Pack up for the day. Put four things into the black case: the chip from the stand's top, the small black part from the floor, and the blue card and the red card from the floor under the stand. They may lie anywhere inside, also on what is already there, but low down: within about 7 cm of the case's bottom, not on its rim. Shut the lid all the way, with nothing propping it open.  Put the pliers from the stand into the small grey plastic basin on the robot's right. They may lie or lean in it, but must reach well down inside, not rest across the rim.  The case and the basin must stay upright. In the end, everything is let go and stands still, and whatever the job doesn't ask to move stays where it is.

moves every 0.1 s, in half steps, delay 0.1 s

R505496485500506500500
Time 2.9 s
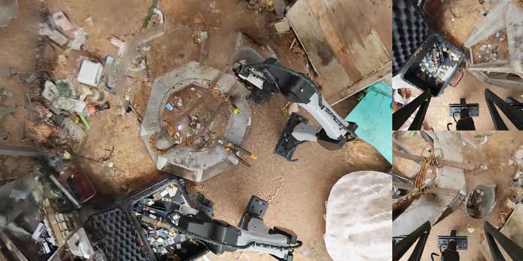C584 R553797324458589520545501589094 L495799211463591520545499589093

R510494469501512502500
R516486441504522505495
R524478414507528508495
R519470401508534516493
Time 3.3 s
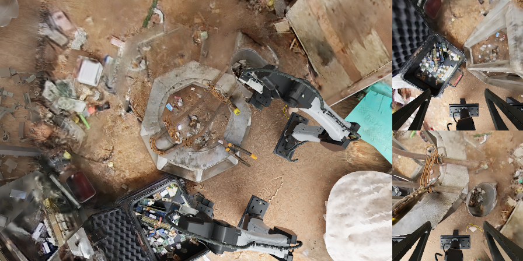C584 R553797320459589521547501588092 L495799211463591520545499589093

R511470404510540522495
R493476405510540526492
R475476405509540531495
R468480403510536533493
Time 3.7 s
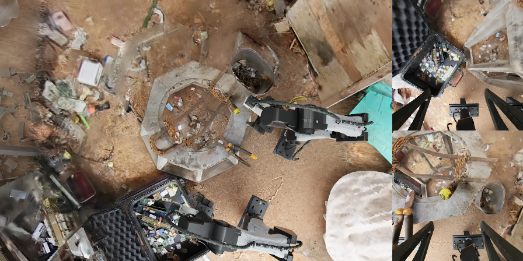C584 R553791298450583526549502587083 L495799211463591520545499589093

R467482399510530533495
R470484402511522530493
R472484408511518530500
R480494429510514522495
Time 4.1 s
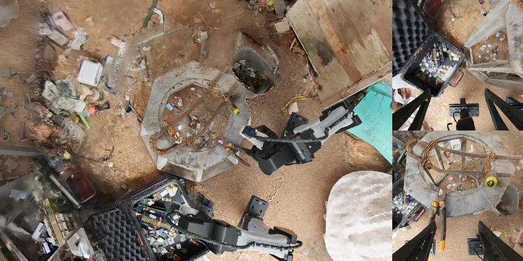C584 R546792272442575530549503587073 L495799211463591520545499589093

R484504444511512513500
R485512471510504505500
R483516487511496500500
R488508502507496502500
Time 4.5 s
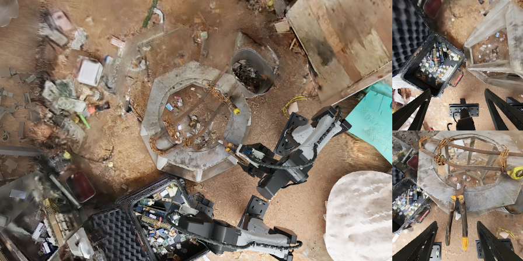C584 R543795261440573533550501587070 L495799211463591520545499589093

R491504505507496502500
R496496508
R499494509
R500494511
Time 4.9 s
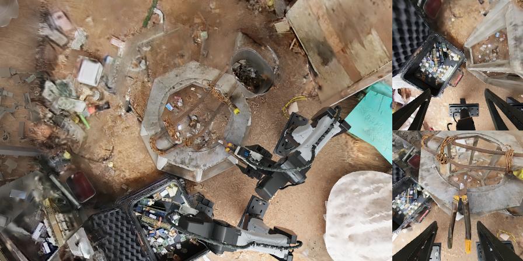C584 R542796259439572533548500588070 L495799211463591520545499589093

R500496511
R500496511
R501494508
R500494506
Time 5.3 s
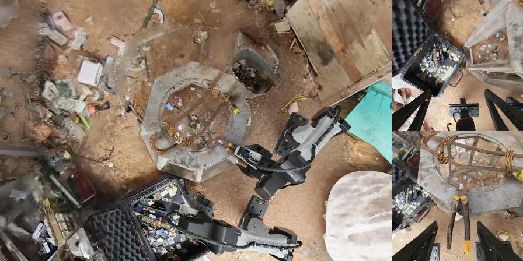C584 R542797260440572533547499588070 L495799211463591520545499589093

R500494504
R501496504
R501498502
hold
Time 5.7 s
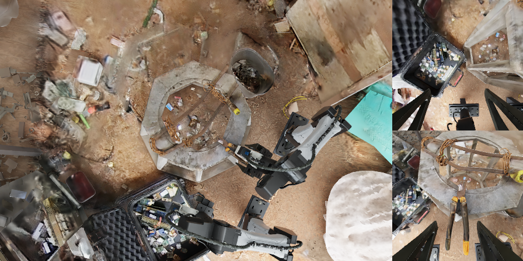C584 R542796260439571534548499588070 L495799211463591520545499589093

hold
hold
R483508500498502507500
R466518500497504514500
R455532506497504516500
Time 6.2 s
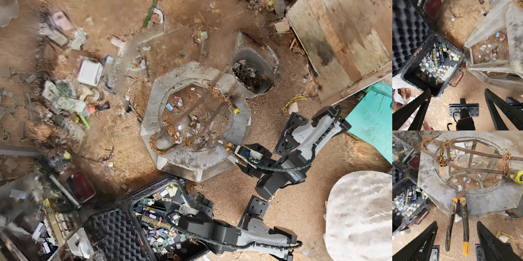C584 R541797261438570535548499588070 L495799211463591520545499589093

R452536507497504516500
R466538512499502509500
R482536515502502499500
R490522508500500500494
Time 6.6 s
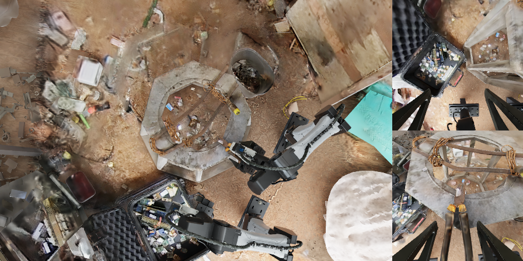C584 R537803264437568538551499586070 L495799211463591520545499589093

R494510500498500501494
R495504493496498501488
R495500493496498501488
R495502493496498501488
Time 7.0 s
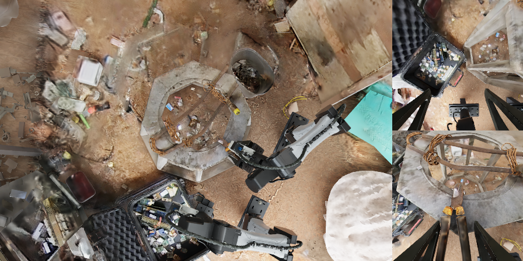C584 R536806266438568539552498586058 L495799211463591520545499589093

R496502495498500501488
R499502496497500499488
R502504499499500498488
R502504499499500498494
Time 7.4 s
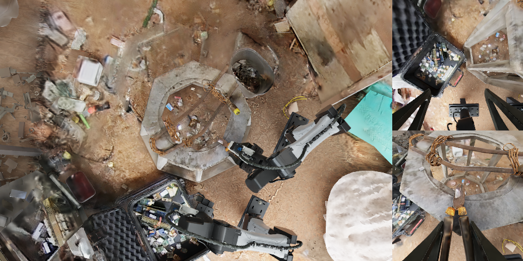C584 R536805265437568538551499586047 L495799211463591520545499589093

R502504499499500498494
R502504499499500498494
R502504499499500498504
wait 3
R504498499
R506494500
R506488500
R508482499
R521470505502502493500
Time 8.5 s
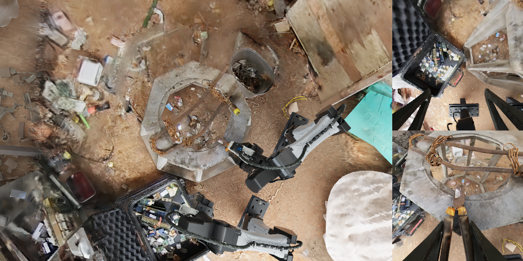C584 R536805265437568538551499586047 L495799211463591520545499589093

R534460511505502490500
R568460535495502481500
R601466554488502473500
R609472571483502477500
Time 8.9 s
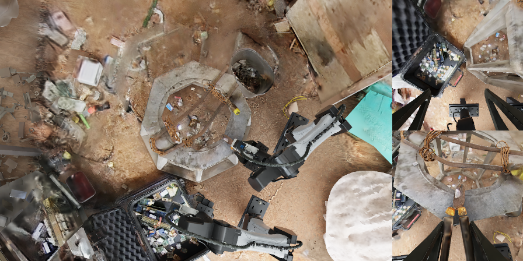C584 R543803268445574538551494586047 L495799211463591520545499589093

R603472582480502486500
R580476583486502490500
R561488578492498490500
R537498572498494488500
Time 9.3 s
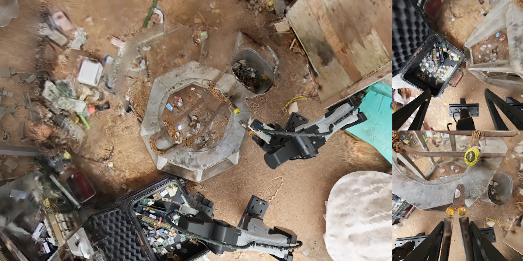C584 R559799282452582532556500583047 L495799211463591520545499589093

R521502567500490489500
R504502569502488495500
R489502568503488501500
R473514576503488503500
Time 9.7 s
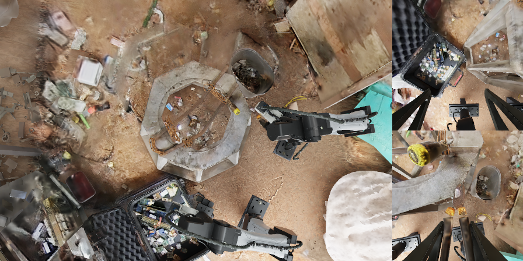C584 R566801296461586533561498579047 L495799211463591520545499589093

R456524582502486506500
R443540600502488510500
R436548615502488512500
R438560627503492509500
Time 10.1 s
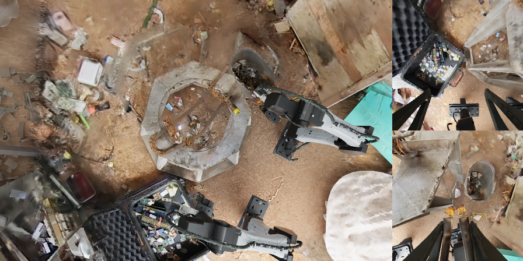C584 R567810311470590531567497574047 L495799211463591520545499589093

R442564637505496507500
R449568638505496507500
R454570641505498507500
R457574637507498506500
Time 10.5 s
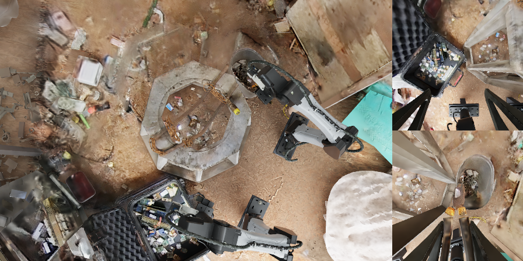C584 R566826330478594526572497570047 L495799211463591520545499589093

R460580634507498506500
R464588628504496505500
R472594626504496505500
R472600615507498508500
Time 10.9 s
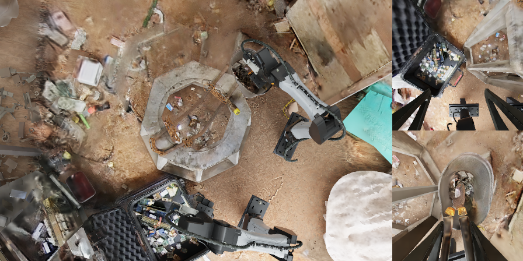C584 R565844348484597521574498567047 L495799211463591520545499589093

R470604605512498510500
R468598580516498513500
R468590563521498516500
R463566554531496527500
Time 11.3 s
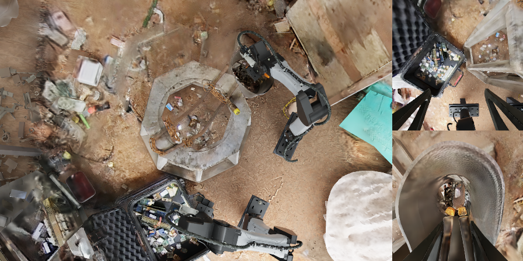C584 R565864358487597518576498565047 L495799211463591520545499589093

R457544556543496535500
R476540528529496528500
R494544500512498515500
R491522503508496510500
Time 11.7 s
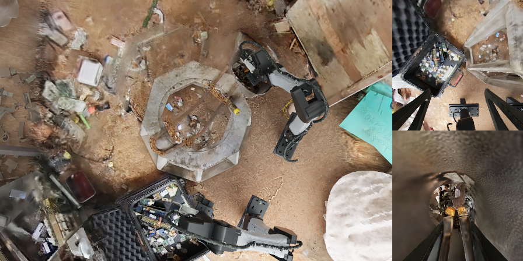C584 R566877357480595525576499565047 L495799211463591520545499589093

R486508514508496510500
R480496522510496509500
R480494522510496509500
R479494523509496507500
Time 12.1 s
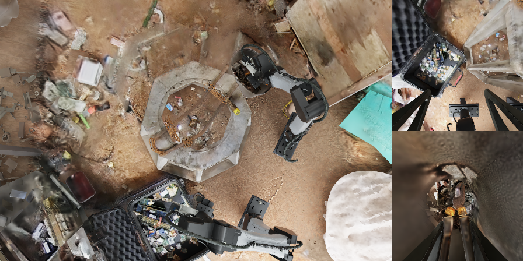C584 R567880355480595524577500564047 L495799211463591520545499589093

R478494521509496507500
R480494522509496507500
R480494522509496507500
R483494517507498506500
R488494509504498505500
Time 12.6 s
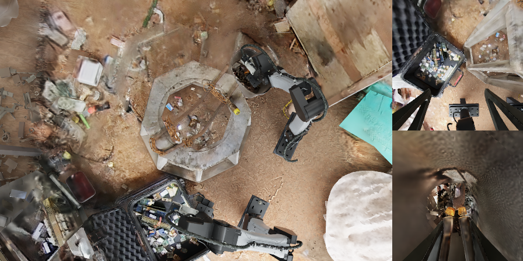C584 R566880357478594527576500565047 L495799211463591520545499589093

R493494505
R497496503
hold
hold
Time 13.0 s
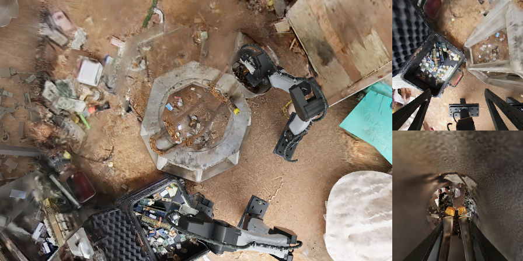C584 R565879358476593528576500565047 L495799211463591520545499589093

R501498502500500500517
R501498502500500500517
R500498500500500500511
R502502495
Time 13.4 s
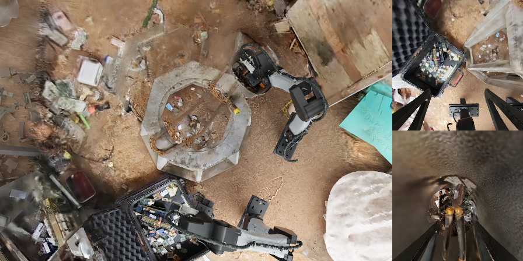C584 R564879359475593529575500566063 L495799211463591520545499589093

R505504492
R506504493
R512490481492500495500
R520476467486500492500
R528440454481500490500
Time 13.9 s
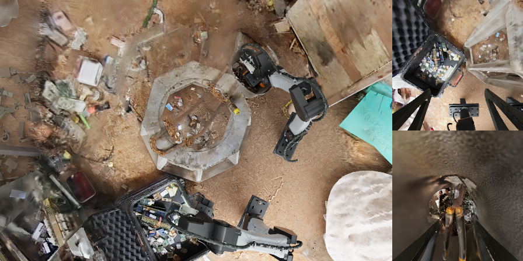C584 R565879359475593528575500566063 L495799211463591520545499589093

R530406448481500488500
R525388459486500492500
R523390464489500493500
R521410471492500495500
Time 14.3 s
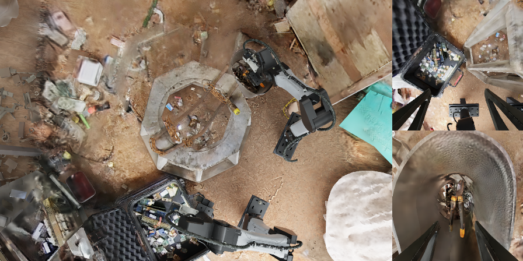C584 R567863355477594525575501566063 L495799211463591520545499589093

R518424479494500496500
R509436495500500500500
R501442508506502504500
R501462508505502502500
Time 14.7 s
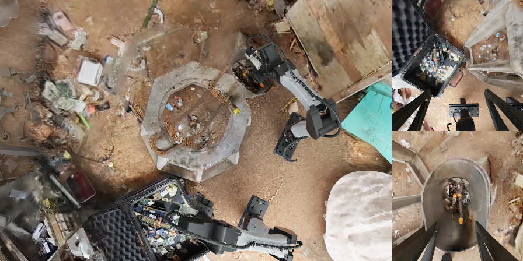C584 R567850355477594526575501566063 L495799211463591520545499589093

R503478503
R506490498
R507492495
R506492498
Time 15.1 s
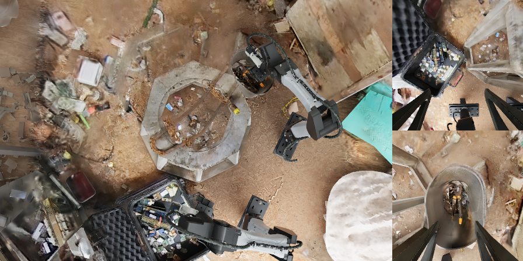C584 R567848356476593527575500566063 L495799211463591520545499589093

R504492500
R503492501
R501494502
hold
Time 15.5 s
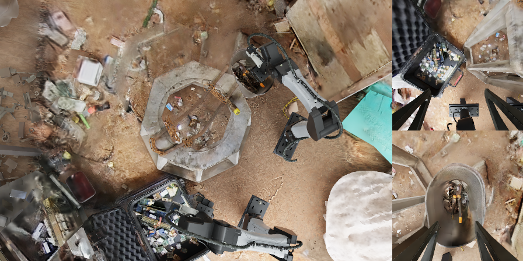C584 R567847355476593527575500566063 L495799211463591520545499589093

hold
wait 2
L501498519500510500493
L501496536500520500493
L504494573499540498483
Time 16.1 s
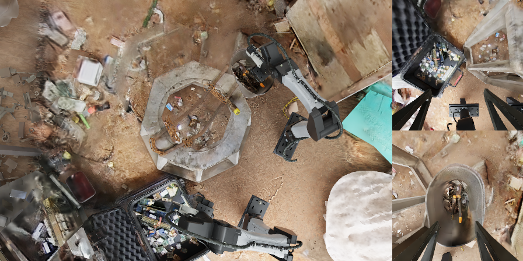C584 R567846355476593527575500566063 L495800212463591521547499588089

L503488601500556500487
L506484619502566499479
L511484622502568499485
L512486624502570499478
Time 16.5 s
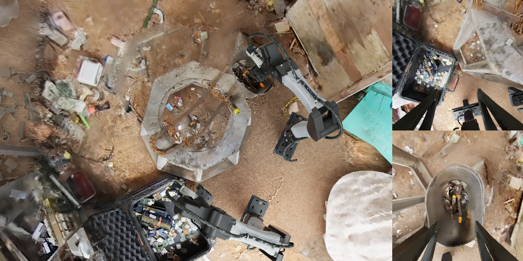C584 R567846355476593527575500566063 L495799227471591529569499572064

L514490625503570501485
L518492617502566499480
L522494605500562496487
L514498591501548497491
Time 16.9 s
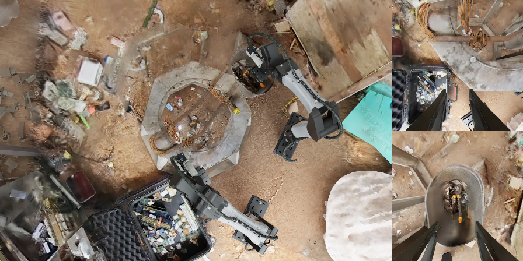C584 R567846355476593527575500566063 L495798247481591537590500544038

L506504581504538500500
L506518551504522499500
L504522533503510497500
L501514519
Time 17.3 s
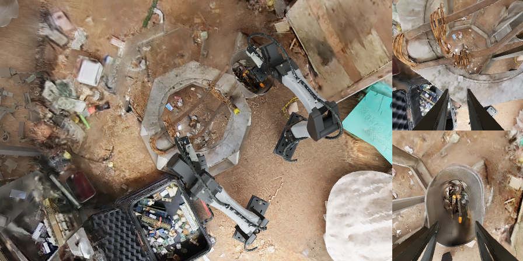C584 R567846355476593527575500566063 L495800258488591539596500528032

L503508514
L502500512
L504500511
L505500509
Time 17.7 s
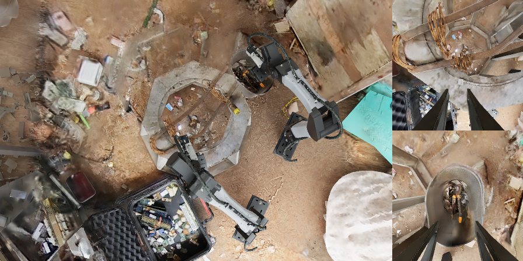C584 R567846355476593527575500566063 L495801259488591540596500528032

L505502509
L505502507
L504502505
L503500503
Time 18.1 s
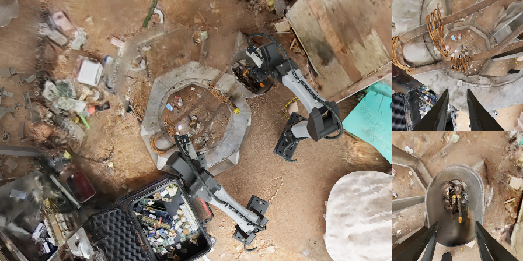C584 R567846355476593527575500566063 L495801260489591541596499527032

hold
hold
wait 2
L496506508501504504500
L493512515502506506500
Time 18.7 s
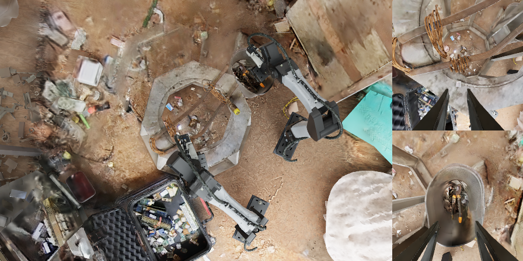C584 R567846355476593527575500566063 L495801261490591541596499527032

L497516514501508504500
L499514509501508504500
L500510504501504504500
L501510502
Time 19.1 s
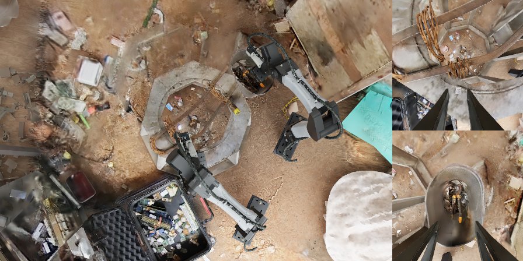C584 R567846355476593527575500566063 L495806262491591541597498525032

L503502501
L506506498501502502500
L505508496
L505510496
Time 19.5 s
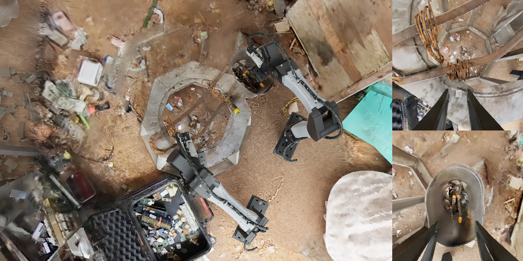C584 R567846355476593527575500566063 L495806263490590542597500524032

L505510496497502497495
L507510495497502497495
L506510493495502498494
L506510493495502498494
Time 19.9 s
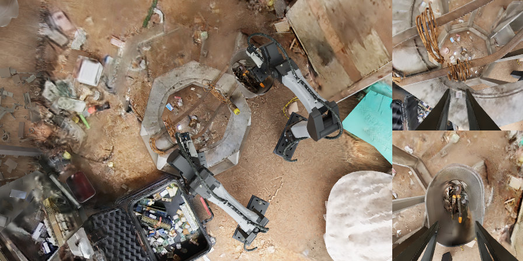C584 R567846355476593527575500566063 L495806263489590543597500524027

L508510493494502496494
L508510493494502496494
L508510493494500496494
L508510493494500496494
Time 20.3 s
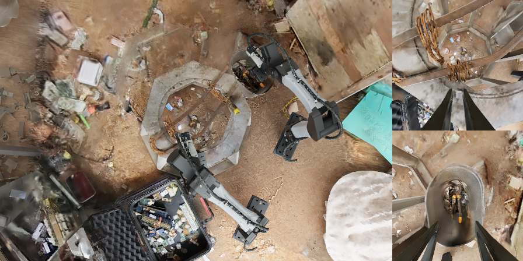C584 R567846355476593527575500566063 L495806263489589543597500524019

L506510493494500496494
L506510493497500497494
L504510494497500497495
L506508493497500497495
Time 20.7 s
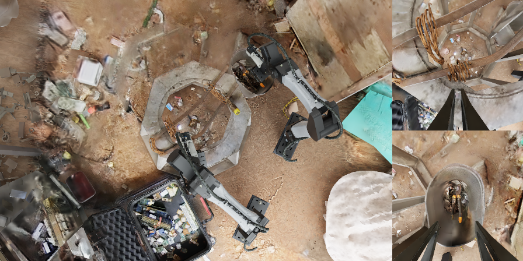C584 R567846355476593527575500566063 L495806263489589544597501523011

L504508494494500496495
L504508494494500496495
L504508494496500495495
L504508494496500495495
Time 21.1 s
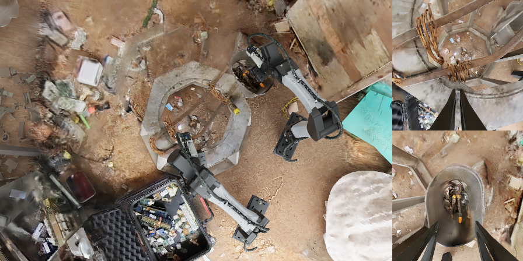C584 R567846355476593527575500566063 L495806263489589544597501523009

L504508494496500495507
L504508494
L504508494
L504508494
L504508494
L504508494
L504508494
L504508494
L516492479490500491500
L529474462486500484500
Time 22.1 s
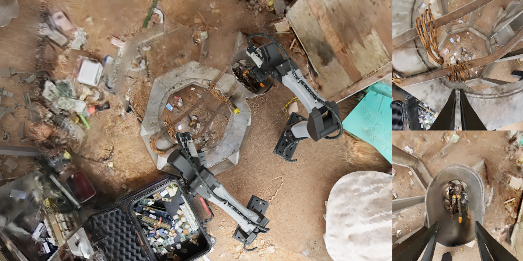C584 R567846355476593528575500566063 L495806263489590543597500523009

L499464441493500494500
L464454426510498511500
L426474416520494525500
L411490414523490532500
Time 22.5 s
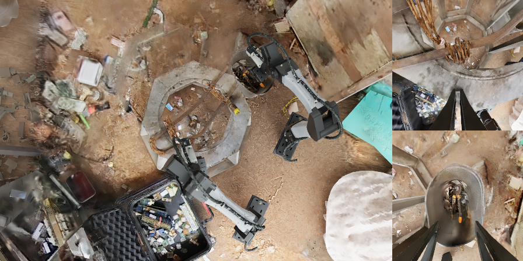C584 R567846355476593528575500566063 L496806254497593537597494524009

L409524421519490534500
L402552430514488533500
L403568440514488533500
L405566445516488537500
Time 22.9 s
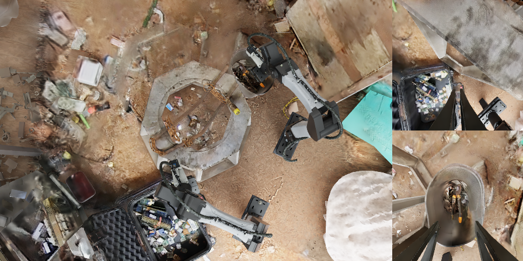C584 R567846355476593528575500566063 L489816238494593536595494532009

L408564447515488539500
L408564447515488539500
L407566445512488538500
L406572443512488538500
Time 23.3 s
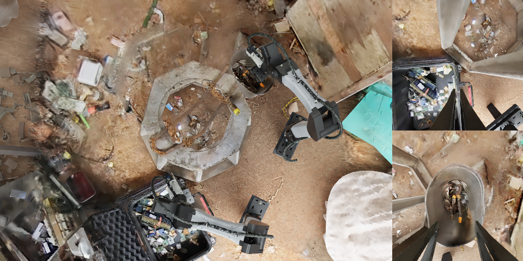C584 R567846355476593528575500566063 L482839225491593534591494540009

L406580441509488537500
L408594440508488533500
L410598442506488534500
L412596441504490535500
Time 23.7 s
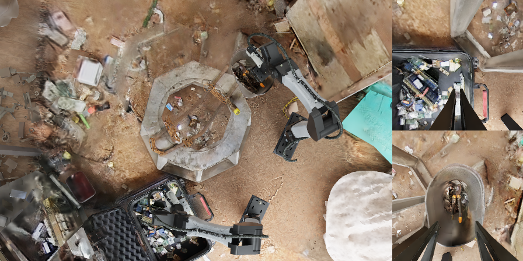C584 R567846355476593528575500566063 L478859213486593534588496548009

L419588449504490535500
L423582454505490532500
L435570469504492528500
L444558480505494524500
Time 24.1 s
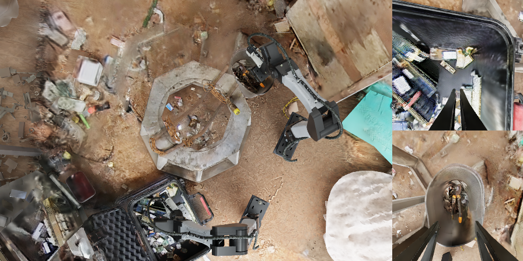C584 R567846355476593528575500566063 L476879205484593532585496553009

L462542490504496518500
L478532493504496511500
L476512492504496511514
L467498493506498515513
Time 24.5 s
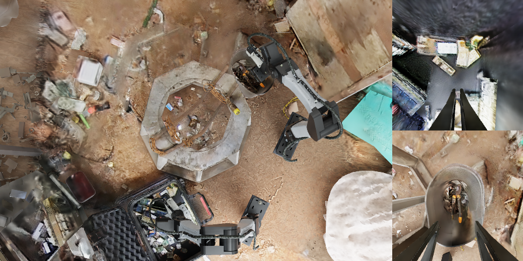C584 R567846355476593528575500566063 L477890204486594532584494554011

L459486494504498518508
L457484494505498519500
L458484496504498518500
L460484496504496518500
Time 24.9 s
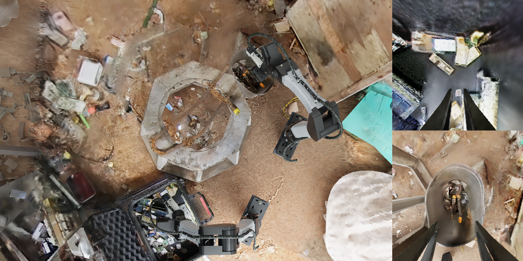C584 R567846355476593528575500566063 L478890203486594532584494554021

L463486497504498516500
L470486498503498514500
L478488499502500510500
L485492501
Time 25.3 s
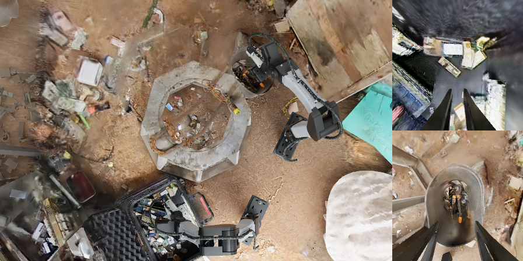C584 R567846355476593528575500566063 L474890203481592533584497555021

L492492501
L494494500
L496494500
L496494500
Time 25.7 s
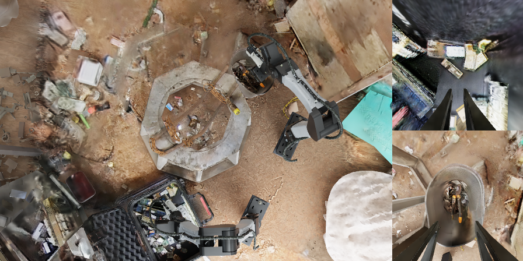C584 R567846355476593528575500566063 L473889203480592534584499555021

L496494500
L497496499
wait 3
L511482500500500494500
L520466501500500489500
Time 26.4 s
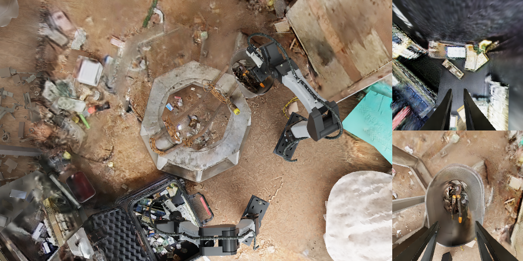C584 R567846355476593528575500566063 L473889203479592534584499555021

L533428509505500490500
L548402514507500489500
L559388532511500500500
L568390545516500509500
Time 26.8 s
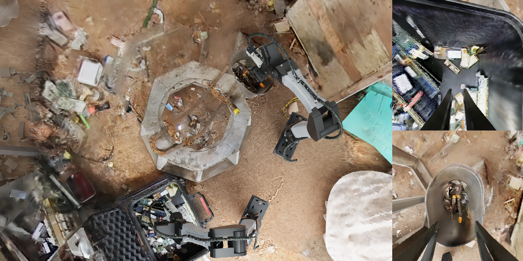C584 R567846355476593528575500566063 L475876204479591535584499554021

L591420556517502513500
L605448564519502512500
L620478566519502510500
L620490571520500514500
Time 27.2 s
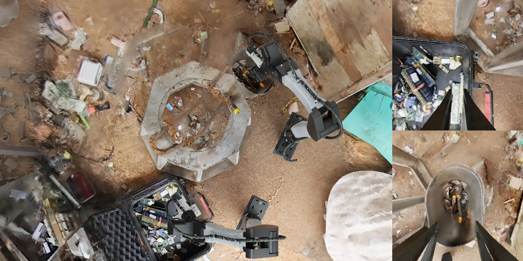C584 R567846355476593528575500566063 L487860211469585542585505553021

L619502569519498512500
L613510565519494510500
L582512561514492508506
L556516558509490507506
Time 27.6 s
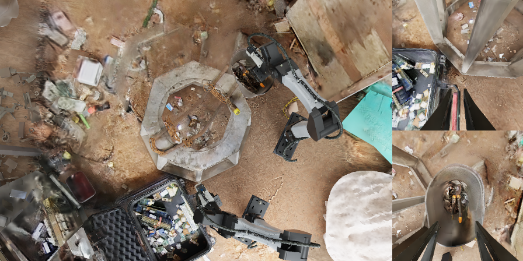C584 R567846355476593528575500566063 L509859223464578551587508549022

L525512557508488505500
L510512556507488508500
L489500574516484513500
L474490597525482516500
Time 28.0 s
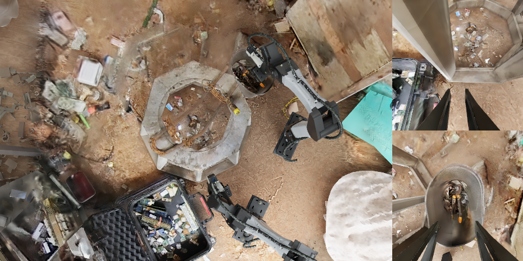C584 R567846355476593528575500566063 L517860234464574556589509545026

L468494604530482517505
L467500602529484515505
L468502593532486516505
L467494591535488519500
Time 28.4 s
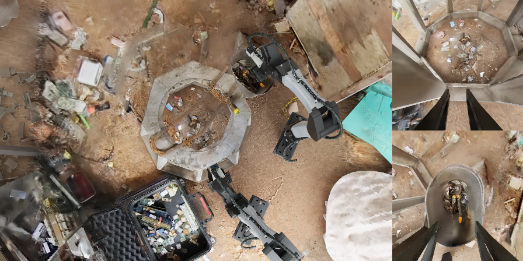C584 R567846355476593528575500566063 L517863249463570561589507546031

L467498578534488517500
L472500568533490515500
L473502555533490514500
L478502544531492514500
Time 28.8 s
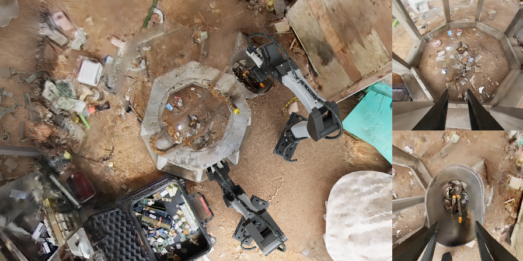C584 R567846355476593528575500566063 L516868259461563567588505547033

L480502537528492513500
L481504530526492512500
L483504528526492512505
L484504527525492510505
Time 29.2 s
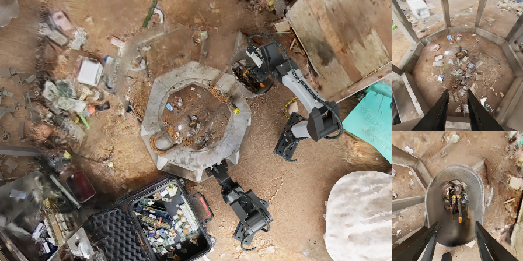C584 R567846355476593528575500566063 L513873265459556572588503548034

L484500532526492512500
L483496536528492511500
L483496540528492513500
L487500541528492511500
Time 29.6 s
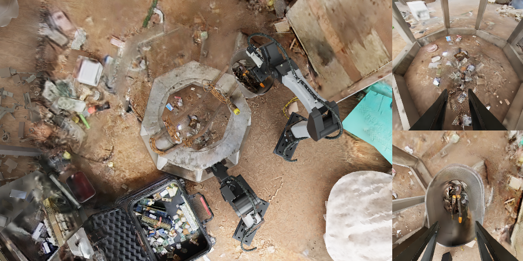C584 R567846355476593528575500566063 L513877268458551575587501549037

L497518533517494506500
L505536524508496504500
L507532519505498502500
L508528516503498503500
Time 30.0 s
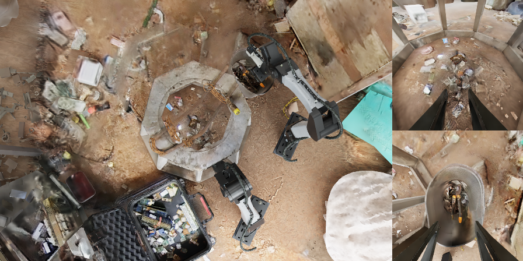C584 R567846355476593528575500566063 L513883275458546578588500548037

L505510509505498502500
L501502504505496502500
L500500496503494503500
L500502494503494501500
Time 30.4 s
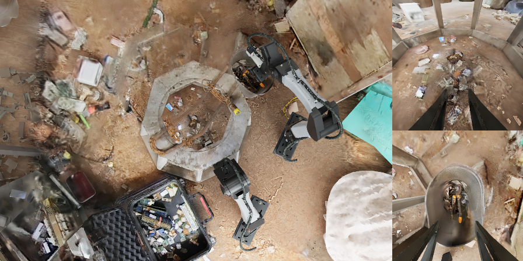C584 R567846355476593528575500566063 L514885277459545579589500546037

L500502494503494501500
L500504494503494501500
L502504493
L502504493
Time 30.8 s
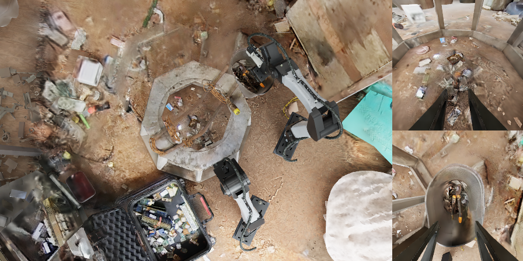C584 R567846355476593528575500566063 L514885277458544579588500547037

L500500496
L500500496
L500504496
L503504497
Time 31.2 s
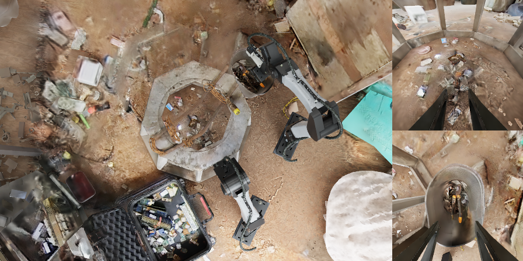C584 R567846355476593528575500566063 L513885277456543579587500549037

L502504499
hold
hold
L500510511500502500509
L498518522500502500509
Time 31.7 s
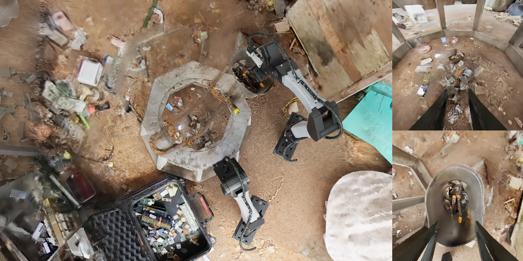C584 R567846355476593528575500566063 L514886276456544578587500549039

L492522531503502501511
L486518533503502503507
L483514530503500503508
L481508530505500502505
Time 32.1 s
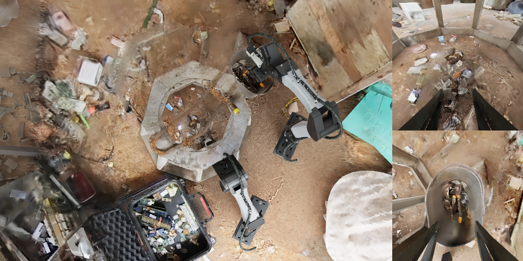C584 R567846355476593528575500566063 L513889280457544579588500548051

L480512527505500502506
L482518521
L486522509
L500500500
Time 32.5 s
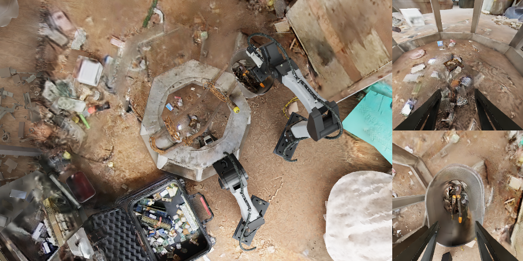C584 R567846355476593528575500566063 L512888283457541581588500547059

L500500500500500500500
L498494494
L494490502
L496490501
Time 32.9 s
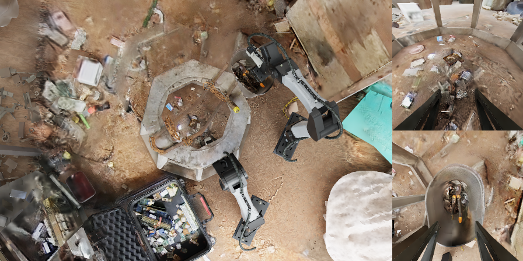C584 R567846355476593528575500566063 L513890282457543580588500547059

L496492501
L498494501
L496494500
L496494500
L496494501
L499494503
L499496503
L498496501
L498496501
L499496503
L499496503
L499496503
L498496501
L499496503
L499496503
L499496503
L499496503
L499496503
L499496503
L498496501
L499496503
L501496502
L501496502
L499496503
L498496501
L498496501
L499496503
L499496503
L501496502
L499496503
L496494506
L491492510503500503500
L490492514
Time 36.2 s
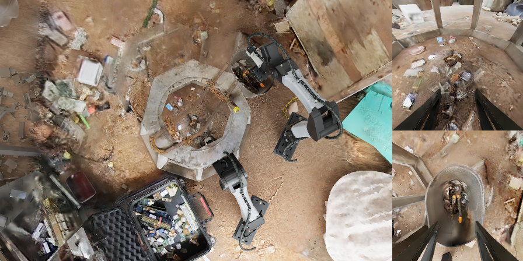C584 R567846355476593528575500566063 L513889282457542580588500547059

L487492517505500502500
L492496512
L491498510
L490500512503500501500
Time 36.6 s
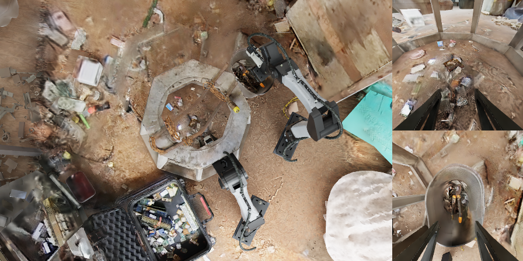C584 R567846355476593528575500566063 L512888284457539581588500547059

L490500512
L487500516
L486506514501500502500
L487508511
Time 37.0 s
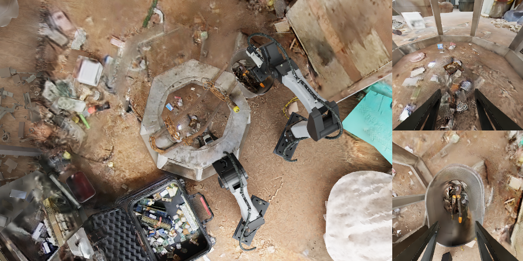C584 R567846355476593528575500566063 L511887286456537582588500547059

L491512505
L493516498
L494518496
L494518496
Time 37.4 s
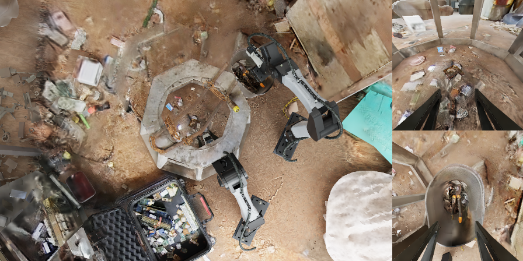C584 R567846355476593528575500566063 L510886287456535583588500547059

L496518495
L494518496
L496518495495498498500
L497520492494498496500
L498520490492498496500
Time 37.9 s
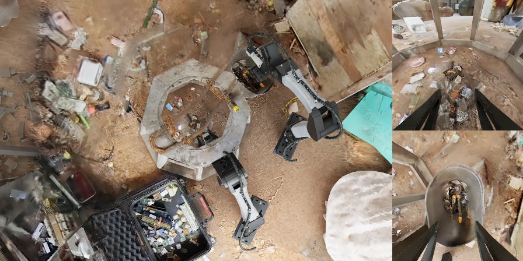C584 R567846355476593528575500566063 L509885288456534583588500547059

L500520489492500496500
L503524484492500495500
L506526481490498495500
L509528478489500493500
L500500500500500500500
hold
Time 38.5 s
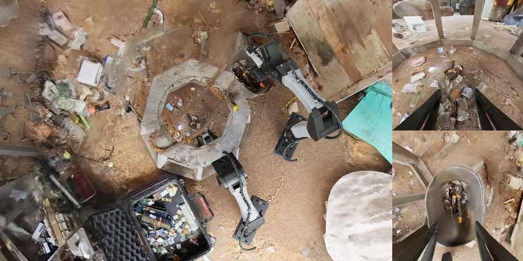C584 R567846355476593528575500566063 L509886288455535582588500548059

L503498501
L504498499
L506498498
L507498495
L507496495
L508496493
L510496492
L510496492
L511494494
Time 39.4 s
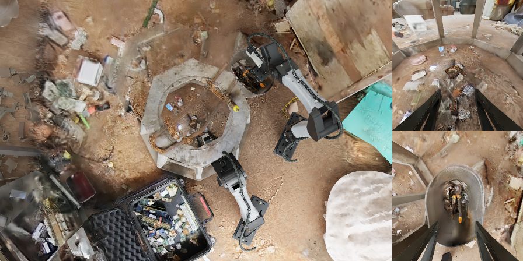C584 R567846355476593528575500566063 L509886287455535582588500548059

L510492498
L510492498
L511490502
L508488504
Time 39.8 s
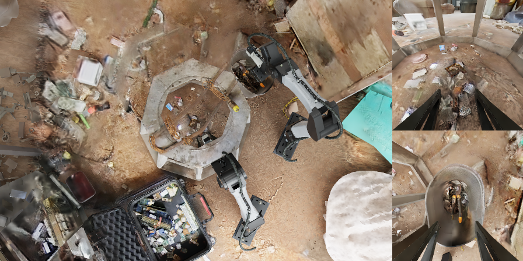C584 R567846355476593528575500566063 L509887286455537581587500548059

L507488506
L505486509
L503486508
L503486508
L502486506
L500486506
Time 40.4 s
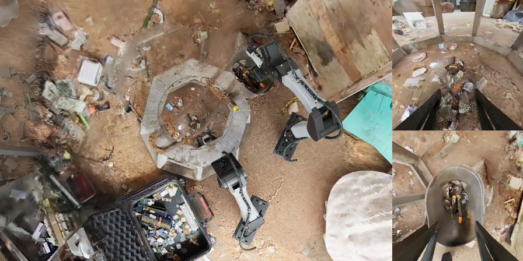C584 R567846355476593528575500566063 L510887286455537581588500548059

L498486505
L498486505
L498490505
L499492503
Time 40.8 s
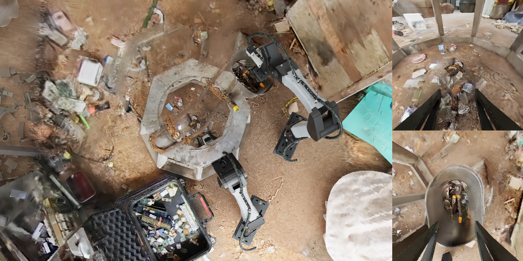C584 R567846355476593528575500566063 L510886286455536582588500548059

L499496503
L499496503
L501496502
L501496502
L499496503
L498496501
L498496501
L498496501
L498496501
L498496501
L498496501
L498496501
L498496501
L498496501
L498496501
L499496503
L501500497500500500500
L504502494
L507508489497500499500
L506512483495500498500
L506516481495500498500
L506516481495500498500
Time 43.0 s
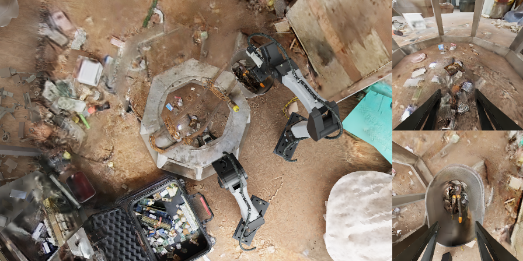C584 R567846355476593528575500566063 L510887285456537582588500548059

L505516485
L503518484495498498500
L499518485
L495520487
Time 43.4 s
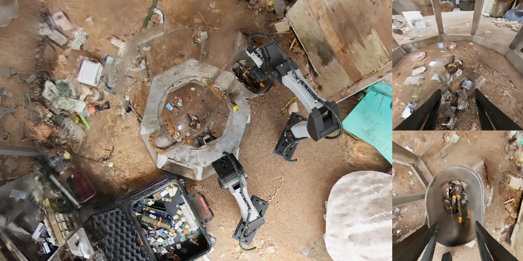C584 R567846355476593528575500566063 L510887285456538581588500548059

L494520489
L490522491
L490522495497496499500
L492522495
L495526491
L498528488495498498500
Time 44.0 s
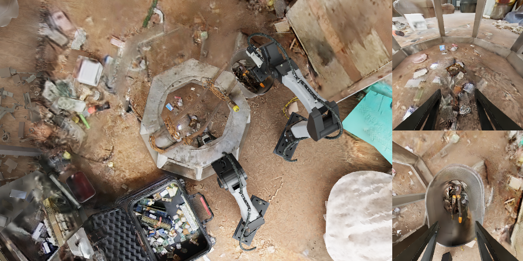C584 R567846355476593528575500566063 L509886286455536582587500549059

L500528487494498496500
L500528487494498496500
L500528487495498498500
L500528487495498498500
L500524489
L499516492
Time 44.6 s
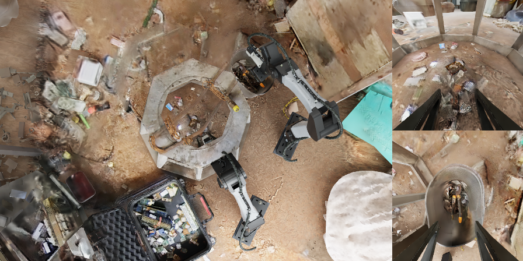C584 R567846355476593528575500566063 L509888285455537581587500549059

L499516492
L505512490497500499500
L511506490497502499500
L515496490497504499500
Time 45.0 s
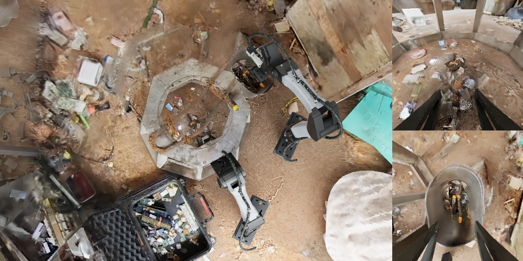C584 R567846355476593528575500566063 L510890284455539580587500549059

L522494490497504499500
L523492494
L523490500500506500500
L518486508503506501500
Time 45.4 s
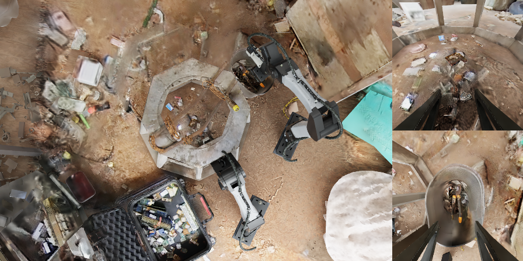C584 R567846355476593528575500566063 L511892282456543579587500549059

L514484516505506502500
L512484521505506502500
L509484524508506504500
L507482530508506504500
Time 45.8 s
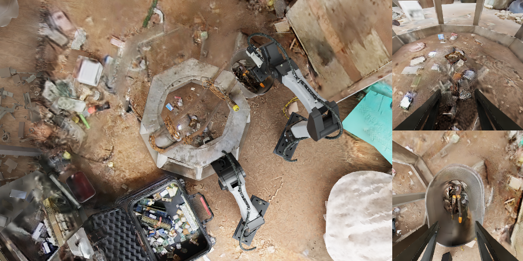C584 R567846355476593528575500566063 L511892281456543579587500548059

L505482530508506504500
L504482528508504504500
L503484526508504504500
L506484521506504504500
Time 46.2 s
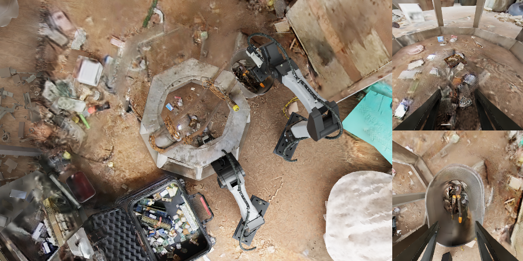C584 R567846355476593528575500566063 L510893284456541580588500548059

L509482518505504502500
L510480515505504502500
L510480515505506502500
L512480515505506502500
L510480515505504502500
L509480514505504502500
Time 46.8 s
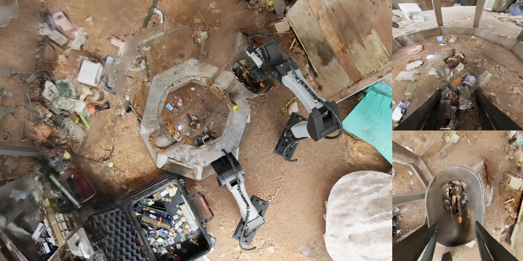C584 R567846355476593528575500566063 L510893285456541580588500548059

L505480513505502502500
L499480509505502502500
L496480508
L496482508
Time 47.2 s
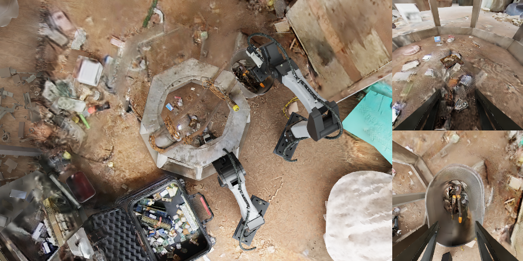C584 R567846355476593528575500566063 L512893286457541581588500547059

L498486505
L499492503
hold
hold
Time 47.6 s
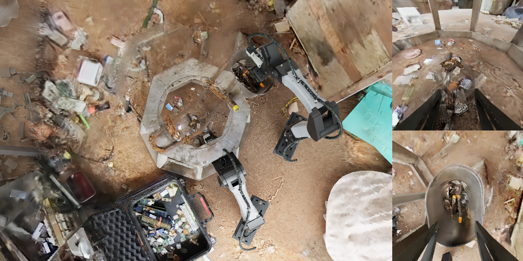C584 R567846355476593528575500566063 L511891287457539582588500547059

hold
L496498506503500501506
L492498512503498503506
L486498520506498504508
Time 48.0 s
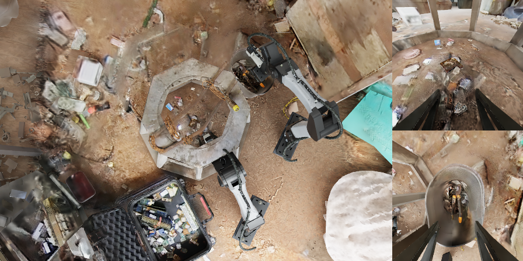C584 R567846355476593528575500566063 L511891287458539582589500546061

L482498526508498504505
L476500528508498505508
L477508524506498504506
L476512522505496502509
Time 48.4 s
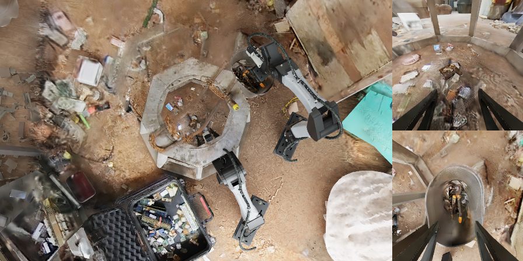C584 R567846355476593528575500566063 L510889291457535583589500546072

L475516520503496503506
L473516519505496502508
L472518517503494503506
L469518516503494503508
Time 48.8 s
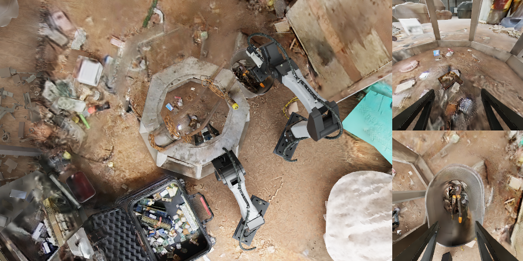C584 R567846355476593528575500566063 L507888295456530585589500546083

L469518514503494503506
L469518514503496503500
L469518514503498503500
L471518513503500503500
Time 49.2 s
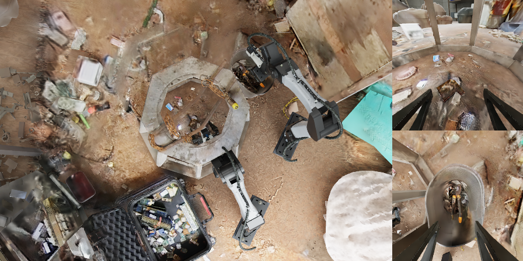C584 R567846355476593528575500566063 L505887299456526586589500546089

L470520511503500503500
L471524509
L474528505498500501500
L474536503
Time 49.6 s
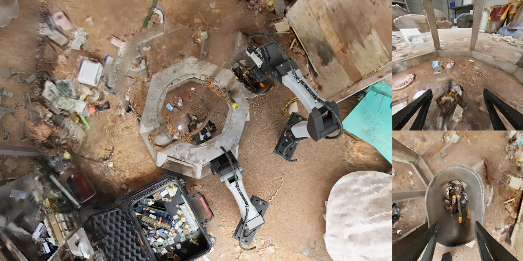C584 R567846355476593528575500566063 L502886303456521587589499545089

L473546502492500496500
L477548496490500495500
L486552490487500494500
L493556486485498493500
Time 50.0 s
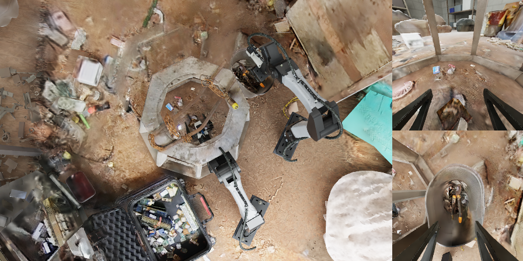C584 R567846355476593528575500566063 L499884306457516589590500544089

L494556485485498493500
L494556485485498493500
L494556485485498493500
L496556484485498493500
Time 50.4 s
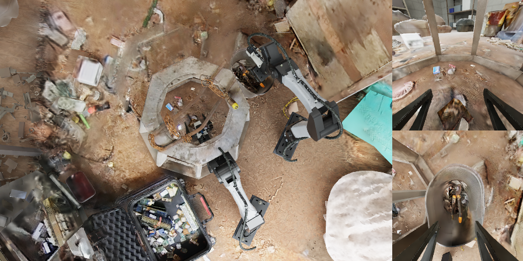C584 R567846355476593528575500566063 L498885306457516589590500544089

L502550489486500492500
L506538493489500493500
L503526497489500493500
L503522497492500495500
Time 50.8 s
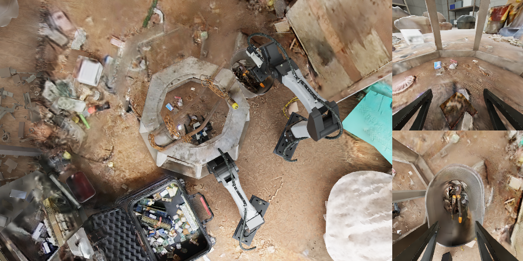C584 R567846355476593528575500566063 L497888305456518588590500545089

L503522497492500495500
L501514502494500496500
L498504507497502499500
L499516509494502496500
L499530509489504493500
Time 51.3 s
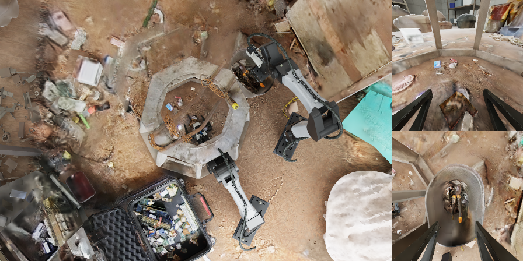C584 R567846355476593528575500566063 L497889305456520588590500544089

L501528504489504493500
L501524497490504495500
L500516496495502498500
L498516494494500496500
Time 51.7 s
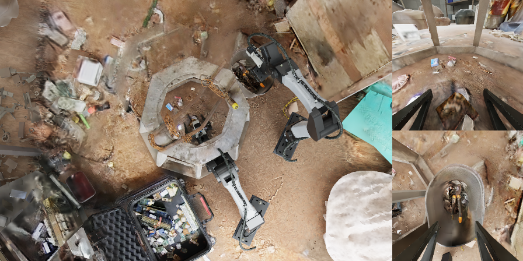C584 R567846355476593528575500566063 L497891306458523588590501543089

L499520492493500494500
L500524489491500493500
L500524489491500493500
L500524489491498493500
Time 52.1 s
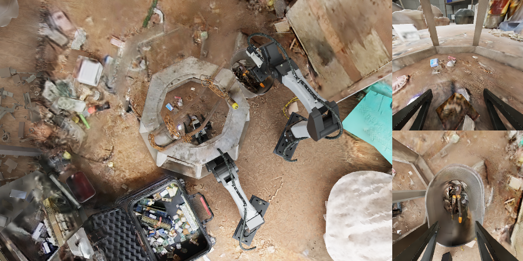C584 R567846355476593528575500566063 L497892307459524588591501542089

L500524489493498492495
L500524489493498492495
L500524489492498490492
L503524490492498490492
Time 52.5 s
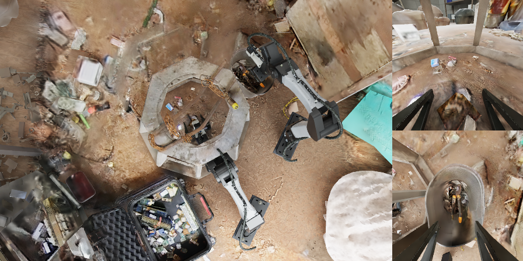C584 R567846355476593528575500566063 L496892306459524588591502542084

L505524492493500492492
L508522493493500492492
L511522494493500492492
L513522495493500492492
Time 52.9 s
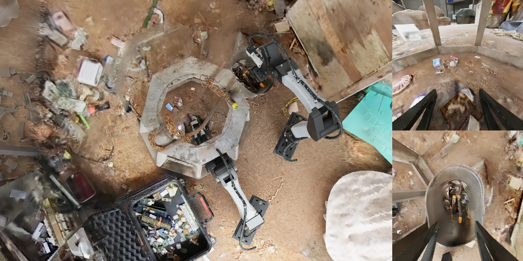C584 R567846355476593528575500566063 L495892306458524587590502543074

L513522495493502492492
L511522494493502492492
L511522496493502492492
L513520495493502492492
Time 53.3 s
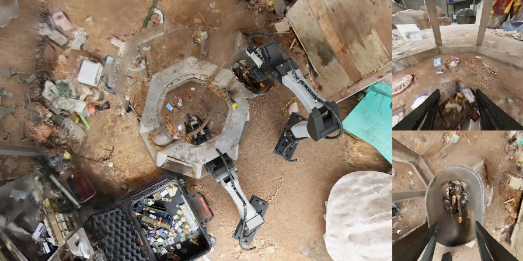C584 R567846355476593528575500566063 L495891306457524587590502544062

L511520496493502492492
L508522493493500492492
L511522494491502493492
L513522495492502495492
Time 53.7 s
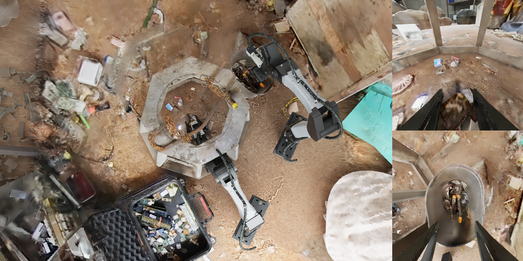C584 R567846355476593528575500566063 L495891306457523587590501544052

L513522495492502495492
L514522497492502495492
L516522496492504495492
L516522498492504495492
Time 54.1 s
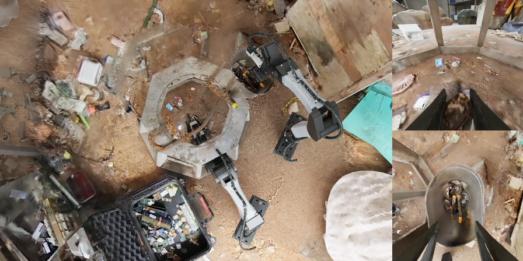C584 R567846355476593528575500566063 L494891305456523587589501545041

L518522498492506495492
L518522498491506493492
L521522499491506493492
L521522499491506493492
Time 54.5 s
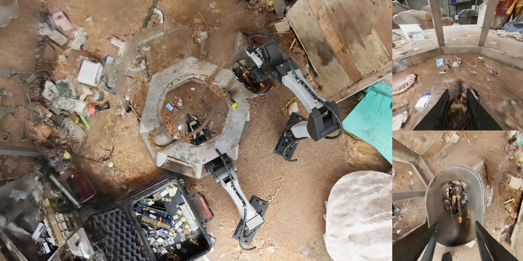C584 R567846355476593528575500566063 L494891305455523586589501546030

L521522499492506495492
L522524501492506495492
L521524499492506495492
L521524499492508495492
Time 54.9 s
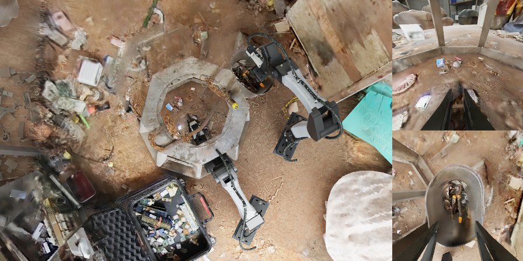C584 R567846355476593528575500566063 L494891305455523586589501546019

L521524499492508495492
L521524499492508495493
L521524499491506493495
L521526499491506493495
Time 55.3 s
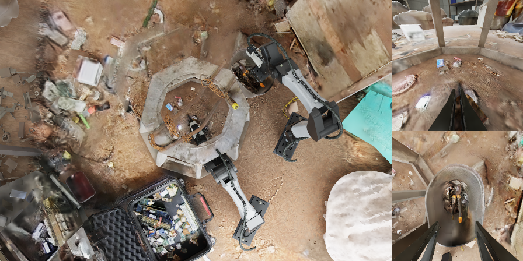C584 R567846355476593528575500566063 L494891305455523586589501546009

L521526499491506493495
L521526499489506493500
L521526499490506495500
L521526499490508495500
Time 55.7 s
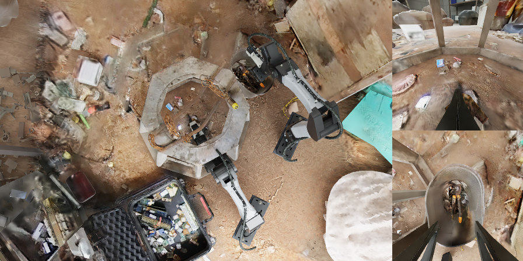C584 R567846355476593528575500566063 L494891305455523586589500546000

L521526499490506495500
L521526499490508495500
L521526499490506495500
L521526499490508495500
L521526499490508495500
L521526499490508495500
L521526499490506495500
L521526499490508495500
L521526499490506495500
L516502503500504500500
L511480507508502505500
L509478507511500507500
L510478509511498507500
L509474514514498508510
L508470521516498509510
L499468522517496511517
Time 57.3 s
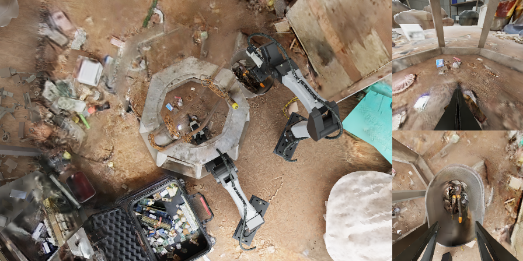C584 R567846355476593528575500566063 L494891305455523586588499547002

L489468523517492511511
L484466521515492512516
L479464518515490512511
L479460518515492512516
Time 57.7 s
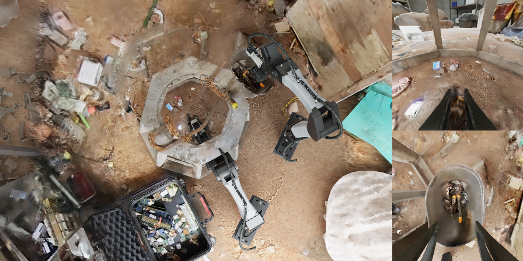C584 R567846355476593528575500566063 L495890308454520587588498547026

L480458520515494512511
L480456522516494513511
L481452524517496513506
L484452521517496513500
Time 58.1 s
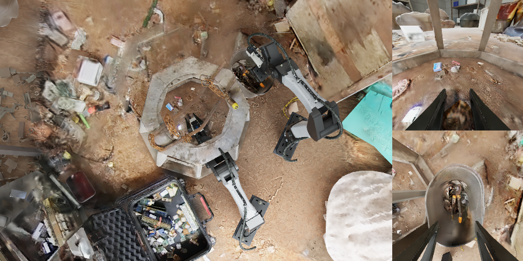C584 R567846355476593528575500566063 L493890310453520586588498548043

L488454515516496513500
L492454512516496513500
L492454512516496513500
L492454512516496513500
L492454512516496513500
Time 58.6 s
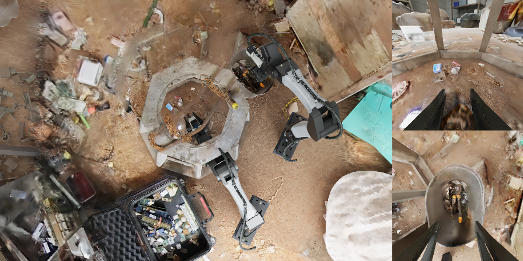C584 R567846355476593528575500566063 L492890311453520586587498549044

L493456509516498513500
L495458508515498512500
L496464506512500510500
L497472503510500509500
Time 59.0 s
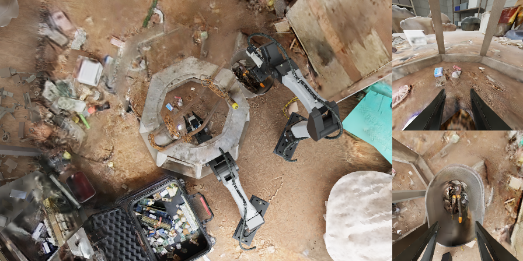C584 R567846355476593528575500566063 L491888312451516586587499550044

L499482503507500506500
L500490500
hold
hold
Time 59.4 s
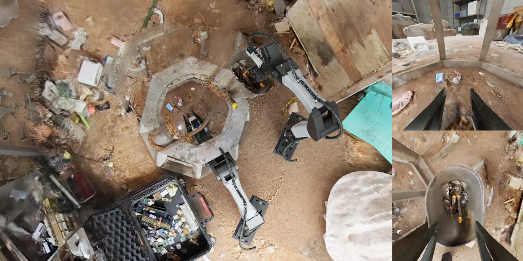C584 R567846355476593528575500566063 L491884313450511586587500550044

L502504499
L502506499
L502506499
L500504500
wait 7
L498500505500500500505
L493498511502500499505
L491496516
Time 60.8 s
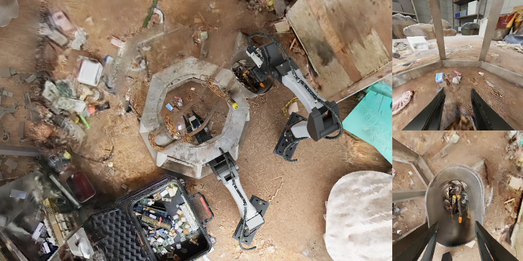C584 R567846355476593528575500566063 L491884313450511586587500550047

L491496516504500500500
L490502514
L492506514503500501500
L491506516
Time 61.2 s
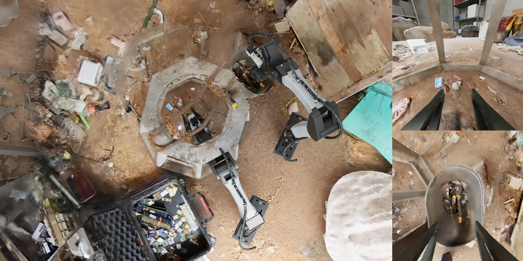C584 R567846355476593528575500566063 L489883316450508586587500550048

L489504517
L485502518503498501500
L480502520
L465516515499486496500
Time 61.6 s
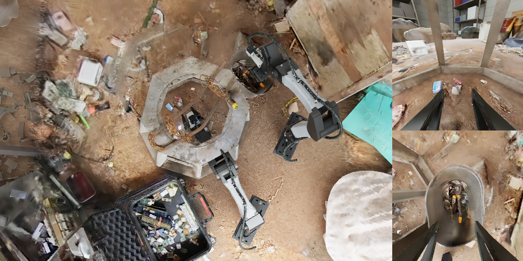C584 R567846355476593528575500566063 L488883319450506586587500550048

L451528505492476490500
L435532496489462487500
L425534487488454485500
L424534483486452486500
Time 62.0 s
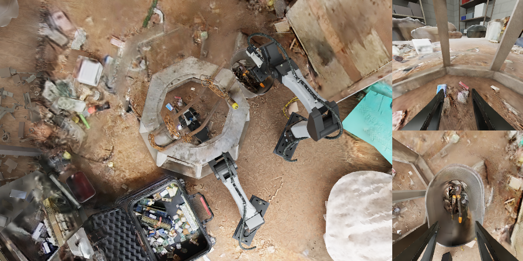C584 R567846355476593528575500566063 L481884321441508580581500559048

L428536480484452485500
L443538485484462485500
L454536491484470487500
L472522504490484491500
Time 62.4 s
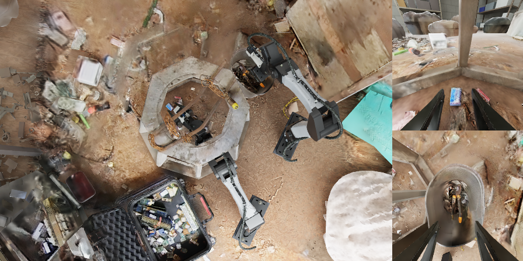C584 R567846355476593528575500566063 L471886321427516566567500574048

L481510513496494495500
L491506510
L496504506
L498508501
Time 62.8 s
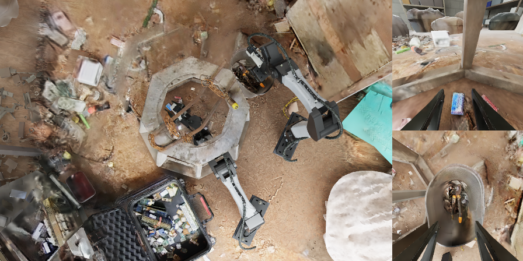C584 R567846355476593528575500566063 L468887323424518563564501577048

L498508501
L498506501
L498504501
hold
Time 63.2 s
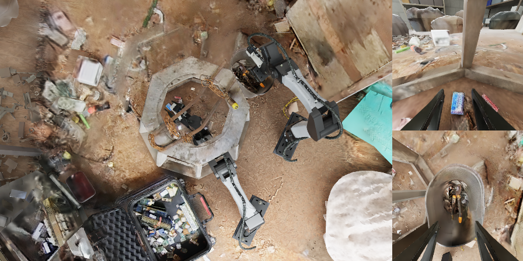C584 R567846355476593528575500566063 L468887323425519563564501577048

hold
hold
hold
hold
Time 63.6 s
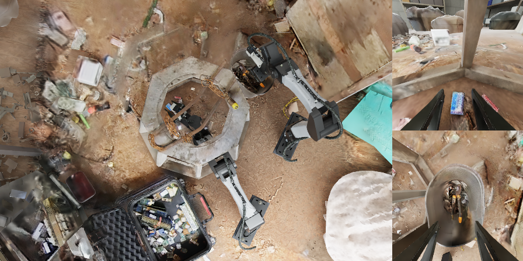C584 R567846355476593528575500566063 L468888323425519563564500577048

hold
L497528497490498489500
L493554498480494480500
L491556499478494476500
L491552499479494478500
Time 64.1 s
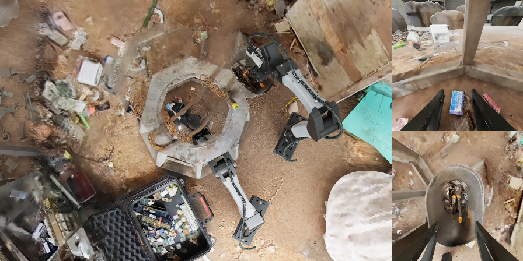C584 R567846355476593528575500566063 L467890323425523562564500577048

L492538496483494483500
L494526500486494486500
L495522498490496489500
L497518497493498492500
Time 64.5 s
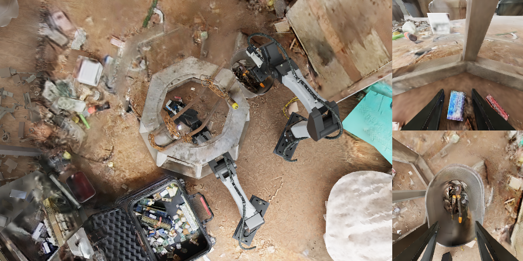C584 R567846355476593528575500566063 L466893325426534558561500579048

L499512496
L499508498497500499500
L501506497
L499506498
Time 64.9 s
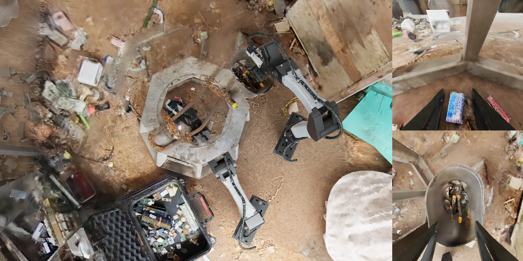C584 R567846355476593528575500566063 L465894325426536557561501579048

L501506497
L499506496
L499506496
L500508496
L501506497
L501506497
L501506497
L501506497
L501506497
L501506497
L501506497
L501506497
L501506497
L501506497
L501506497
L501506497
L501506497
L501506497
L501506497
L501504497
L501506497
L501506497
L501506497
L501506497499500498495
L501506497499500498495
L501504497499500498493
L502504499499500498493
L502504499499500498493
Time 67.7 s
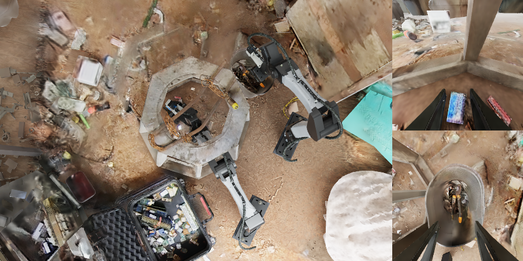C584 R567846355476593528575500566063 L465894325426536557561501579043

L502506499499500498493
L502504499499500498493
L502504499499500498493
L504506500499502498493
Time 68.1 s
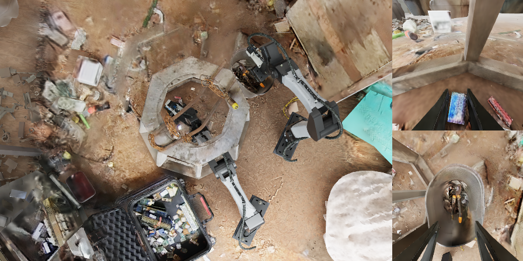C584 R567846355476593528575500566063 L465894325425535556560501580031

L504506500497502499493
L503504501497502499493
L503504501497502499493
L504506500497502499495
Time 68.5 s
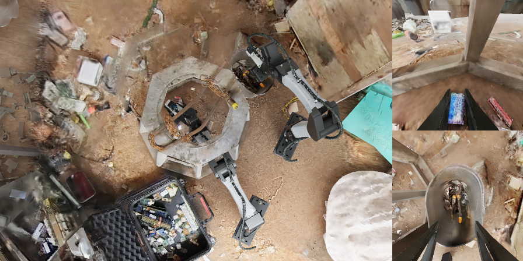C584 R567846355476593528575500566063 L465894325425535556560501580025

L504506500497502499495
L504506500497502499506
L504504500
L504504500
L504504500
L504504500
L502504499
L502504499
L502504499
L500482506507502508500
L498460511514504516500
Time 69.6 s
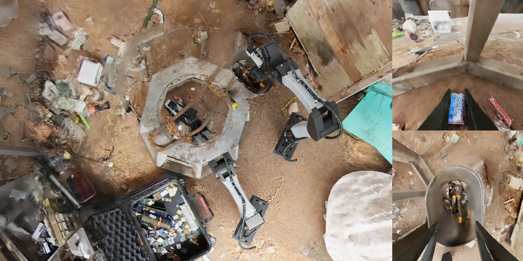C584 R567846355476593528575500566063 L465894325425535556560501580025

L505438513524508525500
L507416514531512533500
L520410514537520536500
L532406516538528535500
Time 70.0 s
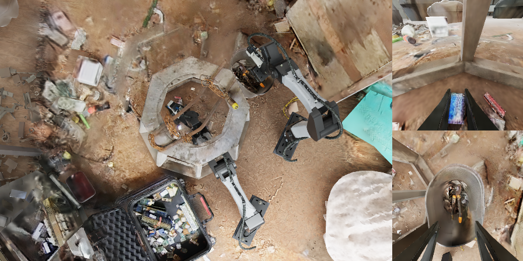C584 R567846355476593528575500566063 L467892325427529562565501576025

L547408517537534531500
L557410515536538529500
L565420510532540524500
L570428506528542519500
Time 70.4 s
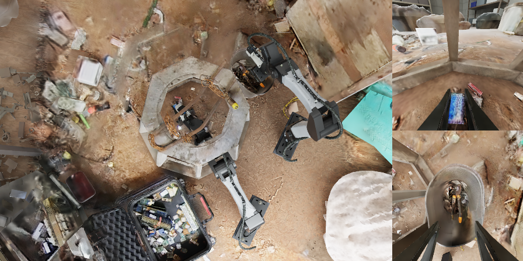C584 R567846355476593528575500566063 L474890325436519574576500566025

L573432503525542516500
L575436500522542513500
L574442498516540509500
L571448497513538506500
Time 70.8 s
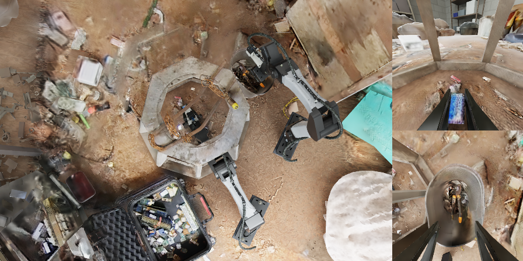C584 R567846355476593528575500566063 L488889322454510588589500546025

L565452497510536503500
L561456497506534500500
L558456496504532500500
L554454497504530500500
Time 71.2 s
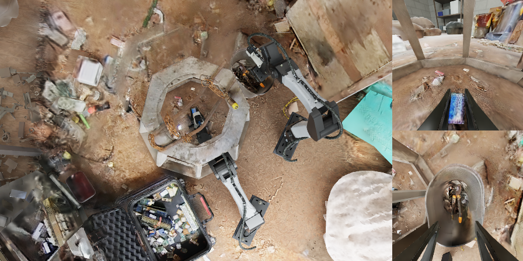C584 R567846355476593528575500566063 L498889319470511595595500530025

L547456495507526502500
L541458496508522504500
L537462495508520504500
L536468493505518502500
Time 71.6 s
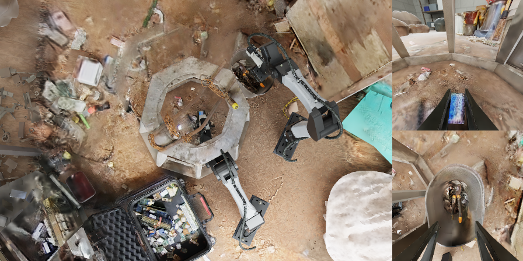C584 R567846355476593528575500566063 L508890316486515598599499515025

L530472493504514500500
L524474491504512500500
L529492491497516503500
L536510489489522504500
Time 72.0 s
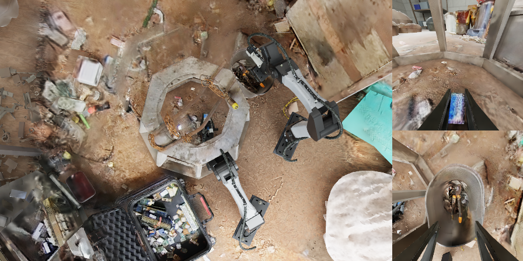C584 R567846355476593528575500566063 L514890312494516599600499506025

L523508494489512500500
L504502499492500496500
L494500502495496493519
L490500502495494493519
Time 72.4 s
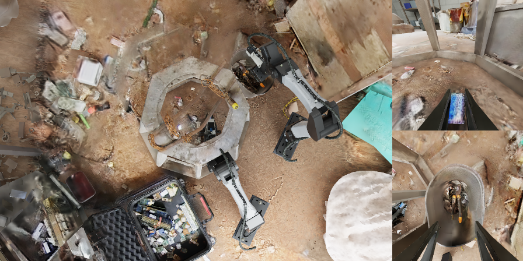C584 R567846355476593528575500566063 L518891311501518598600502499028

L488500502495494493512
L484500502496490495500
L482500502493490494500
L482500502496490495500
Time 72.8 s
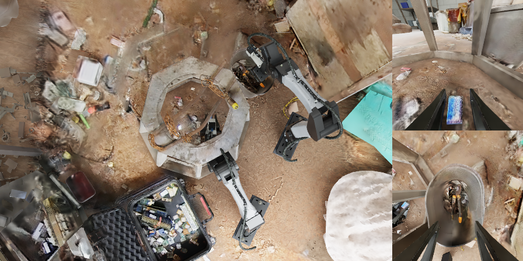C584 R567846355476593528575500566063 L519891311503518598600501497042

L482500502496490495500
L482500502496490495500
L482500502496490495500
L484500502496490495500
L482500502496490495500
L484500502496490495500
L484500502496490495500
L482500502496490495500
L485488506500494494500
L488478509505496492500
L471472513507486491500
L455470517510478492500
L444470521509472495500
L434470524508468499500
L441472520507472502500
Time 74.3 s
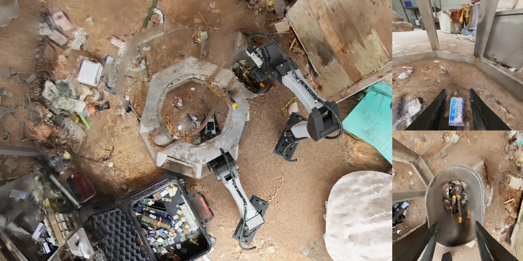C584 R567846355476593528575500566063 L517890312499517599600498501043

L451472518508478504500
L462472514508482504500
L464472513508484504500
L466472512508486504500
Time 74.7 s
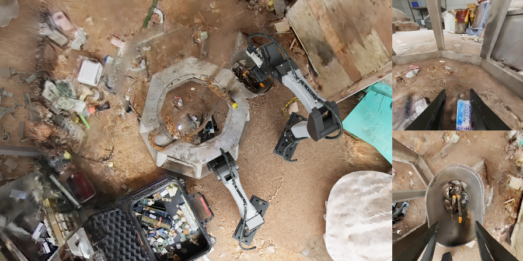C584 R567846355476593528575500566063 L515890312495517598600498506043

L468472512510486503500
L473472512508488504500
L474474512508490504500
L480474509508494504500
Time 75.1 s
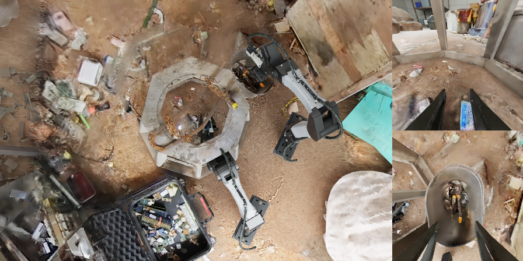C584 R567846355476593528575500566063 L513890313491517598600498510043

L486474509508496504500
L492476507508500504500
L494476507508500504500
L496476506508502504500
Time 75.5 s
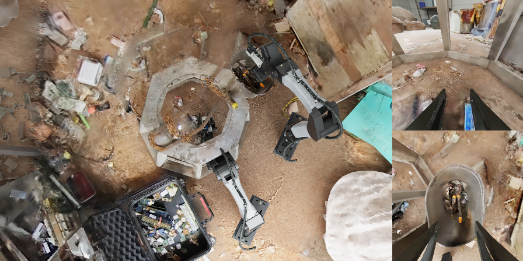C584 R567846355476593528575500566063 L511890313488517598599497512043

L498478505508502504500
L500478504507502506500
L500480504506502504500
L501482504506502504500
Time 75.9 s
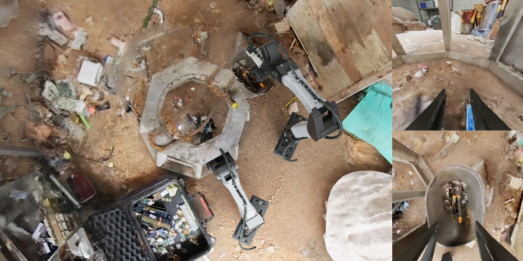C584 R567846355476593528575500566063 L510890313488517598599497513043

L501482504506502504500
L501484504504502505500
L501488504
L501492502
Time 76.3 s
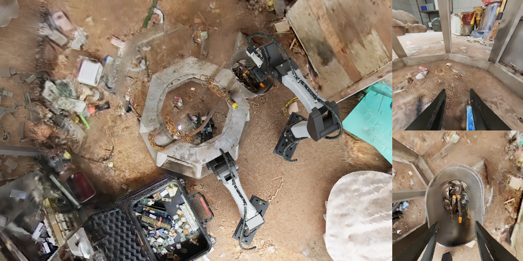C584 R567846355476593528575500566063 L510888314487515598599498513043

L503492501
L503496501
hold
hold
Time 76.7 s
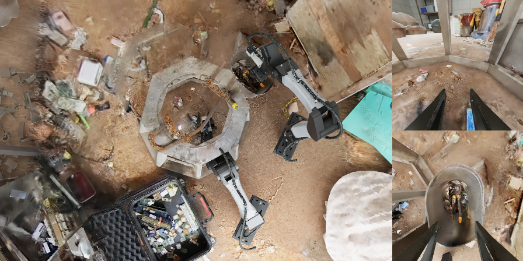C584 R567846355476593528575500566063 L510887314488514598599499512043

L502504499
hold
L486506503499490498512
L472510504499482496512
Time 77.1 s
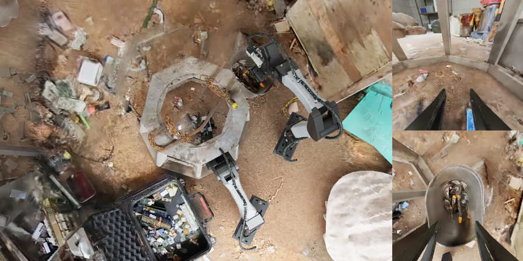C584 R567846355476593528575500566063 L510887314488514598599499512045

L462506508499478496507
L459506511499476496500
L461510510499476496500
L461512510498478494500
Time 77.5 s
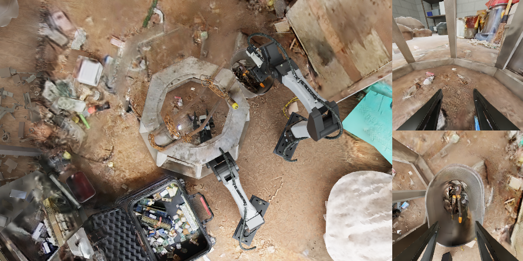C584 R567846355476593528575500566063 L506885316481511597598501519054

L460516508498478494500
L462520508497478492500
L463524505497478492500
L463530503495478491500
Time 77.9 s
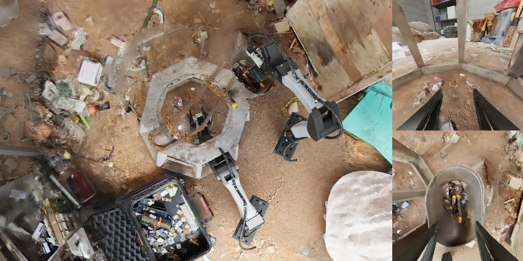C584 R567846355476593528575500566063 L500882318472508596596502528054

L467536502495478491500
L469542503495480491500
L471548502495482491500
L471556502492482490500
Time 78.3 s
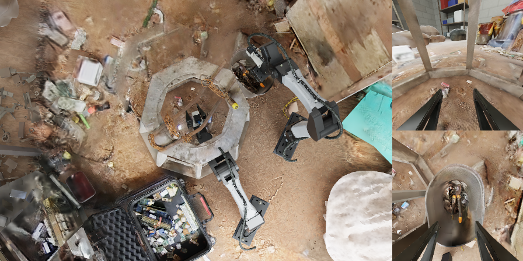C584 R567846355476593528575500566063 L495878320464504593593502536054

L471568502490482489500
L468572501487480488500
L468578505484480487500
L466582506479480484500
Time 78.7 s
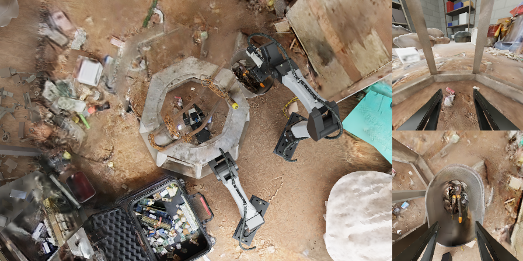C584 R567846355476593528575500566063 L490878323458502591591502542054

L468588512477484483500
L471592515474486482500
L476596515473488480500
L478600515471488479500
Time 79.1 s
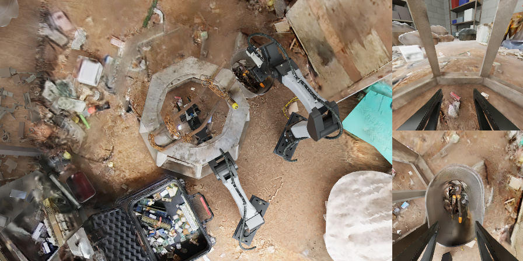C584 R567846355476593528575500566063 L484879328453505588588502547054

L483598513473492480500
L490594512473494480500
L492582514479496484500
L490572514482496485500
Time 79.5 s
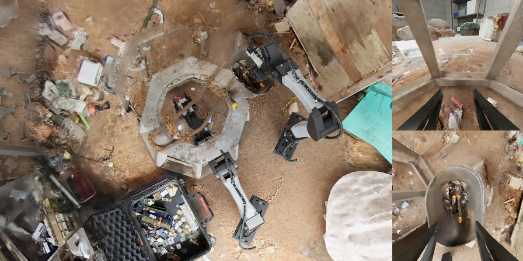C584 R567846355476593528575500566063 L480881332452512587587501549054

L496568506485496488500
L501572497485496488500
L505576490485496488500
L507574489487496488500
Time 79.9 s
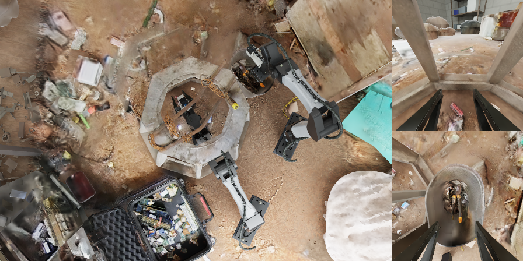C584 R567846355476593528575500566063 L479881335452514586587501549054

L507570489488496490500
L507568489490496491500
L507560489490496491500
L504540492493498494500
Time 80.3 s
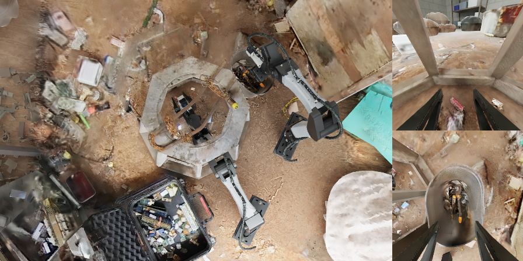C584 R567846355476593528575500566063 L479887334451519585587500550054

L499510498
L497490503
L500488504
L499490503
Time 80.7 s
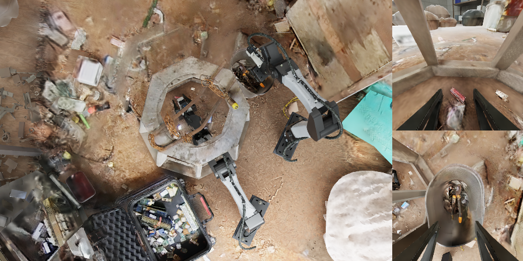C584 R567846355476593528575500566063 L479891333451522584586500550054

L499492503
L499492503
L501492502
L501492502
L501494502
L500494500
L500494500
L501494502
L501494502
L500494500
L500494500
L500496500
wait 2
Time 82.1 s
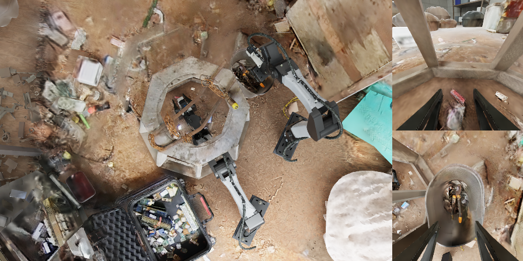C584 R567846355476593528575500566063 L479890333451521584586500550054

hold
L500524500486500492500
L499548503473498484500
L496552506470498483500
L495546508470498483500
L498538505475500486500
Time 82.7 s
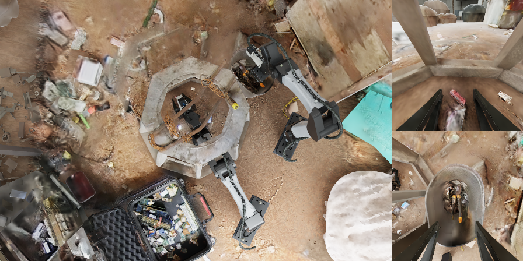C584 R567846355476593528575500566063 L478892334451528583586500551054

L499532503478500487500
L498524501483500489500
L500516500488500492500
L502514499491498493500
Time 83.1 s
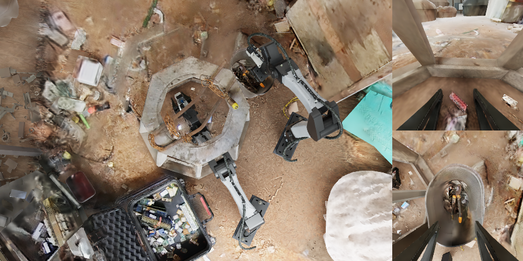C584 R567846355476593528575500566063 L477893336452533581586501551054

L502514499491498493500
L501514497491498493500
L501514497491500493500
L501514497492500495495
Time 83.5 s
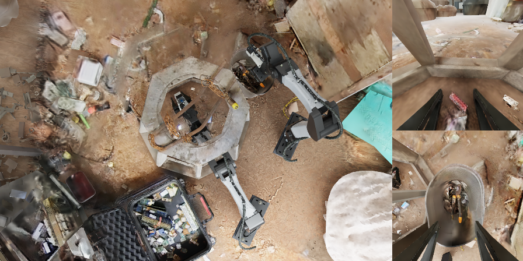C584 R567846355476593528575500566063 L477893336452533581586501551054

L501514497492500495495
L503512497493500494493
L503512497493500494493
L503510497496500495493
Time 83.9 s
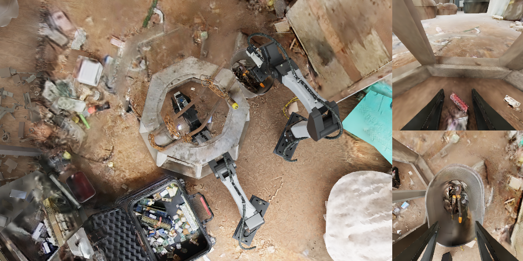C584 R567846355476593528575500566063 L477894336452535580586501551047

L503508497497500497493
L504508499499500498493
L504508499499500498493
L504508499499502498493
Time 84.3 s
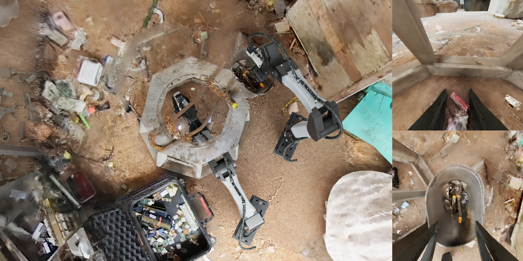C584 R567846355476593528575500566063 L477894336452537580586500552037

L504508499499502498493
L504508499499502498493
L504506499500502500493
L504506499500502500493
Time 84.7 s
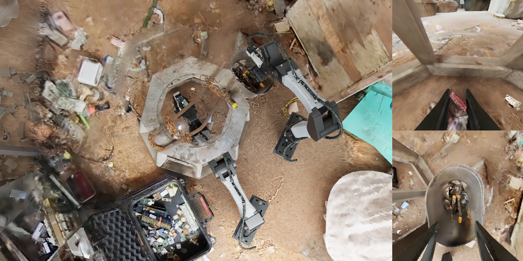C584 R567846355476593528575500566063 L477894336452537579586500552028

L504506499500502500493
L504506499500502500495
L504506499500502500495
L504506499500502500506
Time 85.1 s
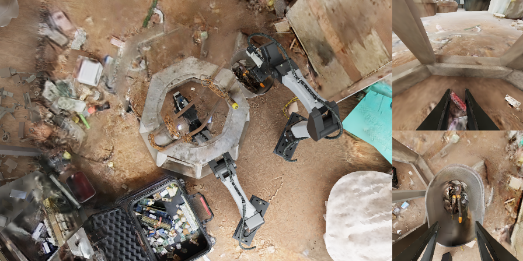C584 R567846355476593528575500566063 L477894336452537580586500552027

L504506499
L502506499
L501506497
L501506497
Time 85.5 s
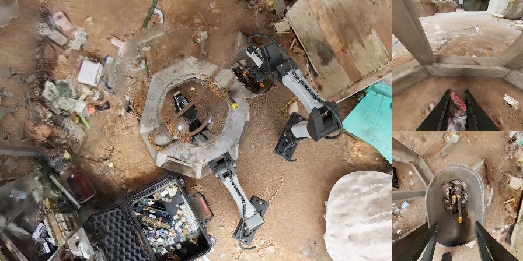C584 R567846355476593528575500566063 L477894336453537580586500551027

L501506497
L499506498
L499506498
L499506498
L501506497
L499506498
L499506498
L499506498
L499506498
L499504498
L499504498
L499504498
L502506499
L502504499
L501506497
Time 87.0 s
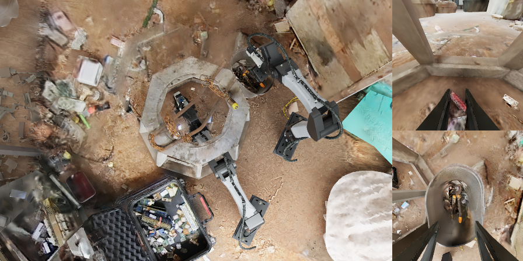C584 R567846355476593528575500566063 L477894336453536580586500551027

L499506498
L499506498
L501504497
L499506498
L499506498
L501486502508500504500
L501466508517502511500
L503470501516502509500
L503478497514500508500
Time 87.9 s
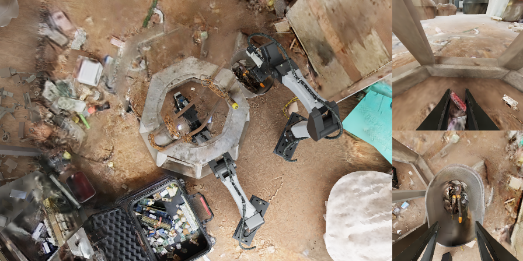C584 R567846355476593528575500566063 L477893336452533581586500551027

L504480499508500505500
L501482502508500504500
L499484503
L500484504
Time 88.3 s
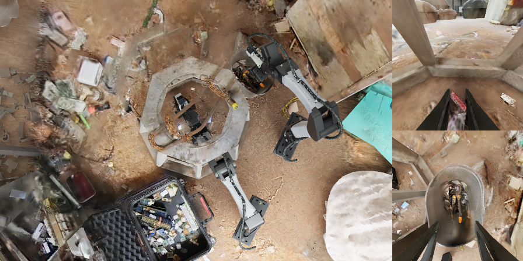C584 R567846355476593528575500566063 L478893335452530582586500550027

L500484504
L500484504
L500486504
L499486503
L500486504
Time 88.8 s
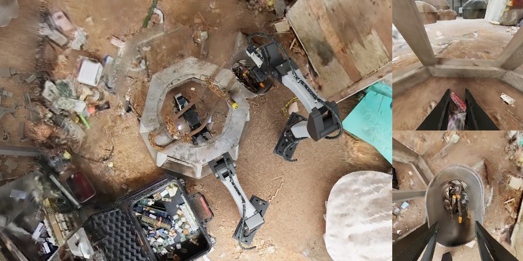C584 R567846355476593528575500566063 L478893335452530582586500550027

L500486504
L500486504
L500488504
L500488504
L500488504
L499488503
L497490503
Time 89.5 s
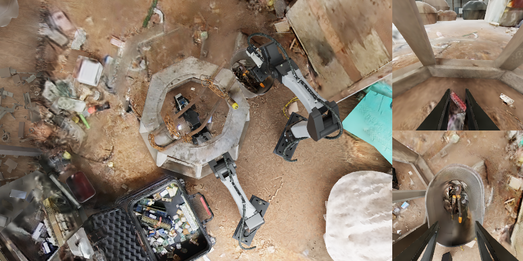C584 R567846355476593528575500566063 L478892335452529583586500551027

L496490501
L498492501
L499492503
L499492503
L498494501
L498494501
L498494501
L498494501
L498494501
L500466500514500508500
L501440497525500516500
L508434486530500519500
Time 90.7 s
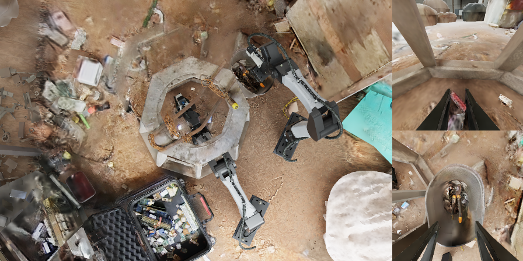C584 R567846355476593528575500566063 L478891335451526583586500550027

L511432479530500519500
L517438470528500517500
L518438468527500516500
L519438465525500514500
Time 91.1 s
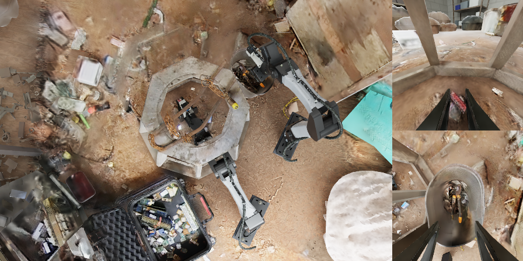C584 R567846355476593528575500566063 L481890330450516585586500550027

L519440465522500513500
L529444470519508510500
L539446477517514511500
L540452481511516507500
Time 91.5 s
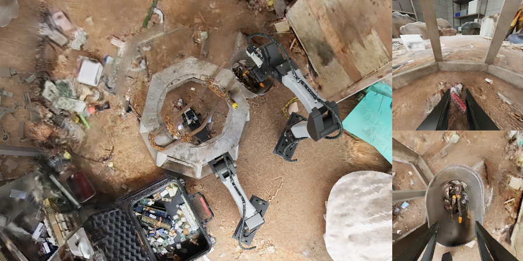C584 R567846355476593528575500566063 L486889322451510586587500550027

L537460484506516504500
L531466484501512502500
L525470487500510500500
L522474485498508501500
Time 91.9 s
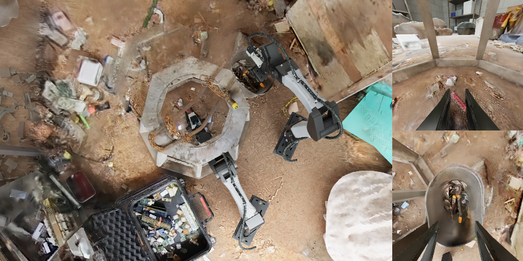C584 R567846355476593528575500566063 L491888318455511589589499545027

L523476487501510502500
L526480488501510502500
L526480488501510502500
L524482489501510502500
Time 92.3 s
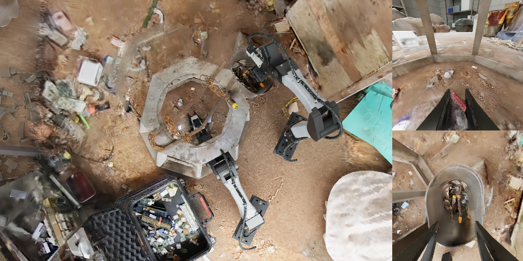C584 R567846355476593528575500566063 L495889314458515590591498542027

L523480492501510504500
L520482491501508504500
L519484487499506503500
L517486487
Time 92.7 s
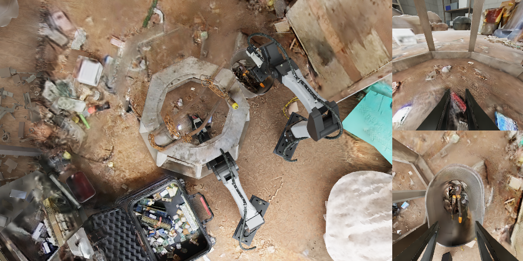C584 R567846355476593528575500566063 L499890310461517591592498540027

L515486490496504501500
L514486493
L515486494
L515486494496506501500
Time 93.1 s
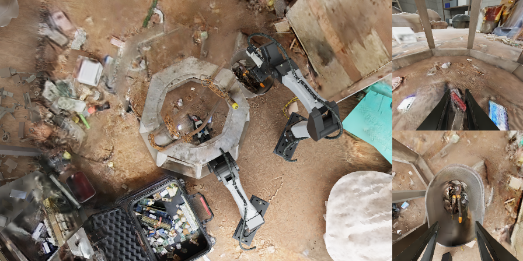C584 R567846355476593528575500566063 L501890307462519590592498539027

L517492489494504500500
L522500483491504499500
L523506483491504499500
L516498492494504500500
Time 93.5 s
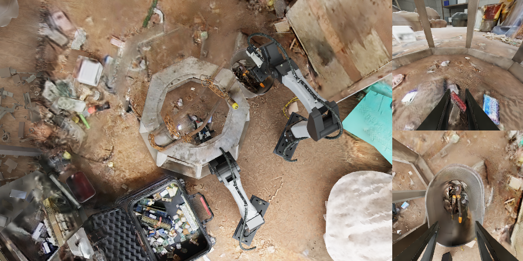C584 R567846355476593528575500566063 L503890304463522590592498538027

L506490500
L502490506
L502490506
L502490506
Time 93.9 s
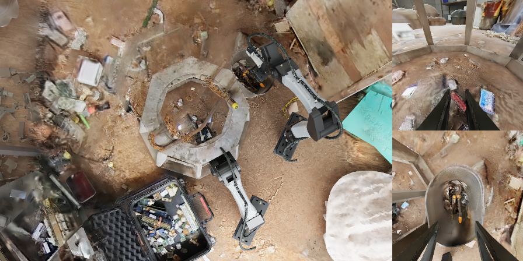C584 R567846355476593528575500566063 L505890303463523590592499538027

L502490506
L502492506
L501496504
hold
L502504499
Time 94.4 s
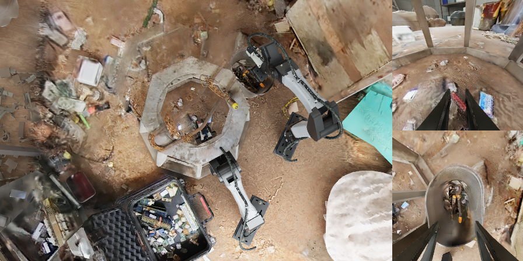C584 R567846355476593528575500566063 L505889304464523590593500537026

hold
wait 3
L502502495
L507502491497500499500
L510502488
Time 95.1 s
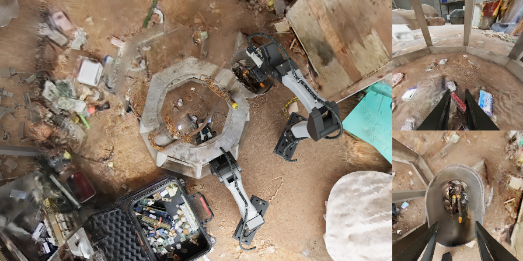C584 R567846355476593528575500566063 L505890303464524590593500537026

L510500488497502499500
L509496490
L507496491498500501500
L505494492
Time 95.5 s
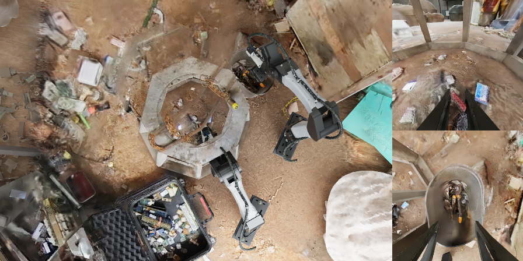C584 R567846355476593528575500566063 L507891301465528590593499536026

L507494491498500501500
L507494489
L507496489498500501500
L504496492
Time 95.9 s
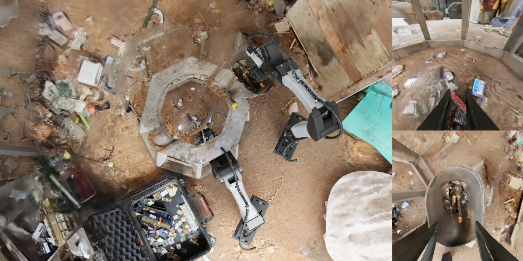C584 R567846355476593528575500566063 L509891299466530589593499536026

L504494492500500500500
L505494490500498500500
L504494488498498501500
L501494487498494501500
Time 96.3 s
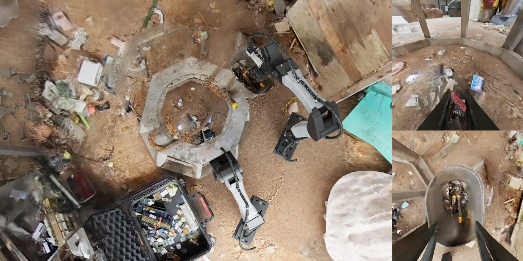C584 R567846355476593528575500566063 L510891297466532589593499536026

L496494484498492501500
L492494484498490501500
L489496487498490501500
L489496487500488500500
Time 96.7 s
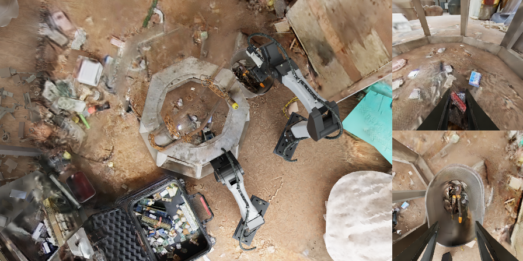C584 R567846355476593528575500566063 L511891295466534588593499536026

L489496483498488501500
L491498480497486499500
L490496485499488498500
L489494487500488500500
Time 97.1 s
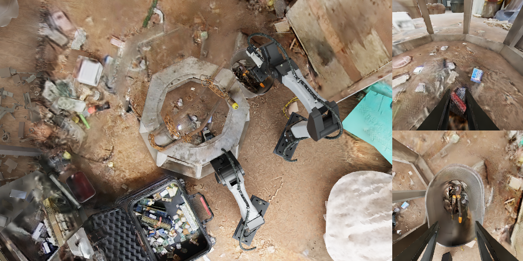C584 R567846355476593528575500566063 L511891292463536586592500539026

L489496483499488498500
L489496481499486498500
L490496485499486498500
L488494485501486497500
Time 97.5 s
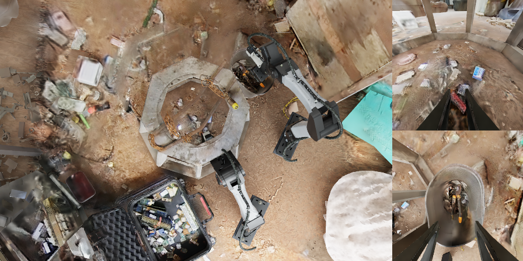C584 R567846355476593528575500566063 L511891290461537584591501542026

L487494483501486497500
L486494480499486498500
L485494482499486498500
L490492485499490498500
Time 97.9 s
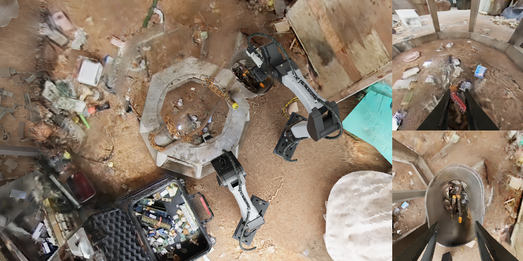C584 R567846355476593528575500566063 L510890287458538582589501545026

L496492484499494498500
L499496485
L499494485
L497492486
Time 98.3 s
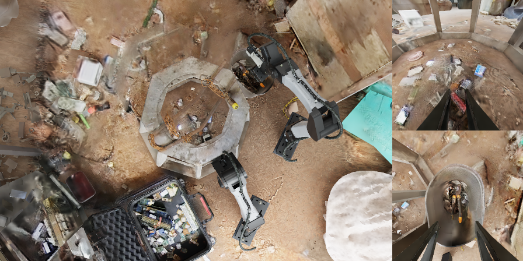C584 R567846355476593528575500566063 L511889286457539582589501546026

L496490489
L493492494
L492494496
L492498496
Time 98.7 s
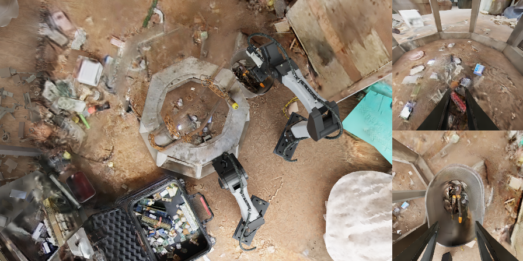C584 R567846356476593528575500566063 L512888284457539581589501546026

L492498496
L492498496
L492498496
L495498498
L495498498
L496498500
hold
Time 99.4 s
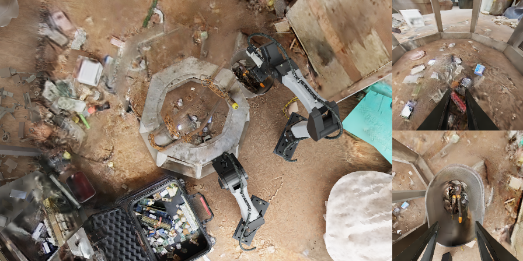C584 R567846356476593528575500566063 L511888284457539581588500547026

hold
hold
hold
L502492489497500499500
L504486477495500498500
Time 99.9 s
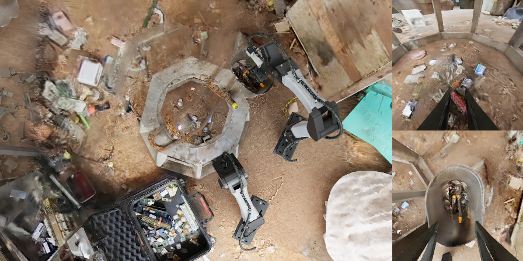C584 R567846356476593528575500566063 L511888284456539581588500548026

L511484460485500493500
L513488448478500491500
L515494443472502489500
L518502440470502488500
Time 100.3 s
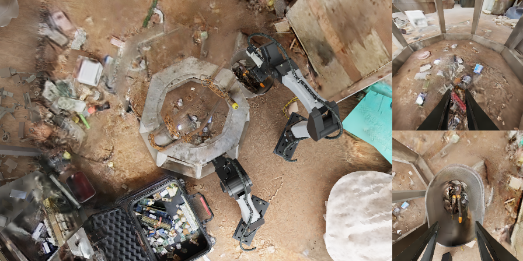C584 R567846356476593528575500566063 L512881279456542579587500549026

L524510438465504487500
L530514436463506486500
L533516433462508484500
L533520428460508485500
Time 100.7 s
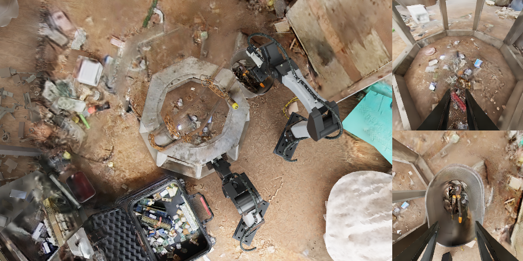C584 R567846356476593528575500566063 L514876272457551574587502549026

L536522425458508484500
L540524423457510482500
L542522423457512482500
L542524418456512480500
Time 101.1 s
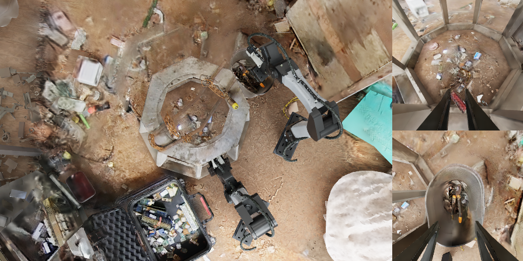C584 R567846356476593528575500566063 L517871264459559569588506547026

L544524411458514479500
L546522406460514479500
L545518402463514480500
L546516404466516478500
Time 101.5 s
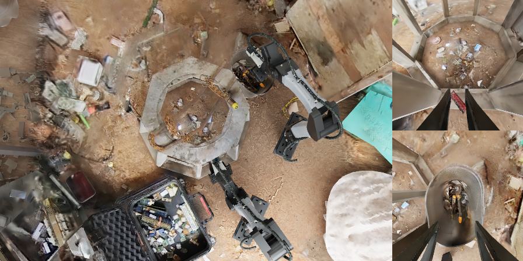C584 R567846356476593528575500566063 L518866256461566564589508545026

L537514405472516481500
L533514409476516481500
L517508424483514487500
L504504437490514491500
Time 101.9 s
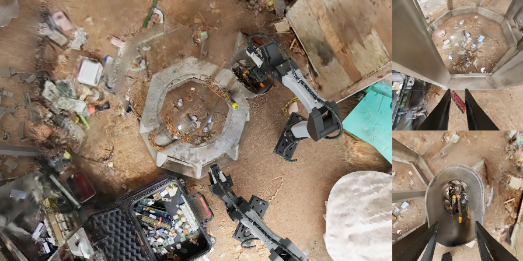C584 R567846356476593528575500566063 L518862242463571559589510544026

L485500442492514490500
L468494443492514490500
L437490440490512489500
L413490438488512485500
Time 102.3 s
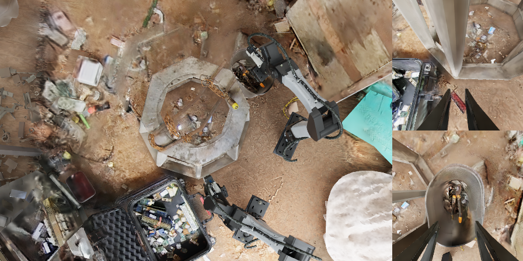C584 R567846356476593528575500566063 L511861230462575554588511547026

L402502432486506480500
L401512428487504475500
L407526432487502477500
L409538433490500478500
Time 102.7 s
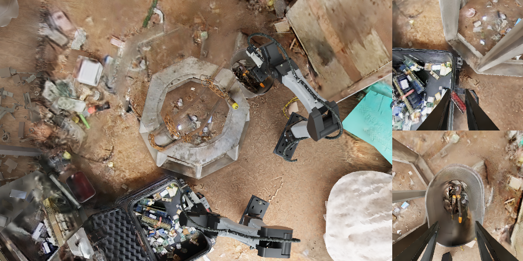C584 R567846356476593528575500566063 L493861218464581546586509551026

L424560443491500480500
L433576446491498482500
L451584459493500488500
L459584470497500492500
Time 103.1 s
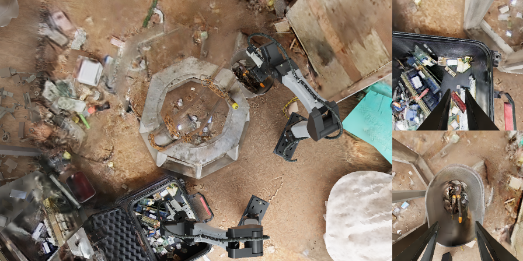C584 R567846356476593528575500566063 L476870207470587539584505554026

L475574484
L484564491501500497500
L501554497502500493500
L519548499504500488500
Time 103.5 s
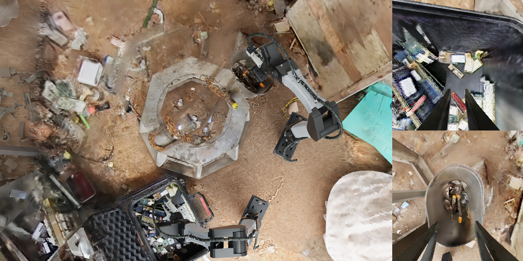C584 R567846356476593528575500566063 L471881204470588537583505555026

L525538499503502486514
L528532500503502486513
L528526500503502486508
L528524500503500486500
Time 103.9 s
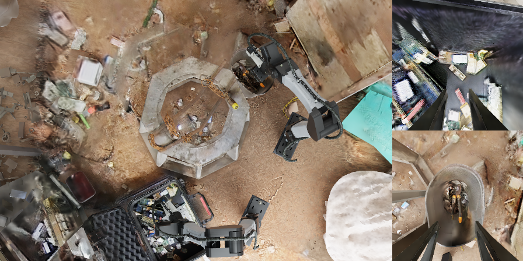C584 R567846356476593528575500566063 L471883204470588537583505555038

L530526500505500483500
L530526500505502483500
L528522500503502486500
L521512505505502490500
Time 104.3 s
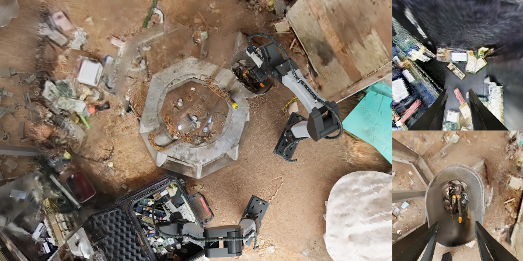C584 R567846356476593528575500566063 L472885203472588537583503556038

L513502506504502494500
L508500505
L504500505
hold
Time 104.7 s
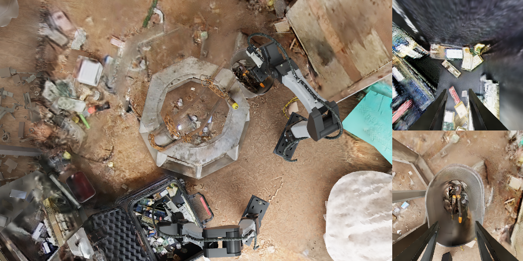C584 R567846356476593528575500566063 L474886203476589538583499555038

hold
hold
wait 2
L506484500499500496500
L517468500499500492500
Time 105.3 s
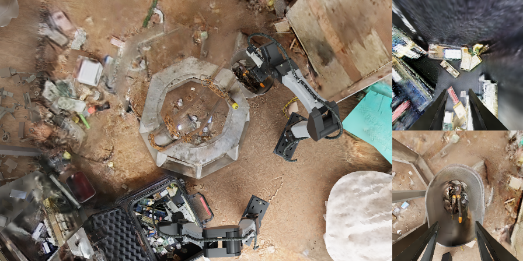C584 R567846356476593528575500566063 L475887204477589539583498555038

L528430507500500489500
L528390513502498493500
L523364528503498508500
L526364542505496519500
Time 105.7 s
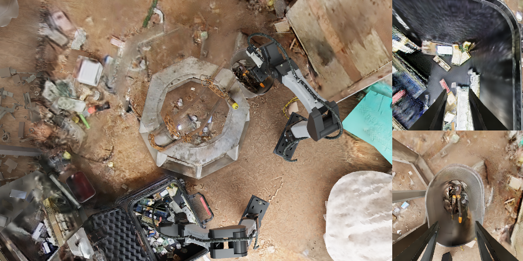C584 R567846356476593528575500566063 L480879204482590539583493555038

L552398560506496523500
L581436568506496523500
L603474571507496519500
L600490570506496523500
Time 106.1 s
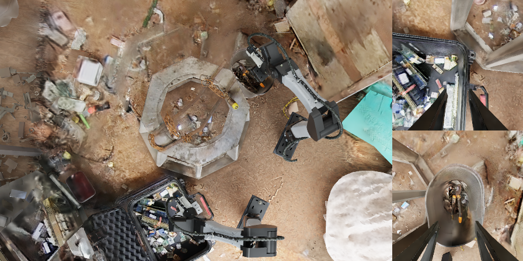C584 R567846356476593528575500566063 L490864214473586542584500553038

L596502565506492523500
L591508560506488521500
L563508562507486519500
L538506563507486519500
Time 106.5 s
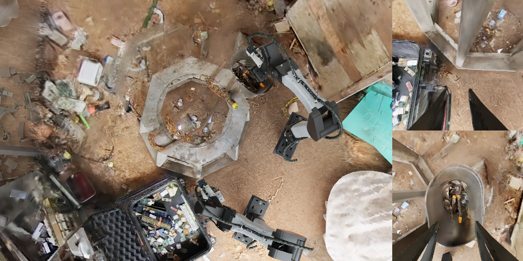C584 R567846356476593528575500566063 L510867224471584546587503549038

L509502576511484517500
L492496588513482519500
L477500611516482515500
L467502630518482515500
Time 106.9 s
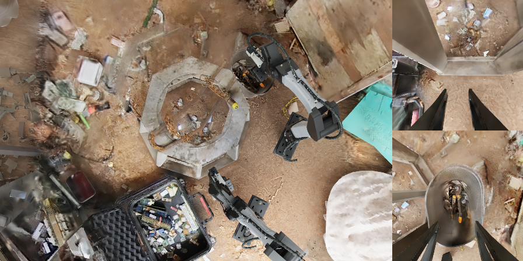C584 R567846356476593528575500566063 L522872238473584547589504545038

L458506635517486511500
L449500640517490511500
L448502630515490507500
L453510615510492505500
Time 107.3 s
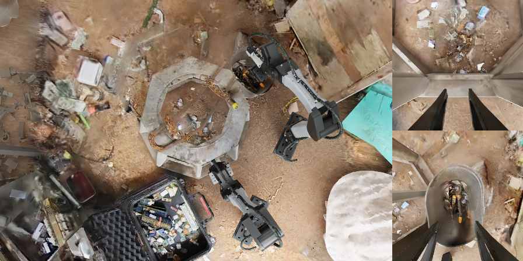C584 R567846356476593528575500566063 L522881254477586545589501545038

L456516601507492502515
L459520592504492500515
L463514584505492502528
L470510575504494505520
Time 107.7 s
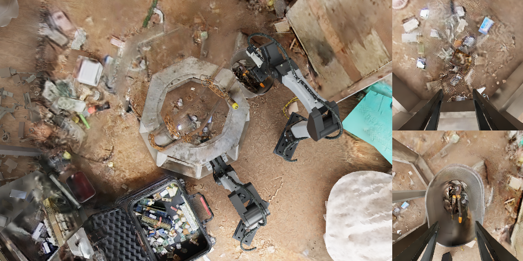C584 R567846356476593528575500566063 L517887268480588544589497546057

L478502561505494507515
L482500549503494508506
L486494531503494508500
L486492520503494508500
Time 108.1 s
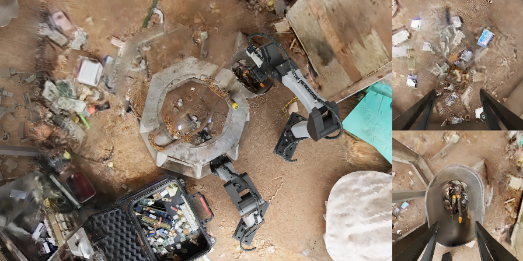C584 R567846356476593528575500566063 L516890277481587545589496546077

L488490513503494508500
L488490513503494508500
L488490513503494508500
L487490511503496508500
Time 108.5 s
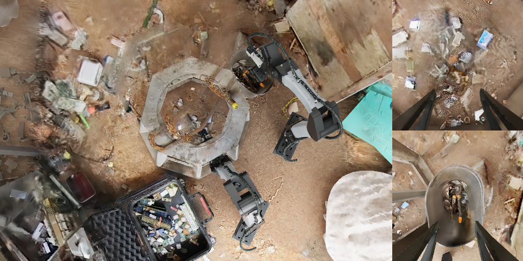C584 R567846356476593528575500566063 L516890277481587545589496546077

L487490511503496508500
L491490510502498506500
L493492509
L496494506
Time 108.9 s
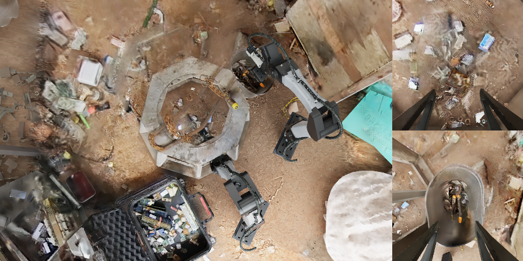C584 R567846356476593528575500566063 L515889278478587544588498547077

L497496503
hold
hold
L496506506
L495512510
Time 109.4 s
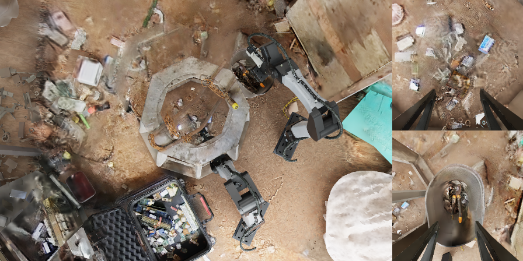C584 R567846356476593528575500566063 L514889278477587545588498548077

L494518513
L495522510
L498520505
L498518505
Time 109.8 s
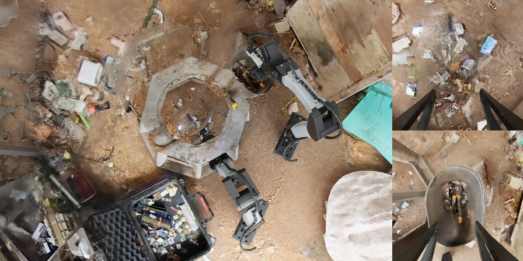C584 R567846356476593528575500566063 L513892280477586545588498548077

L499514503
L499512503
L499510503
L501510502
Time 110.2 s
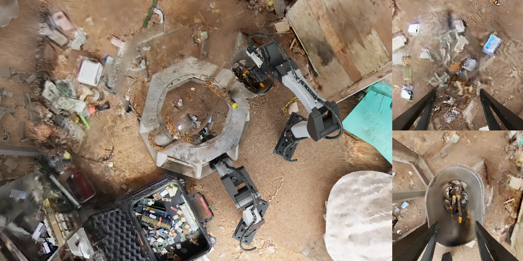C584 R567846356476593528575500566063 L513894280477586545588498548077

L500508500500500500495
L500506500500500500495
L500504500500500500494
L502506499500500500494
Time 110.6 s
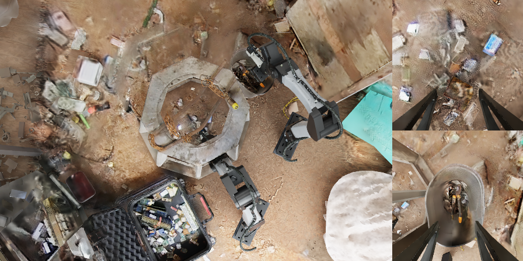C584 R567846356476593528575500566063 L513894281477586545588498548072

L501506497499500498494
L501504497499500498494
L502502499499500498494
L502502499500500500494
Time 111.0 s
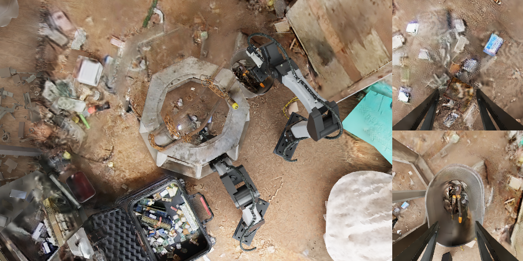C584 R567846356476593528575500566063 L513895281477586545588498548064

L502502499500500500494
L502502499500500500494
L501502497499500498494
L501502497499500498494
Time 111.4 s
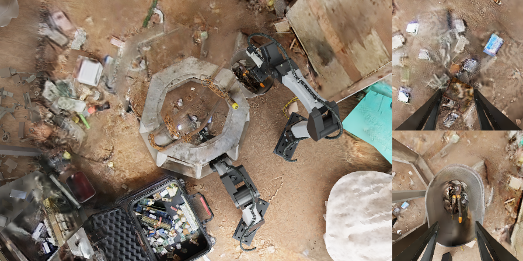C584 R567846356476593528575500566063 L513895281477586545588498548056

L501502497500500500494
L501502497500500500494
L501502497498500501495
L501502497500500500495
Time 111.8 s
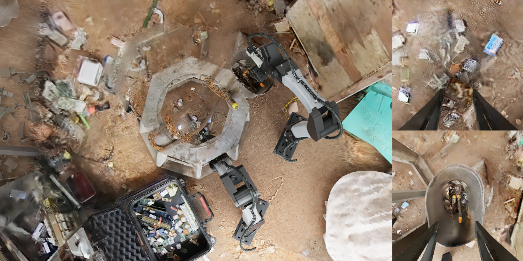C584 R567846356476593528575500566063 L513895281477586545588498548052

L501502497500500500507
hold
hold
hold
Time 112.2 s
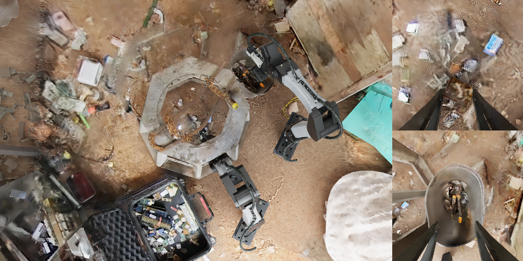C584 R567846356476593528575500566063 L513895281477586546588498548052

L505490485495502498500
L509478473492502496500
L513456455493504498500
L518434440494504500500
L514420439500504506500
L510416445507502508500
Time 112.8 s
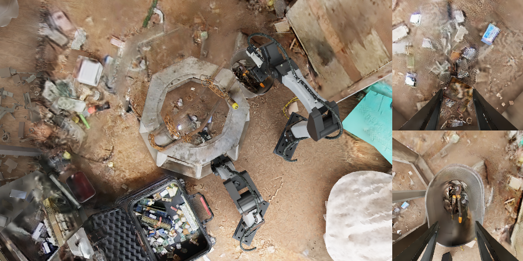C584 R567846356476593528575500566063 L516890274478587543588499547052

L515432437505504509500
L522446426501506508500
L532456403492510507500
L541458385487512505500
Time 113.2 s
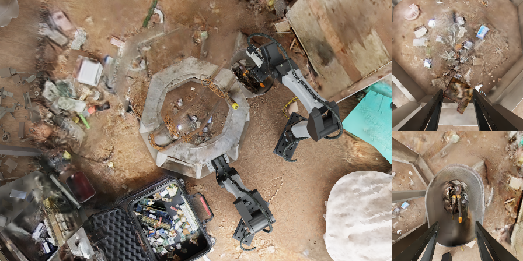C584 R567846356476593528575500566063 L519881264475585546589501546052

L543462369484518502500
L546468359482522498500
L537474365483524494500
L532478373486526490500
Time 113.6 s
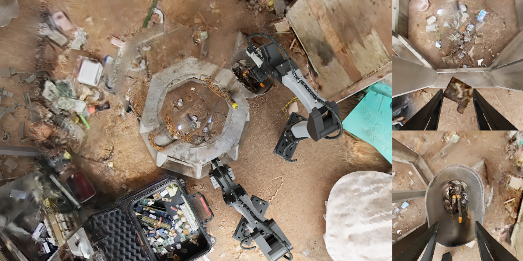C584 R567846356476593528575500566063 L523873245473586544590506542052

L509476398491520493500
L498476420493516494500
L471472432493516494500
L444462440493516494500
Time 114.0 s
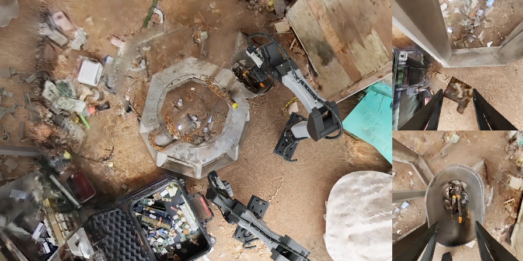C584 R567846356476593528575500566063 L520869228475588540591507542052

L405450444492512495500
L390450445490508491500
L387462442489506487500
L391472440489504483500
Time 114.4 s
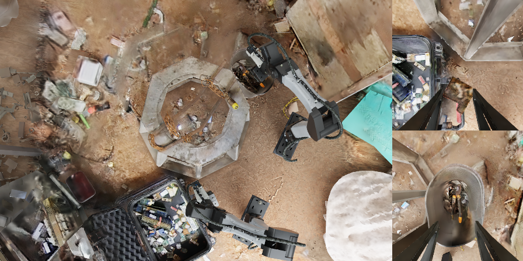C584 R567846356476593528575500566063 L502864217477591534589506545052

L395494441489504483500
L398510442488504485500
L413542449488502492500
L424562456489500498500
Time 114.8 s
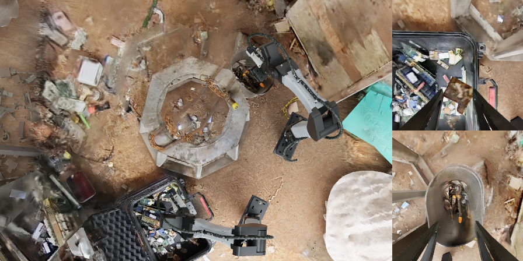C584 R567846356476593528575500566063 L481865208483595528589503546052

L451572471492500501500
L459568481496500506500
L471552490500500506500
L482546492
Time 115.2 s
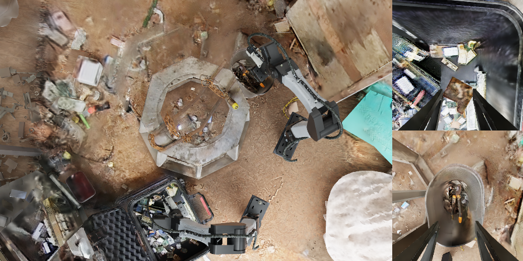C584 R567846356476593528575500566063 L474879204486596523588502547052

L506540493501500497500
L526534495500500489500
L524518495501500491514
L518508496502500493511
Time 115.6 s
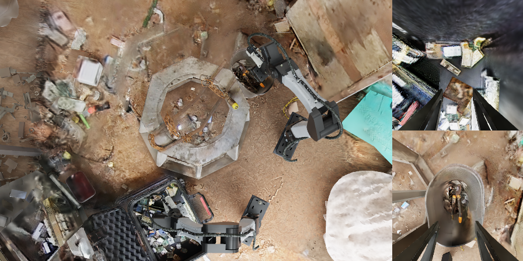C584 R567846356476593528575500566063 L474886203486596523588501547054

L513502495500500496506
L511500496
L513500495
L515500494502500493500
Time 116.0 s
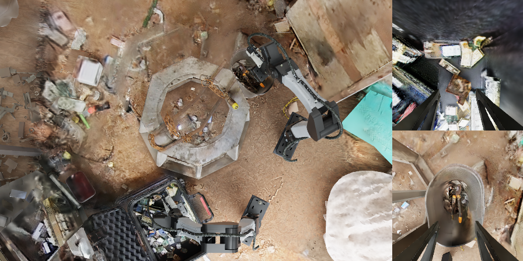C584 R567846356476593528575500566063 L474886203486596523588501547063

L515500494502500493500
L512500498
L509500501
L506498504
L503498503
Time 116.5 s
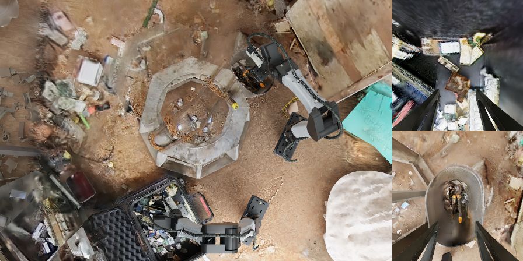C584 R567846356476593528575500566063 L475887202488596523588500548063

hold
L499498503
L497498503
L497498503
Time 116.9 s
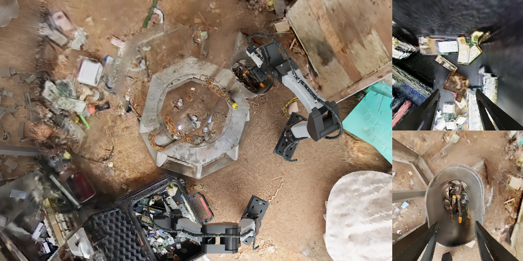C584 R567846356476593528575500566063 L476887203489597523588499547063

L496498501
L496498501
L496498501
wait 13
L504486500499500498500
L513476500500500494500
L515458501500500494500
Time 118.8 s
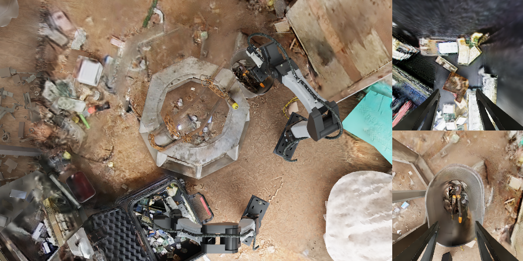C584 R567846356476593528575500566063 L476886203489596524588498547063

L516442503
L519416510504502500500
L523402517510502503500
L527402528514504510495
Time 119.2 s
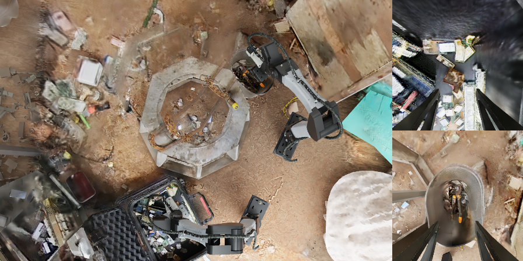C584 R567846356476593528575500566063 L477879203490596525588497547063

L528412535516504513495
L548430550520506518494
L574448562521506518494
L599470577527508522494
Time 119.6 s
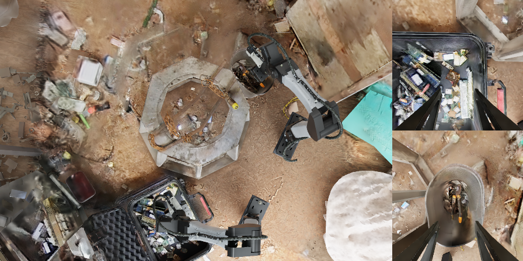C584 R567846356476593528575500566063 L479865207481593531589503545057

L600478587532508529494
L601494589534506528494
L598502587533504526494
L578508584529500521494
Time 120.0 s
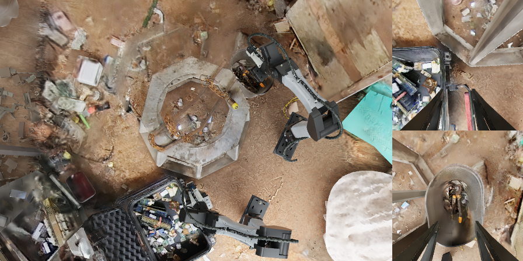C584 R567846356476593528575500566063 L501863221475586545592506539048

L563512583527496520494
L536508585523494517495
L517508581521492516500
L493498596524490519500
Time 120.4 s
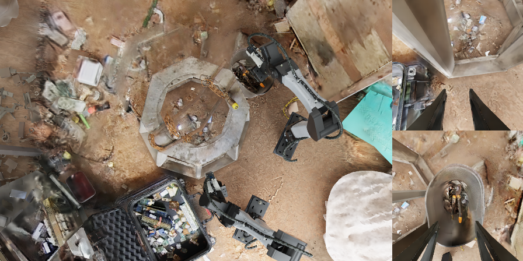C584 R567846356476593528575500566063 L516867235475579556594507533041

L480494612530488523500
L477500622531492521500
L473500623535492519500
L472504619532496516500
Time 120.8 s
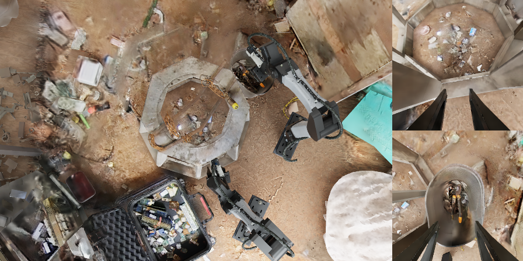C584 R567846356476593528575500566063 L520873251476574562595507529040

L468500621532500516500
L463500618529502515500
L466506609523504511500
L473512593517504506500
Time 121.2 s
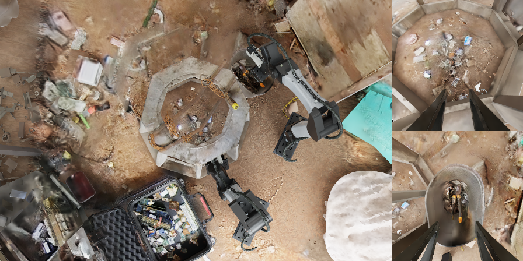C584 R567846356476593528575500566063 L519881267479570568597505526040

L478514585514504503500
L486516588513508501500
L490518595515510499500
L501514600518512498506
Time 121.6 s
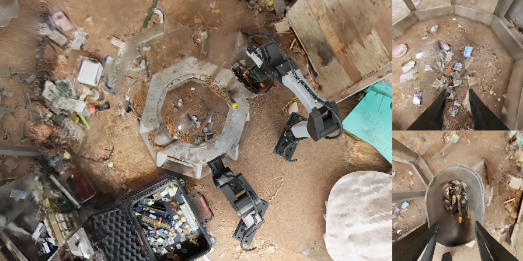C584 R567846356476593528575500566063 L516886281482568571598504522040

L508510602522514496506
L511508588518514498509
L511508575516512498506
L505504554513506500500
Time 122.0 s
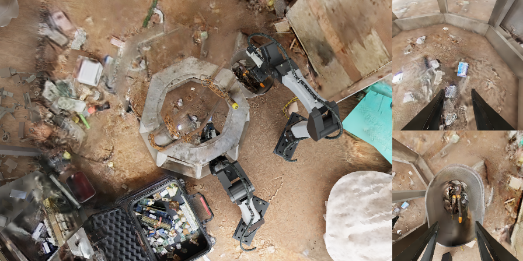C584 R567846356476593528575500566063 L516889294488564576599500515048

L504502541511504500500
L503500525509502501500
L502496516507500502500
L502496510507500502500
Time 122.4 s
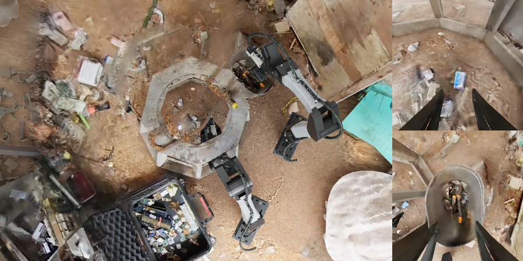C584 R567846356476593528575500566063 L517891301492561579599499511050

L501494508505500502500
L501494508505500502500
L500496506505498502500
L500496506505498502500
L500498504
hold
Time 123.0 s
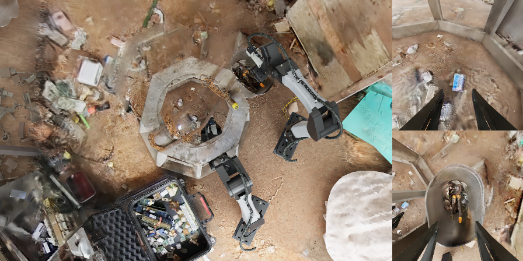C584 R567846356476593528575500566063 L518890302492559580599499511050

L495500498
L497502497
L497504497
L499504496
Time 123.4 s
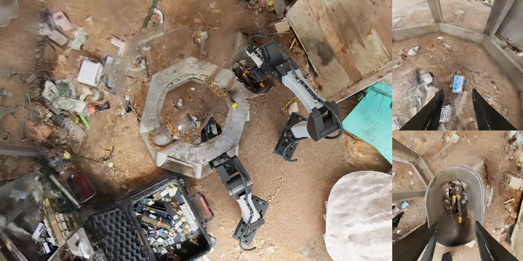C584 R567846356476593528575500566063 L517890302492558581599499511050

L499504496
L499502496
L501502497
L501502497
L500502496
L501502497
L501502497
L501502497
L501502497
L501502497
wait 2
L502508506
L503512514500504500500
L501516521
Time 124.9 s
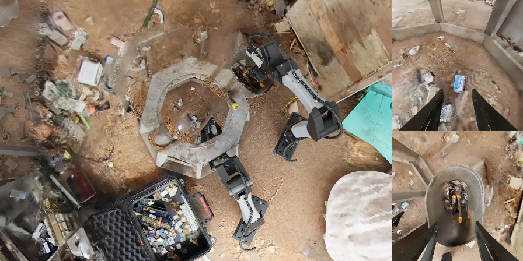C584 R567846356476593528575500566063 L517890302491559580599499512050

L500512528
L500506528
L500506523
L500508517
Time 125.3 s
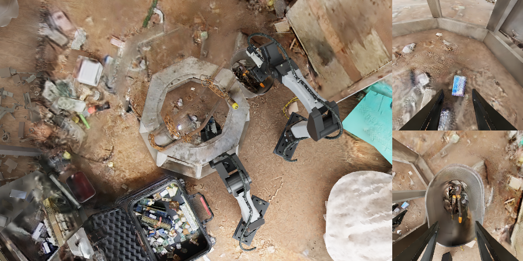C584 R567846356476593528575500566063 L517893304492560580599499511050

L499506513
L499504513
L500506511
L500506511503502501495
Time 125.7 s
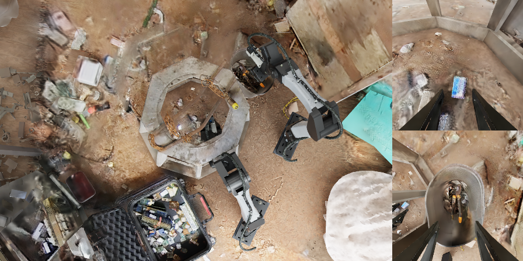C584 R567846356476593528575500566063 L517894304492559580599499511050

L501506508500502500495
L503506508500502500493
L502506506500502500493
L502506506500502500493
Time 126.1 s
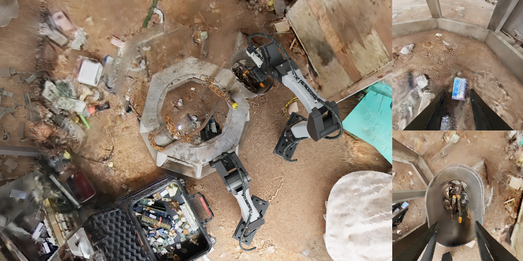C584 R567846356476593528575500566063 L517894305492558581599500511043

L504504505500502500493
L505504502497502499493
L504504500497502499493
L504504499497502499493
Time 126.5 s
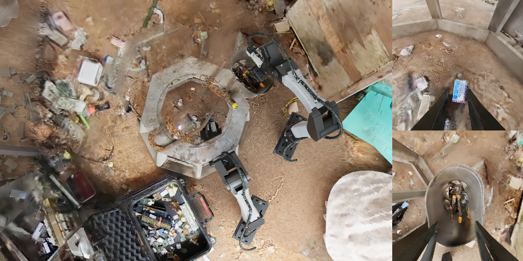C584 R567846356476593528575500566063 L517895306492558581599500510034

L503504497497502499493
L503504497497502499493
L503504497497502499493
L503504497499502498493
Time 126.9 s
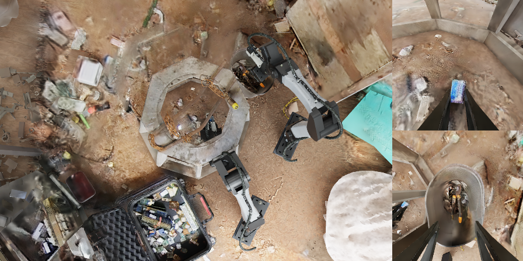C584 R567846356476593528575500566063 L517895306492558581600500510024

L503504497499500498493
L503504497499500498495
L501504497499500498495
L501504497499500498506
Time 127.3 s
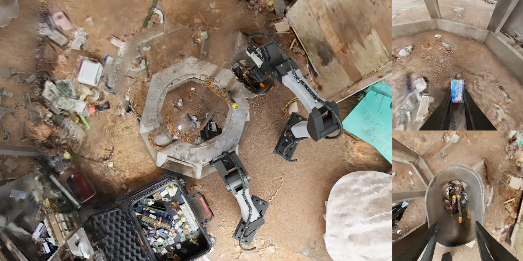C584 R567846356476593528575500566063 L517895306492558581600500510022

L501504497
L501504497
L500504496
L500504496
L500504496
L501504497
L501504497
L501504497
L499504496
L499504496
L500504496
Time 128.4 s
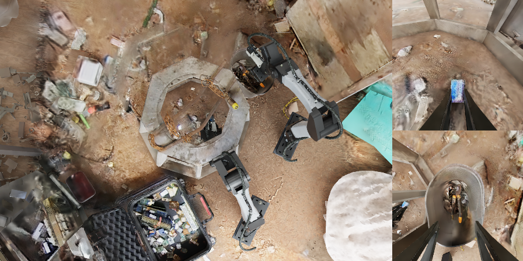C584 R567846356476593528575500566063 L517895306493558581600500509022

L501504497
L501504497
L501504497
L501504497
L501504497
L499502496
L499502498
L501502497
L501502497
L501502497
L499502496
L501502497
hold
L501488487
L500474477
L495452446492494503500
L487430424489488506500
L472416408492482512500
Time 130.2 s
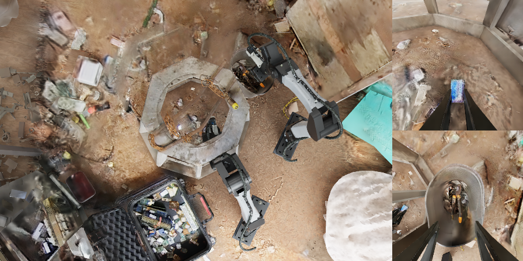C584 R567846356476593528575500566063 L520895302494560580600498509022

L457404413498478518500
L457398437508482523500
L462398454515486524500
L473412461513490523500
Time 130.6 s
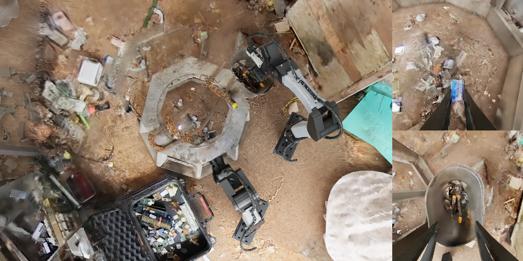C584 R567846356476593528575500566063 L520889279487572568598498521022

L478424459508492521500
L488428449502494518500
L488430438500494517500
L496432425497496514500
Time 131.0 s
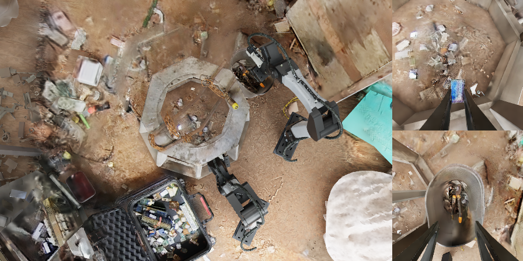C584 R567846356476593528575500566063 L523886267484575564597499525022

L502438418493498511500
L506442412491502505500
L509446409490506502500
L500444419494508502500
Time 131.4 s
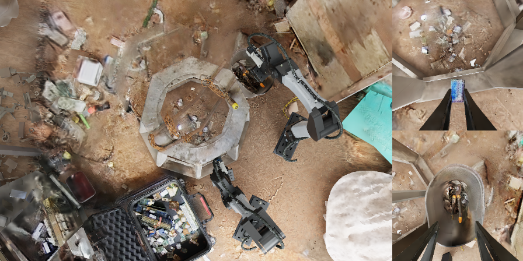C584 R567846356476593528575500566063 L526879248482581556596501529022

L494442432500510504500
L482442445503508508500
L470442454506508511500
L451436454503506509500
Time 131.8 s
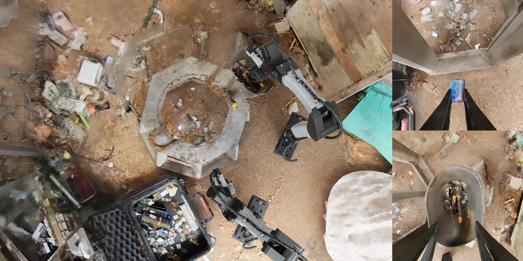C584 R567846356476593528575500566063 L526874233483585551594499533022

L430426455500504511500
L391418453494500513500
L367422445489498510500
L351434438483494506500
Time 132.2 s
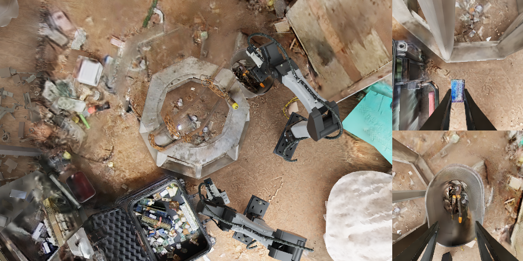C584 R567846356476593528575500566063 L516869222484588544591496540022

L343442434481490505500
L347460437480490509500
L351476438479490512500
L365502439478492510500
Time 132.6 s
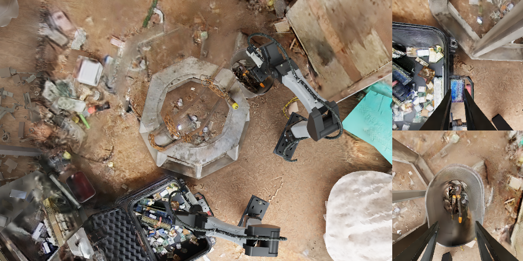C584 R567846356476593528575500566063 L495866212488593534587493549022

L368518438478492510500
L370542443477492519500
L368562442477492530500
L389556460483496534500
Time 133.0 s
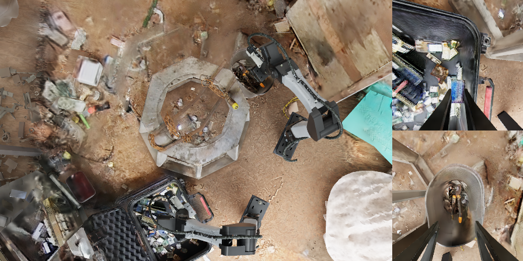C584 R567846356476593528575500566063 L484873206496596527584488554023

L403528480492500537500
L422506490497502533500
L449504493499502522500
L460496496500502517514
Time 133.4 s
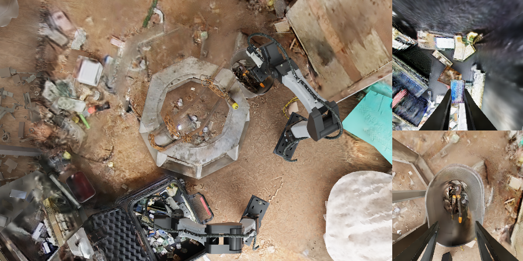C584 R567846356476593528575500566063 L479883203493597523583493555023

L462488495500502517513
L456480495499502522508
L454478496499502522500
L454476496499502522500
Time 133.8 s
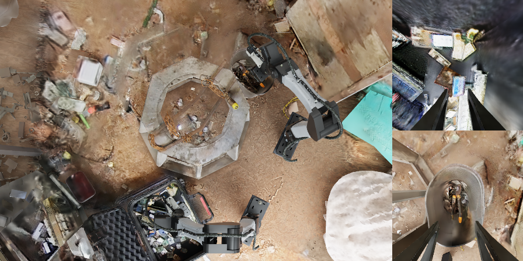C584 R567846356476593528575500566063 L480885203494597523583492555035

L454476496499502522500
L457476494501502519500
L464478496499502515500
L471478498500502513500
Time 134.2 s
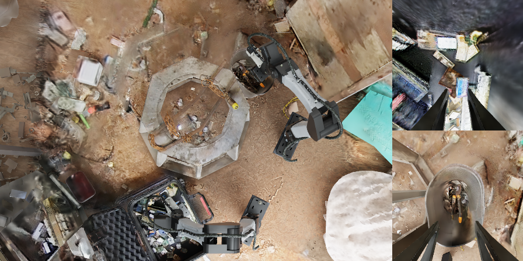C584 R567846356476593528575500566063 L478885202491597523583495555035

L479480501500500511500
L485482501500500506500
L492488501
hold
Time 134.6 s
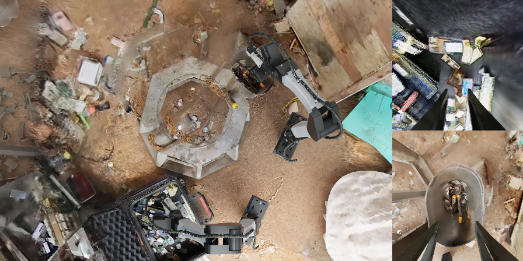C584 R567846356476593528575500566063 L475883202486596523584499555035

L504502500
L507504502
L506504500
L506504500
L504504500
L504504500
L504504500
L504502500
L503502501
hold
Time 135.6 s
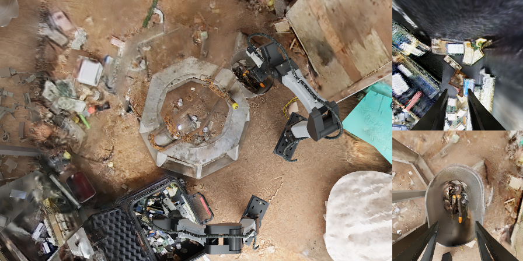C584 R567846356476593528575500566063 L474882202486596523584500555035

hold
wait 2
L511484500500500496500
L521468499500498489500
L519432495501494491500
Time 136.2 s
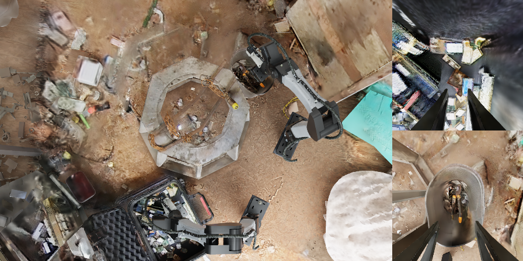C584 R567846356476593528575500566063 L475882202488597522584498555035

L512400491500488496500
L489372476501470508500
L473360463500456517500
L465360447501442525500
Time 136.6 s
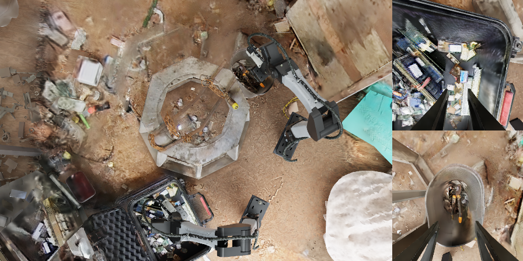C584 R567846356476593528575500566063 L475867201485596522580499560035

L463362439500436530500
L465366434501434532505
L464368430502432533505
L463370428502432535512
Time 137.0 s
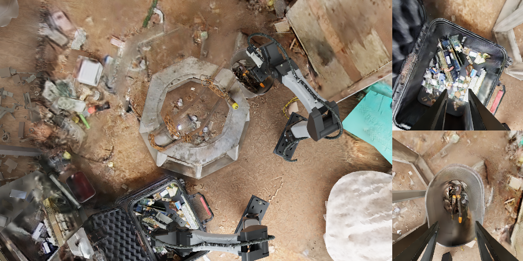C584 R567846356476593528575500566063 L469846192464592514558510581038

L464372426503432537510
L468372424502434540515
L469370422502434540510
L471368421503432542514
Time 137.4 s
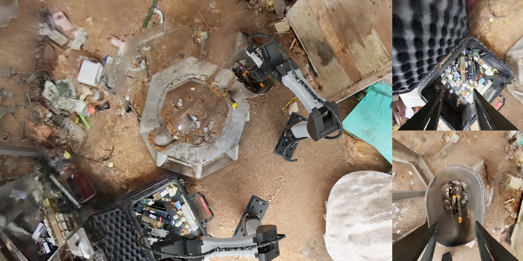C584 R567846356476593528575500566063 L464827182446584501528517594055

L470364419501432542509
L475366420501432544510
L476364417501432544506
L474366413502434546500
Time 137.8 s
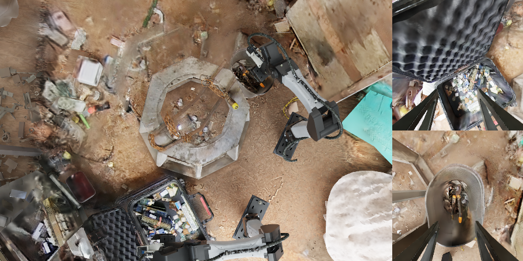C584 R567846356476593528575500566063 L460809172434573483495519598069

L471364410500434547500
L461384412501440542500
L451406414499448539500
L441444428499466526500
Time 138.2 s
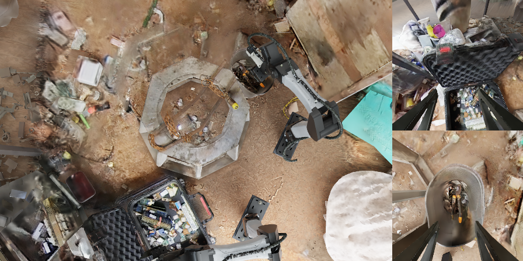C584 R567846356476593528575500566063 L455788161428558463464514592071

L436464443497482516500
L439474456497492514500
L448478464498494511500
L467482474497496510500
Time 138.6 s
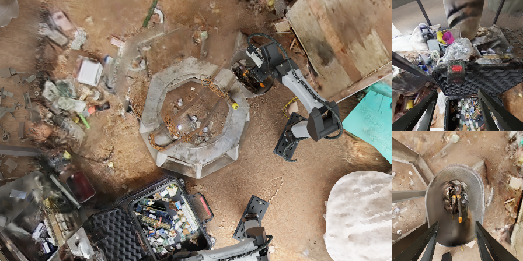C584 R567846356476593528575500566063 L447785154429555456455512588071

L477480483497498510500
L486484490497500510500
L486486492497500510500
L486486492497500510500
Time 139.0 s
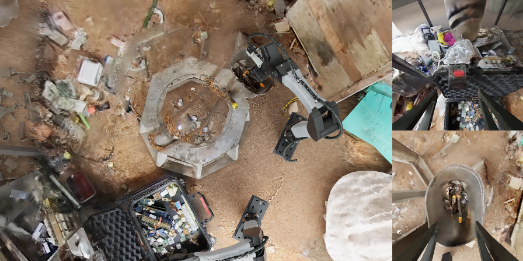C584 R567846356476593528575500566063 L445785152429554456454512588071

L488486490497498510500
L488488492498498507500
L492492495
L492496496
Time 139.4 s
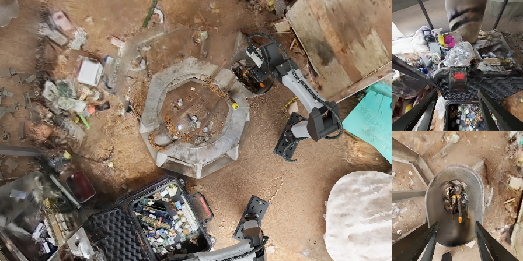C584 R567846356476593528575500566063 L445783151427552455453511588071

L495498498
L495498498
L499496498
L500496500
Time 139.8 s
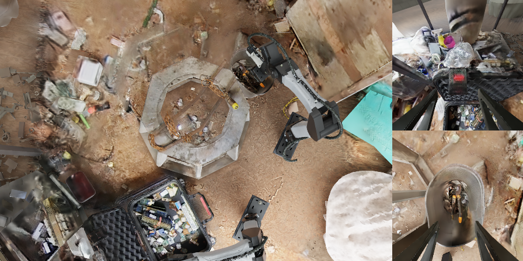C584 R567846356476593528575500566063 L444783151427552455453511588071

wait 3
L486504492499500503500
L472510487498502505500
L456522480498502505495
L449534476500502504495
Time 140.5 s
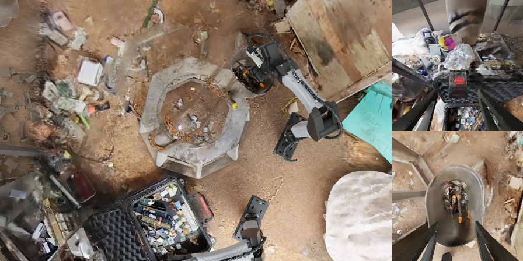C584 R567846356476593528575500566063 L442783150427550455453510588071

L456542480500502500494
L467542485500502496495
L481526494501504497494
L489514500501504497494
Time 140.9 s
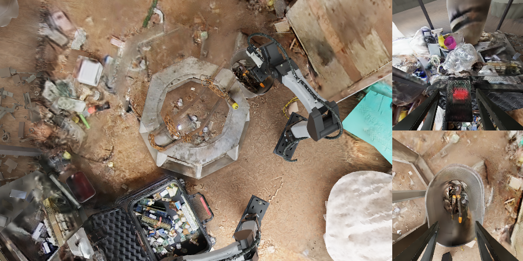C584 R567846356476593528575500566063 L436790146428551453451511587062

L494504502500504500494
L495500504500504500494
L495502504500504500494
L495502504500504500494
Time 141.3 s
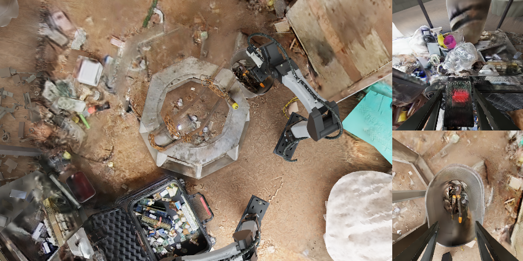C584 R567846356476593528575500566063 L435790146428552453452511587054

L497502503501502502494
L496502501500502500494
L498504501500500500494
L500506500502500499494
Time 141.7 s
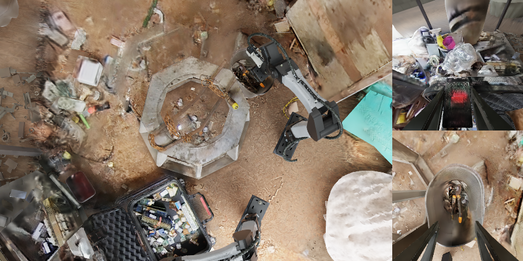C584 R567846356476593528575500566063 L435790146427551454453511587046

L500506500502500499494
L501506502502500499494
L501506502502500499494
L501506502502500499495
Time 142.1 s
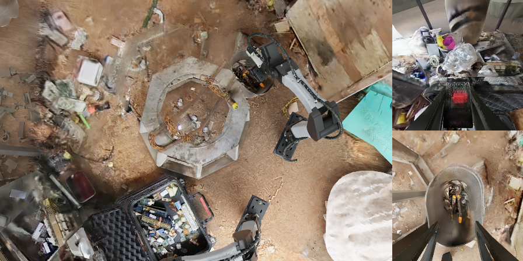C584 R567846356476593528575500566063 L435790146427551454453511587042

L501506502499500498495
L501506502499500498507
L501506502
L501506502
L501506502
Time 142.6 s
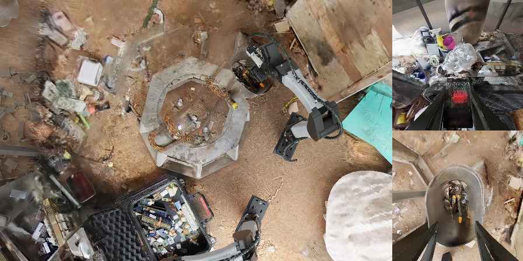C584 R567846356476593528575500566063 L435790146427551454453511587041

L501504502
L501504502
L501506502
L501504502
L501504502
L502504499
L502504499
L502504499
L501504502
L501504502
L501504502
L502504499
L502504499
L502504499
L502504499
L501504502
L501504502
L501504502
L502504499
L502504499
L502504499
L519500510
L537496520
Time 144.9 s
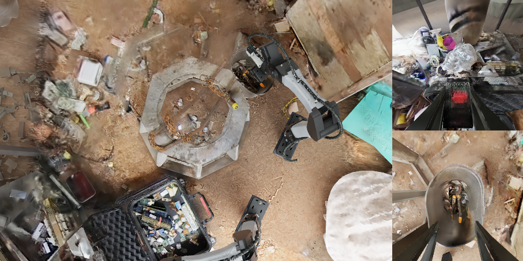C584 R567846356476593528575500566063 L435790146427551454453511587041

L573494535
L604490551503496497500
L630494563504494494500
L641502565504494492500
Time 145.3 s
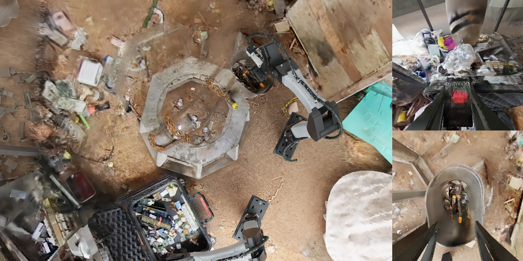C584 R567846356476593528575500566063 L442789150425548454453511588042

L642514563505492490500
L639524559505492490500
L635534555505490490500
L631540550505490490500
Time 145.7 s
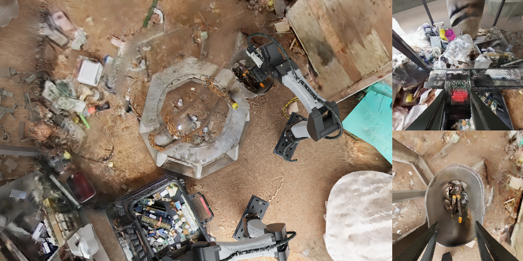C584 R567846356476593528575500566063 L462791160427551454453511587042

L630550546504490488500
L627556543506490487500
L623566540508488486500
L621572534507488485500
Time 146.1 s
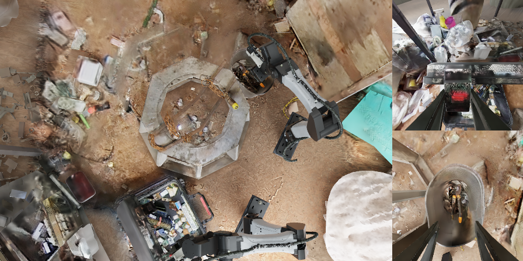C584 R567846356476593528575500566063 L481799169430555455452511587042

L614578531509486484500
L608580526510486486500
L601588525513488483500
L596592524516488479500
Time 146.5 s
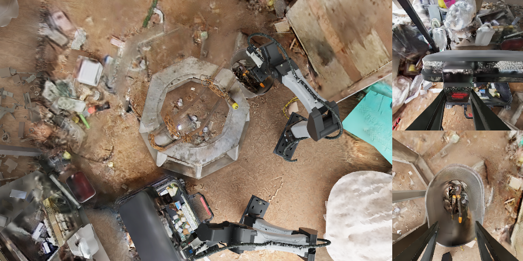C584 R567846356476593528575500566063 L497812176436563456452511587042

L583594523518490480500
L572594522518492480500
L560598523519496482500
L550602526521500482500
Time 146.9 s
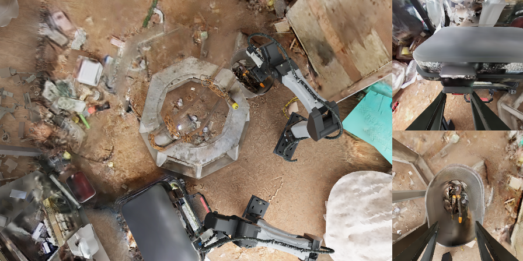C584 R567846356476593528575500566063 L507827180444572459451511586042

L535606525523504483500
L522604526524506485500
L505602524524508489500
L489596521523512492500
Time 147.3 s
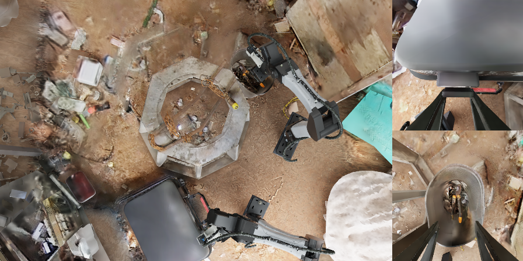C584 R567846356476593528575500566063 L515848182456583465451510587042

L480584514518510496500
L471570509515510499500
L483552500510504498500
L497540492504500494500
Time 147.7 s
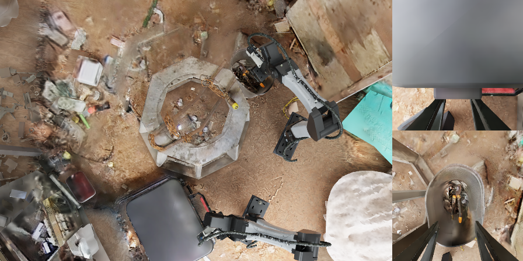C584 R567846356476593528575500566063 L518865182466589471452511587042

L494516496
L493502498
L493496498
L495494498
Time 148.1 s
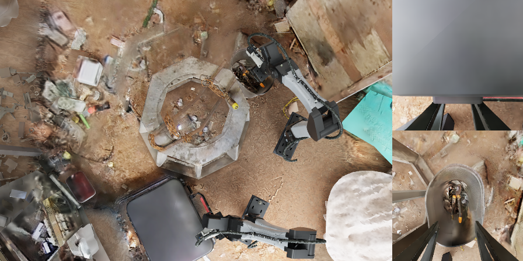C584 R567846356476593528575500566063 L518869181470591472452511587041

L496494500
L496494500
L496494500
L496494500
L496494500
L496494500499502503522
L496494500501500502522
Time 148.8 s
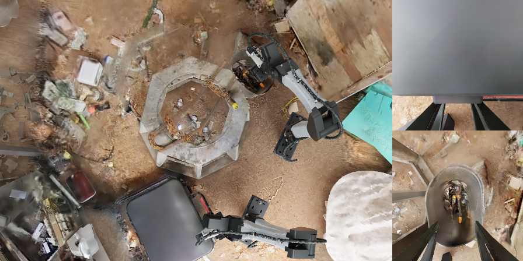C584 R567846356476593528575500566063 L518869181469591472453511588045

L496496500501500502513
L496498500
L496498500
L496498500
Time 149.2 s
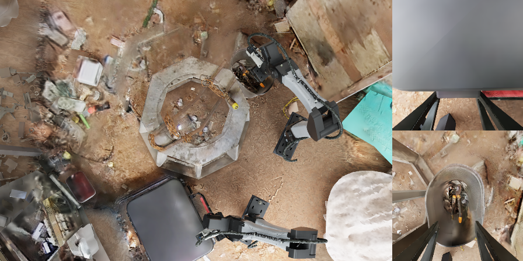C584 R567846356476593528575500566063 L519869181469591472454512588062

L523486500500494494500
L552474502497490486500
L572438503493488481500
L581412500491486480500
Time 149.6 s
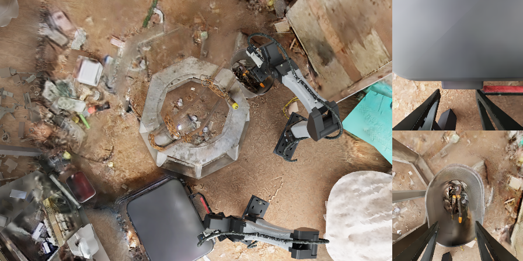C584 R567846356476593528575500566063 L522867182472592472453512587062

L557394498491492486500
L535392496492498490500
L517404494493500494500
L507416495495500498500
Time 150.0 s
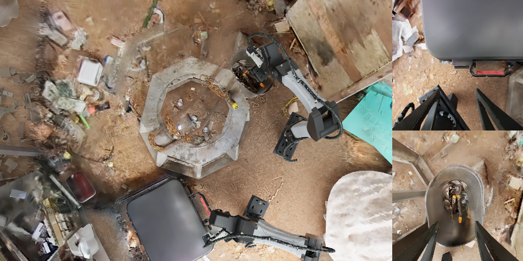C584 R567846356476593528575500566063 L525849184472592473453512587062

L497436499497500503500
L486448503496502508500
L489468500496500506500
L493484498
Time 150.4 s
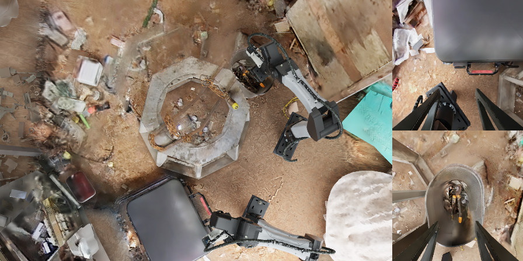C584 R567846356476593528575500566063 L524838185469591474453509588062

L498492494
L500494496
L500494494
L498494494
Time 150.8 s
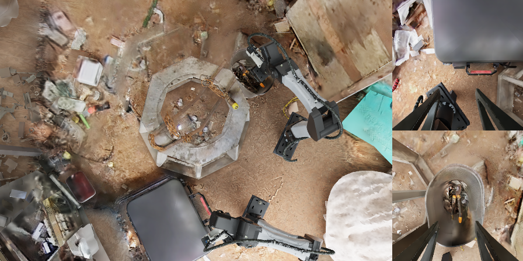C584 R567846356476593528575500566063 L524838185469591473453509588062

L499494496
L499494498
L499496498
hold
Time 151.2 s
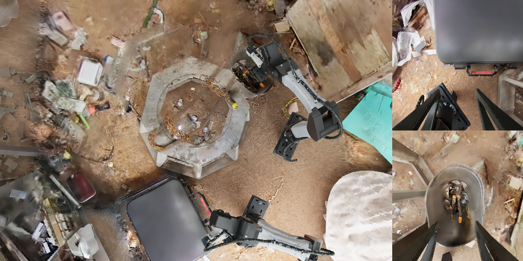C584 R567846356476593528575500566063 L523837185468590472453511587062

hold
hold
hold
hold
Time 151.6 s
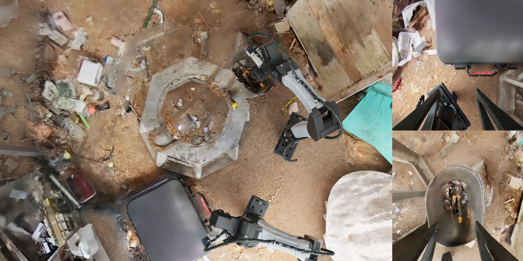C584 R567846356476593528575500566063 L523837185468590471453511587062

hold
hold
hold
hold
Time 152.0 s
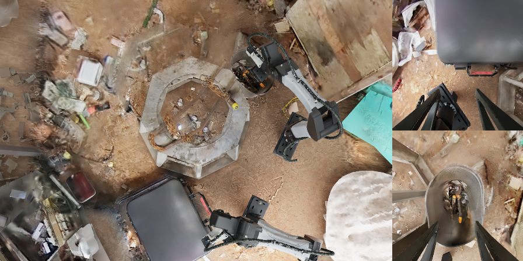C584 R567846356476593528575500566063 L523837185468590471453511587062

hold
hold
hold
hold
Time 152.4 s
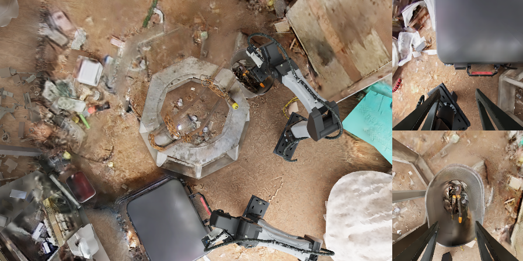C584 R567846356476593528575500566063 L523837185468590471453511587062

done
